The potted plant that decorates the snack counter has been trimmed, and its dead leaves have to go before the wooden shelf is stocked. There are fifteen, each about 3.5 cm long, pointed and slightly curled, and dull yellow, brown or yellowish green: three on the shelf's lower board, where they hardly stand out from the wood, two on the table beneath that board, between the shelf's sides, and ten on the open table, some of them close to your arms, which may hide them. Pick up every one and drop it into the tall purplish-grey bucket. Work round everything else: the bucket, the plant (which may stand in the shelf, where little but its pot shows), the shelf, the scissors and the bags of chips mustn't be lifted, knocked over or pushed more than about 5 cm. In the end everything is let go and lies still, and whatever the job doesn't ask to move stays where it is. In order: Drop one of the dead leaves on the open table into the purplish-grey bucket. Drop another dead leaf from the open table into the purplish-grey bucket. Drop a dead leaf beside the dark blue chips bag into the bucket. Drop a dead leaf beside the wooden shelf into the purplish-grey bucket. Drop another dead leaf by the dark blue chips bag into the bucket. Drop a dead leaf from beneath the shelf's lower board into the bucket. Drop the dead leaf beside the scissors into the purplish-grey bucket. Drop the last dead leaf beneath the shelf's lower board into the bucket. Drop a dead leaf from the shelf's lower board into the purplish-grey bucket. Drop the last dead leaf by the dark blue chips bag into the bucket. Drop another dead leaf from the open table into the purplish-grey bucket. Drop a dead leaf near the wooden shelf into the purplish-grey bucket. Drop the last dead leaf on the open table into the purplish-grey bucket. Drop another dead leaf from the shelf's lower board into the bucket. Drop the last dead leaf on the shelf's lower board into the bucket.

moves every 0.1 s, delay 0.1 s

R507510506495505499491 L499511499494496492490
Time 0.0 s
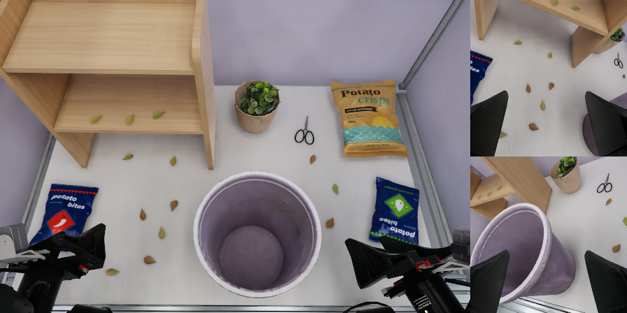C562 R556643287468517593584550520087 L425657294502519598593464505088

R513520513489510498491 L499522498487492485490
R517537528479514497484 L503537501478488478484
R519551541471517496490 L508549505471486474491
R518565552464518496484 L514557510465483473485
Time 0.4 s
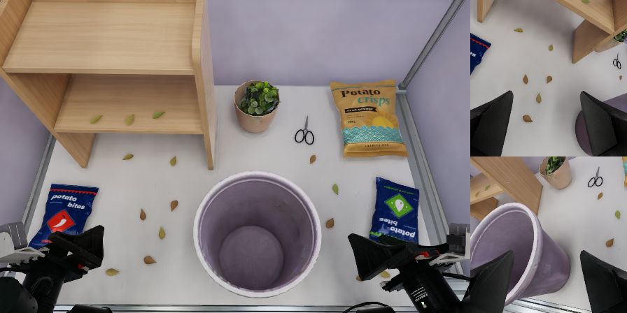C562 R558648291475527593586550509073 L426662294500531595588454515074

R518570555462518496491 L514560511463479474490
R516573553463518496485 L516563512462474476484
R516572552465518496490 L519565512463473478490
R514574548468517495484 L522569510463471481484
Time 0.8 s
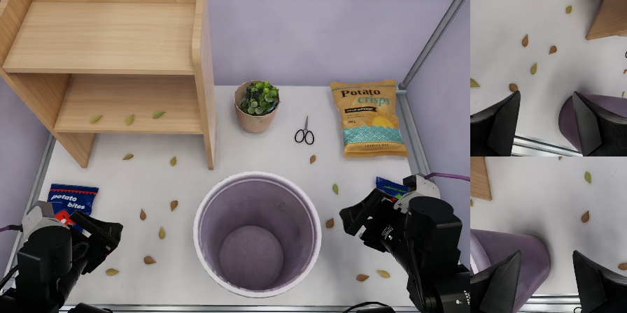C562 R562672308490567574588541476056 L432679299498565576571447546056

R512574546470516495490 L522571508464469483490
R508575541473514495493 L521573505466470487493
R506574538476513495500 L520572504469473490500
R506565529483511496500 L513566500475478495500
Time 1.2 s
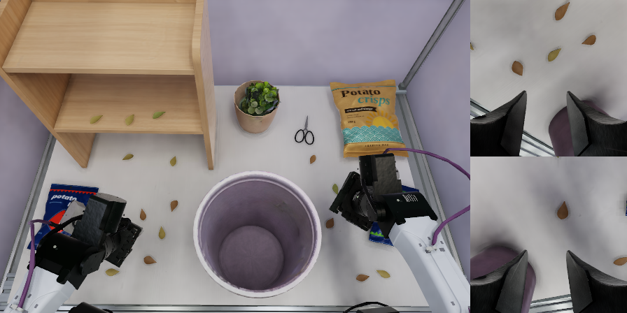C562 R564702319501592539586519452044 L438703301491591541548467581044

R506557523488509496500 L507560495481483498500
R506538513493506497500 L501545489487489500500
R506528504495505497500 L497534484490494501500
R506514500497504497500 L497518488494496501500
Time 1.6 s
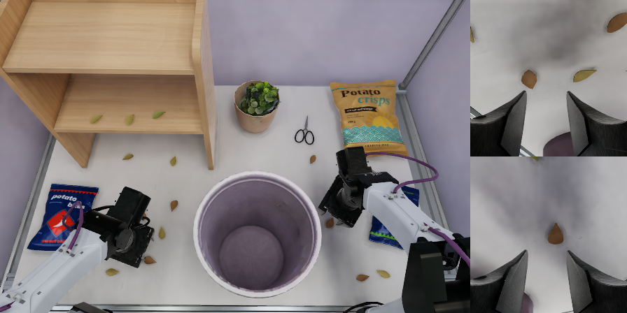C562 R564722323506598520583506445043 L440721299487598518534488593044

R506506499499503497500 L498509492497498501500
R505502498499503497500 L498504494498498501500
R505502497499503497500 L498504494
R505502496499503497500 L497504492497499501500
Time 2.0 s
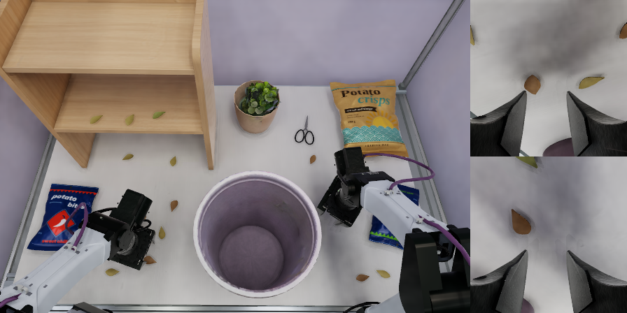C562 R564724324506598520583506444043 L440724299487598516532489594044

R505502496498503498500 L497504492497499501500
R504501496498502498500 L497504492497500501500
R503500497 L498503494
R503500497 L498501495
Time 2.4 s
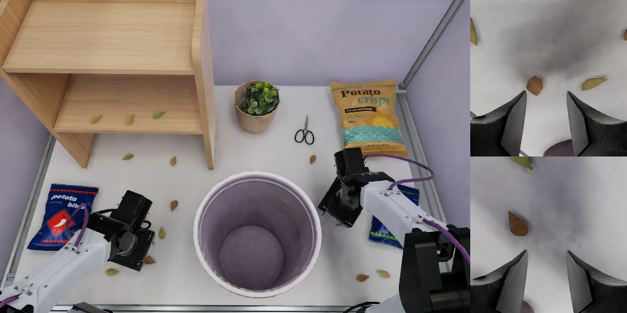C562 R565725323508598519582505443043 L439725298487598515532490594044

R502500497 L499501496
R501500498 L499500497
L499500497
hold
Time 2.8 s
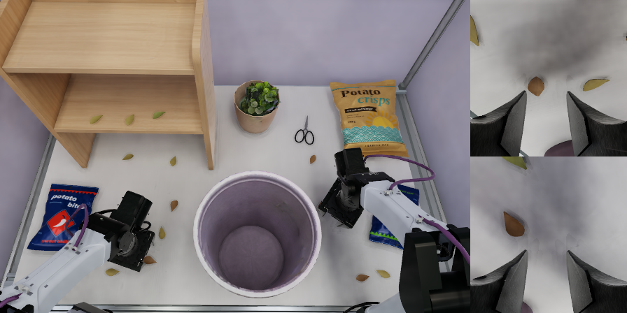C562 R566725323509598518582503442043 L439725298487598515532490594044

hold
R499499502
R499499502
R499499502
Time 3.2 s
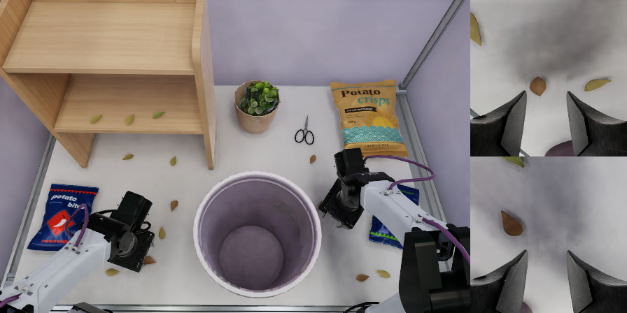C562 R566725322509598517582503442043 L439725297487598514532491594044

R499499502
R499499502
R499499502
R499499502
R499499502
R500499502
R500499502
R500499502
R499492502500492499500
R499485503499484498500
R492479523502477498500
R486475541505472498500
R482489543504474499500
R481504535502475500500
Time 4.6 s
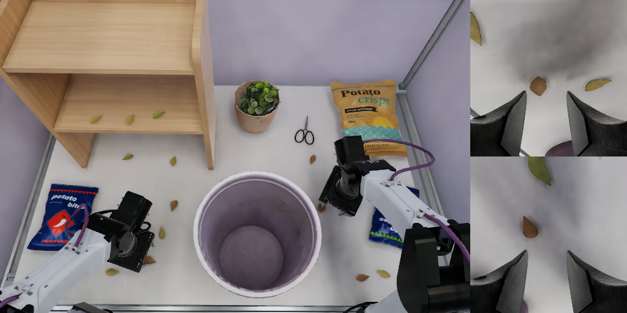C562 R565719331508597522589503455043 L439725297487598514532491594044

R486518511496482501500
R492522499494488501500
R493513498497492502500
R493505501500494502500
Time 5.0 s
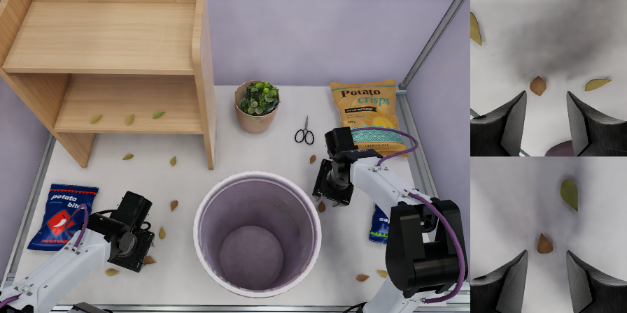C562 R562724335506598519595500468043 L439725297487598514532491594044

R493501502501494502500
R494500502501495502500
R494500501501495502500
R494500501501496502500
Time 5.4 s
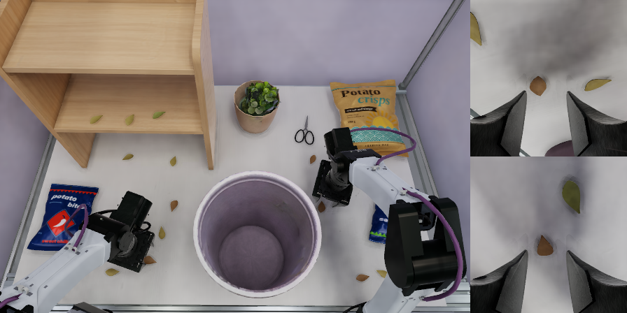C562 R562725335506598519595501469043 L439725297487598514532491594044

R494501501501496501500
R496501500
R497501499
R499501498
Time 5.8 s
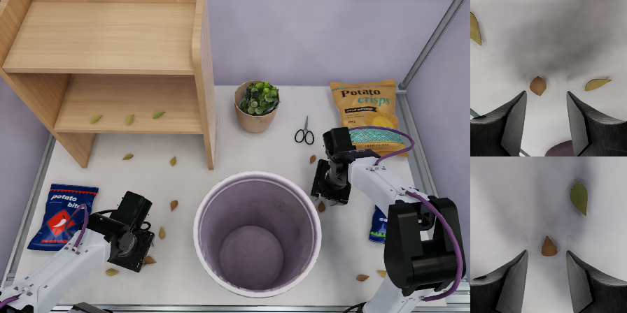C562 R561724336504598520596502473043 L439725297487598514532491594044

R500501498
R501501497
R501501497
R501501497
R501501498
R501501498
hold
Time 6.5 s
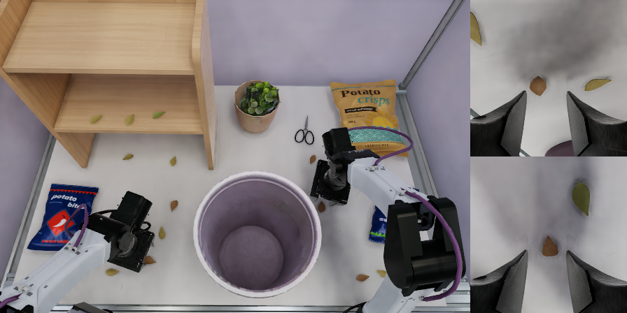C562 R561725336503598520596502473043 L439725297487598514532491594044

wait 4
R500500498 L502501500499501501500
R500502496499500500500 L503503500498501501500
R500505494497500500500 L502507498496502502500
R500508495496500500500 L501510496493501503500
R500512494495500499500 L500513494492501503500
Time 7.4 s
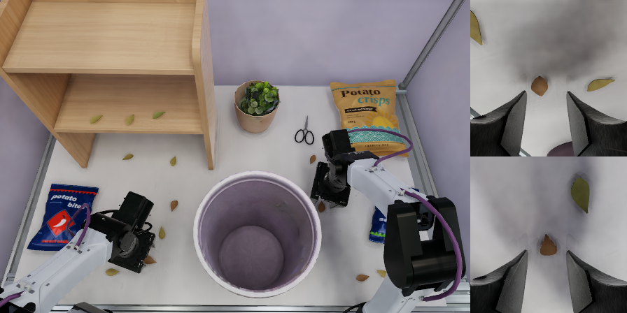C562 R561726335504598519596502473043 L439726296486598512533493594044

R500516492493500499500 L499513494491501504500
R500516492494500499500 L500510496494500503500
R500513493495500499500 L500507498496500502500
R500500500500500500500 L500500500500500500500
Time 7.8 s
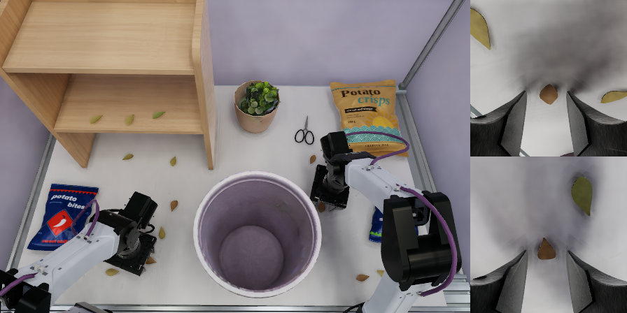C562 R561729333504599515596500473043 L439729294483598505533501594044

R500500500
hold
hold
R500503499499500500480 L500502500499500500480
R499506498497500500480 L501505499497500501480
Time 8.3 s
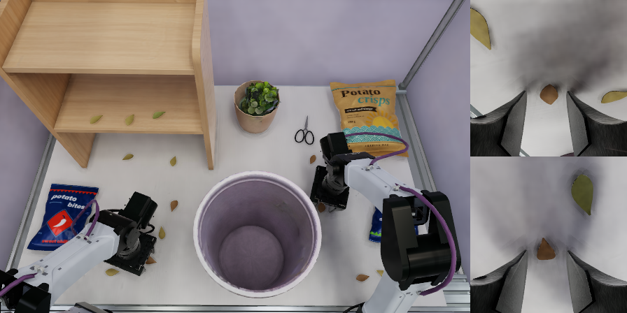C562 R561729333504599514596500473041 L439729294483598505533501594041

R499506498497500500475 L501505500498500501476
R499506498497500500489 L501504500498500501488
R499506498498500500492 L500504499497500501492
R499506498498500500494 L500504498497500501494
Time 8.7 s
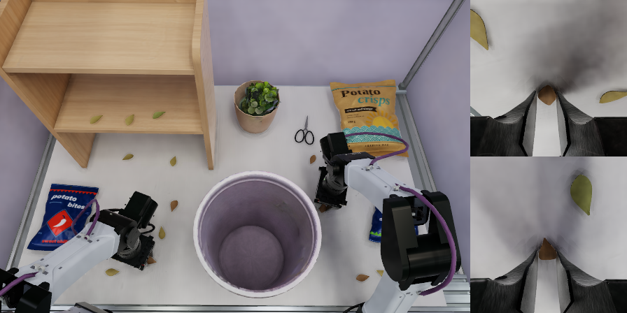C562 R561729333505599514596499473020 L439729294483598505533501594020

R499506498498500500494 L500504498497500501494
R499506498498500500494 L500504498497500501494
R499506498498500500504 L500504498497500501504
R499506498 L500504498
R499506498 L500504498
R499506498 L500504498
R499506498 L500504498
R499506498 L500504498
R499506498 L500504498
R499506498 L500504498
R498499501500500501500 L501499501501500500500
R498493503502500501500 L503493505504500498500
R498489505504500501500 L504489508507500497500
R498485506505500501500 L504486510509500497500
R498485506505500501500 L503489507506500498500
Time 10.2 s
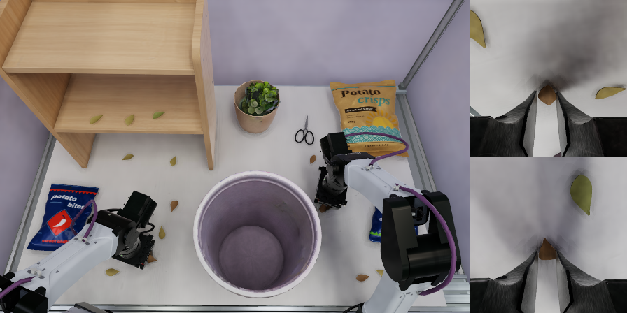C562 R561729333505599514596499473020 L440727296485598509533497594020

R498485506505500501500 L502495503503500499500
R498485506505500501500
R498485506505500501500
R498487505504500501500
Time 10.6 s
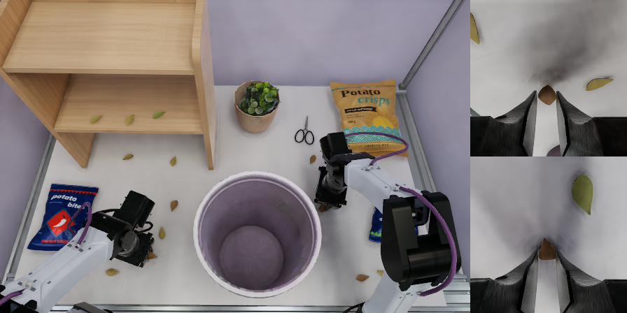C562 R561728333504599515596500474019 L440725297486598513533492594020

R499491504503500501500
R499496502
hold
hold
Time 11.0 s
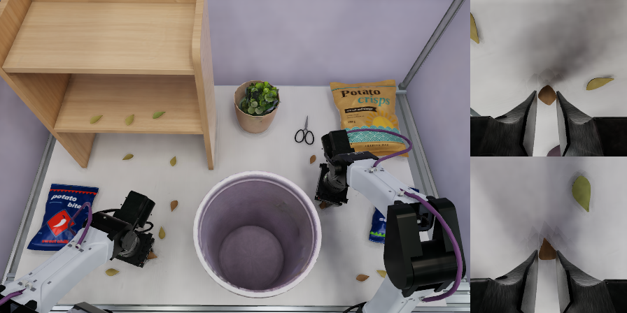C562 R561726334504598519597501474019 L440725297486598513534492594020

hold
R500492494497498500500 L497492494497507503506
R500485487494496500500 L494484487494514505500
R497465487497492502500 L499462495500526505500
R494446493503488503500 L506442509509535504500
R492427499511485505500 L514425518519543502500
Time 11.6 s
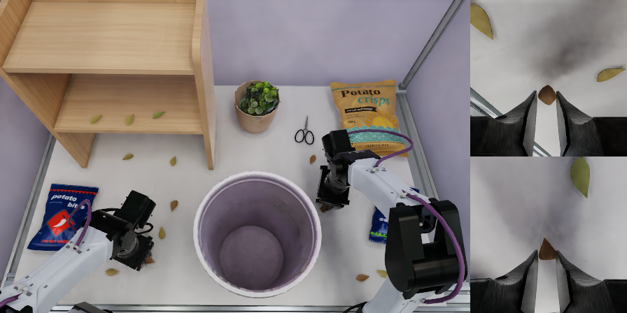C562 R560722331503599515597501476019 L440720294486598512546496589020

R491418500515484506500 L516419518525546502500
R492416496517483506500 L517418513527547503500
R492418493518483505500 L517417512528546503500
R492421491519483504500 L520414511530545504500
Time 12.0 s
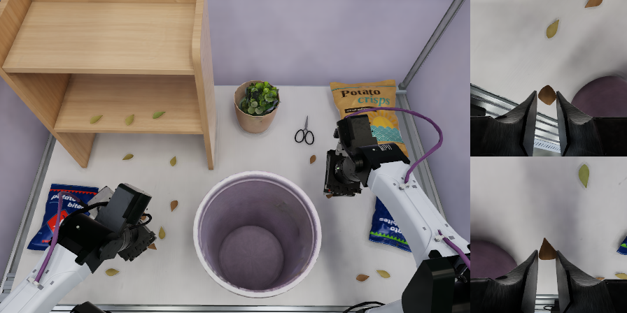C562 R558696332494594533599510490019 L448695299500591541578474557020

R490421490521483503500 L522413511531544504500
R487421489524482502500 L528413508532545504500
R484420488527482501500 L531413506533545504500
R478423483529480501500 L538417504533546505500
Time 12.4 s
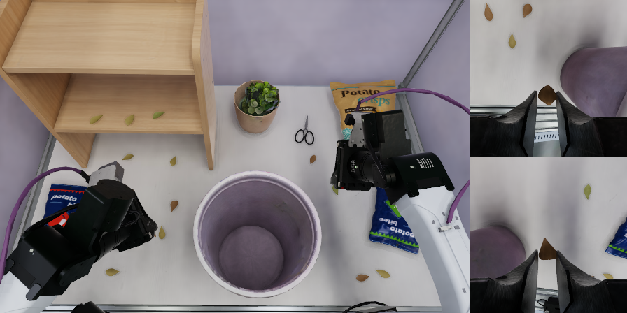C562 R555671329484583553599514508019 L455670301522576561593465511020

R473425480531479500500 L543420503534546506500
R464439472529476500500 L552429503534546506500
R457448467527473500500 L559435504535546505500
R450465463522471500500 L567450503532544504500
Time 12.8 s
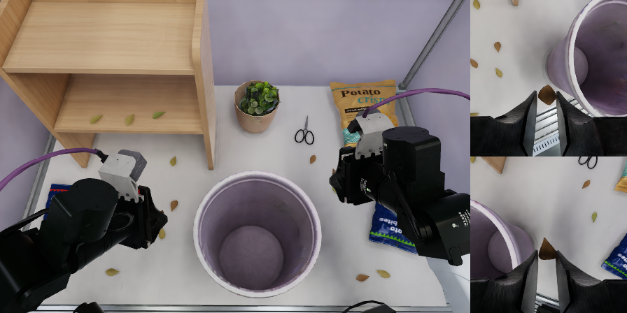C562 R546649318468564570594510533019 L466649299547560565588475460020

R447480461518470500500 L573460502530543503500
R451497467512473499500 L570477500525537502500
R458506474508477497500 L565486499521531501500
R469507487506485497500 L549491500515522499500
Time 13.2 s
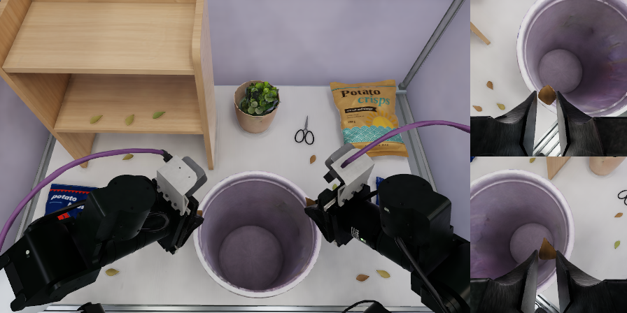C562 R530642300443552563576505565019 L484645297565555552566493425020

R476505494505489498500 L538496502510516498500
R485503503505495499524 L525494505507509497524
R491501508505499500524 L518491505506506495524
R494499511505501500520 L515488505506504494519
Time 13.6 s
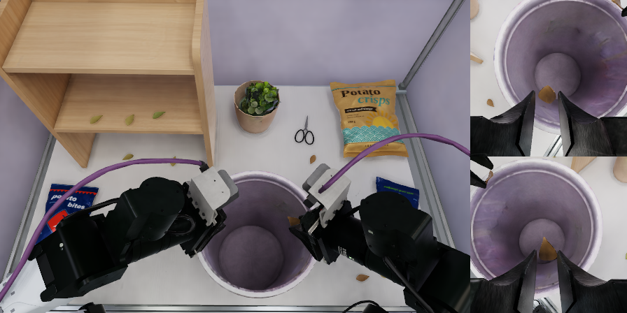C562 R524644294436553555566503575032 L492648296570555545555500416033

R494499511504501500500 L513488505505503494500
R494499512504501500500 L513488504505503494500
R494499512504501500500 L512488504504503494500
R494500510503501500500 L511489504504502495500
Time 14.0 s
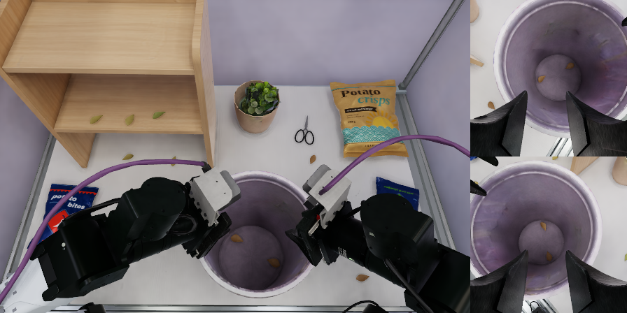C562 R523644294435551556566502575043 L493647296571554545553501415042

R496501508 L509492504503501496500
R498500505 L506494503502501497500
R499501502 L503497502
hold
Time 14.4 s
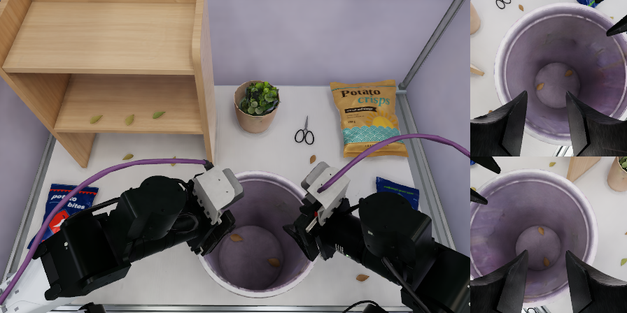C562 R522643296435549558567500574043 L496645297574550545552501414042

hold
L498501500
L498502500
L498502500
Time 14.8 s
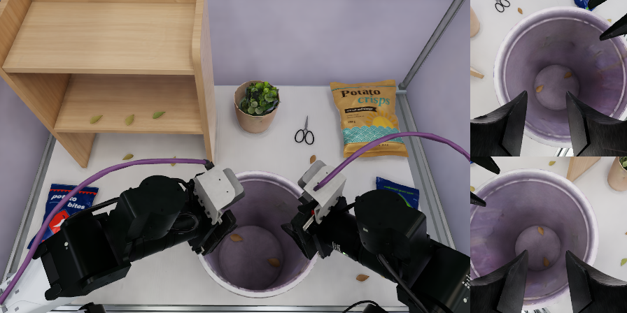C562 R522644297436550558567500574043 L496644297575549545551501414042

L499502500
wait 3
R515510492495500494500 L489504500495496500500
R529520484490500489500 L478507502491492500500
R552518482489506487500 L454509512489482497500
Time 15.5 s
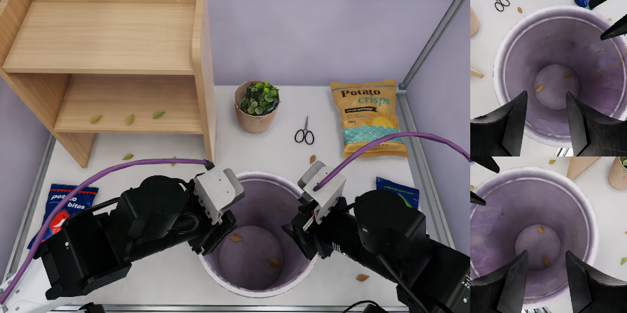C562 R523645297437552557567500574043 L496645297574550545552501414042

R569510482491512488500 L433507520488474495500
R578504486496519490506 L418510525489466493500
R579502488499522491506 L414512526491462493500
R570520491496522490506 L423530525490462496500
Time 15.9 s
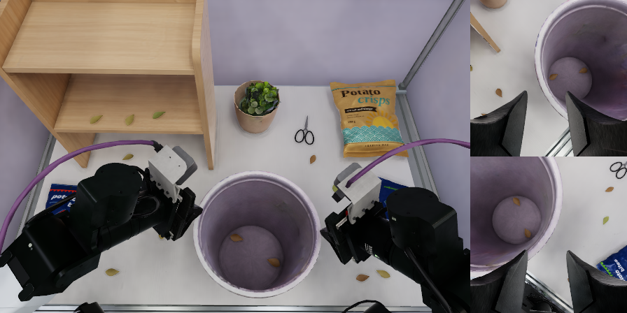C562 R544650296456563564581496559046 L476647306562551560573492432042

R562537495492522489500 L431546526488463499500
R547560498485517490500 L445563525485467502500
R538574500481514491500 L454570526485470504500
R530577503481511494500 L464573524485473504500
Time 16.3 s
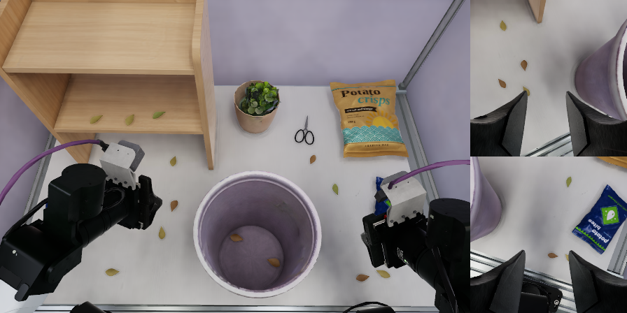C562 R566662295483572567594490534049 L454663313537560571592486464043

R526575507484509495500 L469573525485475505500
R524573512487508496506 L472576524483476505500
R523575516488508496506 L473578523481476505500
R521577513488508497505 L473578524479477505500
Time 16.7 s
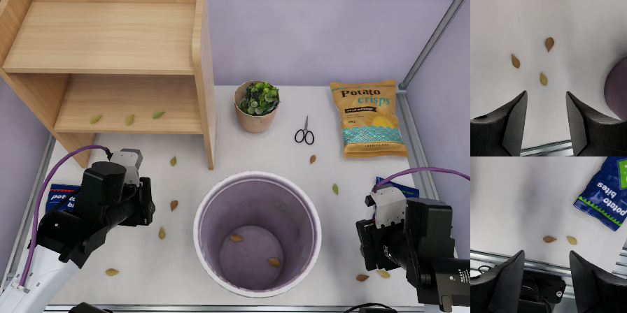C562 R574689295494586550597493525053 L445689318517577561599488488043

R521578509488508498500 L474577526477478506500
R516570499489507499500 L475569527480481505500
R513561493490506499500 L477561526483484505500
R507544488492503500500 L481540521490487503500
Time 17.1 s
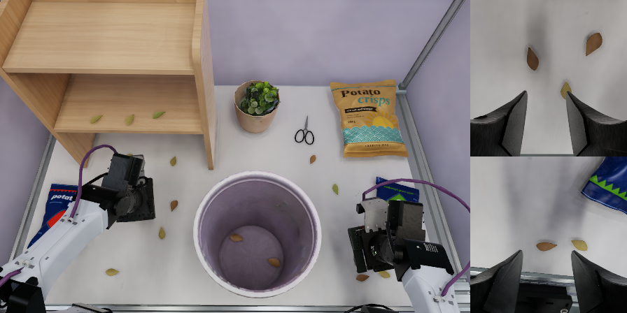C562 R579716293498595531598497517055 L437717322502593537599495509043

R503531486494502500500 L486524518495490503500
R502516492497501500500 L491508513500493502500
R501507496 L494500510501495502500
R501502499 L495495509502496502500
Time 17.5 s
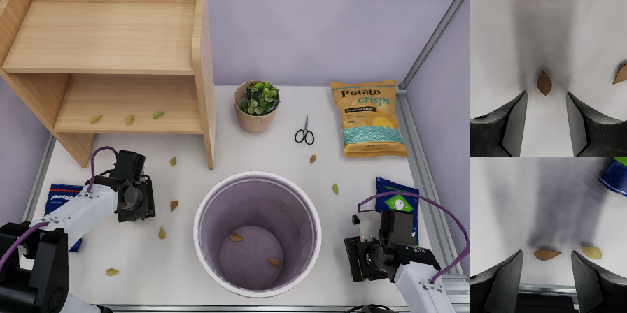C562 R580726289498597525599498515055 L434727324498596528599498516043

R501501498 L495495508502496502500
R500501496 L494495507501496502500
R500501495 L494495506501496502500
R500501495 L495496505501497502500
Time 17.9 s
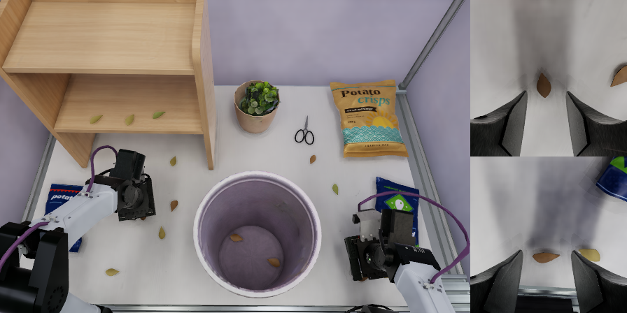C562 R580726290499597526599497515055 L434727326498596529599497517043

R500501495 L496499500
R499501496 L498501497
R499501496 L499501497
R499501497 L499501496
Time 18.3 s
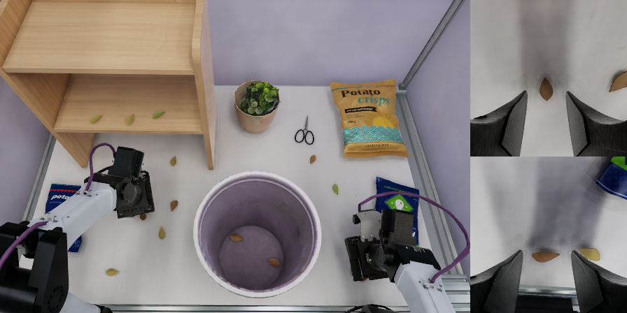C562 R581726289499597525599498515055 L433726327496595531598498519043

R499500498 L500501497
L500500498
hold
hold
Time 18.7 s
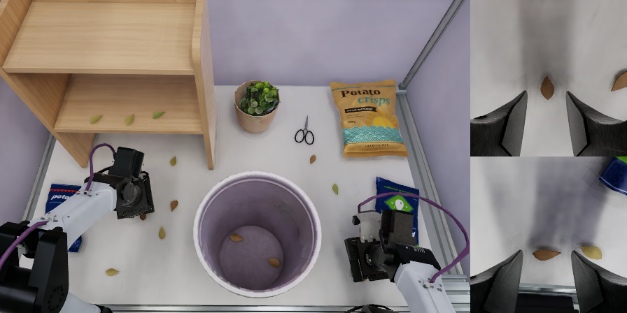C562 R580726289498597524599498515055 L433726326495595530598499519043

hold
hold
R501504498496501501500 L501501502
R502507496492502502500 L502501504
R501509494490502502500 L502504503499500500500
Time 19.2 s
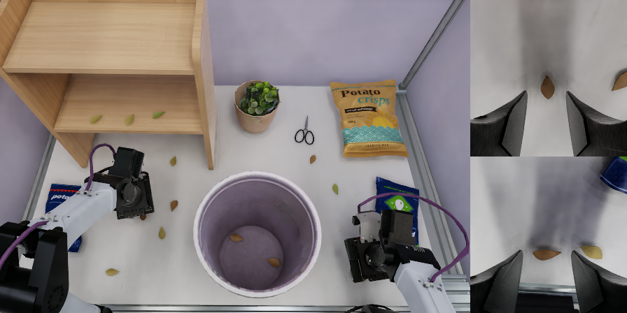C562 R580727288498598522599499515055 L433726326495596529598499519043

R501507496492502502500 L502506503498500500500
R500504499495501501494 L501508500497500500500
R500505498496501501494 L501509498496500500500
R500505498497501501484 L501508497497500500495
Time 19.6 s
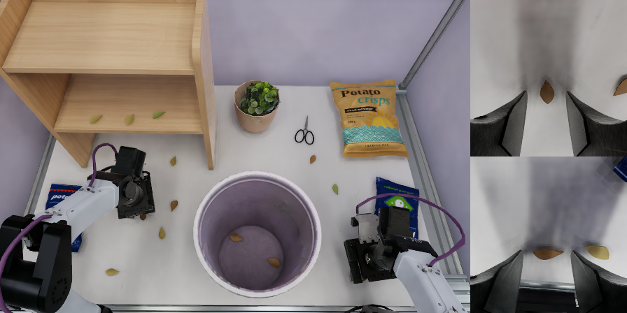C562 R581729286497599513599501514052 L433728327495596527598500519043

R498504497498501502488 L501508497497501500495
R497504497498501502480 L501508497497500500482
R496505496498500503487 L500509496497500501485
R497502500501500502490 L498508496498500501476
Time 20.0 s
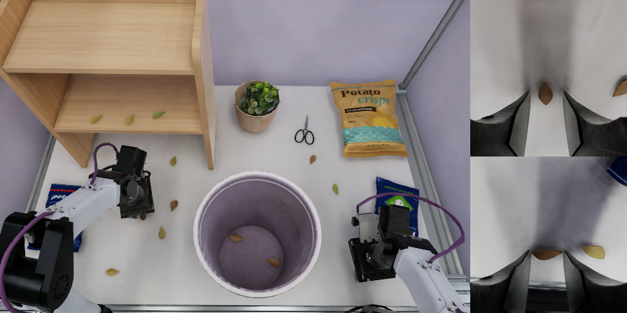C562 R581729286499599512599500513036 L434729327496597525598499519030

R497499503503500502492 L497508494498501502485
R499492508509500500493 L497503496500501502490
R500486514514500499493 L497498498501501502495
R500487514513500500490 L498492501504501501495
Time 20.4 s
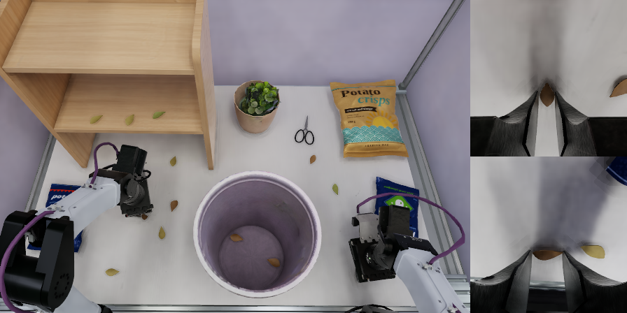C562 R582729287499599514599499513035 L434729327496597525598498520016

R499491510508500501490 L498486503506501501495
R498498504503500502490 L498486503506501501505
R497499503 L499487502506501500500
R497499503 L500490501504501500500
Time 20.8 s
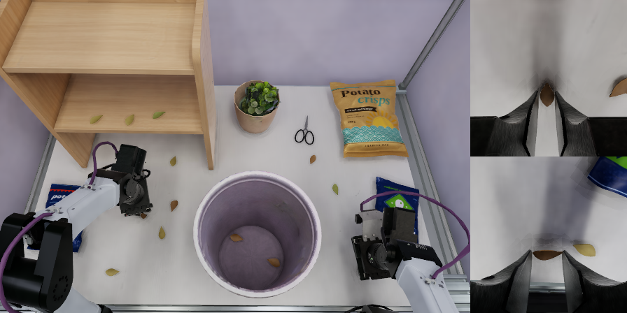C562 R582726289501598522599496513034 L433727328495596527598499520016

R497499503502500502504 L500494499503501500500
R497499503 L500495499
R498499503502500501490 L500495499
R499499503 L501495500
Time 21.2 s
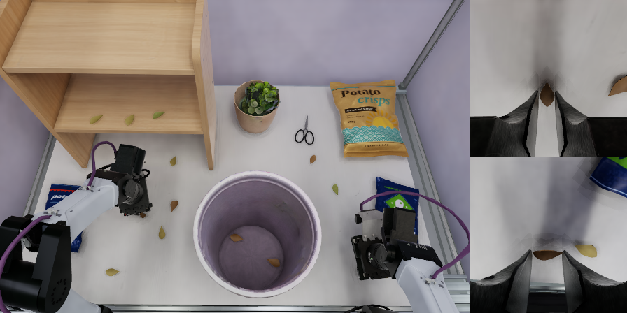C562 R582726289500597522599497513034 L433727328495596528598499520016

R499500503 L501495502
R500500502501500500504 L501497502
hold
R500500501500500500490
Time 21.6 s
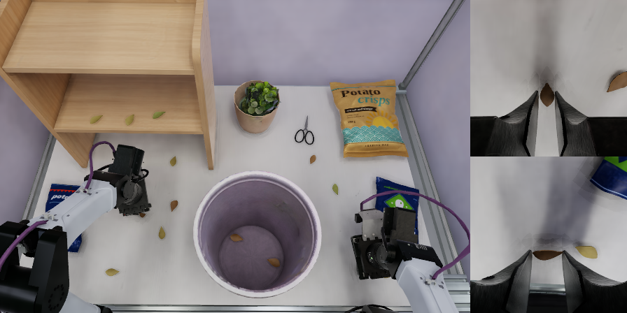C562 R581726289499597523599498513034 L433725328495595530598498520016

hold
hold
R500500500500500500504
hold
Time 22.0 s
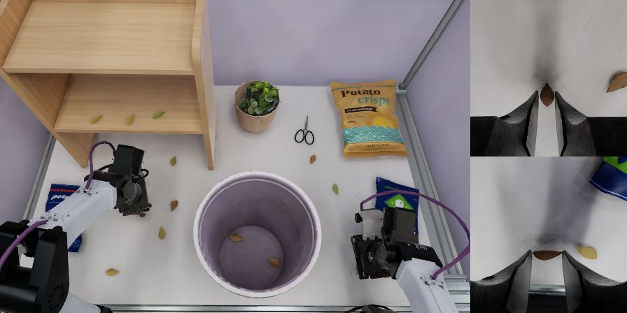C562 R581726290499597524599498513034 L433725328495595531598498519016

R500500500500500500490
R495492489495500502506 L501494491498503501500
R490483479490500504500 L503488482496505502500
R486459487495498505500 L511467472501512502500
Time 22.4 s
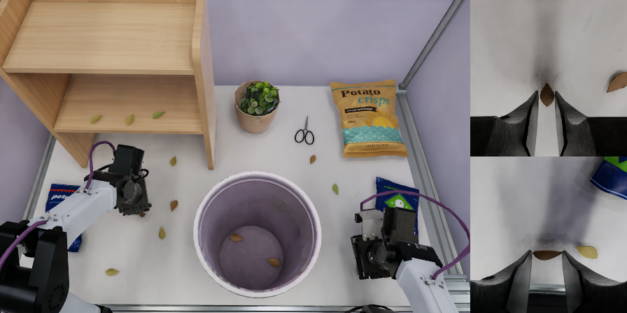C562 R581726288499598522599498513034 L433725328495595531598499519016

R484437502503497504500 L518450464506518501500
R481417516514495504500 L525432462513522498500
R477411516519494504500 L528423465516523496500
R473411509520493505500 L529422471515523494500
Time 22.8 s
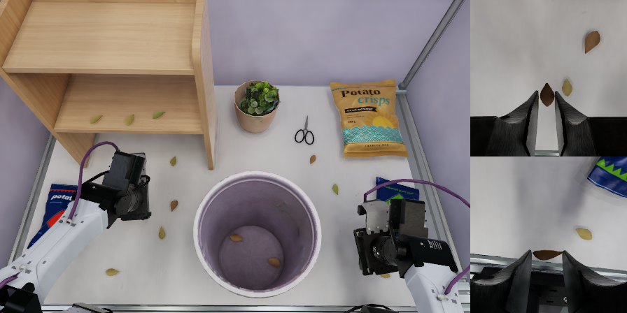C562 R578708292495595530598499518034 L439707321502590544600496501016

R471412506520493506500 L531424475513523493500
R468412503520492508500 L533419482513523491500
R467412503521492509500 L536416485514523490500
R462411504521490511500 L541413484516525489500
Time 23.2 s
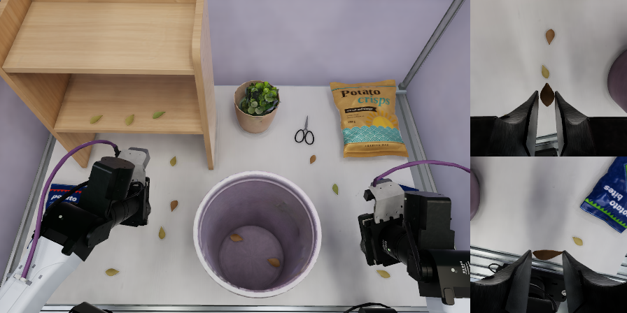C562 R569680296488584553596497527035 L448681315520578560597492479016

R458411504522488513500 L545413484518527489500
R449412508523485515500 L554419482520531490500
R442415511524482516500 L560424480522533491500
R431434513520479515500 L570443475519535494500
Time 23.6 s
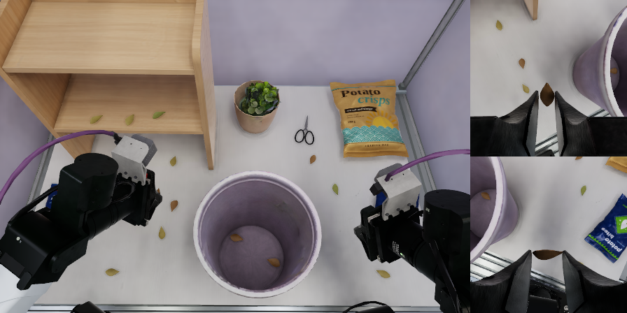C562 R556652297468566568590499543035 L462655311544560566587490452016

R425448516519478514500 L578456474517535496500
R429473512514481510500 L577475478513531499500
R436488509510484507500 L573489483509526500500
R453500506506490504500 L555498488506518501500
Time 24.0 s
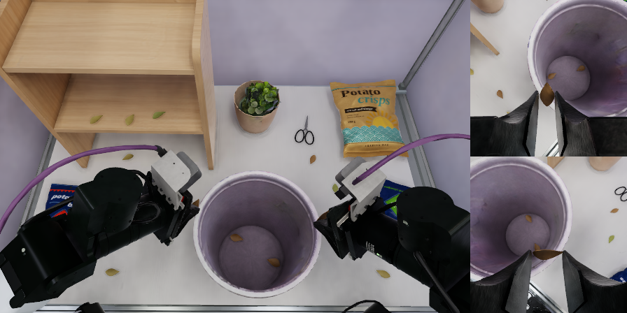C562 R533641296442553562573501568035 L483645301567551553563497423016

R466508504503494502500 L541498491504512500500
R481502506503499502514 L526492496504507497528
R490496507503502502509 L516488501504503496528
R495491508504503503507 L511486505503501495521
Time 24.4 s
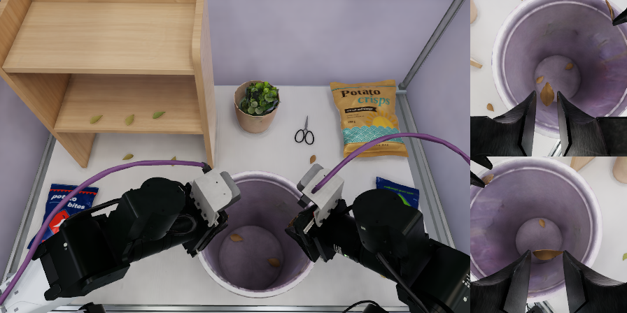C562 R523646295436554555565500576041 L494648296572554545552501415032

R497490508504503503500 L510488504503501496500
R496490507503503503500 L510489504502501496500
R496491506503503503500 L510489504502501496500
R497492506503502503500 L509490503502501497500
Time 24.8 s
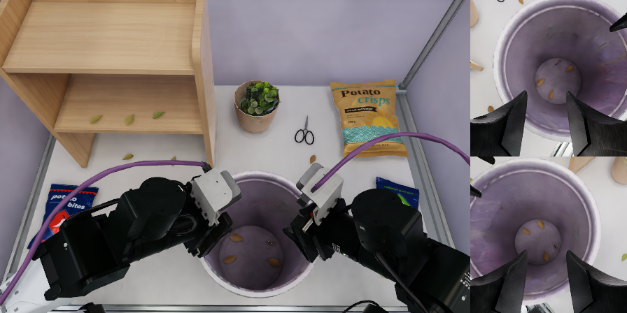C562 R523646296437553556566500575044 L494647297572552545552501415043

R498492504502501503500 L507493502
R499494503 L504496500
R501496501
R501498501
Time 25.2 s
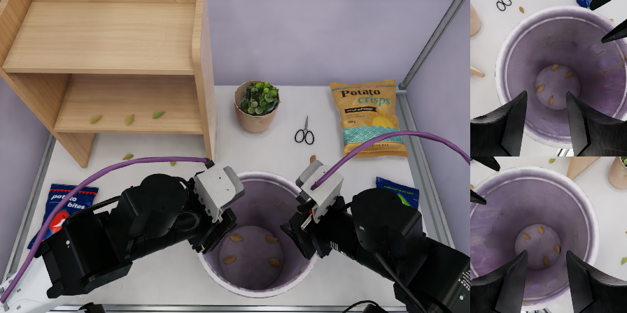C562 R522645297436551558567500574044 L496645298574549546552501415043

R501498500
hold
hold
hold
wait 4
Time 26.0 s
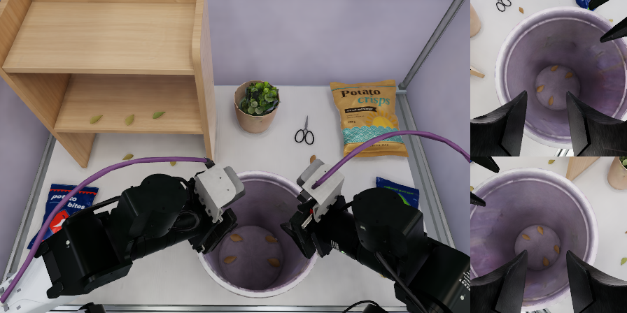C562 R522644297436551558567500574044 L496644298574549546552501414043

hold
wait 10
R503496508502502501500 L496498506500498497500
R506490517504504504500 L492494512501497494500
R521485536507511506500 L478490528503491490500
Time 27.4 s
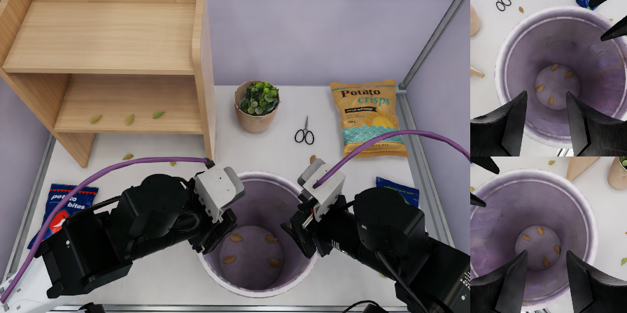C562 R522644298436550559568501573044 L496645298574550546552501415043

R532481551510517508500 L465486540505485486500
R543484564512521506500 L451484551508480484500
R548490570512522504500 L445482556511477482500
R548508573510521501500 L444490560514475482500
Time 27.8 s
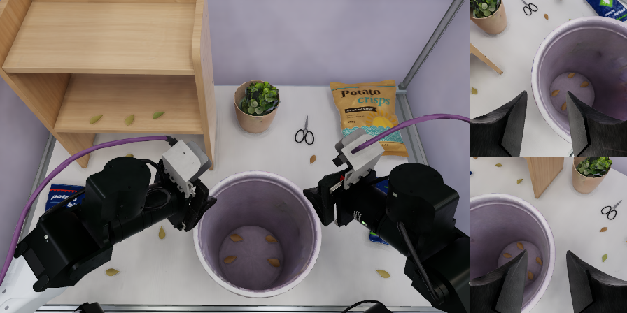C562 R536638313449541576583502555044 L484642311568541560566499425043

R548523574508519498500 L445498561516474483500
R542545570504516495500 L452513557517476486500
R539554565503513494500 L457521554518477488500
R532566554501511493500 L465530547519479489500
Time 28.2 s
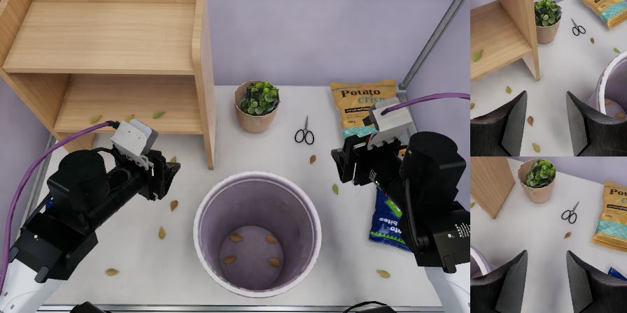C562 R553646335469539587594500533044 L465648328552527581584499446043

R530568545501510492500 L470533543520479490500
R526577535497508492500 L475535538519480490500
R525585529493508492500 L478537535518481491500
R524591520487507493500 L480539532516482491500
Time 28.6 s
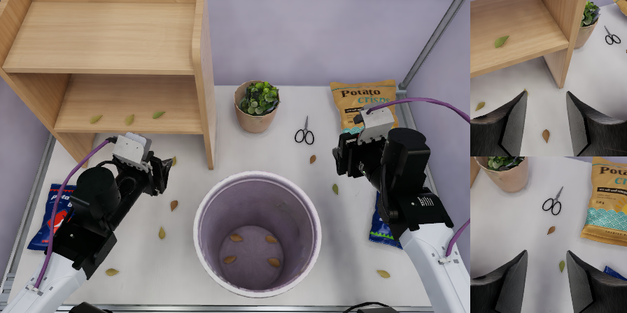C562 R561670347479547586597497525044 L457667339538518591592501462043

R522594513482507493500 L481540527515482491500
R520591508480506495500 L482542522512484493500
R520589505479506496500 L483545518509485494500
R518581501482505497500 L485545513505488496500
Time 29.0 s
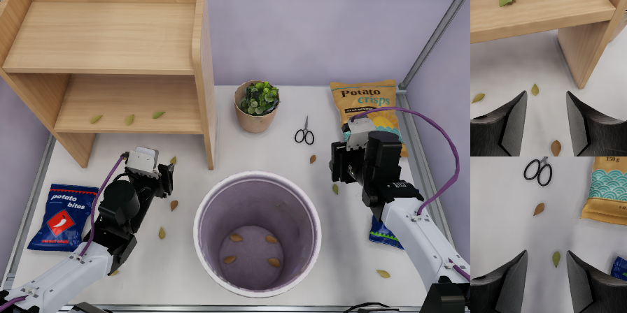C562 R566698352486564575598499519044 L454689347525516596597502475043

R517573498485504497500 L487544509502490497500
R513556493490503497500 L489536504500492498500
R510545488492502497500 L491530500499494498500
R507530487495501497500 L492515498500495498500
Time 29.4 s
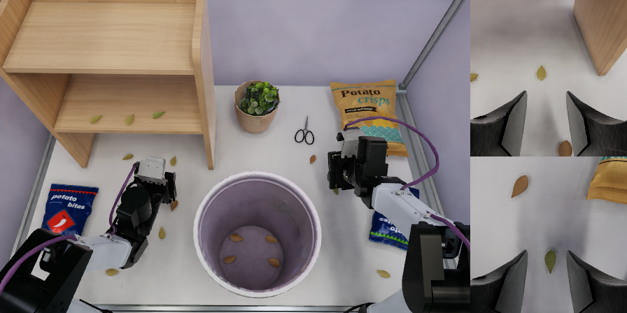C562 R570719352489576564599501515044 L451708349517522596598504481043

R505520489496500497500 L493504497502496497500
R504513491498500497500 L494496497503497496500
R504512491498500497500 L494496497503497496500
R504512491497500497500 L494498496502497497500
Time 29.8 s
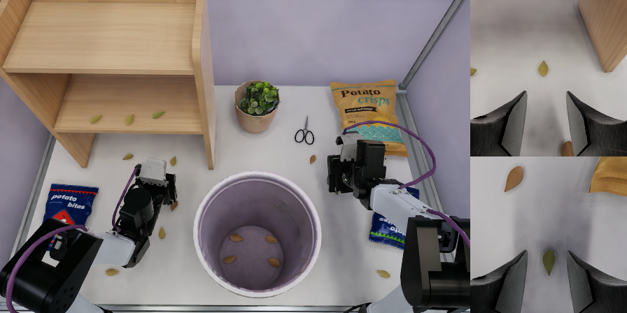C562 R571722352489577563599502515044 L451711350516522596598504483043

R504513490497500497500 L494500496501497497500
R503512490497500498500 L494500496501498498500
R502509493 L496498499
R501504497 L498498500
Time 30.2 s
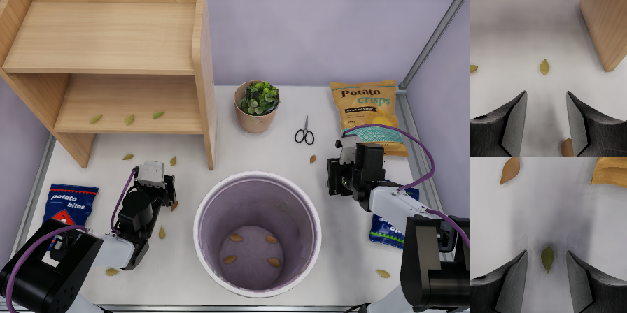C562 R571725350490579561599500515044 L450711349515521597599502484043

L499498501
hold
hold
hold
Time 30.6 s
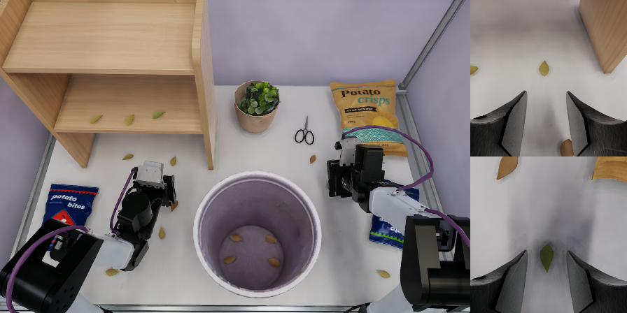C562 R572725349491579561599500515044 L450710349515520597599502484043

hold
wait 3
L502481508510500497500
L504461515520500493500
L505477522518500495500
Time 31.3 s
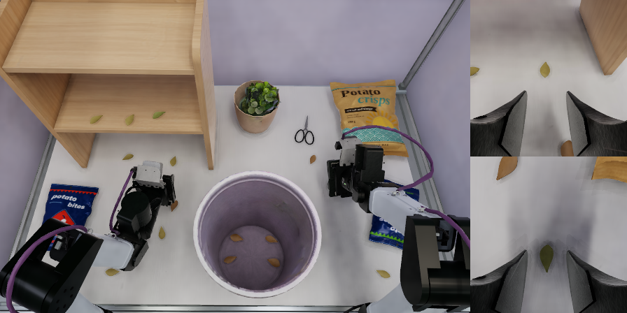C562 R572725349491579561599500515044 L450709349515517597599501485043

L505500525512500498500
L507525534503500501500
L509537540497501502500
L507535537494502503500
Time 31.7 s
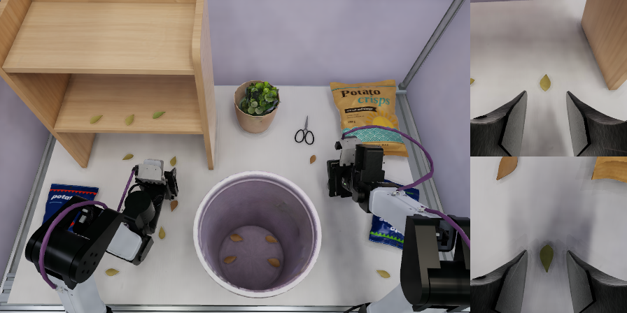C562 R572725349491579561599500515044 L450713356513511598599500487043

L503534528491502504500
L502525518491503503500
L503519513491503503500
L504512511494503502500
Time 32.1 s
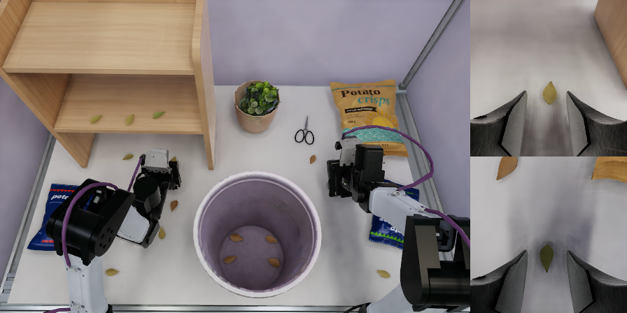C562 R572725349491579561599500515044 L450721365511517598599500488043

L505509511496503502500
L505508508497503501500
L505508505498503501500
L505508502498503501500
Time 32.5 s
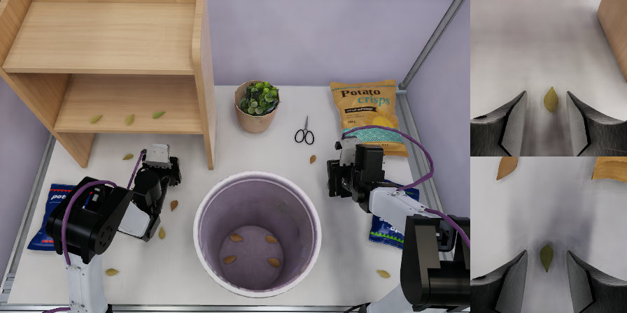C562 R572725349491579561599500515044 L450722368512519598599501488043

L505506502498503501500
L505505502498503501500
L505504502498503501500
L504504502
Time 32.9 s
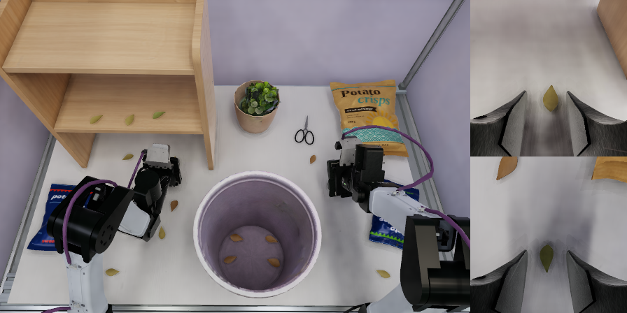C562 R572725349491579561599500515044 L450723368513519597599500487043

L502504501
L501503500
hold
hold
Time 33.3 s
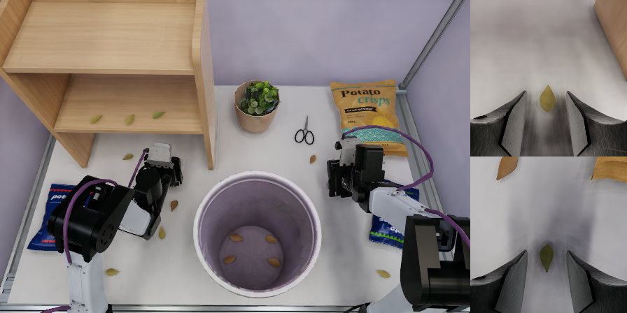C562 R572725349491579561599500515044 L451724368514521597599501485043

hold
hold
L500498501
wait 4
R500503500499500500500 L500501500
R500505499 L501504500
R500509498497500500500 L501508499499500501500
R500513497496500500500 L501511498498500501500
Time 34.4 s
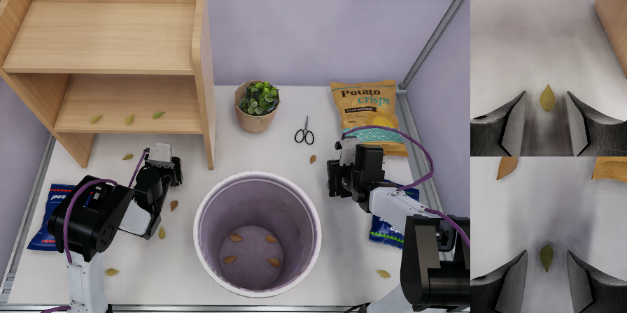C562 R572725349491579561599500515044 L451725368514522597599501485043

R500515496495500500493 L501510498498500501494
R500514496495500500493 L501510497498500501494
R500511497497500500481 L501511497498500501483
R499510497497500500486 L500512496497500501487
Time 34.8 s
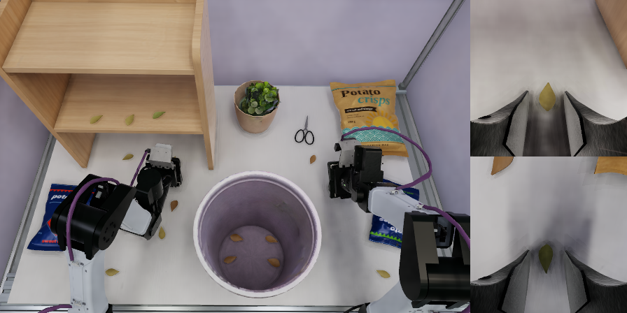C562 R572727349492580559599500514036 L451726369514522596599501485036

R499510497497500500476 L500512495497500501479
R498510496496499500486 L499512494497500501487
R498510496496499500490 L499512494496500501491
R498510496496499501494 L499512494496500501495
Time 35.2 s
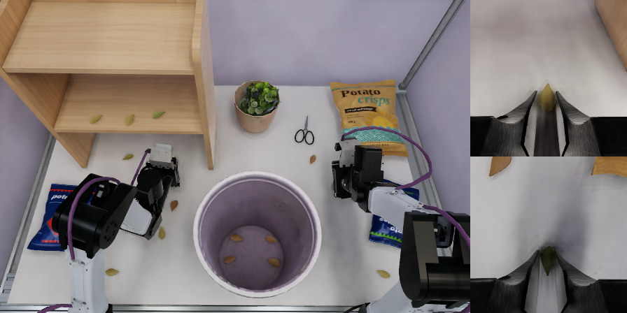C562 R572727349492580560599499514016 L451726369515521597599501485018

R498510496496499501495 L499512494496500501500
R498510496496500501495 L499512494496500501500
R498504498498499501505 L499504496498500501506
R498498500500499501500 L500496498500500500500
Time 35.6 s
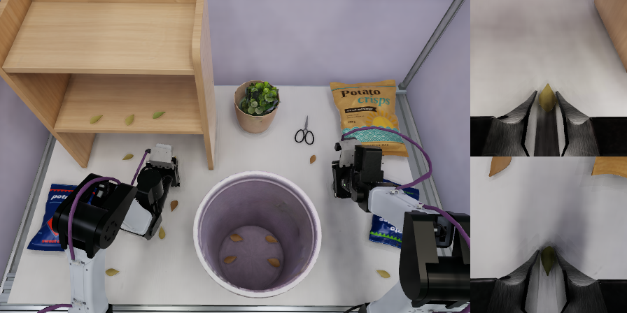C562 R572727349492580560599499514016 L451726369515521597599501484018

R498492501502499500500 L500490499501500500500
R498487503503499500500 L501485500502499499500
R498487503503499501500 L501485500
R498487503503500501500 L501485500
R498487503503500501500 L500485501
R498487503503499500500 L499485501503499499500
R498487504503499500500 L499485501503499499500
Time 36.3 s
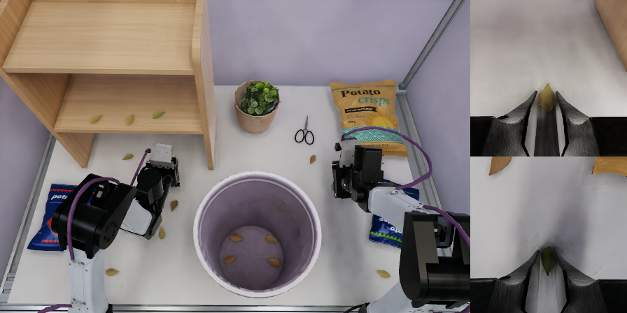C562 R572727349492580559599499514016 L451726369515522596599501484018

R498487504504499500500 L499485501503499499500
R499488505504500501500 L500486501503499499500
R499491504 L500486501504499499500
R499497503 L500490502503500499500
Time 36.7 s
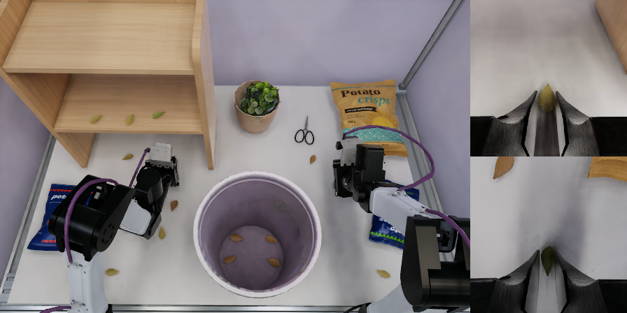C562 R572725349492579561599499514016 L451724369514522597599501485018

R498500502 L500495501
R498500502 L501497501
R499500502 L502497501
L502497501
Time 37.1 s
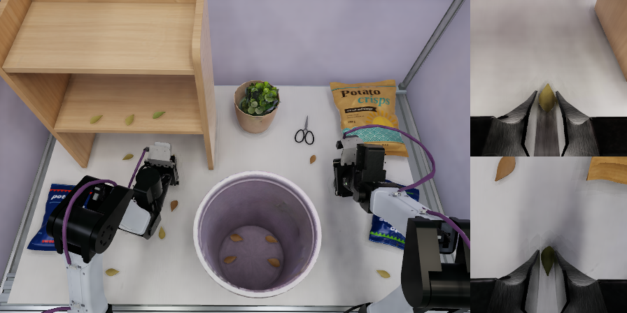C562 R572724349492578561599499514016 L451723369514521597599501486018

L501497501
L501497501
L501498501
hold
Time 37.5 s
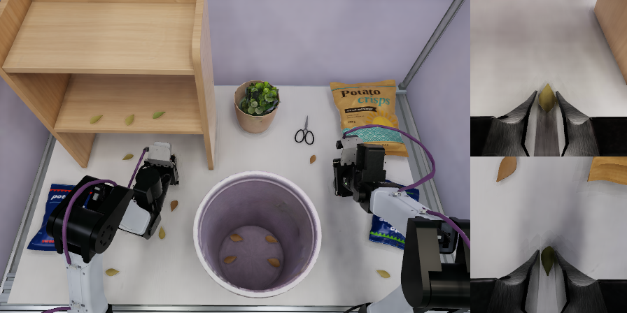C562 R572724350492578562599499514016 L451722369514520597599501486018

hold
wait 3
R497499491495499500500 L500504494497500501500
R495498482490498500500 L500507489495500502500
R491481478490497501500 L500506479491501503500
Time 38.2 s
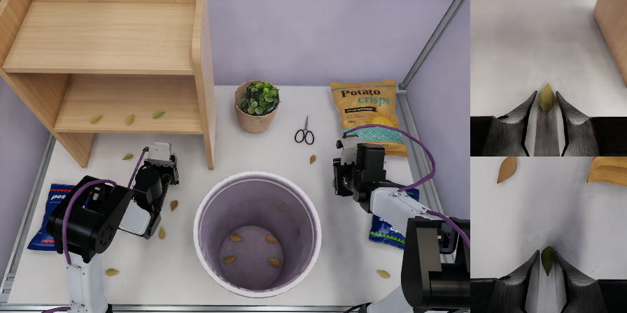C562 R572724349491579561599500514016 L451722369514520597599501486018

R487463477492495502500 L501504472488502504500
R482441477497494503500 L504498463485505504500
R478428478501492503500 L506495457483507505500
R476426474502491503500 L508488450481509504500
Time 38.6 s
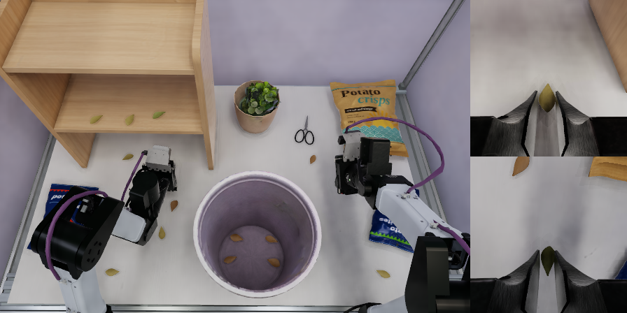C562 R570712347489580559599502517016 L451719361516526595599502483018

R476431469501491503500 L510482445480511504500
R476436465501492503500 L513466446483513503500
R476438464502492503500 L514454448486514502500
R475438463503492503500 L515447451489514501500
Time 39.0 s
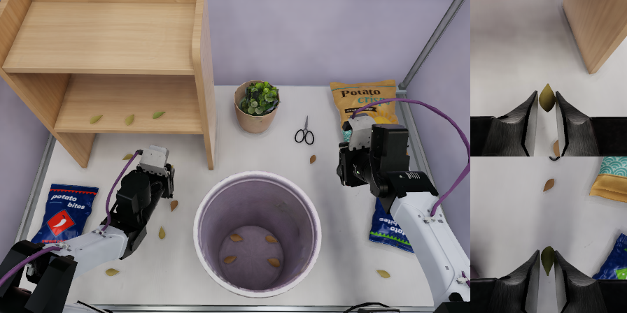C562 R563687342482573566597502524016 L455701349526530592596501473018

R474437464505492503500 L516442456491513501500
R473438462507492503500 L518439459493513501500
R472441460508492503500 L518440459494513502500
R469447456508490503500 L521445456494514503500
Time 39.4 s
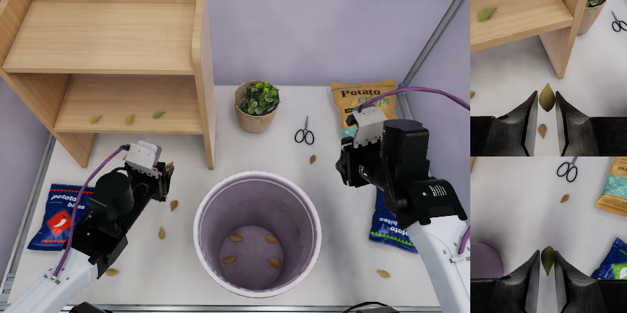C562 R555664334474564573595502533016 L460673337539524589592499460018

R467451455508490503500 L524448454494515504500
R462462451507487502500 L534456449493519506500
R460471448506485501500 L541462446493522508500
R458486446503483500500 L551480442492526511500
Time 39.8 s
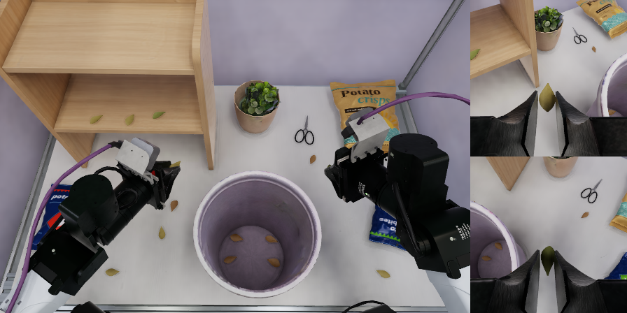C562 R542646321458552575588502548016 L470649323554519582583498445018

R459494447501482499500 L556494440491528513500
R465502455499483498500 L553510447490525514500
R471507463499486497500 L547518455490522515500
R481509475499490496500 L534519469492515513500
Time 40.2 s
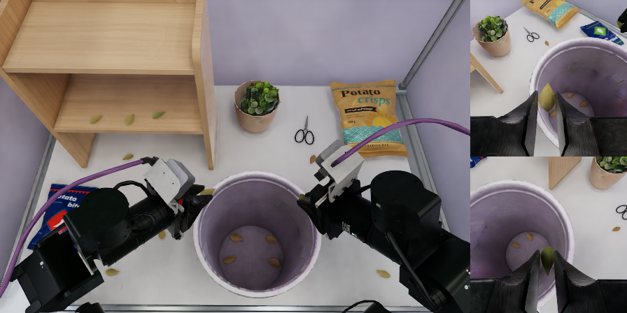C562 R526642304440548564573501568016 L488641304575524561563500422018

R487510481499493496500 L525514478495511510500
R496511490498498496528 L514510489497506507526
R501511496498501496528 L507507496498503506526
R504511500498502496522 L503505500498501505520
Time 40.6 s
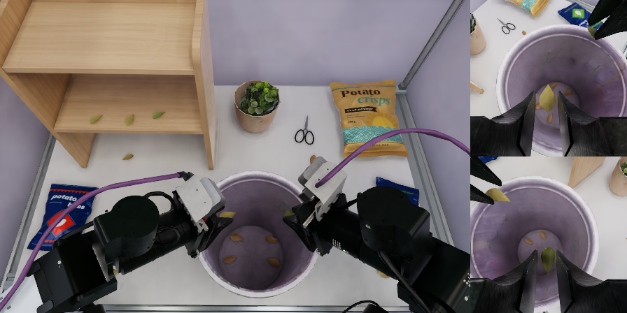C562 R521642297433548557566501575031 L496644297580532551553500415032

R504510501499502496500 L503504501499501504500
R504510500499502496500 L503506501499501504500
R504510500499502496500 L503506501499501504500
R503509500499501497500 L502506500499501504500
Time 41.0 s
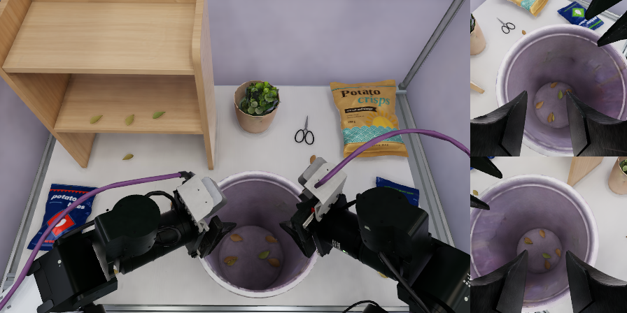C562 R521642297435549558567501574043 L496644297580533550553501415043

R502507500 L501503500
R501505500
hold
hold
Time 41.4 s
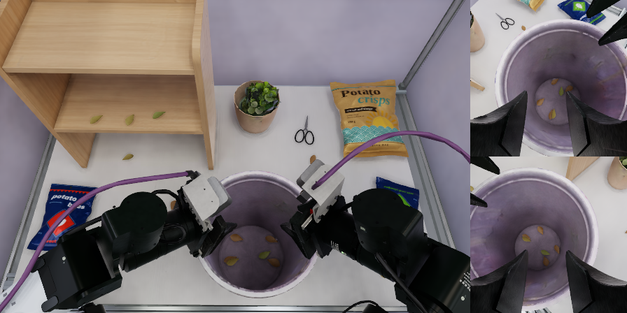C562 R522644297436551558567500574043 L496645298579536549552502415043

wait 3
R501490515502507505500 L494499506499495498500
R502482529504515511500 L487497513499491496500
R510475552505526516500 L471495526500483493500
R517472570506534520500 L456493537501476490500
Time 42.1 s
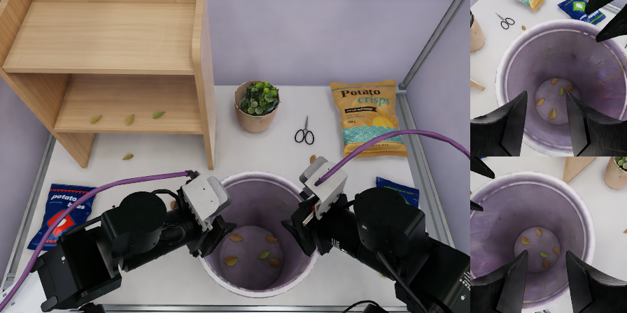C562 R523643300438548562572501570043 L495645298579536550553502415043

R524476584506538520500 L440493547503468488505
R526481590506538519500 L434493552506464487505
R527491592506536518500 L432498554508462487505
R528498591507535516500 L432504555509461488500
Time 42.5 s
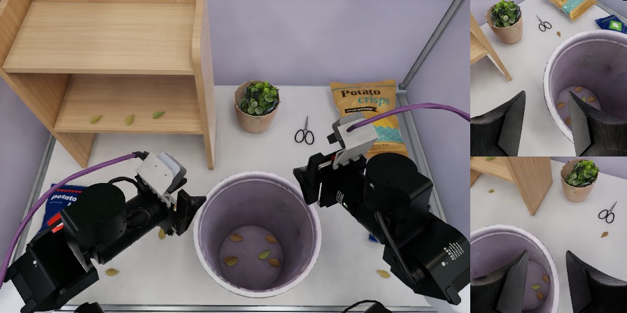C562 R531638323459538583591512539043 L478643311564527572575499434047

R529509586508533514500 L435514553510461490500
R529514582509532513500 L437519550511462491500
R529530575507530510500 L442526547511463491500
R529542569504529508500 L444528545512464491500
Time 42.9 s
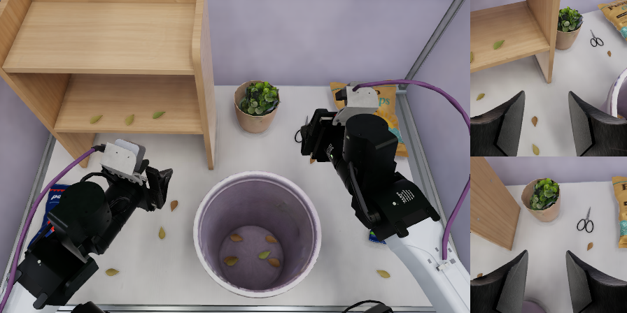C562 R539647348485535593598519509043 L459650326535519592594499465048

R528558558497526505500 L448530542512465491505
R527567550492523502500 L450533540512466492505
R525575539486519500500 L451537537512466492505
R524581531482516498500 L451538534513467492500
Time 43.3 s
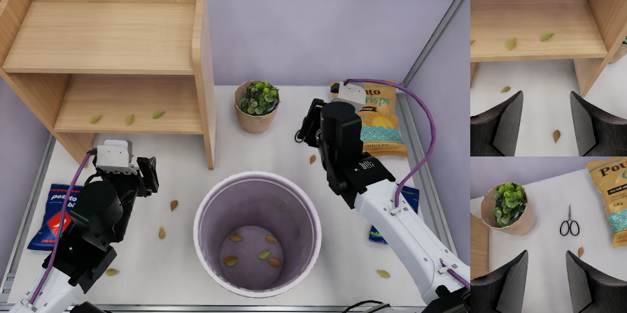C562 R546669364506543590597519484043 L445664338506514599600499495053

R522581523478512498500 L452540531513468492500
R521577519476510498500 L452541528513469492500
R520568518478509499500 L455547523510471494500
R518564518479508501500 L457551520507474495500
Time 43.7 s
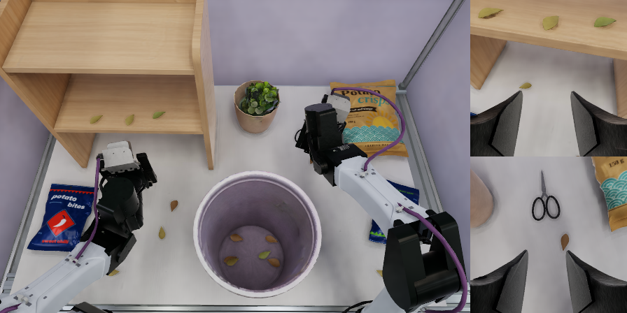C562 R553699370518564575595508469043 L434684348479512597598499521054

R515557514484506502500 L462550513504478497500
R513552512487505502500 L465547509503481498500
R510540505491504502500 L472537502502485499500
R507530504493503501500 L478531499500489499500
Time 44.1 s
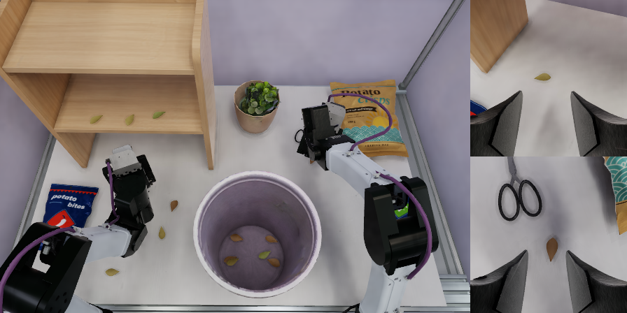C562 R558719373524576560593500463043 L425704354462516591592503538054

R504514505497502502500 L484514497502492498500
R502503507 L487502498504493497500
R501497508 L489496497505494497500
R501496508 L489496497504494498500
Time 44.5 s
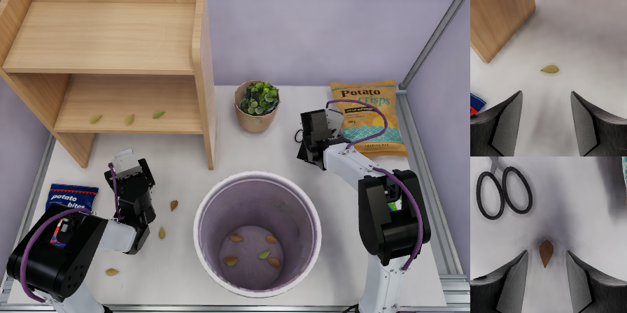C562 R559726372525579555592498462043 L423711354458517589591505542054

R501496508 L489498496503495498500
R501496508 L490499496502495498500
R501497507 L491500496502495498500
R501500503 L494501496501497499500
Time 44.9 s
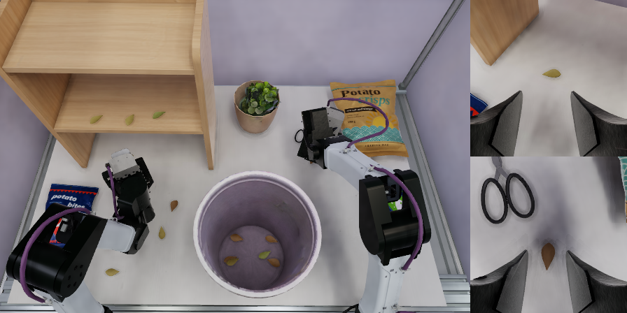C562 R559724374524579557592500461043 L421709354456515588590502544054

R500503499 L497502496
R500503497 L498503497
R500502498 L499503498
L500502499
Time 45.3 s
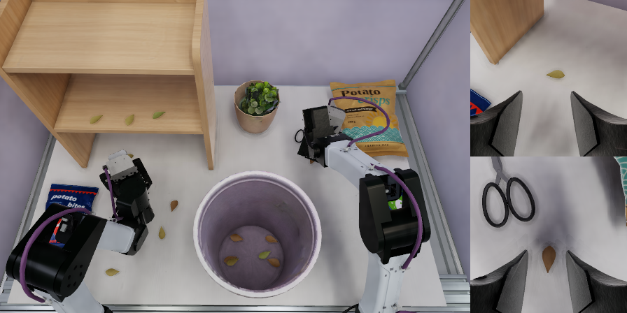C562 R559724374524579556592500460043 L420709353454514588589501546054

L501502500
L501502500
hold
hold
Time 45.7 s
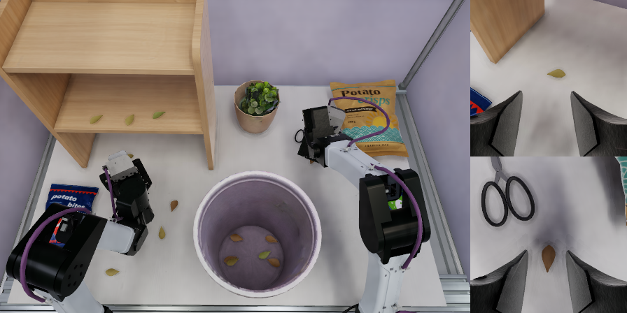C562 R559725374524579556592500460043 L420710353454515587589501547054

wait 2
L501486506508500500500
L501472512516500500500
L500481517515500501500
L499493520511500503500
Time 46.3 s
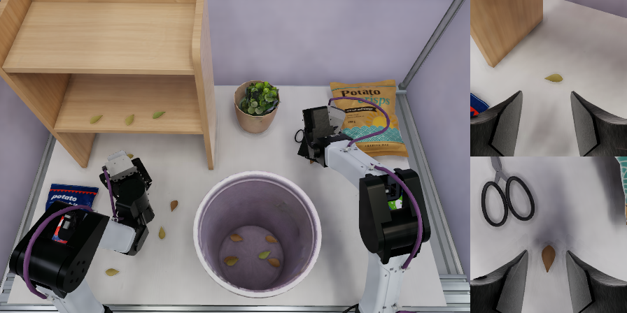C562 R559725374524579556592500460043 L420708355454510588589498546054

L497507529507499503500
L497512537505500502500
L497523538499501501500
L497534535493503500500
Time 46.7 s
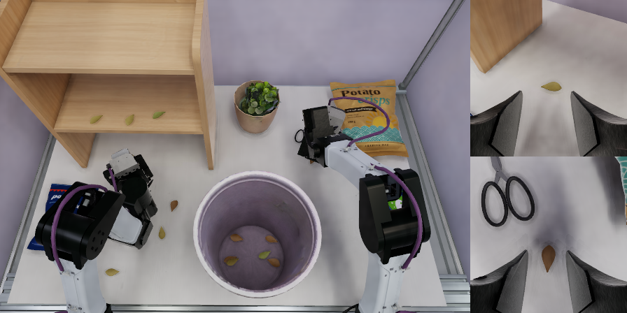C562 R559725374524579556592500460043 L419714362452506587587498549054

L498530527491504500500
L498525520489504499500
L499514515492504499500
L500506515495503498500
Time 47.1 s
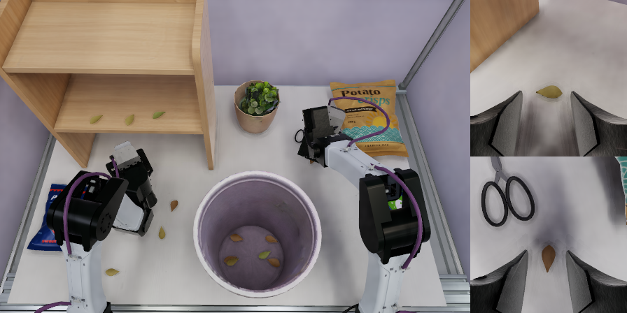C562 R559725374524579556592500460043 L416722368452512587588502548054

L501502514497502498500
L501500513
L502500510
L502500508
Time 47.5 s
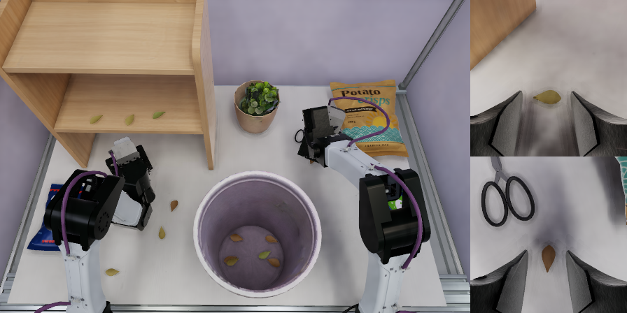C562 R559725374524579556592500460043 L415723371453515587588502547054

L502499507
L502498506
L502498506
L502497507
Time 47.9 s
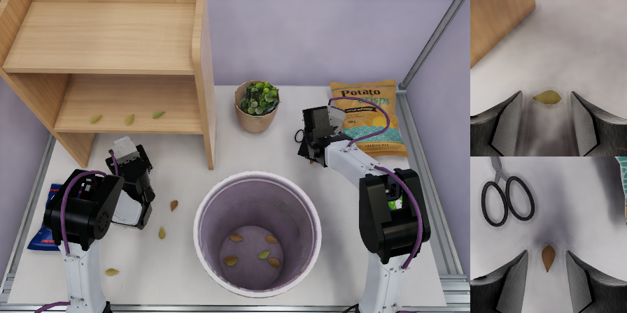C562 R559725374524579556592500460043 L415724371453516587588503547054

L502497506
L502498504
hold
hold
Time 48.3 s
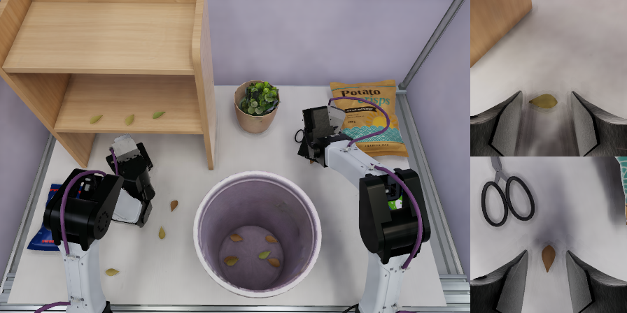C562 R559725374524579556592500460043 L416724373454516587589502546054

L500498500
L500497500
L500497500
L500497500
L500498500
L500498500
L500498500
L500498500
L500498500
L500498500
L500498500
L500498500
L500498500
L500498500
L500498500
R500504498 L499500499
R500508497498500499500 L497502498
R501513495497500499500 L497506497499499500500
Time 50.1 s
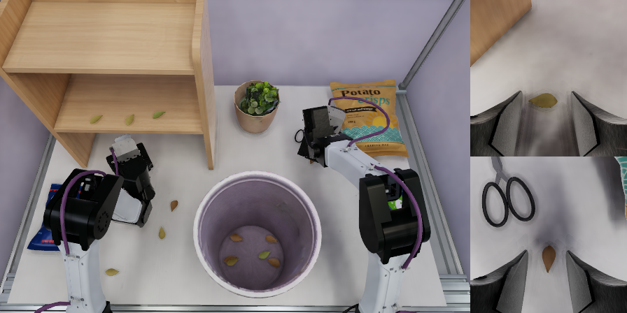C562 R559724374524579556592501460043 L416724373454517587589502546054

R502518493495500499500 L497511495498499501500
R502519493495500499494 L497515494496500501500
R502518493495500499494 L497518494495500501500
R501513494496500499482 L497520493495500501485
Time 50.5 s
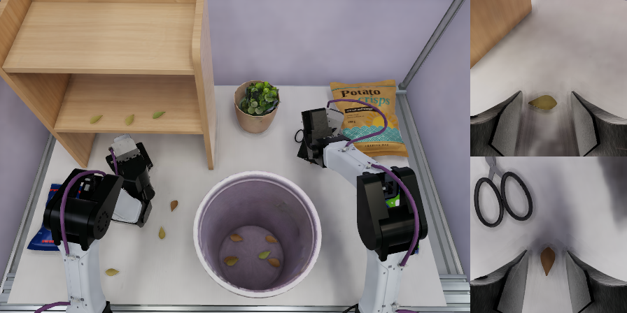C562 R560727374524580555592499460040 L416723373454516588589501546054

R502514493496500499486 L498521493495500501485
R501514493496500499477 L498521493495500501477
R501514492495500499485 L498520493495500501487
R501514492495500499490 L498518493495500501491
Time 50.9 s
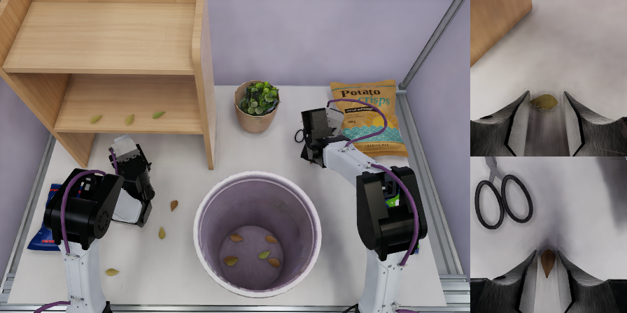C562 R560727374525580555592499460019 L416724373454516587589502546032

R501514491495500499495 L498517493495500501500
R501514491495500500495 L498516494495500501500
R501514491495500500495 L498515494495500501500
R501506493497500500505 L499507496497500501500
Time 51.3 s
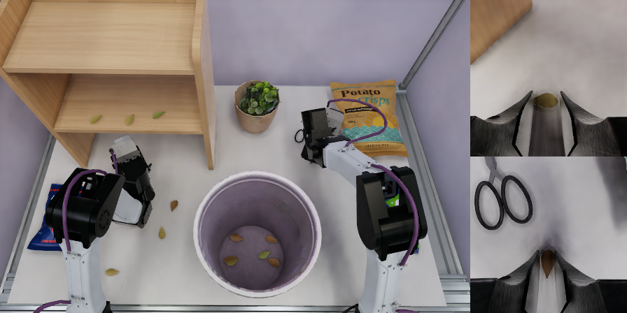C562 R560727374525580555592499460016 L416725373454516587589501546028

R500499495498500500500 L499499498498500501500
R499493496500500501500 L499493499499500500500
R500487498501500501500 L499487501501500500500
R500488498 L499488501
R500488498 L499488501
R499488498 L499488501
R499488498 L499488501
R499488498 L499488501
R499488498 L499488501
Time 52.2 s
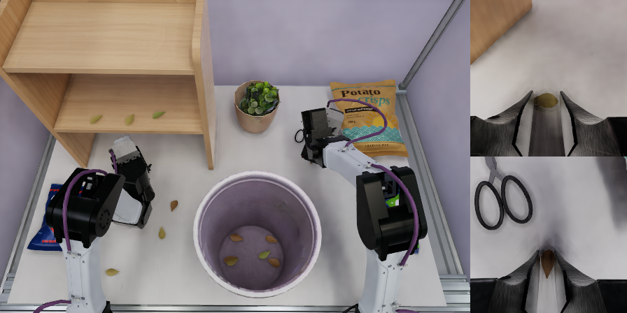C562 R560727374525580555592499460015 L416725373454515588589501546028

R499489498 L500489501
R499489500 L500489502
R499490502503500501500 L501490503
R499494503 L501492503
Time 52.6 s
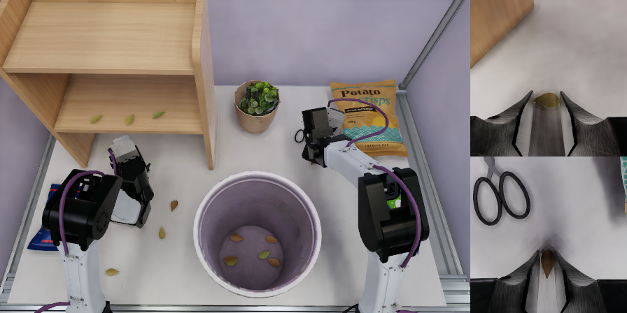C562 R560726373525580554592499460015 L415724372454516587589502546028

R499499502 L501494502
R499502501 L501496502
R499503501 L501496502
R500503501 L501496502
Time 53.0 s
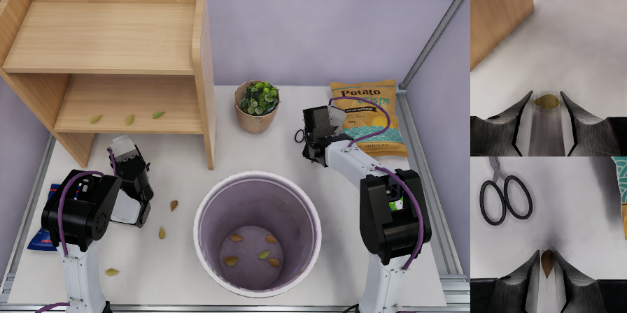C562 R560724373524580555592499460015 L415723372454516587589502546028

R500502502 L501496502
R500501502 L501496502
L501496502
L501496502
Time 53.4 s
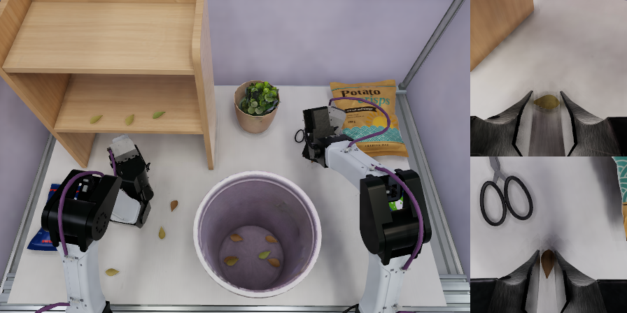C562 R560724374524579556592500460015 L415723372454516587589501546028

L501497502
L501498501
L500498501
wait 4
L500499501500500500529
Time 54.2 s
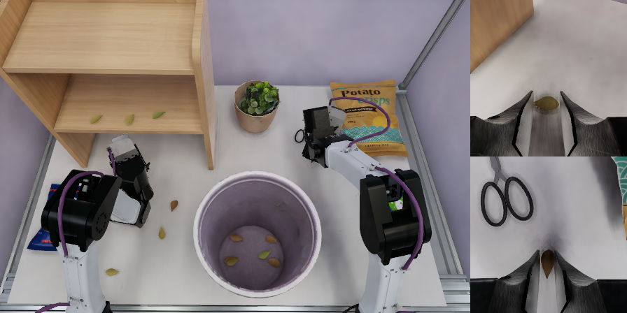C562 R560724374524579556592500460015 L415722373454515588589501546028

L500500501500500500529
L500500501500500500521
hold
hold
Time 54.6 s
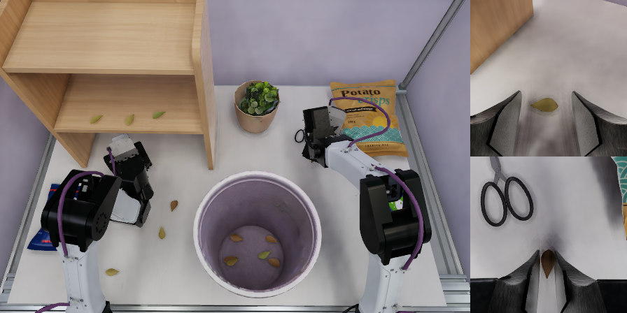C562 R560724374524579556592500460015 L415722373454514588589500546056

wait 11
L500503499
L500504499
L500507498498500501500
L500511497497500501500
L500516496496500501500
L499521495494500501500
L499523494494500501500
L499524494494500501500
L499523494494500501490
L499520495495500501490
L499517495495500501492
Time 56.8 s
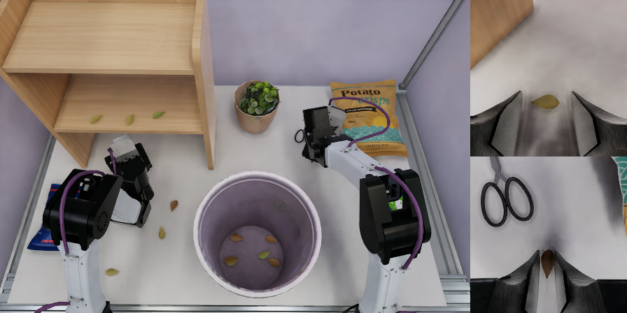C562 R560724374524579556592500460015 L415723373454516587589501546051

L499516495496500501500
L499516495496500501500
L499516495496500501500
L500514496496500501490
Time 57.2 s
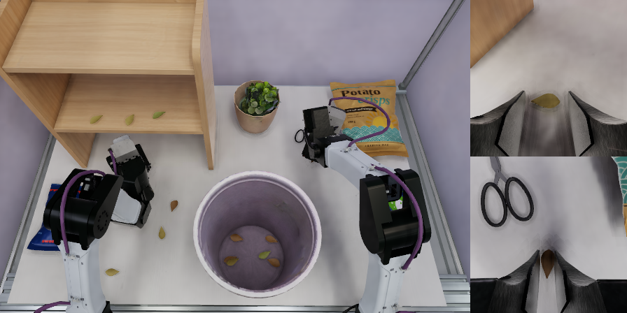C562 R560724374524579556592500460015 L415725372454517587589502546047

L500509497498500501490
L499507497497500501493
L499507497
L499507497497500501500
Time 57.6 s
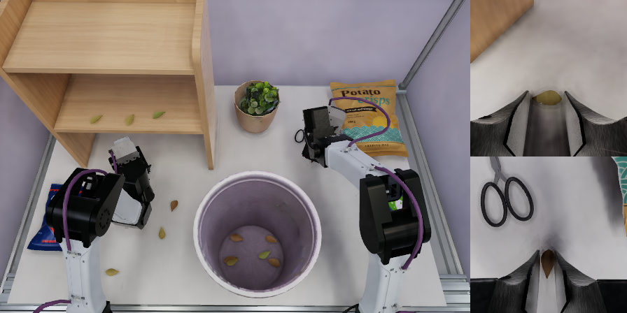C562 R560724374524579556592500460015 L415726372454516587589502546037

L500507497497500501500
L499507497497500501490
L499506497497500500490
L499506497497500500492
L500506497497500500493
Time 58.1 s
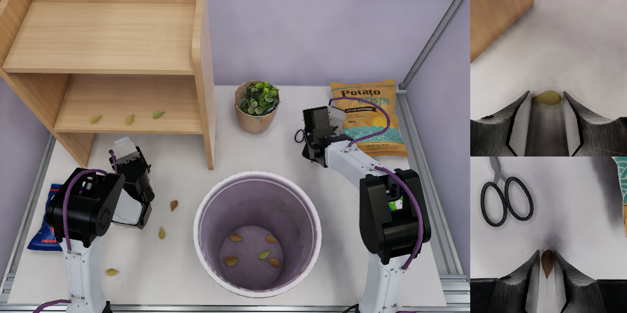C562 R560724374524579556592500460015 L415726372454516587589502546035

L500506497497500500493
L500506497497500500494
L499506497497500500504
L500506497
L500506497
L500505498
L500504498
L500504498
L500504498
L500504498
L500498500500500500500
L501490501501500500500
L501486502502500499500
L501482503503500499500
L500483503504500499500
L500484503505500499500
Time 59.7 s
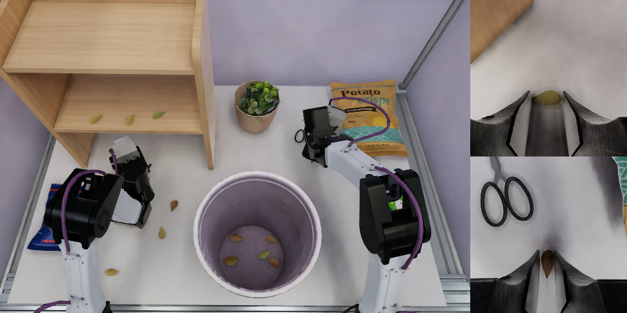C562 R560724374524579556592500460015 L415726372454518587589503546034

L501485503505500499500
L501484503505500499500
L501484504505500499500
L500485503505500499500
L500485503505500499500
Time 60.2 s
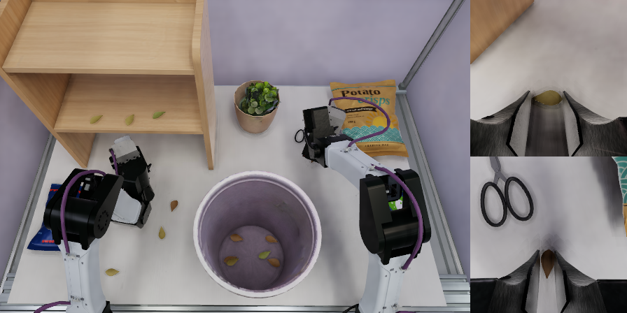C562 R560724374524579556592500460015 L415726372454518587589504546034

L501485504506500499500
L501485504506500499500
L501485505506500499500
L501486505506500499500
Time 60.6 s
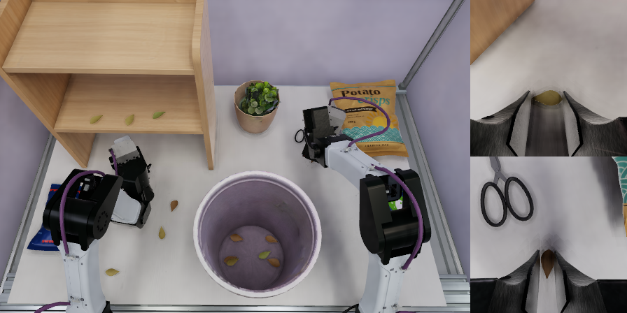C562 R560724374524579556592500460015 L415726371454519587589504546034

L501486505506500499500
L501488505505500499500
L500490504505500499500
L500492504504500499500
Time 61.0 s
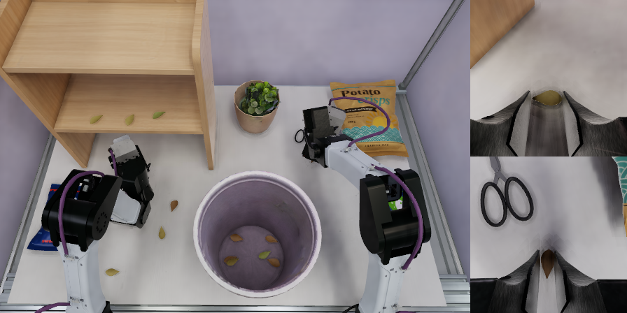C562 R560724374524579556592500460015 L415724372454517587589503546034

L501495503
L501498502
hold
hold
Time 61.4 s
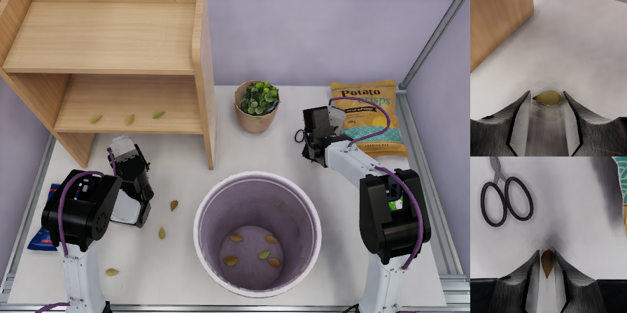C562 R560724374524579556592500460015 L415722372454515588589501546034

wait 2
R499497493496498500500 L503499497500500499506
R497493487493496499500 L504499493
R492478482493492500500 L509496485499503497500
R488462480494488501500 L514495476498505495500
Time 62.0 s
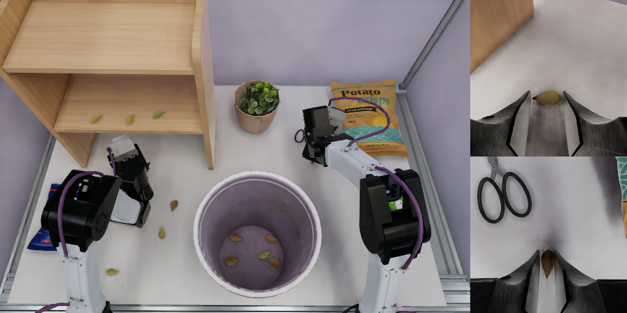C562 R560724372524581553592498461015 L415722372454515588589501546034

R484441477498484502500 L521492467495510495500
R479420477503481503500 L527492463491514495500
R476409475507480504500 L533493455485519497500
R474410471508479505500 L537494449481522498500
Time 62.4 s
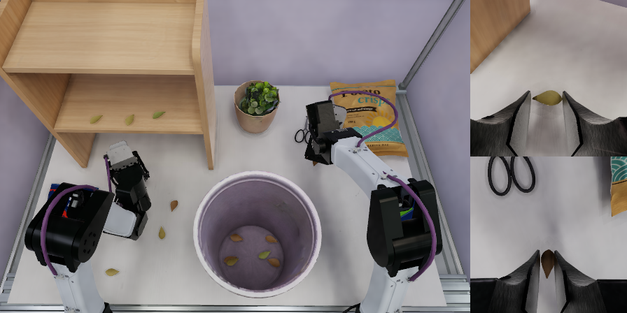C562 R557712366517584552596499471015 L420715363461517591592498539034

R476419466507479505500 L541485447481526500500
R477426462506479504500 L543478447481528502500
R477430460507479504500 L544469449484529504500
R476429459509478504500 L544466451486529505500
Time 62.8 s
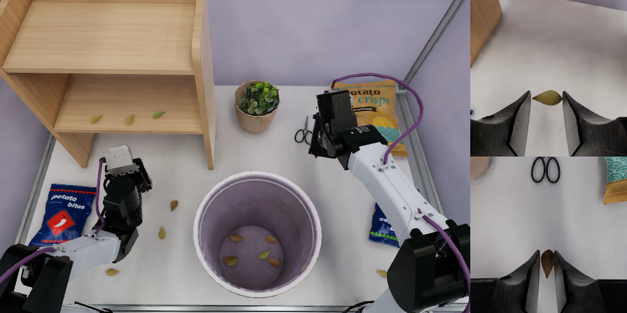C562 R551688359503579561599506487015 L432697351484520597598495517034

R475429457512478504500 L544467451487529507500
R475429455513478504500 L544463455488529507500
R474432452515477503500 L546457455490530506500
R474436449516476503500 L547455454491530505500
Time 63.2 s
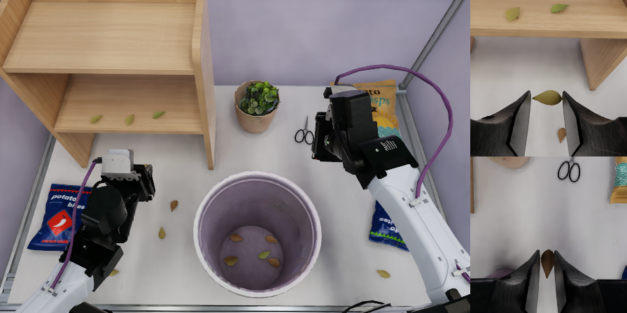C562 R545667347488572569599511505015 L445674338510517598599495490034

R473445444516474502500 L550461451490531506500
R472452440516473500500 L554465450490533506500
R471466434514470498500 L559475449489535509500
R470481431511469496500 L562483448488536512500
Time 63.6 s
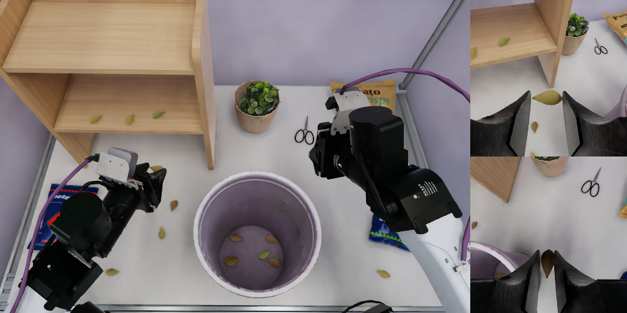C562 R537647331470558576595511529015 L460651324539513591592495461034

R471497432508469494500 L567493447488537515500
R471506434506469493500 L569501447489537517500
R474510444504472494500 L564512454490533518500
R478511452503476495500 L557519459491529518500
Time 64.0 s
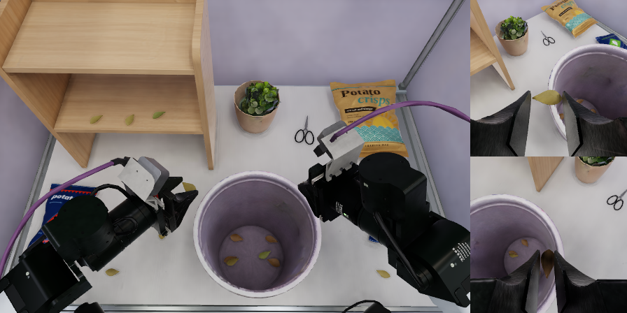C562 R528641310449551569582504557015 L481639307569519570572498430034

R484511465502482496500 L543520471493521515500
R488511473502485497500 L532516479495515511500
R493510484501491498528 L518512489496509508514
R496509492501494498528 L511511495497505506510
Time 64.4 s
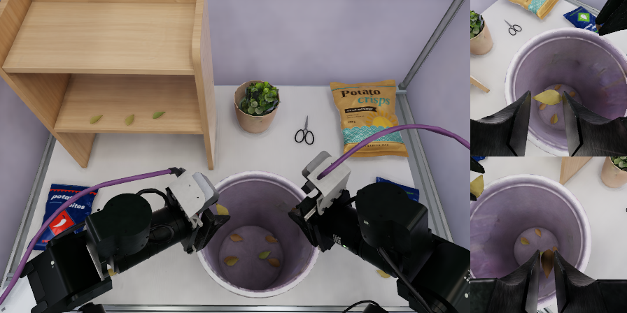C562 R523642299439550561571501570018 L494642299579530553556501417035

R497508495501495498522 L506511497497504505507
R497508497501496498500 L506511498498503505500
R497508497501496498500 L506511498498503505500
R497508497500496499500 L505511498498503505500
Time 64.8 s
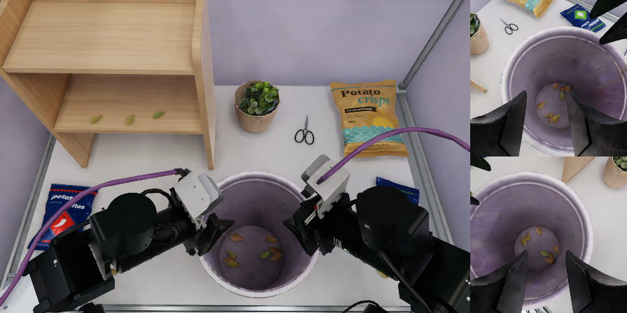C562 R523642298438550560570500571043 L495642298579532552554501416044

R497506497500497499500 L505510499498502504500
R497502498 L503506499499502503500
R498498499 L502502499
R498498500
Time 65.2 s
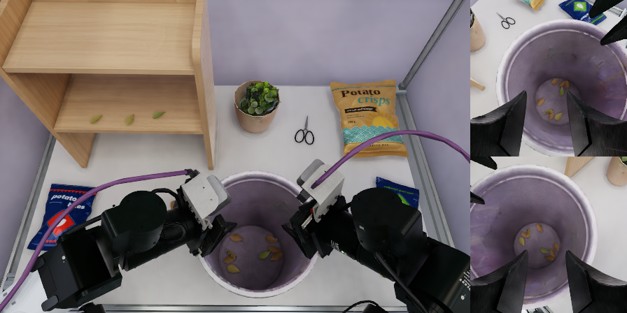C562 R522645297438552558568500573043 L496645298579536550553501415044

R499498501
R499498501
R499499501
hold
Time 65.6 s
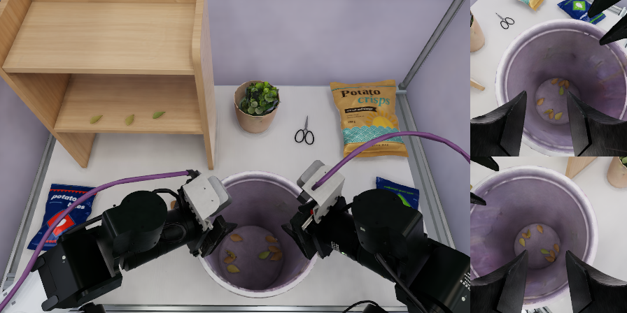C562 R522644297437551558568500574043 L496645298579536549552502415044

hold
hold
hold
R512509492498496493500 L502488502504506492500
R523517484495491486500 L505477503507513485500
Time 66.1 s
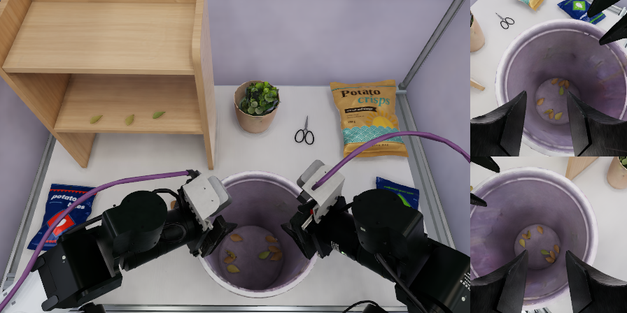C562 R522644297437551558567499574043 L496645298580536549552502414044

R542517481495490481500 L486474520513512480500
R558512481496492478500 L466476535517507478500
R569504486500496478500 L447484546520501480500
R572500489503497478500 L441487547522499482500
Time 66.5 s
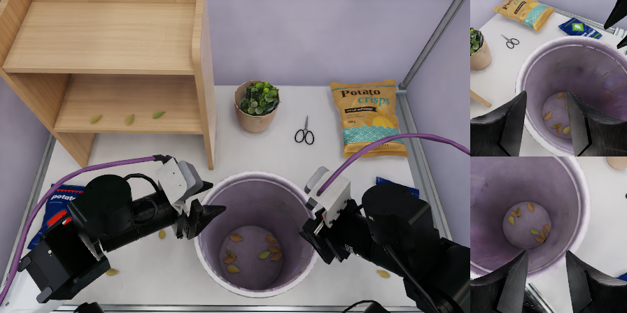C562 R533649295443563554564492577043 L488640307585519549550501413044

R571511492502499476500 L441491547523499487500
R567523494500499475500 L442495546523499491500
R559537495495497475500 L442498544523500495500
R554549497491496476500 L441503544521500499500
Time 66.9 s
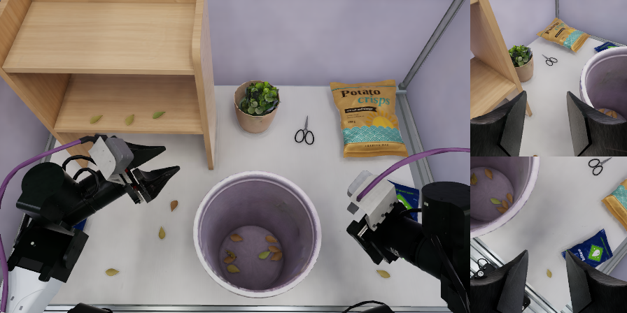C562 R556650296462569561566474570043 L466639325579498561561510421044

R548562498486494479500 L438513545516499502500
R544564499485493481500 L435521545512498503500
R541566500485491484500 L432535545504495503500
R539565503486490486500 L430546546496492502500
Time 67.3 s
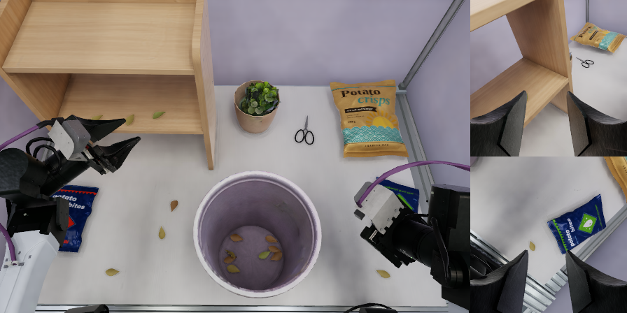C562 R572669297479583552561469573043 L443643343575490565566522428044

R540566506487490487500 L435551542488489500500
R540566506487489488500 L439548540484486499500
R540566505489489488500 L448538534484485499500
R541566504490489488500 L455536529482484499500
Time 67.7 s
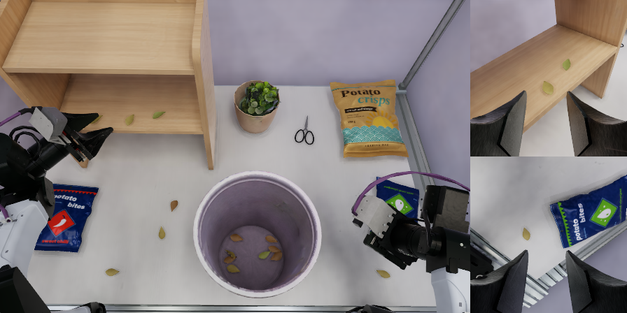C562 R583691298486592537553476581043 L423658357567497574574515434044

R535566498490490490500 L464534524481485499500
R530564492489491492500 L470533519481485499500
R519557486489494496500 L478528516485488500500
R512550481489496499500 L484523514488491500500
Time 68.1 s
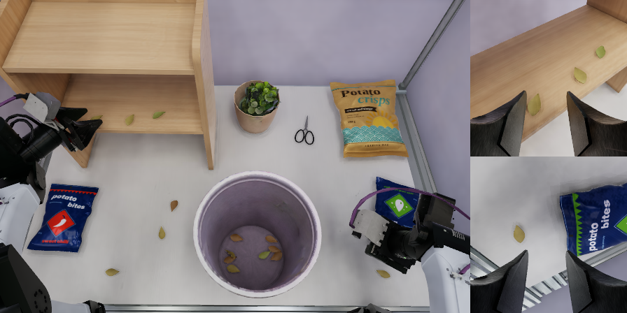C562 R592713296490597524545483588043 L414664365558507581581507442044

R504537479490498501500 L491520512491494500500
R499528477491499502500 L496519510492496499500
R498516481492500502500 L498516505494498499500
R498509484494501502500 L500513502495499499500
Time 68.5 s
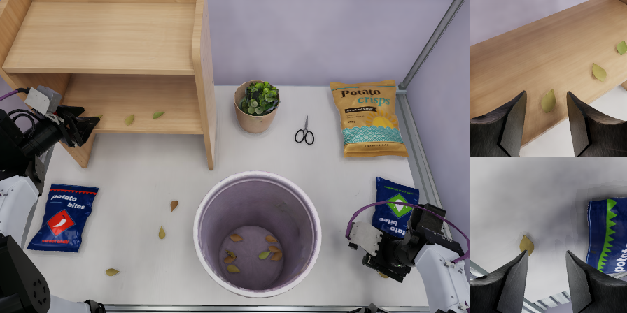C562 R594725292489598517542489590043 L411667369553513584584504446044

R499504487494501502500 L498510501496499499500
R498503487494501502500 L498507500497498499500
R497504486493501503500 L498507500497498499500
R497504485493501503500 L498508500497498499500
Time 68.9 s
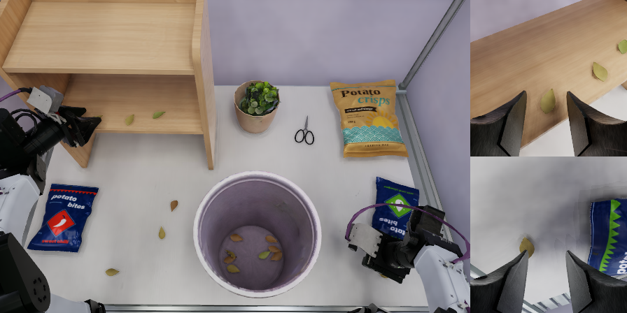C562 R594725292490598517542488590043 L411668369553514584584504446044

R497503487494501502500 L499507500497499499500
R497501490495500502500 L499507499497499499500
R497500492497500502500 L500506499
R498500495 L500503499
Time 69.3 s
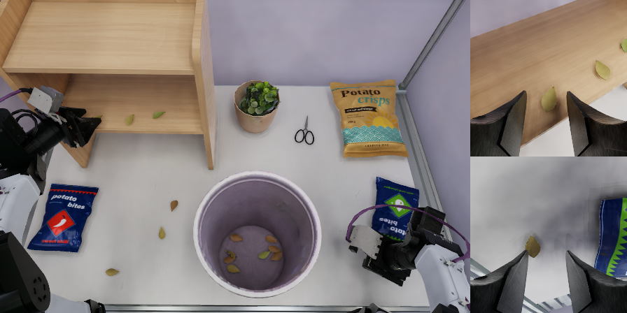C562 R594726290489598514543492590043 L411669369552515584585502447044

R499500498
hold
hold
hold
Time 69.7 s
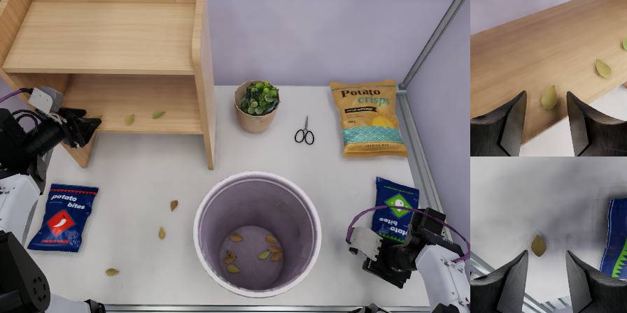C562 R594726289488599512543494590043 L410670369552516584585502448044

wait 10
R498503499498500501500 L502501498
R496507496496499502500 L503502496
R496510494494499503500 L503503496499501500500
R495511493493500503500 L502502497
R496509494494500503494 L501504499499500499500
R497507495495500502494 L500508500
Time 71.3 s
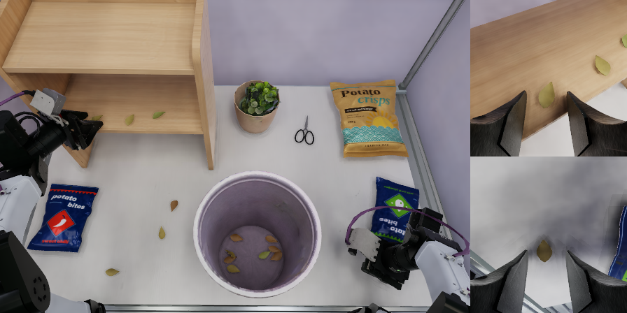C562 R593729287485599507543500590042 L411672369552517584585501447044

R497505496496500502483 L500511500497500499493
R496505493495500502487 L500513501497500499493
R496505492495500502478 L500514501496500498483
R495505491495500502486 L500515501496500498487
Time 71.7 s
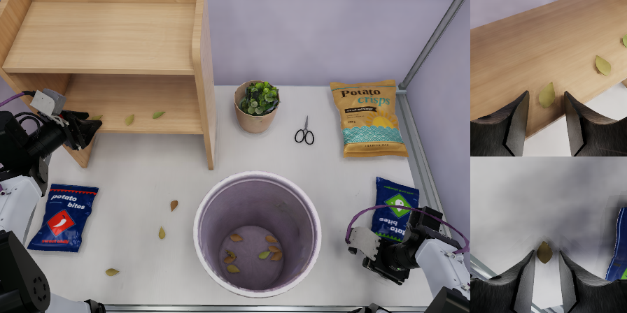C562 R593729288485599507543500590024 L411672369552516584585501447036

R496502493497500501490 L500515501495501498479
R497499495499500500494 L500515500495500498487
R499493499503501498495 L500508499497500499491
R501487503507501496495 L500501497498500499500
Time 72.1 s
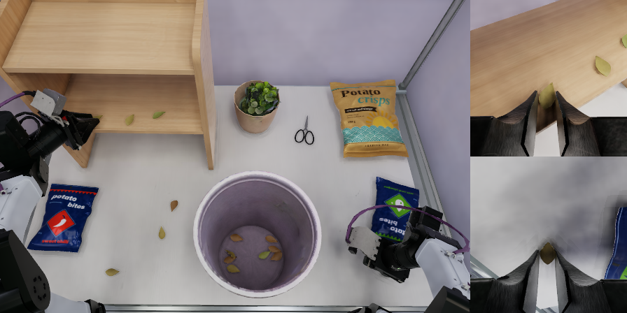C562 R593729289485599508543499590017 L411672369552516584585502447018

R501488503506501496505 L501495496500500500500
R500493500503500498500 L501489494501500501500
R497500496 L501490495501500500506
R497502494 L501490495
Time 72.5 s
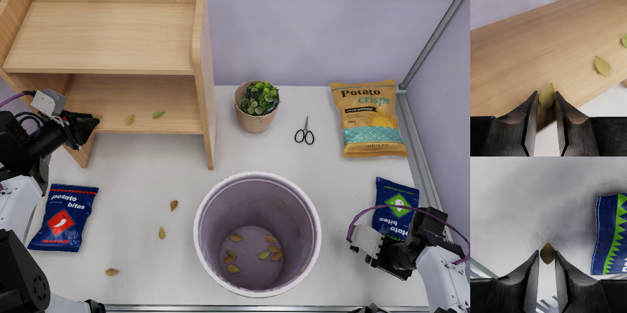C562 R595725291490598516543490590017 L411672369552516584585501447018

R497502494 L501490496
R497502494 L501490496
R497502495 L501491496
R498502496 L500490496
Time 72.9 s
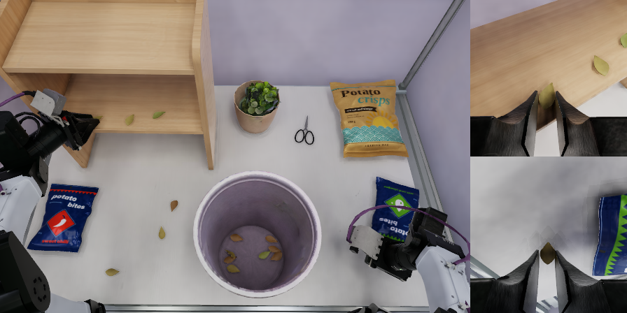C562 R594725290489598515543491590017 L411672368552516584585501447018

R499501498 L500491497
L500494498
hold
hold
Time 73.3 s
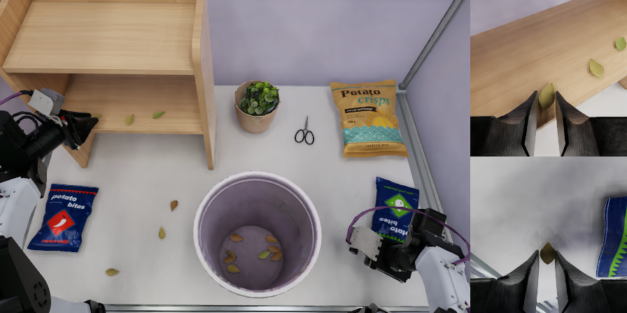C562 R594726289489598514543492590017 L412669368552515584585503447018

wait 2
R492492492495505504500 L500503495497500500500
R484484483491509508500 L501506490495501499500
R478463489494513509500 L504503481494500499500
R478442503501517508500 L508498475494500500500
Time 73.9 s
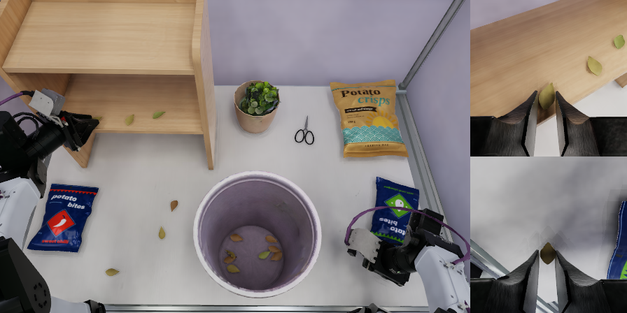C562 R591725286485599508546500589017 L412670366553517583585499447018

R476425517511518506500 L517493468494499501500
R472419520515519506500 L524489465493499502500
R466419515516518508500 L535490461491500503500
R463420512516517510500 L545491458490501504500
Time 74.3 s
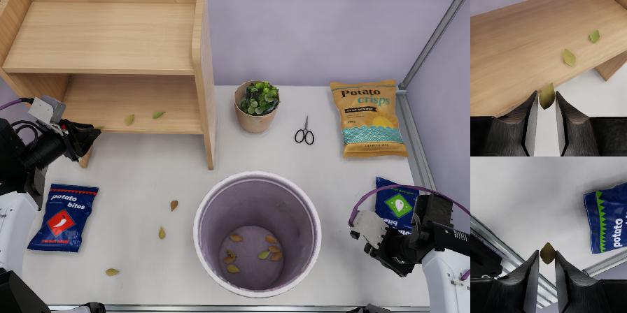C562 R585704291484597521556491582017 L418666356553521583585497447018

R462420511517516512500 L552492455490501505500
R461419511518515513500 L555492452490501505500
R459418511519514516500 L557491453491502506500
R456418511520513518500 L556491455492502506500
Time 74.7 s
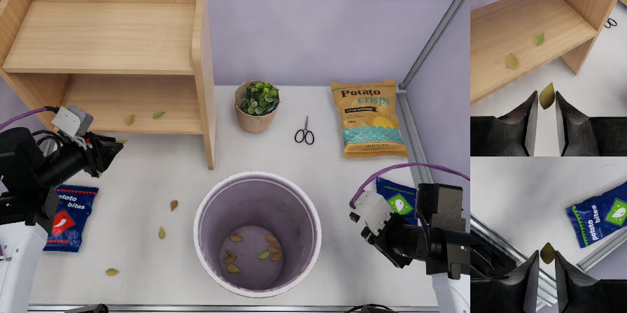C562 R574681295480590539565483574017 L437658341557526578581499441018

R453417511520513523500 L556491457493502505500
R449417512520512526500 L555487459494502505500
R443417515520510530500 L556480460497503504500
R437417519521508532500 L556476460499503503500
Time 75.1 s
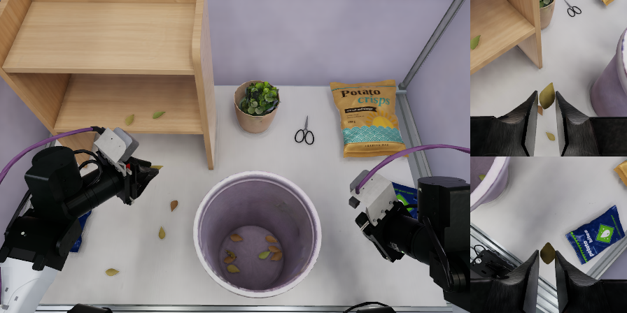C562 R559658296466577554571483568017 L460655324565533569573500431018

R431431520519504531500 L558476460499505502500
R427443520516501530500 L560477459499507501500
R433466517511500525500 L555480464500507501500
R441481514508500520500 L551485470500506501500
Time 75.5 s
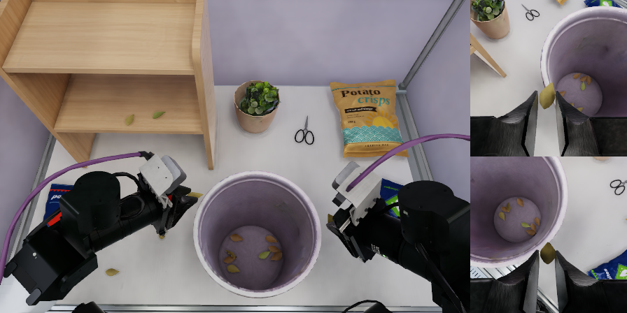C562 R537644295445560558568493573017 L482648306576534556559501419018

R457494511505501514500 L538491480500504501500
R469498508504501509500 L530491487500503500500
R482490511505503508526 L516491497501499499526
R489485513506504508526 L509489504501497499526
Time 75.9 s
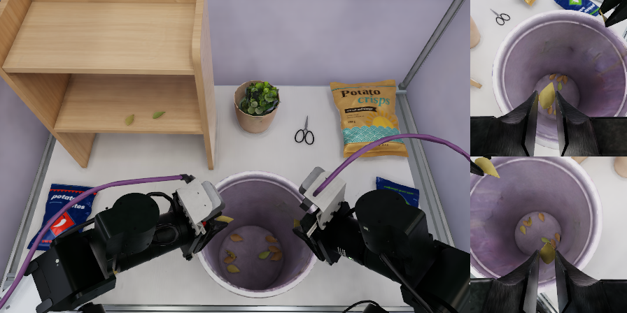C562 R524647294437558553564500577020 L494647296581537546549501413020

R493483514507505507521 L505490506502497498520
R495483513507505507500 L505490507502497498500
R495484513507504506500 L505491507502497498500
R495484512507504506500 L505492507502497498500
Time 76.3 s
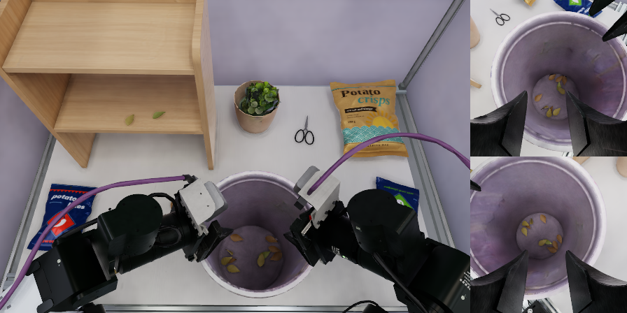C562 R523648294437557553565500576043 L495646296580537547550501414043

R496484511506503506500 L505492506501498498500
R496487508505502505500 L504492504
R497491505503501504500 L503493503
R499494503502501502500 L501495502
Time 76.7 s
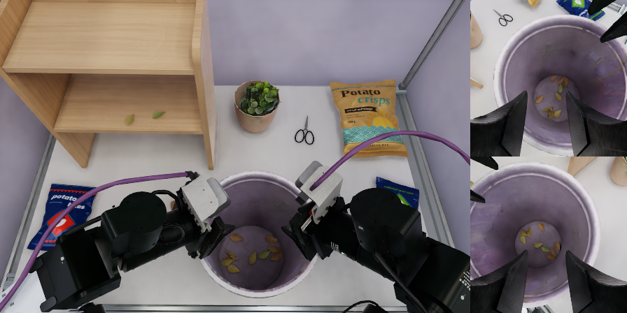C562 R522645297437552557567500574043 L496645297579537549552501415043

R501497501 L501497501
hold
hold
hold
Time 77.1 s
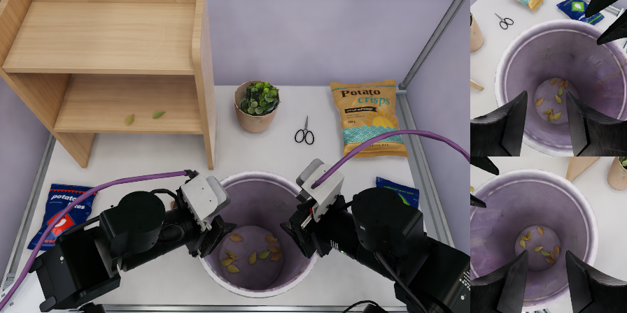C562 R522644297436551558567500574043 L496644297580536549552501415043

hold
hold
R506505498497502499500 L487510498493498503500
R512509498495504498500 L474520496486495506500
R524512502493510499500 L451521505481485506500
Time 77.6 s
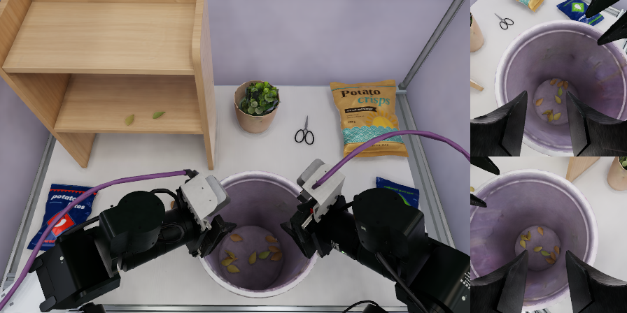C562 R522644297436550558568500574043 L495645298579536549553500415043

R535514506491515499500 L432517511478477505500
R547511513493522501500 L420514519479469503500
R553509518495526502500 L416515521480465502500
R557510519498529502500 L426533520478465504500
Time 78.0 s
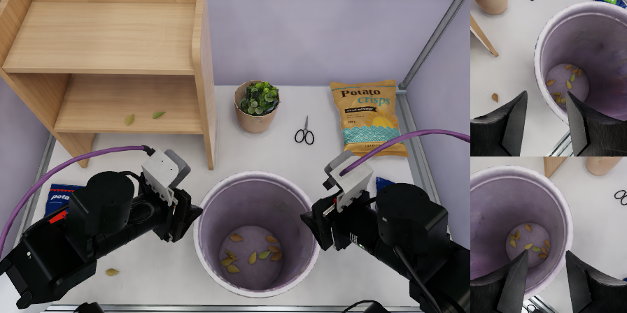C562 R534644302448551569581503559043 L476647306563546562574489434043

R558510519500530501500 L437549518476467506500
R556520514499528499500 L455568515472472508500
R555526511498527497500 L465586514469474510500
R552533506496524496500 L476599509466478511500
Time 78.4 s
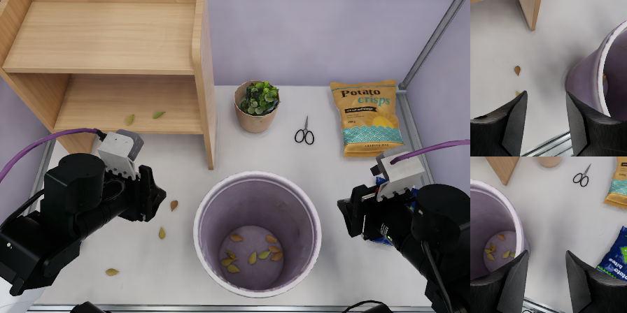C562 R553646307472550582595504530043 L458656314540559570591480465043

R550536502494522496500 L481602506467480511500
R546532499494520496500 L486599503469481510500
R542529498494518496500 L489594503473481509500
R535522497495514496500 L491593503475483509500
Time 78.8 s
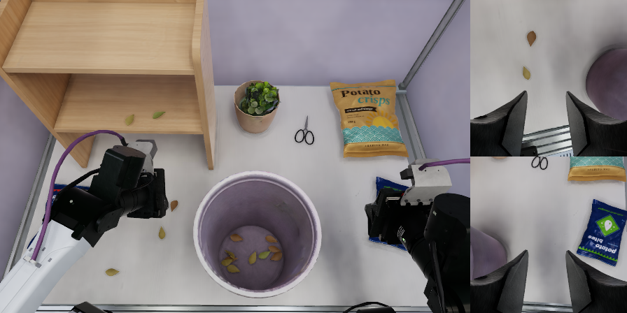C562 R569656307495555584600503503043 L454686318520583551598483489043

R531518496496512496500 L490593501477484509500
R523513497497508497500 L487584496480487509500
R516512498497505497500 L484575491482489508500
R509508499498501498500 L483555485486492507500
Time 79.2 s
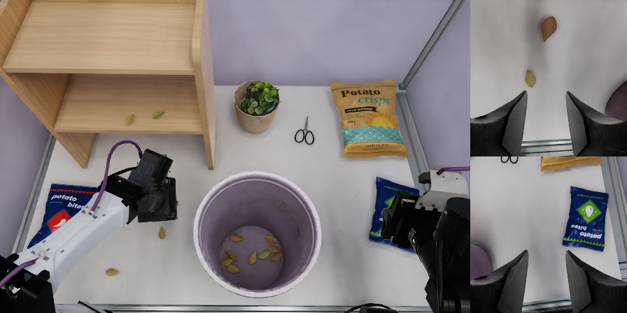C562 R579661305509557581599502487043 L453714319507595531599491505043

R504507500 L483542481488494506500
R501505501 L485525481492497505500
R498505502499497498500 L488515484494498504500
R497505502499497499500 L489509486495499504500
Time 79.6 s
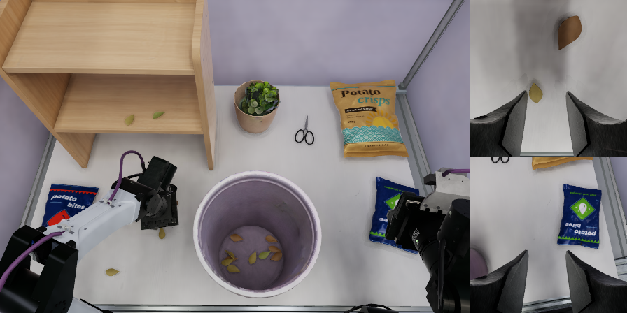C562 R581661305513558581599501484043 L451725317503597524599494510043

R498505502499497499500 L489507486495499504500
R498504502499497499500 L488508485494499504500
R499502501 L488508484494499505500
R499501501 L489507485494499504500
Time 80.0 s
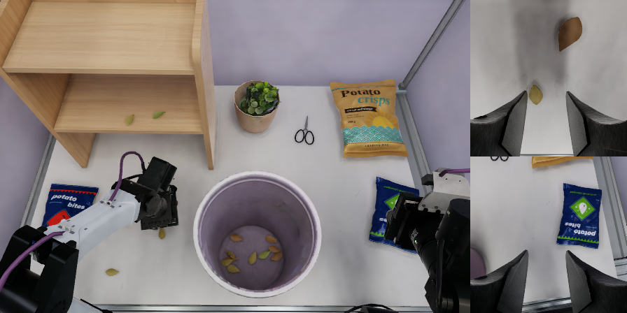C562 R581662305512558580599500485043 L451726317503597524599494511043

L492505488495499504500
L494503491496499502500
L497502494497500501500
L498501496
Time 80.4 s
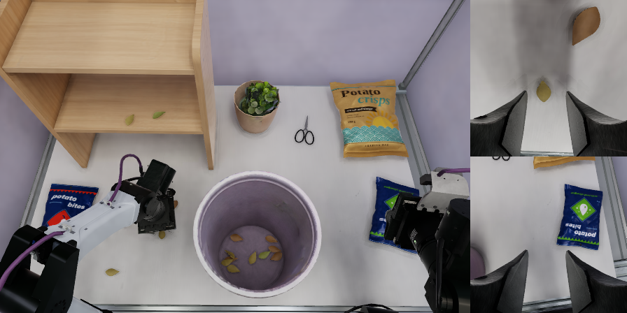C562 R581662305511558581599499487043 L449727315500598521599498512043

L500501498
hold
hold
hold
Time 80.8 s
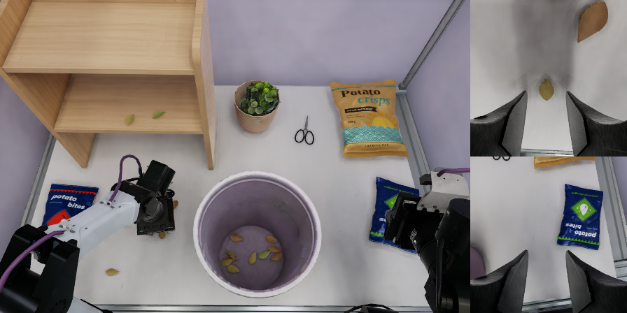C562 R581662305511558581599499487043 L448727314499598519599498512043

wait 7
L501502501499500500500
L501504501
L501507500498500501500
L500507500497500502500
L501506501498500501494
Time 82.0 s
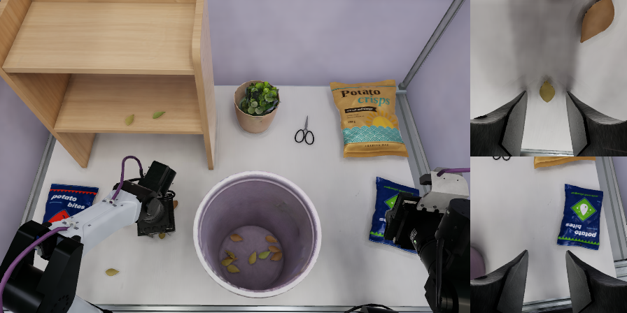C562 R581663305511558581599499487043 L448729313499599517599499512043

L501506500498500501494
L500507500498500501483
L498507499498500502487
L498507499499500503478
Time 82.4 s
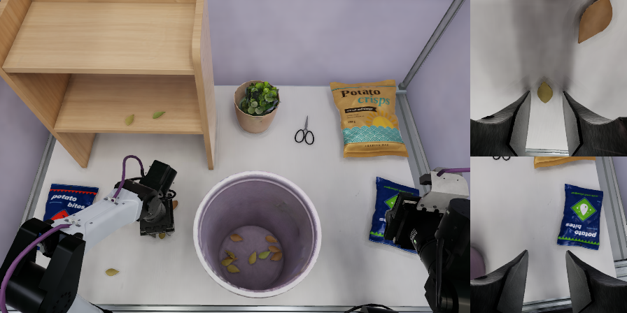C562 R581663305511558581599499487043 L449729313500599516599499512030

L497507499499500503486
L497507499499500503490
L496506498499500503494
L496506498499500503494
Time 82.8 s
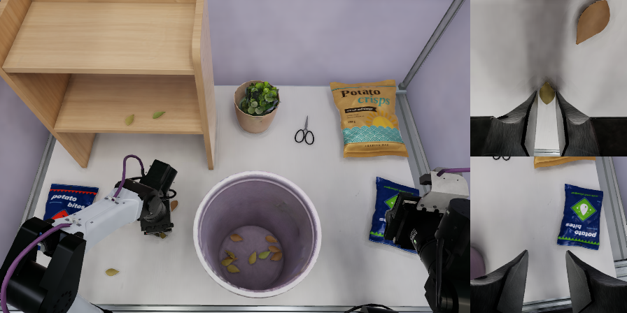C562 R581663305511558581599499487043 L449729313500599516599498512018

L496506498499500503495
L497501500500500502505
L498497502502500502500
L499491505505500501500
L500485508507500499500
L500485507507500500500
L500486507507500500500
L499490506505500500500
L499493504504500501500
L499493504504500501500
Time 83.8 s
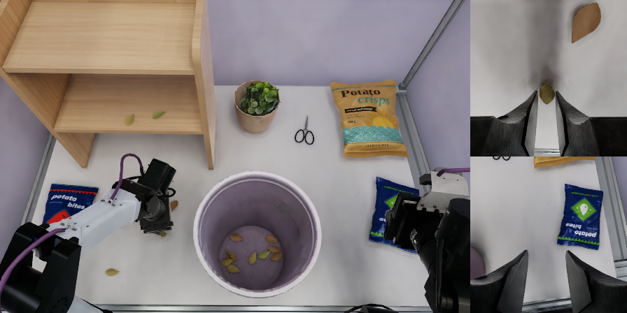C562 R581663305511558581599499487043 L449727314501598518599497512018

L499493504504500501500
L499494503503500501500
L499495503
L499498501
hold
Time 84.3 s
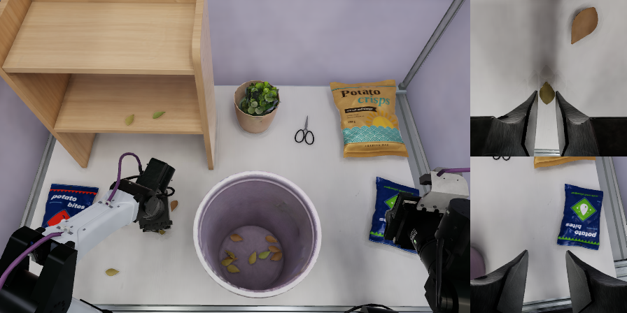C562 R581663305511558581599499487043 L449726315500598521599497512018

hold
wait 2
L498492491496503501500
L496484483492506503500
L500463485495512501500
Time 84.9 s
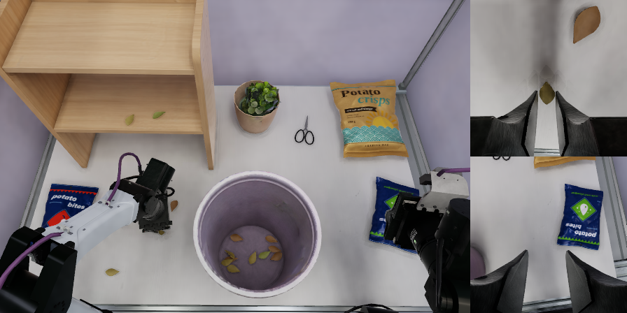C562 R581663305511558581599499487043 L448725314499598520599499512018

L506444492500516498500
L513427498507520494500
L516419498511522492500
L516417493512523491500
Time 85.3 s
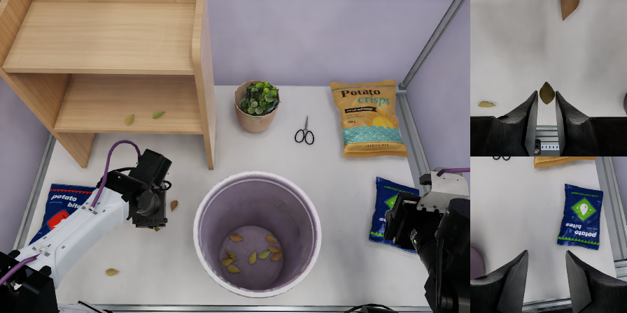C562 R581663305511558581599499487043 L449709314503597524600497499018

L516419490512523490500
L518420488512523490500
L520421487513523489500
L525421485514525489500
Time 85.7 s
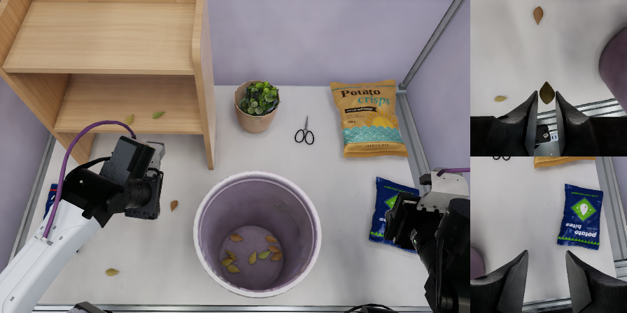C562 R581663305511558581599499487043 L453681314518590540597490479018

L529421484516526489500
L538424483518529489500
L546428483519530490500
L559441481519532492500
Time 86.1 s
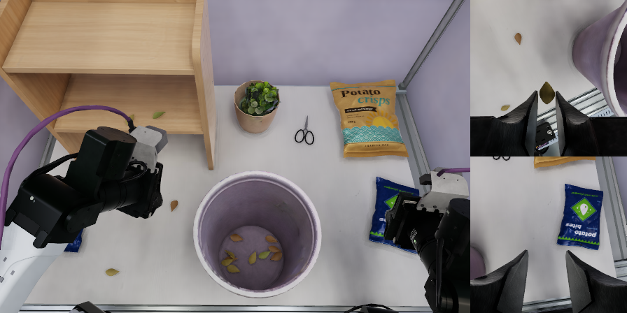C562 R581663305511558581599499487043 L461656310538578551588487454018

L568451482519533494500
L576474480515532497500
L581488482513529499500
L575499484510524500500
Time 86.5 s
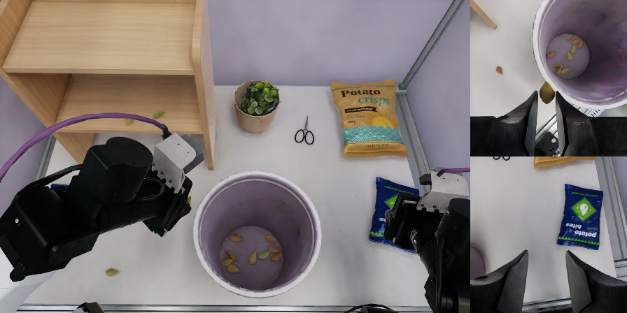C562 R581663305511558581599499487043 L480643300558567545566493425018

L568501486509520499500
L552499492507514498500
L541497495506510497500
L528493501505505496526
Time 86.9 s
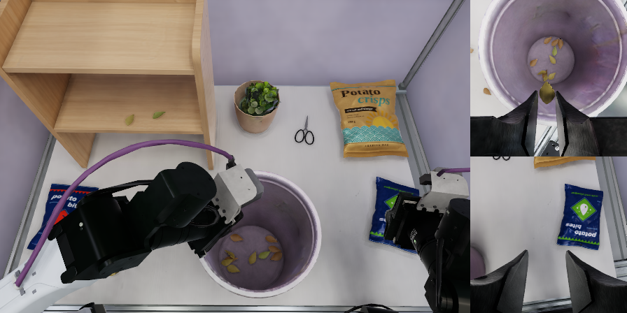C562 R581663305511558581599499487043 L496647293563569534549499413018

L521491504504503495526
L517490506504502495521
L516490507503502495500
L516491507503502495500
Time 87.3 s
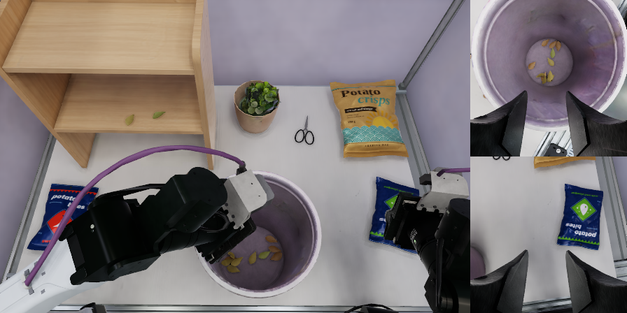C562 R581663305511558581599499487043 L499647292564569534546500411043

L516491506503502495500
L514494505502501496500
L509496503501501497500
L505497501
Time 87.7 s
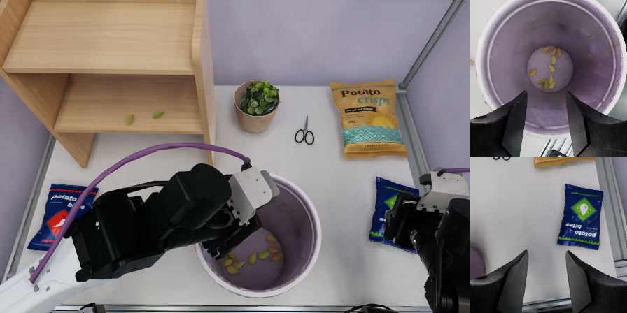C562 R581663305511558581599499487043 L502645293566566535546501411043

L502498499
hold
hold
L499500498
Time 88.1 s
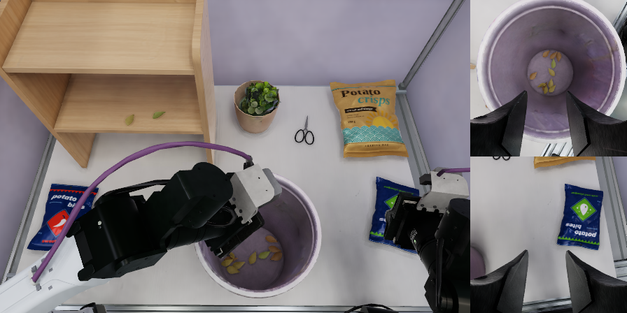C562 R581663305511558581599499487043 L503645294567565535546501411043

L499500498
L499500498
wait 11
L491500505501499500500
L484500510502498500500
L465498524504493498500
L448497536507487497500
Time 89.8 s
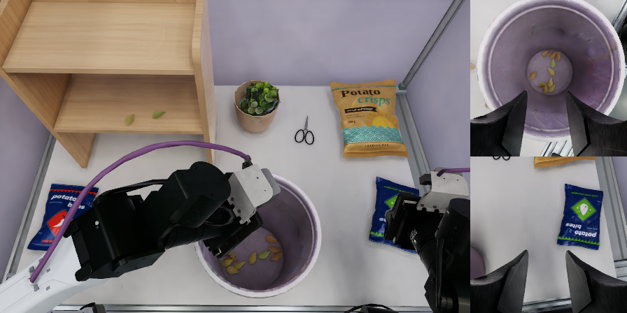C562 R581663305511558581599499487043 L501644295567565536546501411043

L433499545510481496500
L429498547513479495500
L430507547514476496500
L432515549515474497500
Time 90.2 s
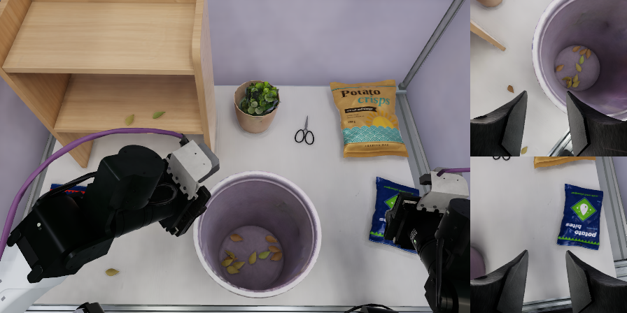C562 R581663305511558581599499487043 L479644306560560554564505423043

L443531549513474499500
L451542550513474501500
L466553549511477502500
L476560547510479503500
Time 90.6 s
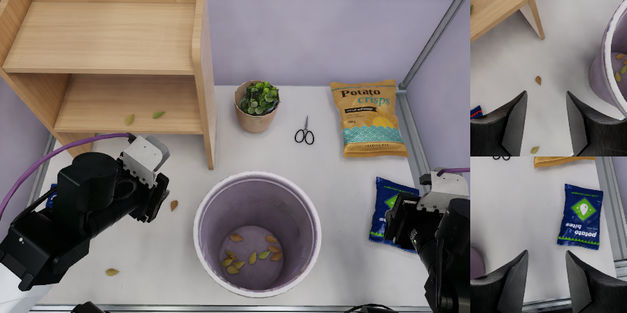C562 R581663305511558581599499487043 L460656317543555572582510443043

L486564543509481503500
L492566539508482502500
L497574531503484502500
L501581523499485502500
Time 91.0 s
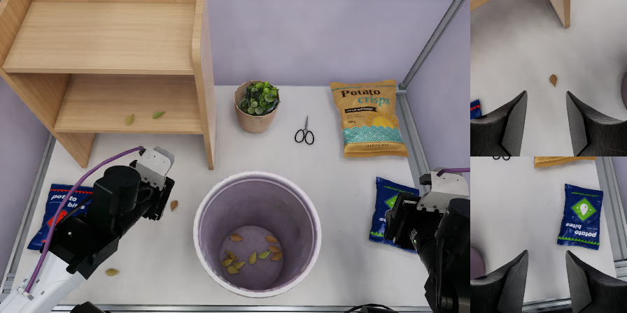C562 R581663305511558581599499487043 L455680326528557577588517456043

L502592505486489504500
L501600490475492506500
L499585490466491504500
L498571491461491502500
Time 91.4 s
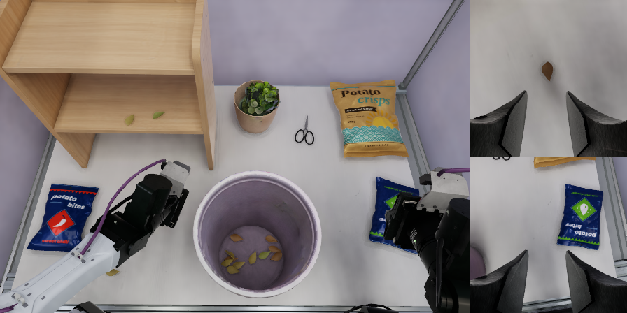C562 R581663305511558581599499487043 L456709326517573566590516459043

L500541511468489497500
L499518530477487494500
L496512530485489495500
L493517521489491498500
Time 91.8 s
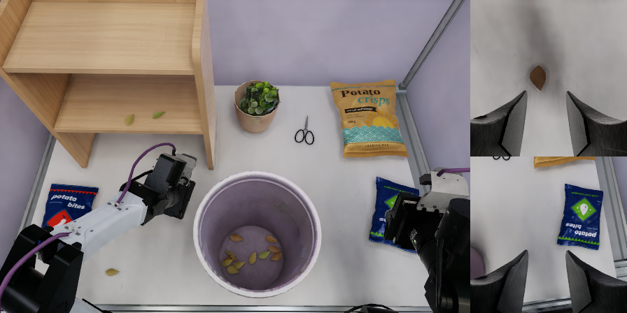C562 R581663305511558581599499487043 L457722333513589544594504465043

L492518504491495500500
L493515495493496501500
L494509493495497501500
L494506496496497501500
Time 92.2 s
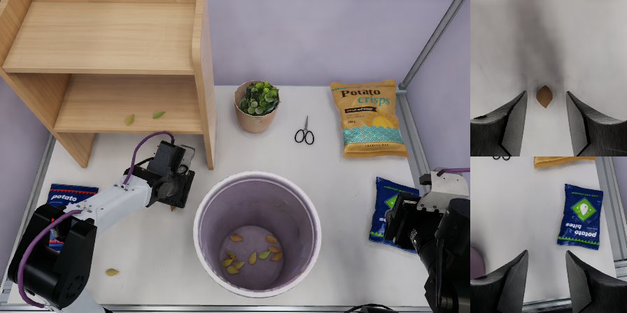C562 R581663305511558581599499487043 L457725337513591540595501468043

L494505496497497501500
L494505496497498501500
L494506496497498501500
L495506497498498501500
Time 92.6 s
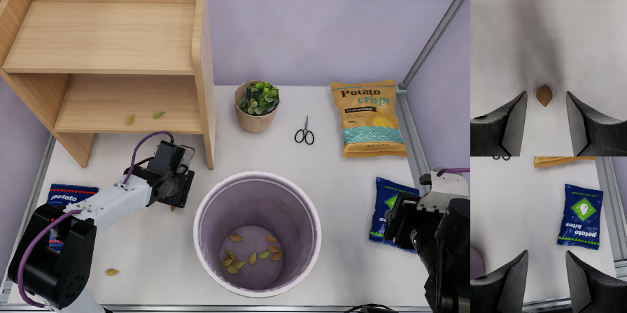C562 R581663305511558581599499487043 L457725337512591539595500469043

L497505497
L499503498
L499501498
L499501498
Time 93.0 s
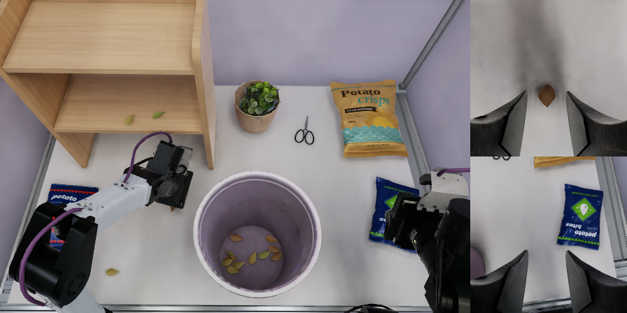C562 R581663305511558581599499487043 L456726336511592538596500471043

L499501498
L499501498
L500501498
L499501498
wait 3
L501499501
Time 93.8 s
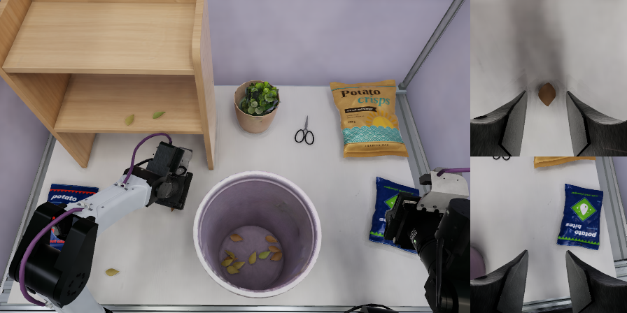C562 R581663305511558581599499487043 L456727336511592537596500471043

L501499501
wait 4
L501501500499501500500
L501504499
L500507498498501501500
L499510497497500501500
L499513496496500501494
L499514495495500502494
L499513496496501501483
L499510497497501501487
L498510497497500502479
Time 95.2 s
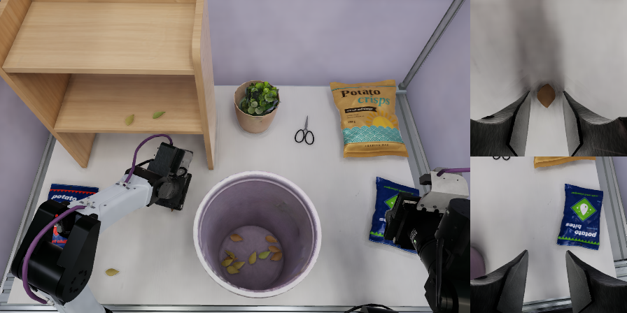C562 R581663305511558581599499487043 L456728335511593535596499471030

L497510497497500502487
L497510497497500502491
L497510497497500502494
L497510497497500502494
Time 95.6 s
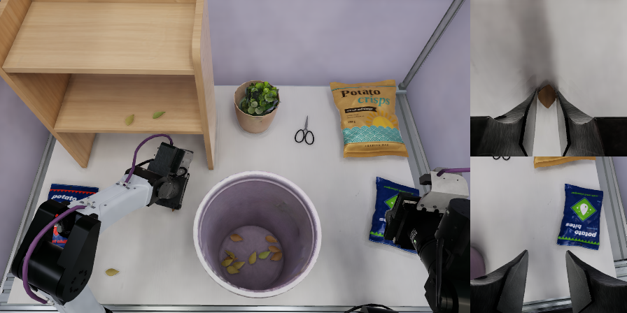C562 R581663305511558581599499487043 L456728335512593535596499471020

L497510497497500502494
L498504499499500502504
L499499501501500501500
L499492502502500500500
L500487504504500499500
L500487504504500499500
L500487504504500499500
L500488504504500500500
L500488504504500500500
L500490503503500500500
L500494502
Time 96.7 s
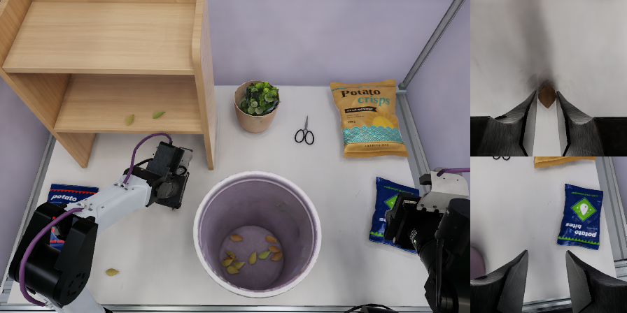C562 R581663305511558581599499487043 L456726336512592537596499471020

hold
hold
hold
hold
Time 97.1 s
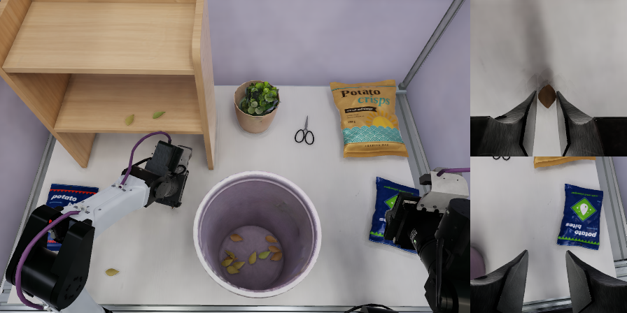C562 R581663305511558581599499487043 L456725336512591539596499471020

hold
L493498488499502506500
L485496477498504511506
L486484455497510513500
L490472438496516512500
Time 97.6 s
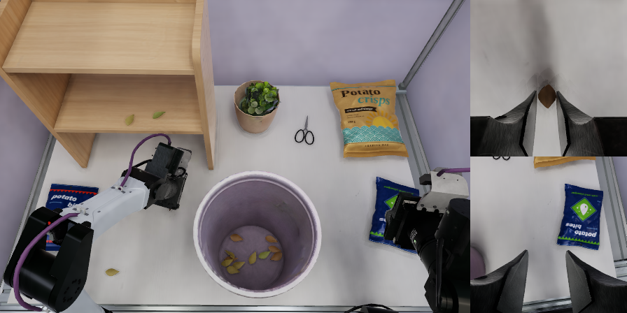C562 R581663305511558581599499487043 L454725333508592538595504470020

L498450443499517505500
L502435454502515498500
L503424471504510492500
L505418480504508487500
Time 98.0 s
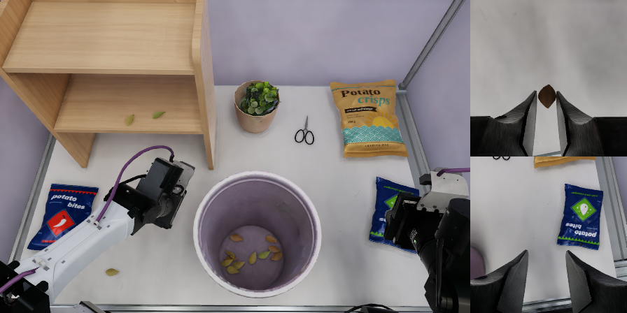C562 R581663305511558581599499487043 L454708318511591540589509456020

L510413487507508485500
L511413488508508484500
L511414487511509486500
L514413488513510487500
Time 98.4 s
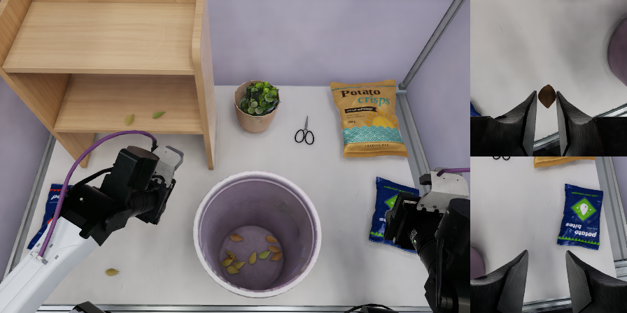C562 R581663305511558581599499487043 L456680316527582551587502451020

L524418488516513489500
L535422488518515490500
L555441480513521492500
L566456475509524495500
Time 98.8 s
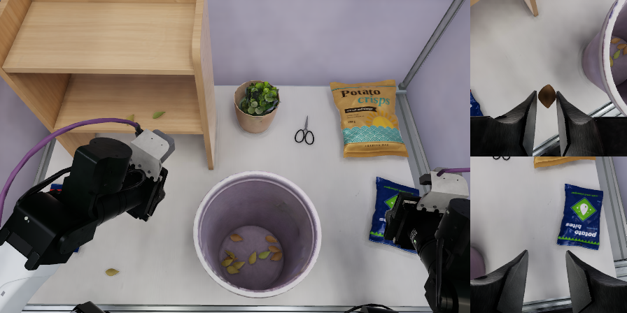C562 R581663305511558581599499487043 L463653312543567561581502441020

L575476469503526498500
L579491465498527500500
L571501468496523501500
L563502471496519501500
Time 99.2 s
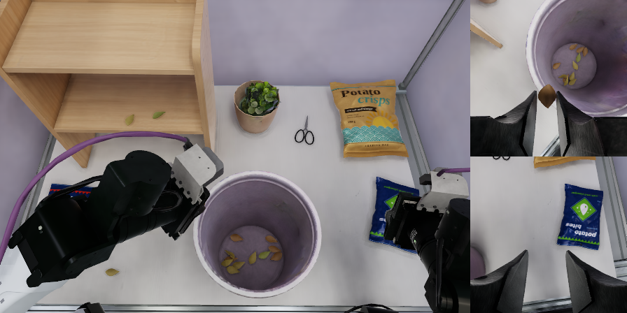C562 R581663305511558581599499487043 L486644301561563548559504420020

L547501479496513500500
L537500485497510499500
L523499492498505498524
L515498496498503498524
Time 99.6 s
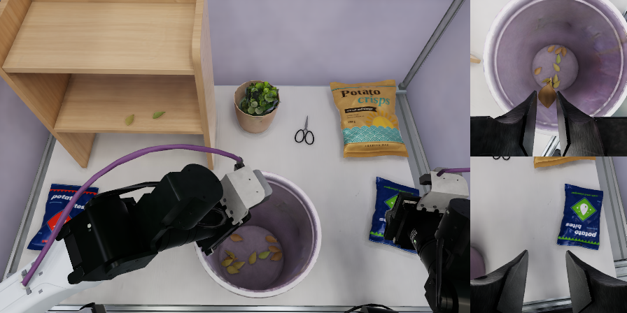C562 R581663305511558581599499487043 L499646294565566537547504412022

L511496497498502497518
L511496498498501497500
L510497499498501498500
L510497499498501498500
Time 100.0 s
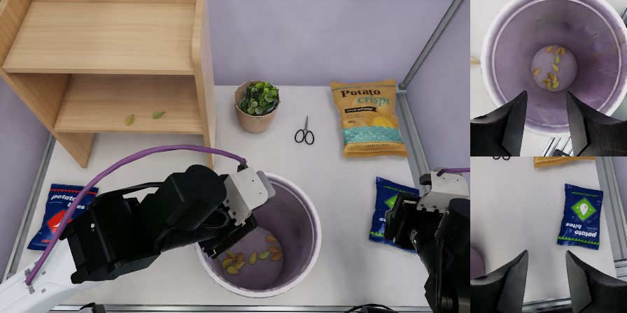C562 R581663305511558581599499487043 L500646294565566537546503411043

L509498499498501498500
L506500498
L504500498
L502499499
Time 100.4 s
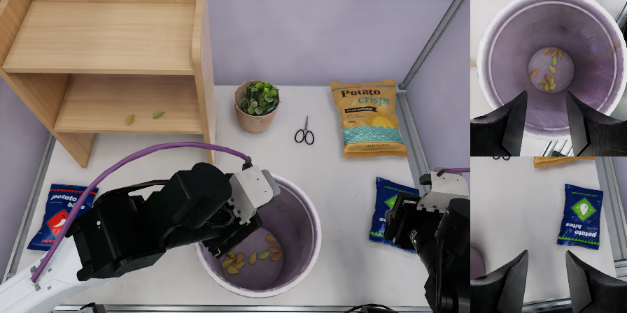C562 R581663305511558581599499487043 L502645294566566535546501411043

L502499500
L501499501
L501499501
L501499501
L501499501
L501499501
hold
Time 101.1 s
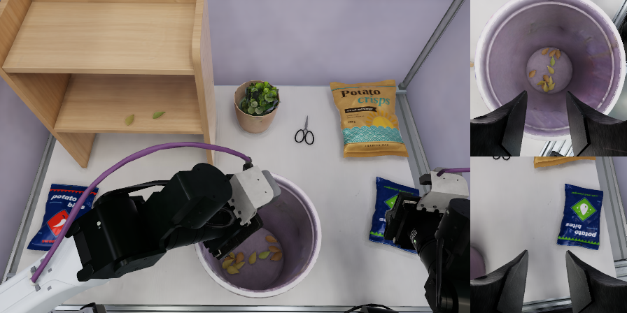C562 R581663305511558581599499487043 L502645293567566535545501411043

hold
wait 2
L487506494495500502500
L475512487489500504500
L452514487485496504500
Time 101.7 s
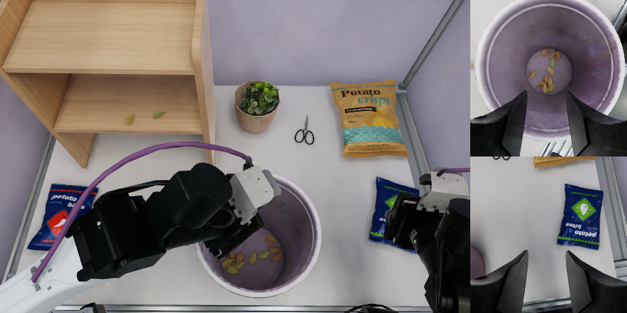C562 R581663305511558581599499487043 L502645293567566534545500411043

L429514487482491505500
L413514492484484504505
L409515493487481503505
L412529495489478505506
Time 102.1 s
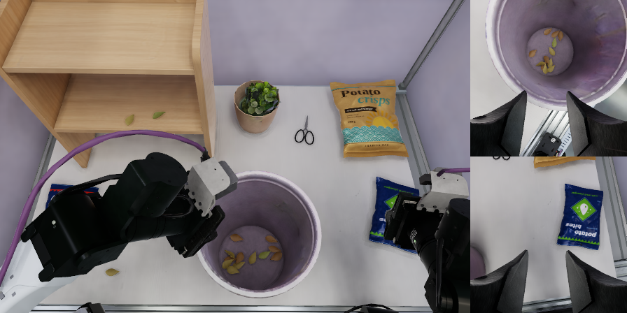C562 R581663305511558581599499487043 L484647294563570534555490417045

L417541498489476507500
L425555500488476510500
L432563502488477512500
L439569503488479514500
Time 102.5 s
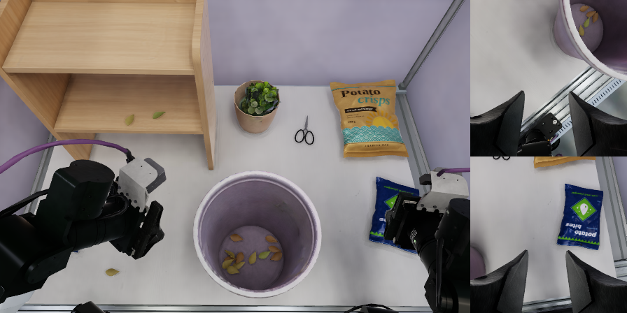C562 R581663305511558581599499487043 L458658295548575545578487438049

L444572505488480514500
L447573509490480514506
L449572513491480513505
L451572514493480512506
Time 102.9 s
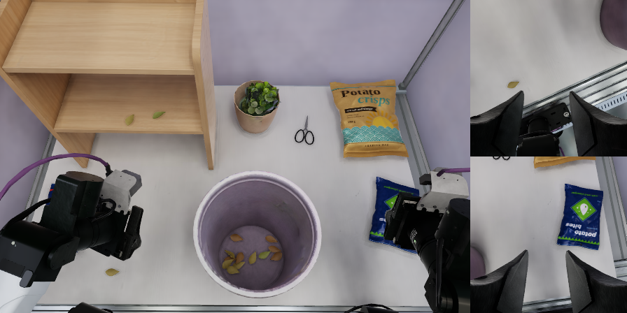C562 R581663305511558581599499487043 L441680296528586542591489461052

L452572516494479511500
L455575510494480510500
L457577505493481510500
L465570494492485508500
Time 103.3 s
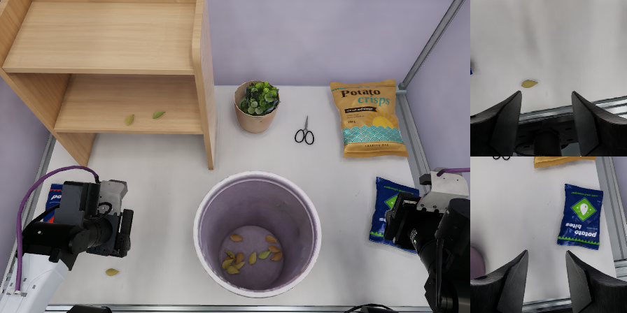C562 R581663305511558581599499487043 L428704299511592537599495484056

L472562486491488506500
L482547481491492504500
L488536478491495502500
L492521483494497502500
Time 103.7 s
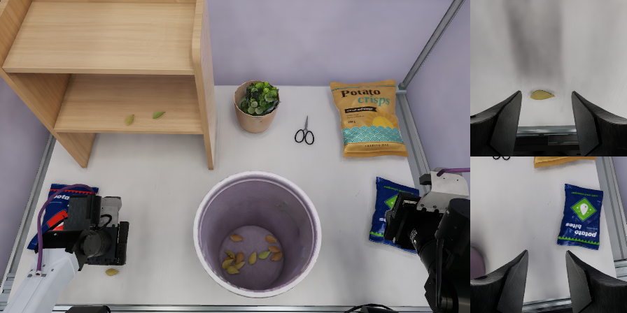C562 R581663305511558581599499487043 L421723295503596528600499496056

L494512487496498501500
L495506490496499501500
L496505490496499501500
L496505488495500501500
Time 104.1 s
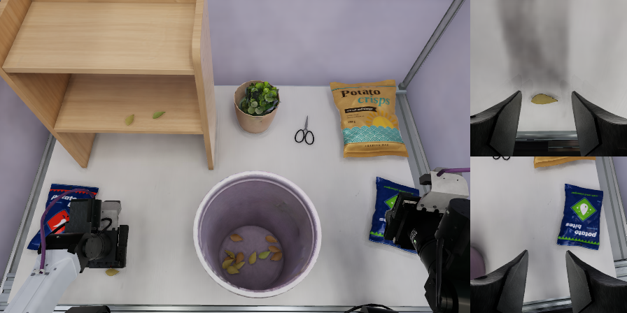C562 R581663305511558581599499487043 L420726294502596527600499498056

L496505488495500501500
L497505488495500501500
L498504489495500501500
L499503491496501501500
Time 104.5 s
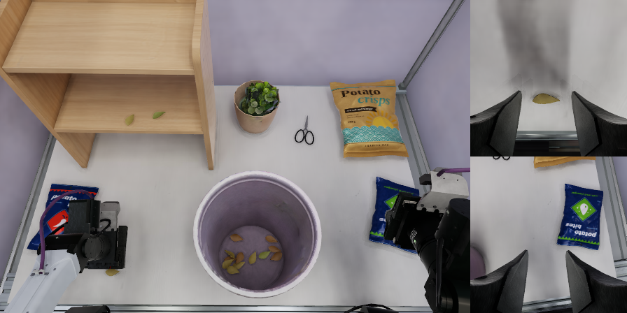C562 R581663305511558581599499487043 L419726293501597526600499499056

L499502493
L500501495
L500500498
hold
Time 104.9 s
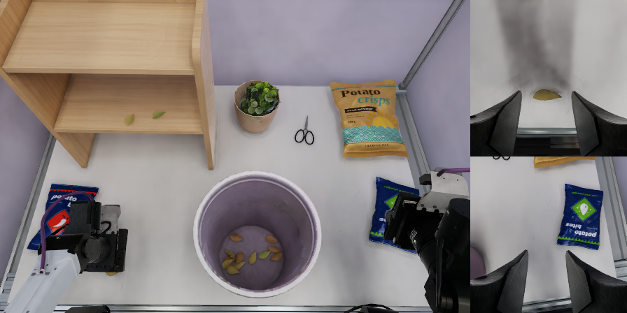C562 R581663305511558581599499487043 L419727291501597523600500498056

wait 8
L500502498499499500500
L500505495497499500500
L501508493495499500500
L501510491493500500500
L501509491493499500494
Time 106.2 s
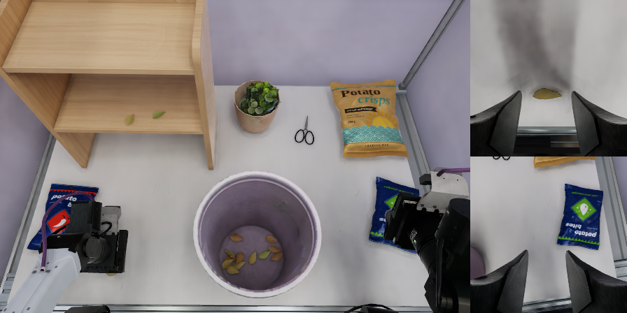C562 R581663305511558581599499487043 L419728290501598520600500498056

L500507493495499500494
L500505495497499500484
L500504496498499500488
L499504496498499500480
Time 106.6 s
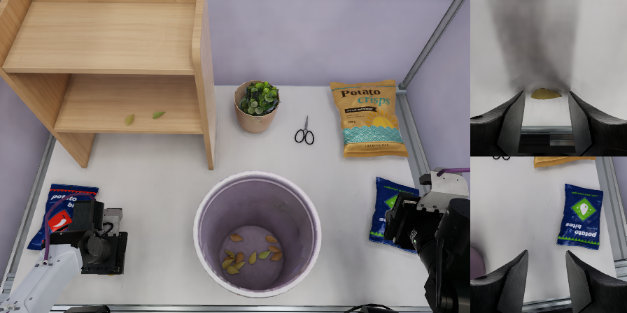C562 R581663305511558581599499487043 L419729288502599516600499498044

L499504496498499500487
L499504496498499500491
L500504496498500500493
L500504496498500500493
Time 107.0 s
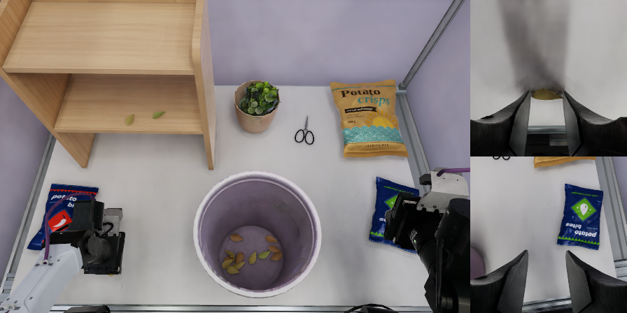C562 R581663305511558581599499487043 L419729288502599516600499498035

L500504496498500501493
L499501499501500501504
L499498502503499501500
L498492507508499501500
L498485512513499501500
L499486512512499501500
L500491507508500500500
L500498502
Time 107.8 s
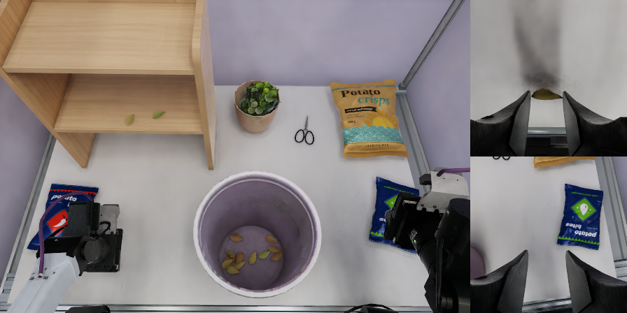C562 R581663305511558581599499487043 L419726291500597526600500498035

L500501500
hold
L505493489495501498506
L508484479490503497500
L516461485493507496500
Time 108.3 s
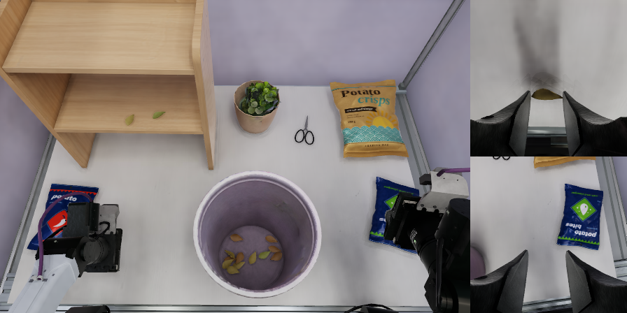C562 R581663305511558581599499487043 L419725290500597524600500498035

L523439500501511495500
L533422511510515493500
L538418511513517491500
L542419504513518490500
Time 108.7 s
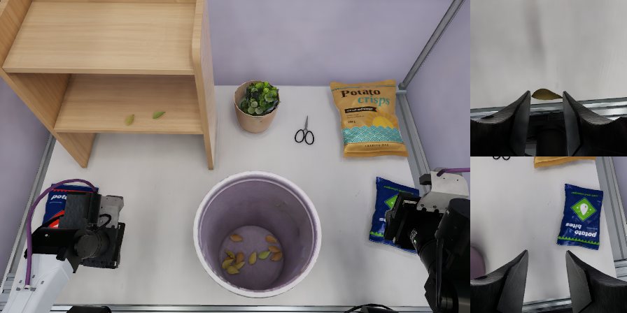C562 R581663305511558581599499487043 L425708292506596529599498485035

L544420501513517489500
L546420499513517489500
L547420498514517488500
L550420497514518487500
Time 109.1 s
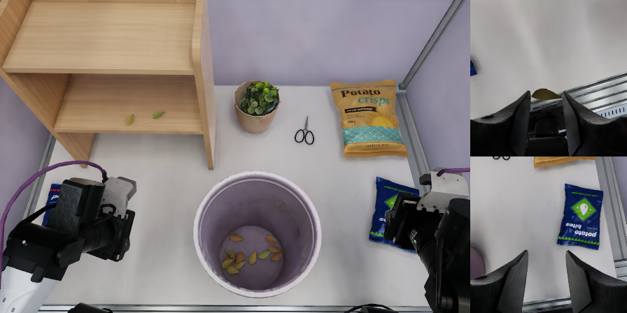C562 R581663305511558581599499487043 L438683296521588542593496463035

L552422497513519487500
L557425497512520487500
L562427498513521487500
L571433499513523487500
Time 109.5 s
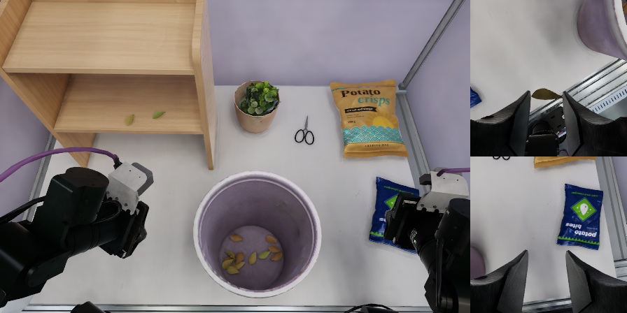C562 R581663305511558581599499487043 L454658296541577549581494441035

L577439501514523488500
L583455502513522490500
L589466503513521491500
L581484502511517494500
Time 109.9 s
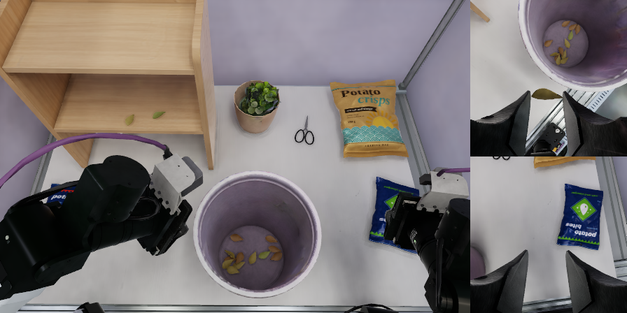C562 R581663305511558581599499487043 L478645294559570541560495420035

L572493501509513495500
L552496501508509496500
L538493501506506495500
L523486504506503493514
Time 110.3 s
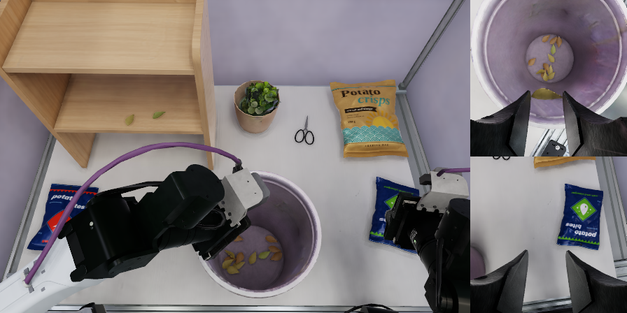C562 R581663305511558581599499487043 L498649292562571533547499412035

L515482505506501492509
L511480505506500492506
L509481504505500493500
L509482503504501493500
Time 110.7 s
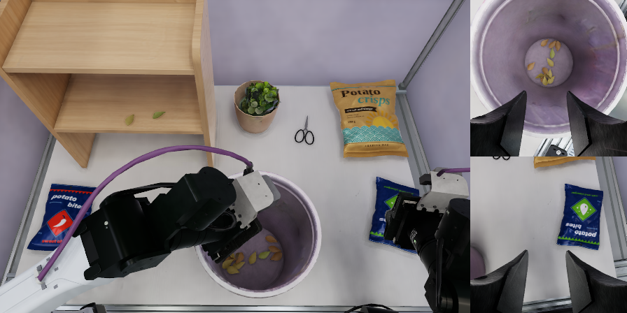C562 R581663305511558581599499487043 L501650292563570533546500411044

L508482503504501493500
L508484503504501494500
L505489502503501496500
L503493501
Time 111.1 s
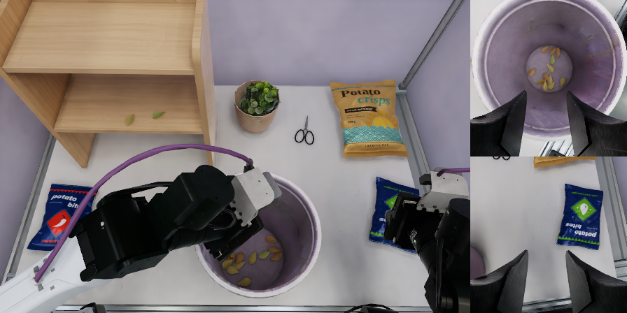C562 R581663305511558581599499487043 L502646293566567534546501411044

L501497500
hold
hold
L499502500
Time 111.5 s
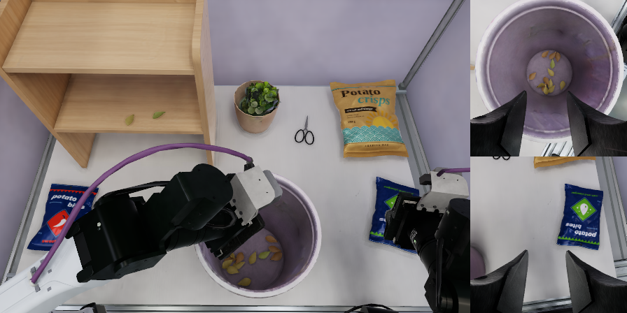C562 R581663305511558581599499487043 L503645293568565535545501411044

L499502500
L499502500
L499502500
L499502500
L499502500
L499502500
L499502500
L499502500
L499502500
L499502500
L499502500
L499502500
L499502499
L499502499
L499502499
hold
L499502500
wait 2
L507487513506500490500
L515473527512500479500
L500463546520496470500
L482450560526492462500
L460445564531488460500
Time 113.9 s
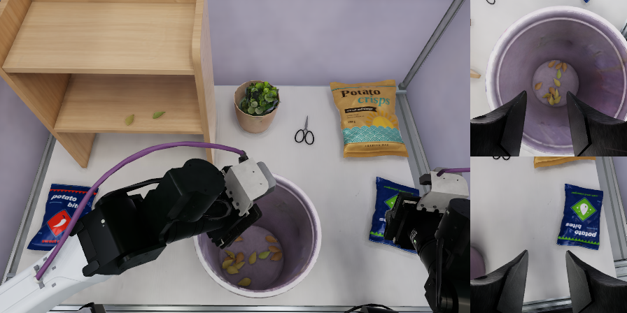C562 R581663305511558581599499487043 L502646302571556542549503413044

L449440563535486460500
L448446559537487464500
L448454557537487469500
L451462554536488474500
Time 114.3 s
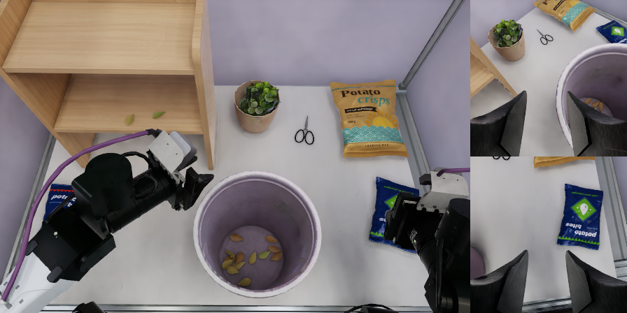C562 R581663305511558581599499487043 L482641322571520568568506427044

L452466550536489478500
L453471544534490482500
L452476539533490485500
L450503540520488490500
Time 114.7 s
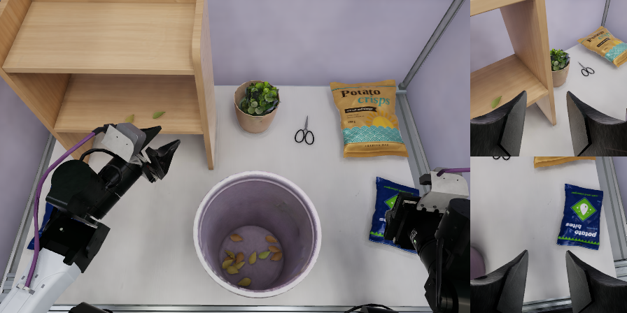C562 R581663305511558581599499487043 L463642340557491581582511444044

L446528542508486494500
L449543540495486498500
L453551537487486499500
L462543530483489500500
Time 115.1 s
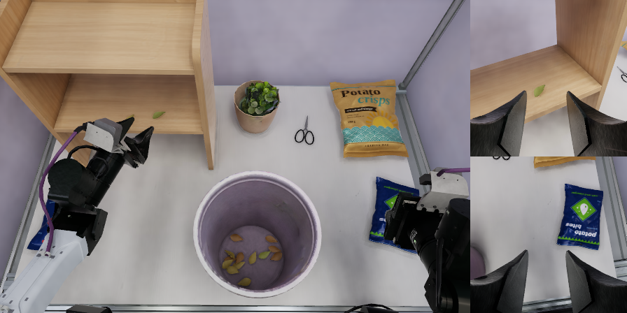C562 R581663305511558581599499487043 L445656354541489590591509460044

L467536525481490500500
L474522522483491501500
L479510520486492501500
L485502519491494501500
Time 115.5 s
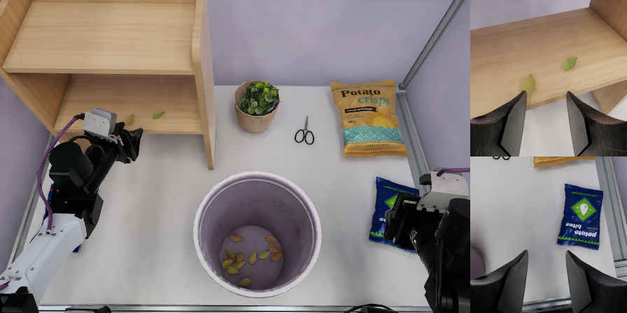C562 R581663305511558581599499487043 L436669361532508594594503467044

L488500519494496501500
L491500517497497500500
L494501515498498500500
L496497510
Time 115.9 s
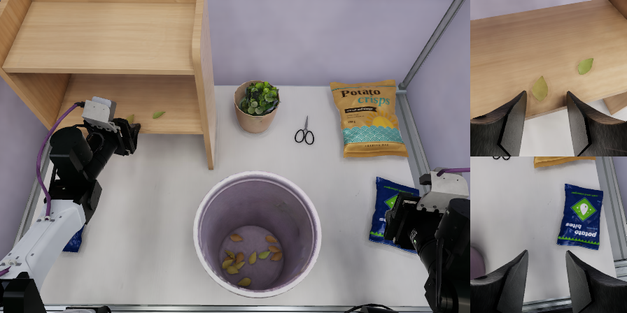C562 R581663305511558581599499487043 L434671366529515594596501470044

L496495507
L496495505
L496496505
L497496505
L497496505
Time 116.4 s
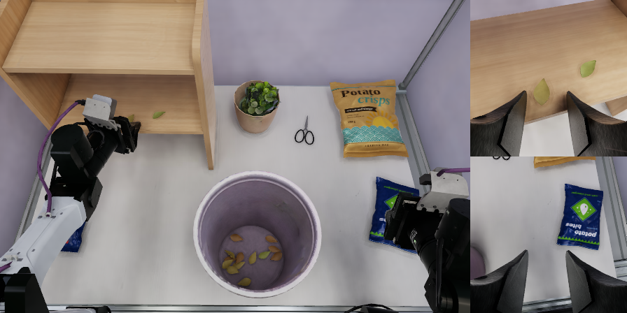C562 R581663305511558581599499487043 L434672367529516594596501471044

L497496504
L497496503
L498496501
L499496501
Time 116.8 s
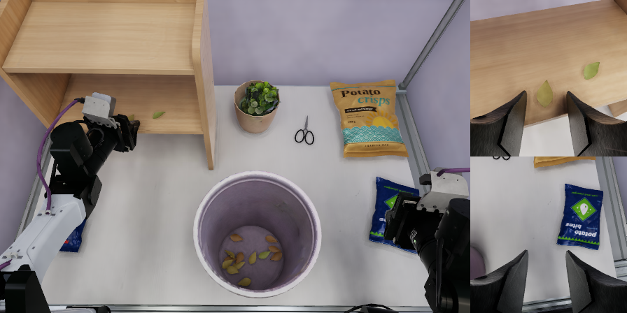C562 R581663305511558581599499487043 L433672368528516595596501472044

L501496501
L501496500
L501497500
L501498500
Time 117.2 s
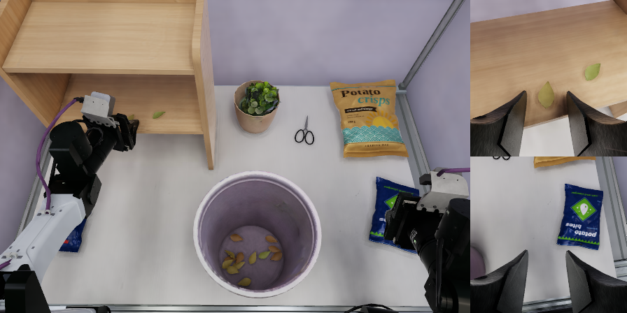C562 R581663305511558581599499487043 L432671368528516595596501472044

L501498500
L501498500
L501498500
hold
L501498500
L501498500
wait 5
L500500502
L501502503
L501506504499500500500
L501511504
L499514504496500500494
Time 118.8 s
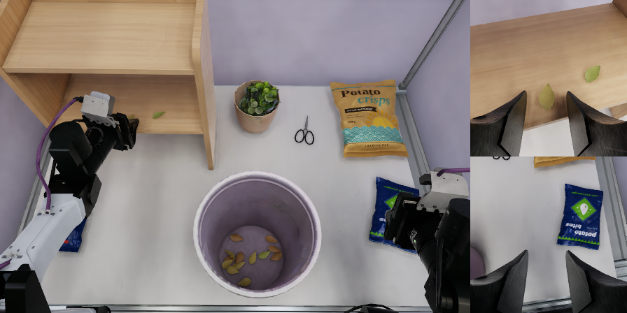C562 R581663305511558581599499487043 L432671369528515595596502472044

L499514504496500500494
L500513503496500500483
L501514502496500500487
L501514501496500500479
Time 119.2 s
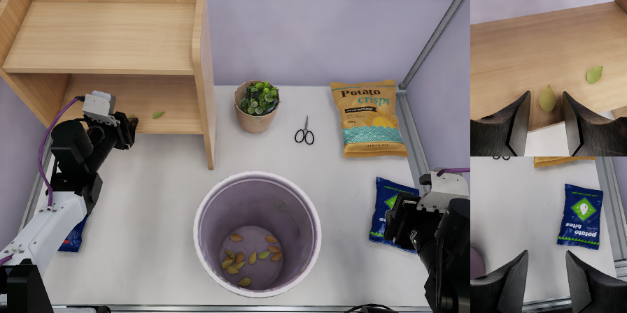C562 R581663305511558581599499487043 L433672370528515595596502472031

L500514500496500500487
L499514500495500500491
L499514500495500500495
L500514499495500500495
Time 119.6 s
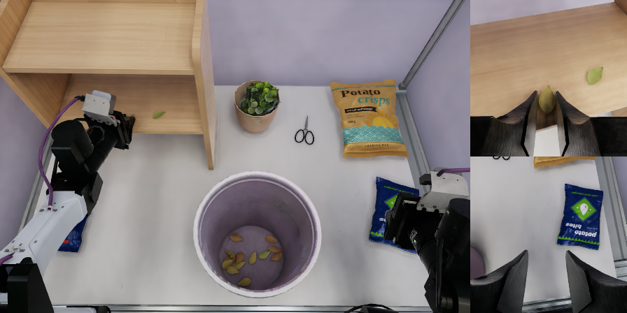C562 R581663305511558581599499487043 L433672370528515595596501472018

L500514499495500500500
L500507497497500500506
L500500495499500500500
L500494493500500500500
L500488492502500500500
L500488492
L500488492
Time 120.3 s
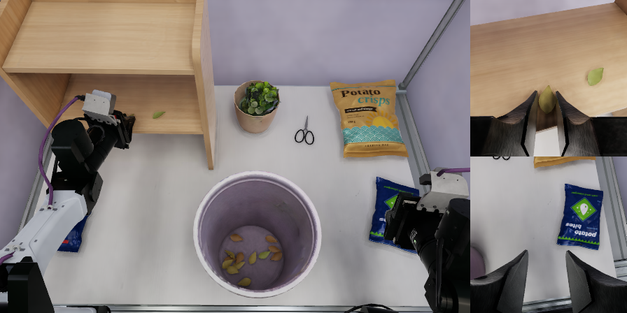C562 R581663305511558581599499487043 L433672370528515595596501472018

L500489493
L499489494
L499489494
L500489495
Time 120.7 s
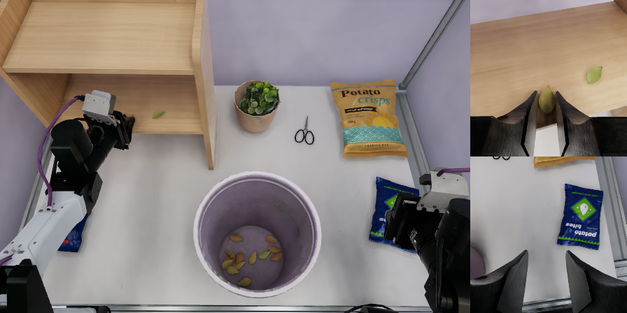C562 R581663305511558581599499487043 L433671369528516595596501472018

L500492496
L500499498
L500504500
L500505500
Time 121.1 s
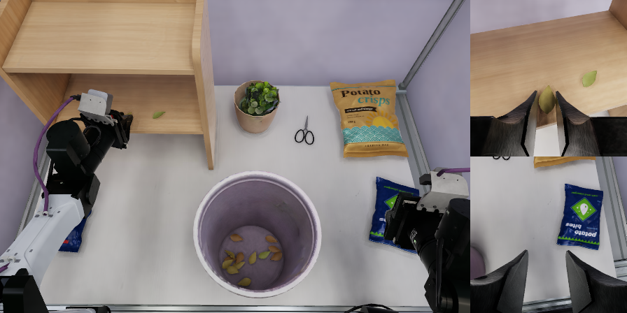C562 R581663305511558581599499487043 L433668368528513595596502472018

L500503501
L500502501
L500502501
hold
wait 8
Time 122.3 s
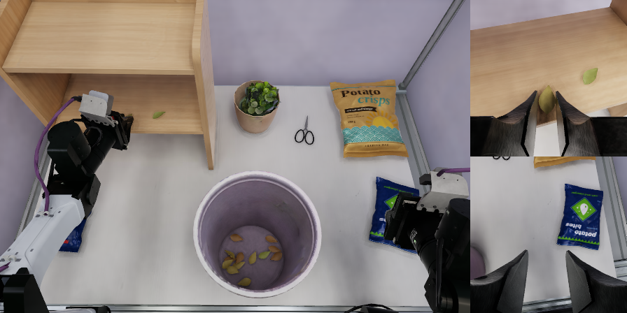C562 R581663305511558581599499487043 L433669368528514595596502472018

hold
hold
hold
hold
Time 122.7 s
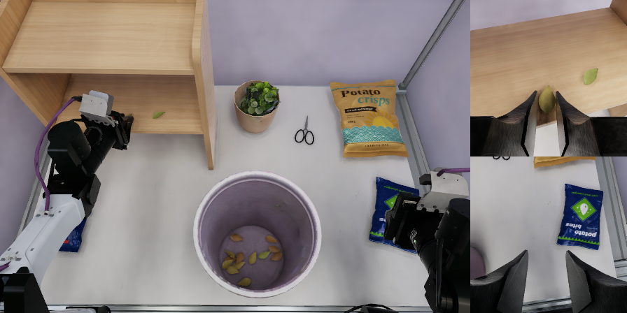C562 R581663305511558581599499487043 L433669368528513595596502472018

hold
L501503495497500500500
L501506491495501501500
L504505482494502501500
L506502474493502501500
L514494463493505502500
L522485458494507502500
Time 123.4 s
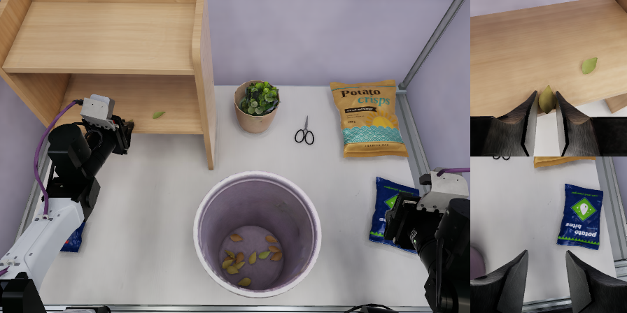C562 R581663305511558581599499487043 L433671365528518594596500471018

L533481452494510503500
L539484447493512503500
L545484442492513503500
L548482440493514503500
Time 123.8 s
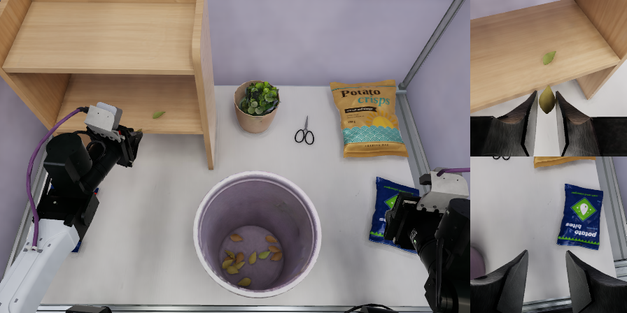C562 R581663305511558581599499487043 L444663352538519590592501461018

L551478440495515502500
L551473441497515502500
L551470442498516501500
L551470442498516501500
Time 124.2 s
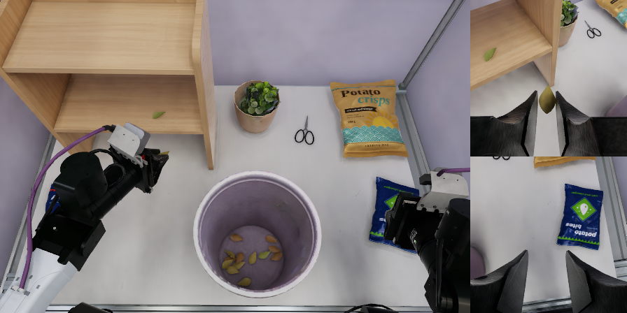C562 R581663305511558581599499487043 L462656334555522581583502444018

L550474441498517501500
L550478441497517502500
L550482441497517502500
L550482441497518502500
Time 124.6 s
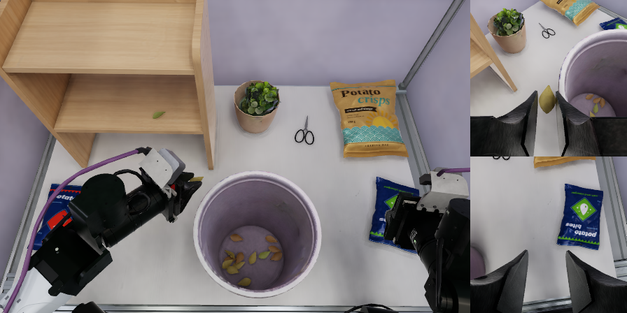C562 R581663305511558581599499487043 L482649315572522565567503425018

L544486449497516503500
L538491458497513503500
L526494470497509503500
L518495478498506502500
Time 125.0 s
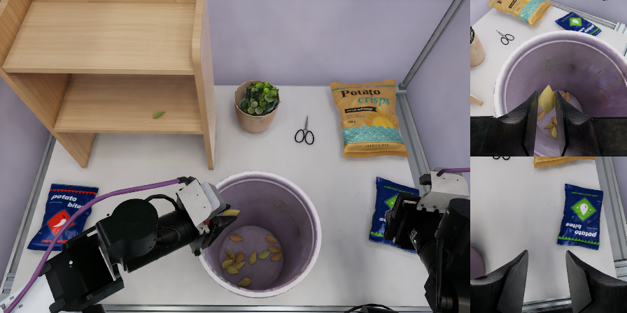C562 R581663305511558581599499487043 L499646298584525548549503413018

L508492488498502501526
L501491494499500500526
L498491498499499500520
L496491499
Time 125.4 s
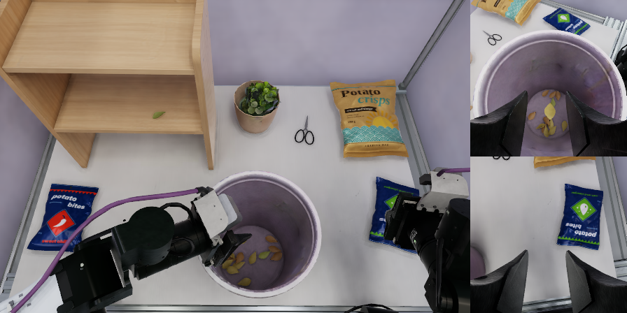C562 R581663305511558581599499487043 L503646294586527543545503410042

L496491499
L497491499
L497493499
L498497499
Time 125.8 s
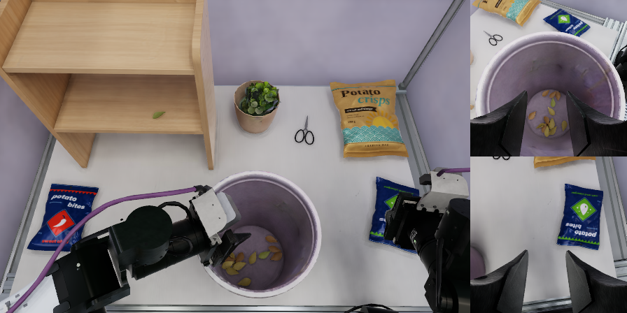C562 R581663305511558581599499487043 L503644294586527544545502411043

hold
hold
hold
L500498500
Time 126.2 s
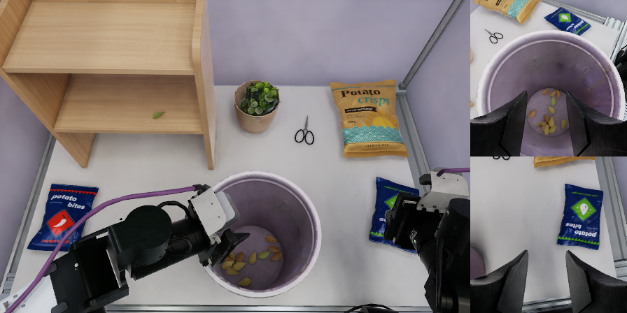C562 R581663305511558581599499487043 L502645293585528544546502411043

L500498500
L500498500
L500498500
L500498500
hold
L500498500
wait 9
L498499500501504499500
L496499501500509498500
L481498518501507497500
L467499535503504496500
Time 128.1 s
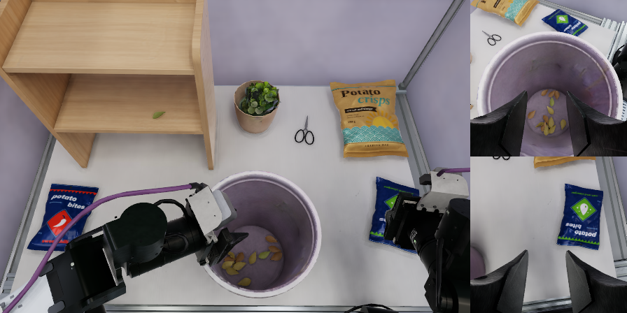C562 R581663305511558581599499487043 L501643294587527542544501410043

L454502550505499496500
L450506554505498497500
L450511555505498499500
L450514556506499499500
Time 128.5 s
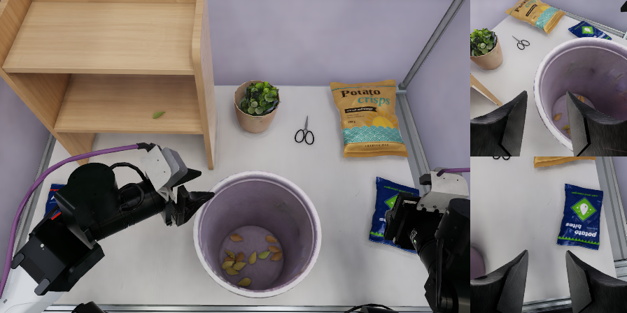C562 R581663305511558581599499487043 L483639313583519553553502415043

L451521557505500500500
L450526558505501500500
L449531558503501500500
L447533556502500500500
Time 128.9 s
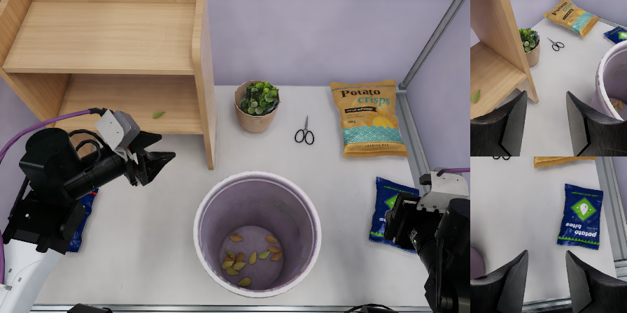C562 R581663305511558581599499487043 L463641333577514562562506422043

L452536549500500499500
L458536542498500499500
L470531530497501499500
L478527522496501499500
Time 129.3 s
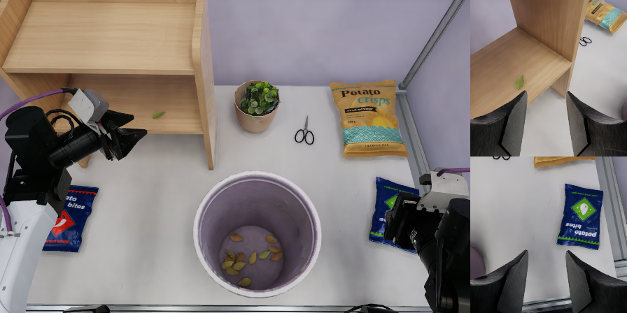C562 R581663305511558581599499487043 L446651350573514567567504426043

L489517511
L496508505
L500505501
L501504500
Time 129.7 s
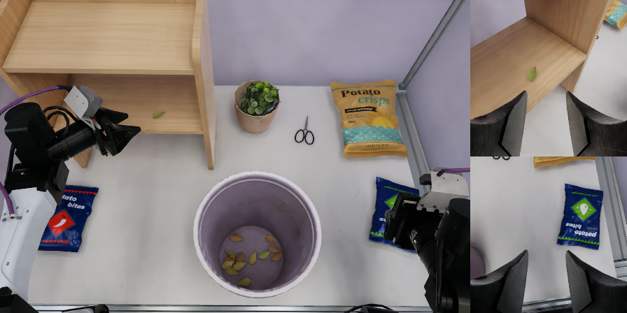C562 R581663305511558581599499487043 L442655354572514567568502427043

L500506500
L500507500
L500507500
L499506500
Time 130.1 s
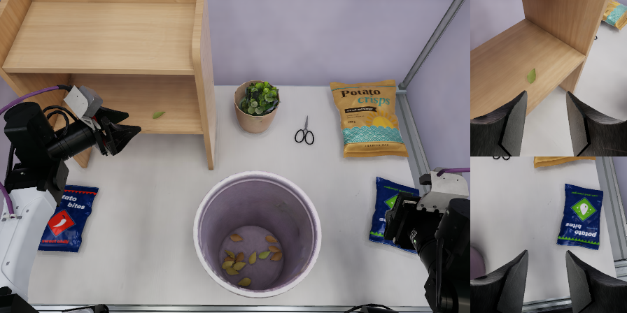C562 R581663305511558581599499487043 L442655354573514566567503426043

L499505500
L499503499
L500503499
L500503499
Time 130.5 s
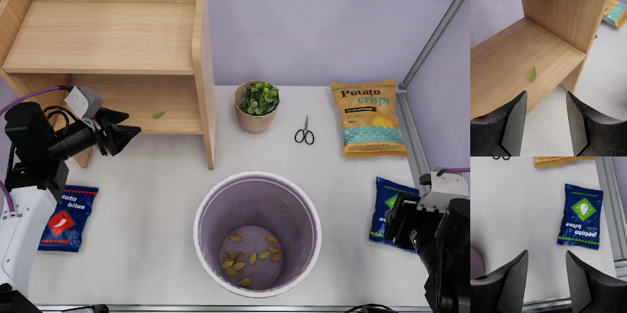C562 R581663305511558581599499487043 L442656355574514566566502425043

L500503499
L500502499
L500502499
L500502499
L500502499
L500502500
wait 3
L502488505508500498500
L504475510515501496500
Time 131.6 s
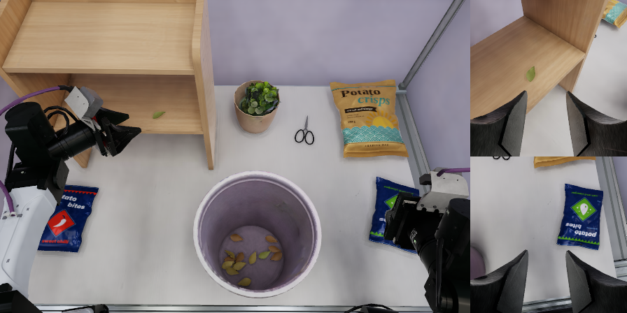C562 R581663305511558581599499487043 L442656354574515566566502425043

L507474514520502494500
L509478516522503493500
L512495519518503493500
L513506522515503493500
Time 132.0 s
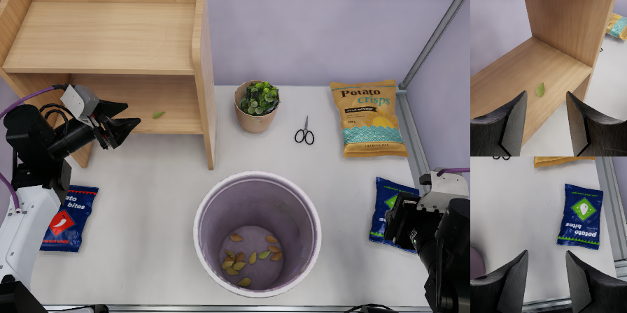C562 R581663305511558581599499487043 L442652359574502567566511426043

L515525522506502495500
L516539522499501497500
L513544518491499500500
L510545515486497502500
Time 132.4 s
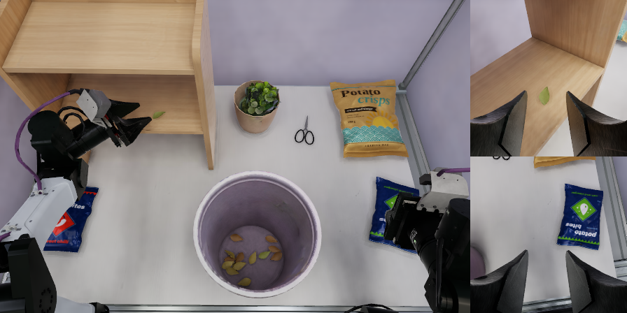C562 R581663305511558581599499487043 L446662366577498564564509424043

L507531512487496504500
L505517511489496506500
L504503511493496506500
L503501509494496506500
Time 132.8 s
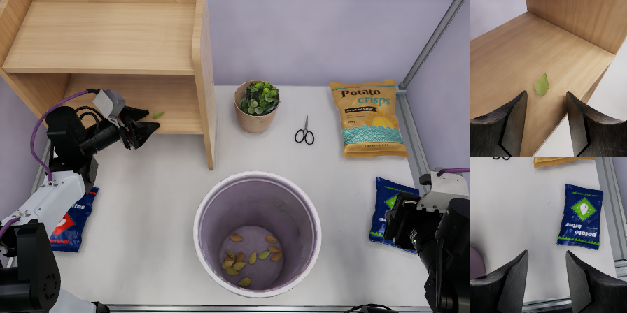C562 R581663305511558581599499487043 L448671369576508565565501424043

L503501508495497505500
L504499508497498505500
L505497509499499504500
L506497509
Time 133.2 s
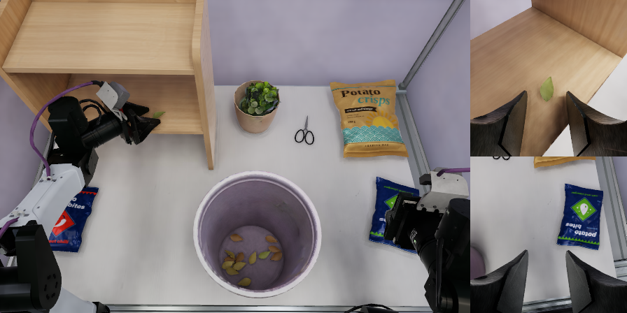C562 R581663305511558581599499487043 L448671371574514566567501425043

L506499506
L505499505
L504497503
L503496504
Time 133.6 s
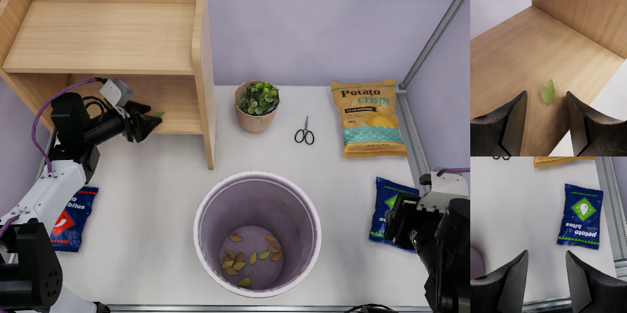C562 R581663305511558581599499487043 L449671372574516566567500425043

L503496504
L503495504
L503495503
L502497502
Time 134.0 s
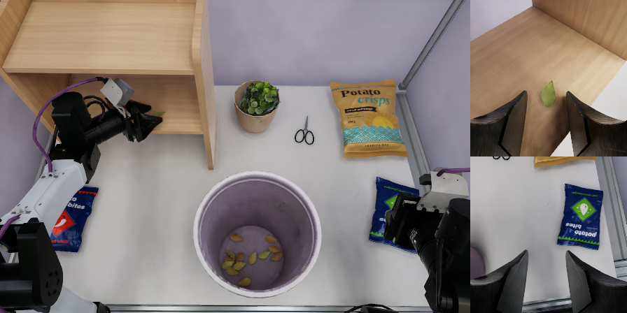C562 R581663305511558581599499487043 L449671372573516566567501426043

L501499501
hold
hold
L501501500
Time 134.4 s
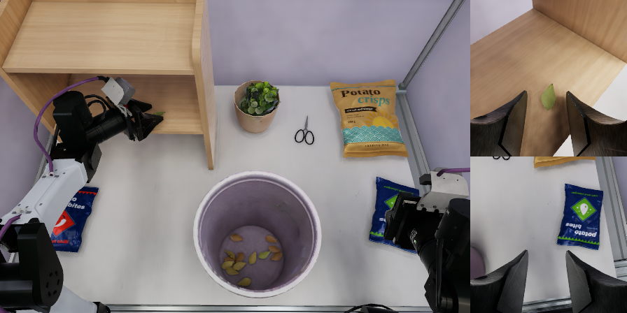C562 R581663305511558581599499487043 L449671373573516566567502426043

L502504499499501499500
L502507500
L502511501497501499500
L501512501497500499494
L501513501497500499494
L501514500496500499483
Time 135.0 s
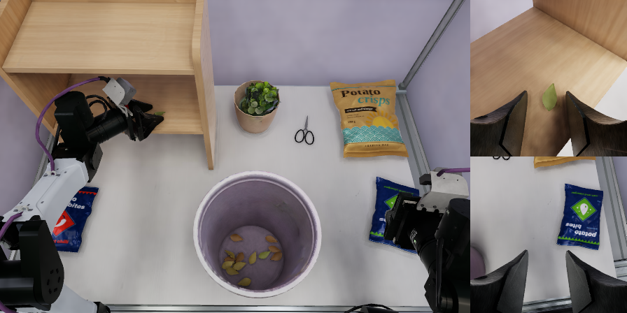C562 R581663305511558581599499487043 L450672373573516566567502426040

L501515500496500499487
L500515499495500500478
L499515499495500500486
L498515499495499500490
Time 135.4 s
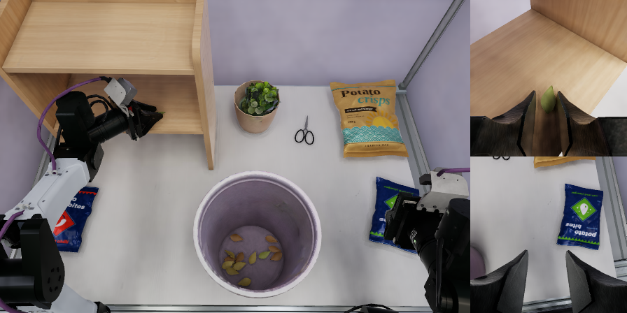C562 R581663305511558581599499487043 L451672373574515565566502425019

L498515499495499500500
L498515499495499500500
L498515499495499500500
L498507497497499500507
L498500496498499500500
L499494494500499500500
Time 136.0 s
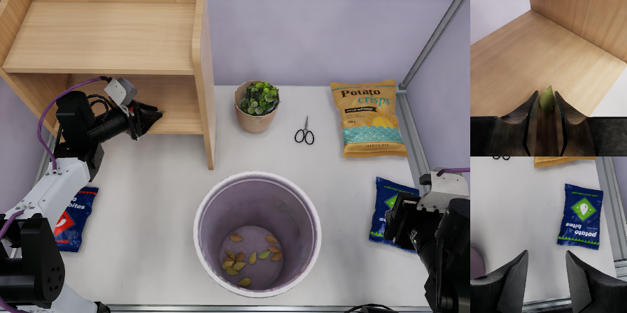C562 R581663305511558581599499487043 L451672374574515565566502425016

L499488492501499500500
L499488492
L499489493
L499489493
L499489493
L499488493
L499489493
L500489493
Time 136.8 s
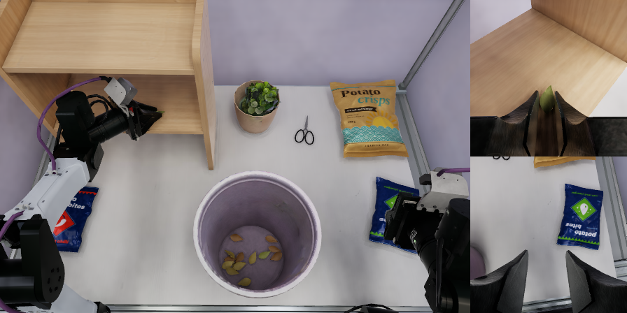C562 R581663305511558581599499487043 L450672373573516566567502426016

L500489495
L501489497503501500500
L501490500504501500500
L501492500503501500500
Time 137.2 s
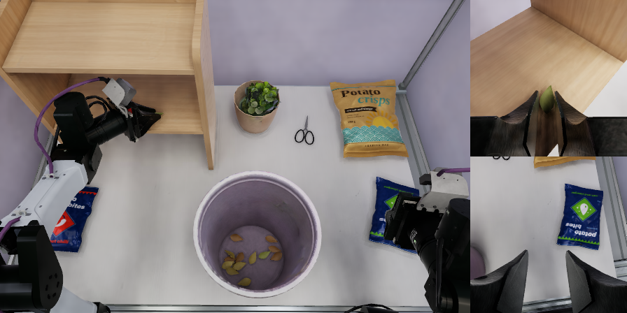C562 R581663305511558581599499487043 L450671372573517567567501426016

L501494501503501500500
L501495501503501500500
L501495501503501500500
L501495501
L501496501
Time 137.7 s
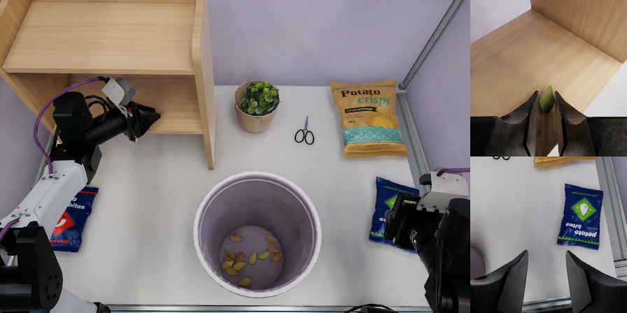C562 R581663305511558581599499487043 L450670372573516567567502426016

L501497500
L501498500
hold
hold
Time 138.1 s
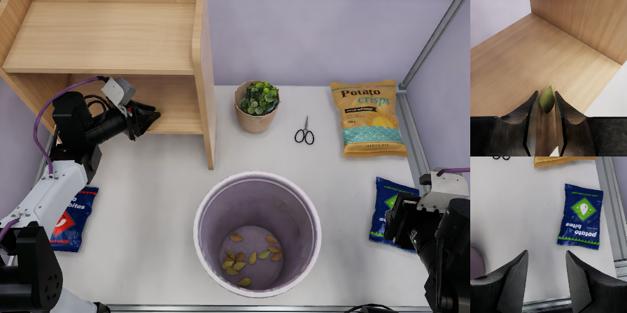C562 R581663305511558581599499487043 L450669372573515567567503426016

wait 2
L497497499502499501500
L495493497505499501500
L496489489508497502500
L497487482510495503500
L504492469506493503500
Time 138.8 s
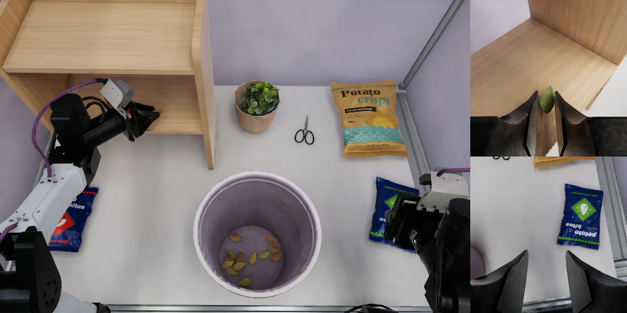C562 R581663305511558581599499487043 L450667370573512567567507426016

L510496462501492502500
L521499451492494501500
L528502445485495500500
L533496443481496500500
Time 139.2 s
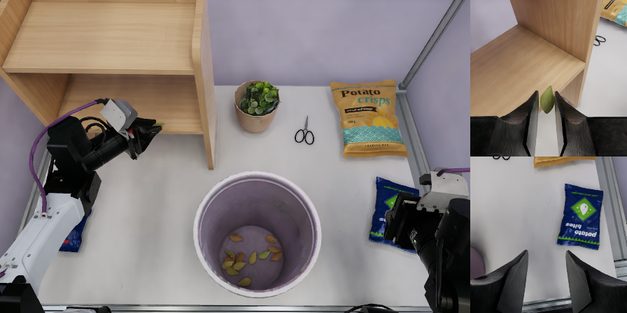C562 R581663305511558581599499487043 L455661355572510569568513428016

L535492441480496500500
L537490443483496501500
L537486446486495502500
L540487445489497503500
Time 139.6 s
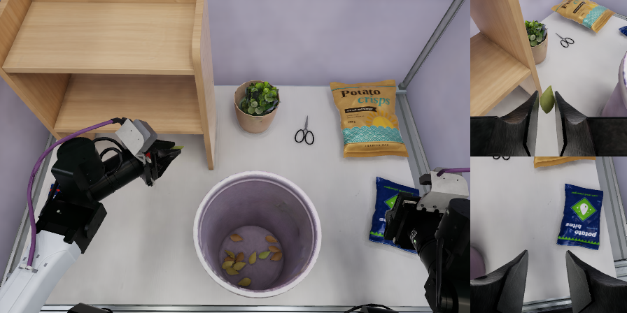C562 R581663305511558581599499487043 L470652334575514565564508424016

L541490444489498503500
L542500441488501505500
L543505440486503506500
L539505447488504507500
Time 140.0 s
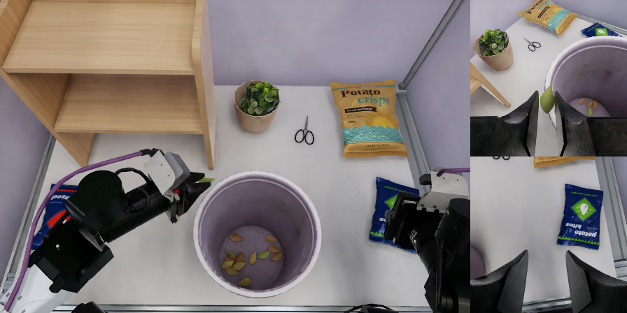C562 R581663305511558581599499487043 L487645311582517555555506417016

L536502455490504506500
L527502470493502506500
L523505480494501505500
L512509494495498505528
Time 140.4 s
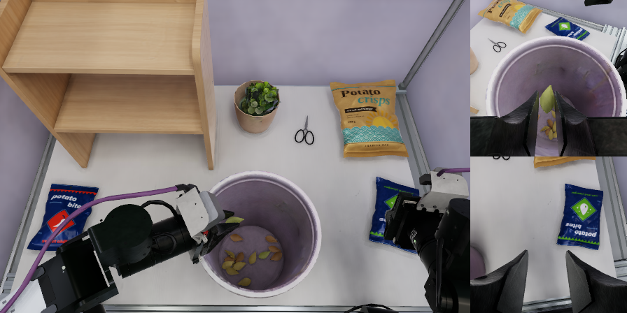C562 R581663305511558581599499487043 L500642293588522543543503410016

L506508501496497504528
L502506506497496503521
L502505506497496502500
L503504506497496502500
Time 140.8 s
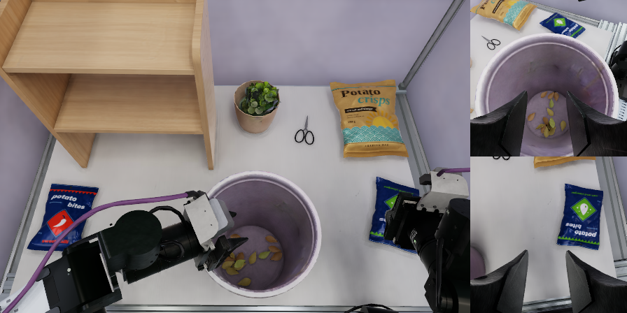C562 R581663305511558581599499487043 L501643291588524541542503409043

L503504506497496502500
L502504505497496502500
L501504503498497501500
L500502501
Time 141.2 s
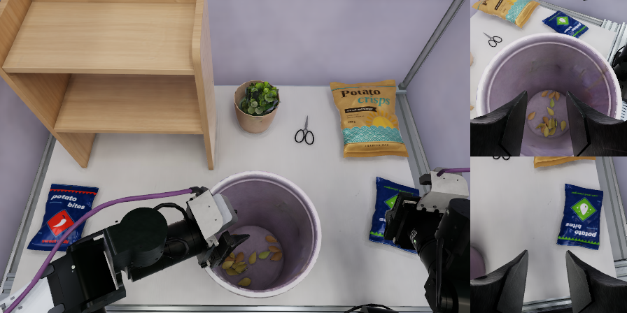C562 R581663305511558581599499487043 L502644293586527544545502411043

hold
hold
hold
L487512500495498504500
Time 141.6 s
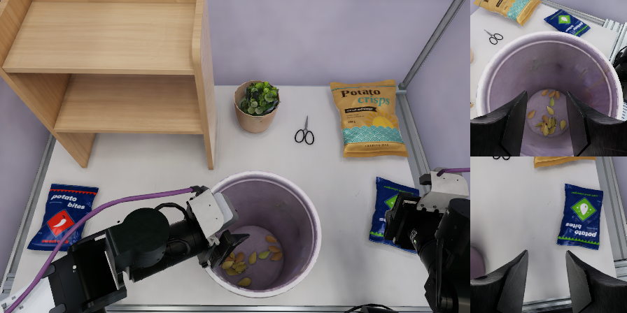C562 R581663305511558581599499487043 L502644293585527545546501411043

L473523500490494509500
L448525504487487509500
L427521509486481508500
L411516512488474505500
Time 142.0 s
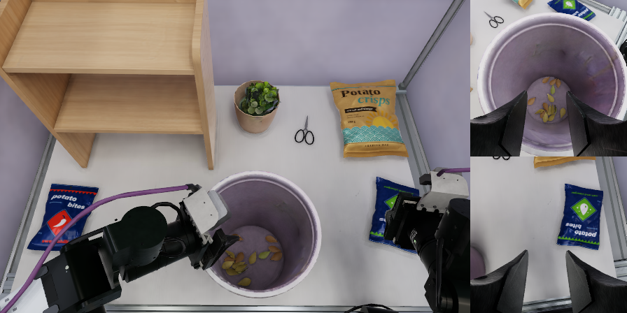C562 R581663305511558581599499487043 L494648294580535548552497415043

L406518512489471505500
L408527510489469507500
L409534511488467509500
L411539511488465511500
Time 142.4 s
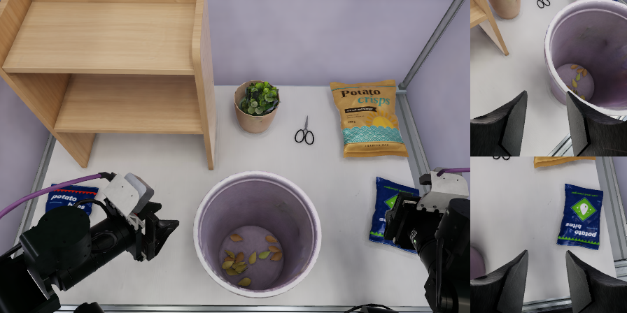C562 R581663305511558581599499487043 L465646299562537569576492436043

L411540511488463511500
L414539509488463511500
L414536509489462511500
L425533506489467509500
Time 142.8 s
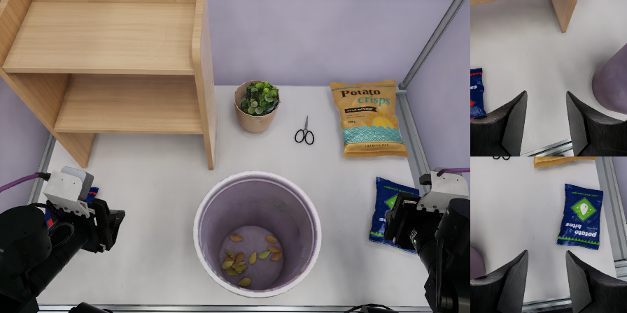C562 R581663305511558581599499487043 L437653303525546585597494476043

L435531504490472508500
L453528502490481506500
L467525501491487504500
L482520501492494503500
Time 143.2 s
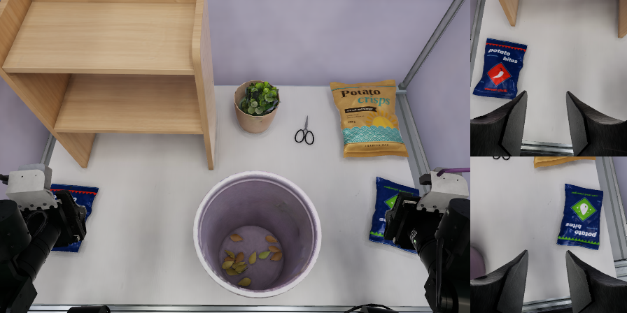C562 R581663305511558581599499487043 L417659305494553585600498509043

L491517500494498502500
L497513499496500502500
L497512499496501502500
L497512499496501502500
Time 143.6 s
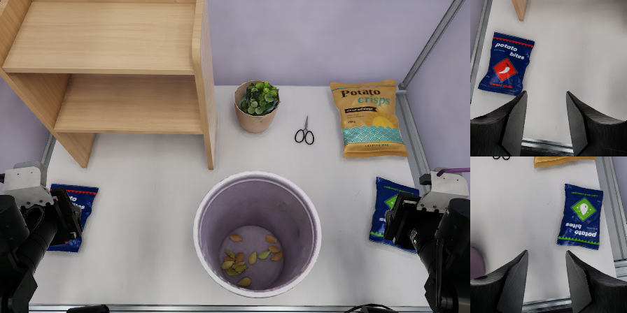C562 R581663305511558581599499487043 L414660305490555583599499513043

L498512499496501502500
L499510499497501501500
L499507499
L500503500
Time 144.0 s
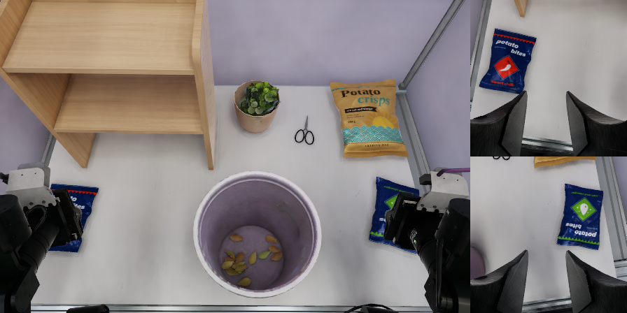C562 R581663305511558581599499487043 L414663305489557581599500513043

L500501500
hold
hold
hold
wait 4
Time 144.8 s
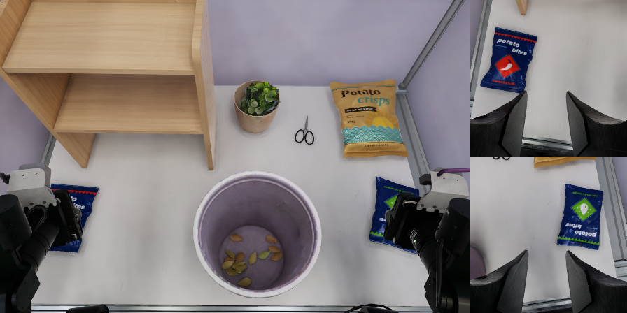C562 R581663305511558581599499487043 L413664305489558581599501513043

hold
hold
hold
hold
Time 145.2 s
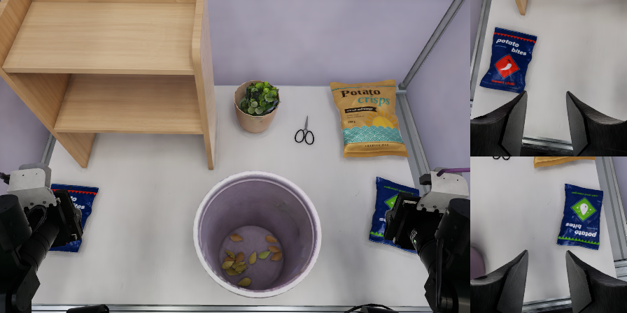C562 R581663305511558581599499487043 L413664305489558581599501512043

hold
hold
hold
hold
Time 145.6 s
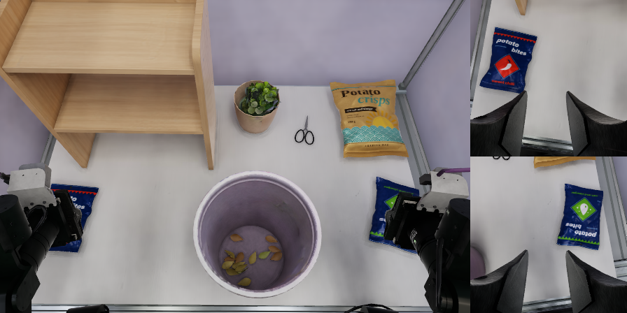C562 R581663305511558581599499487043 L413664305489558581599501512043

done
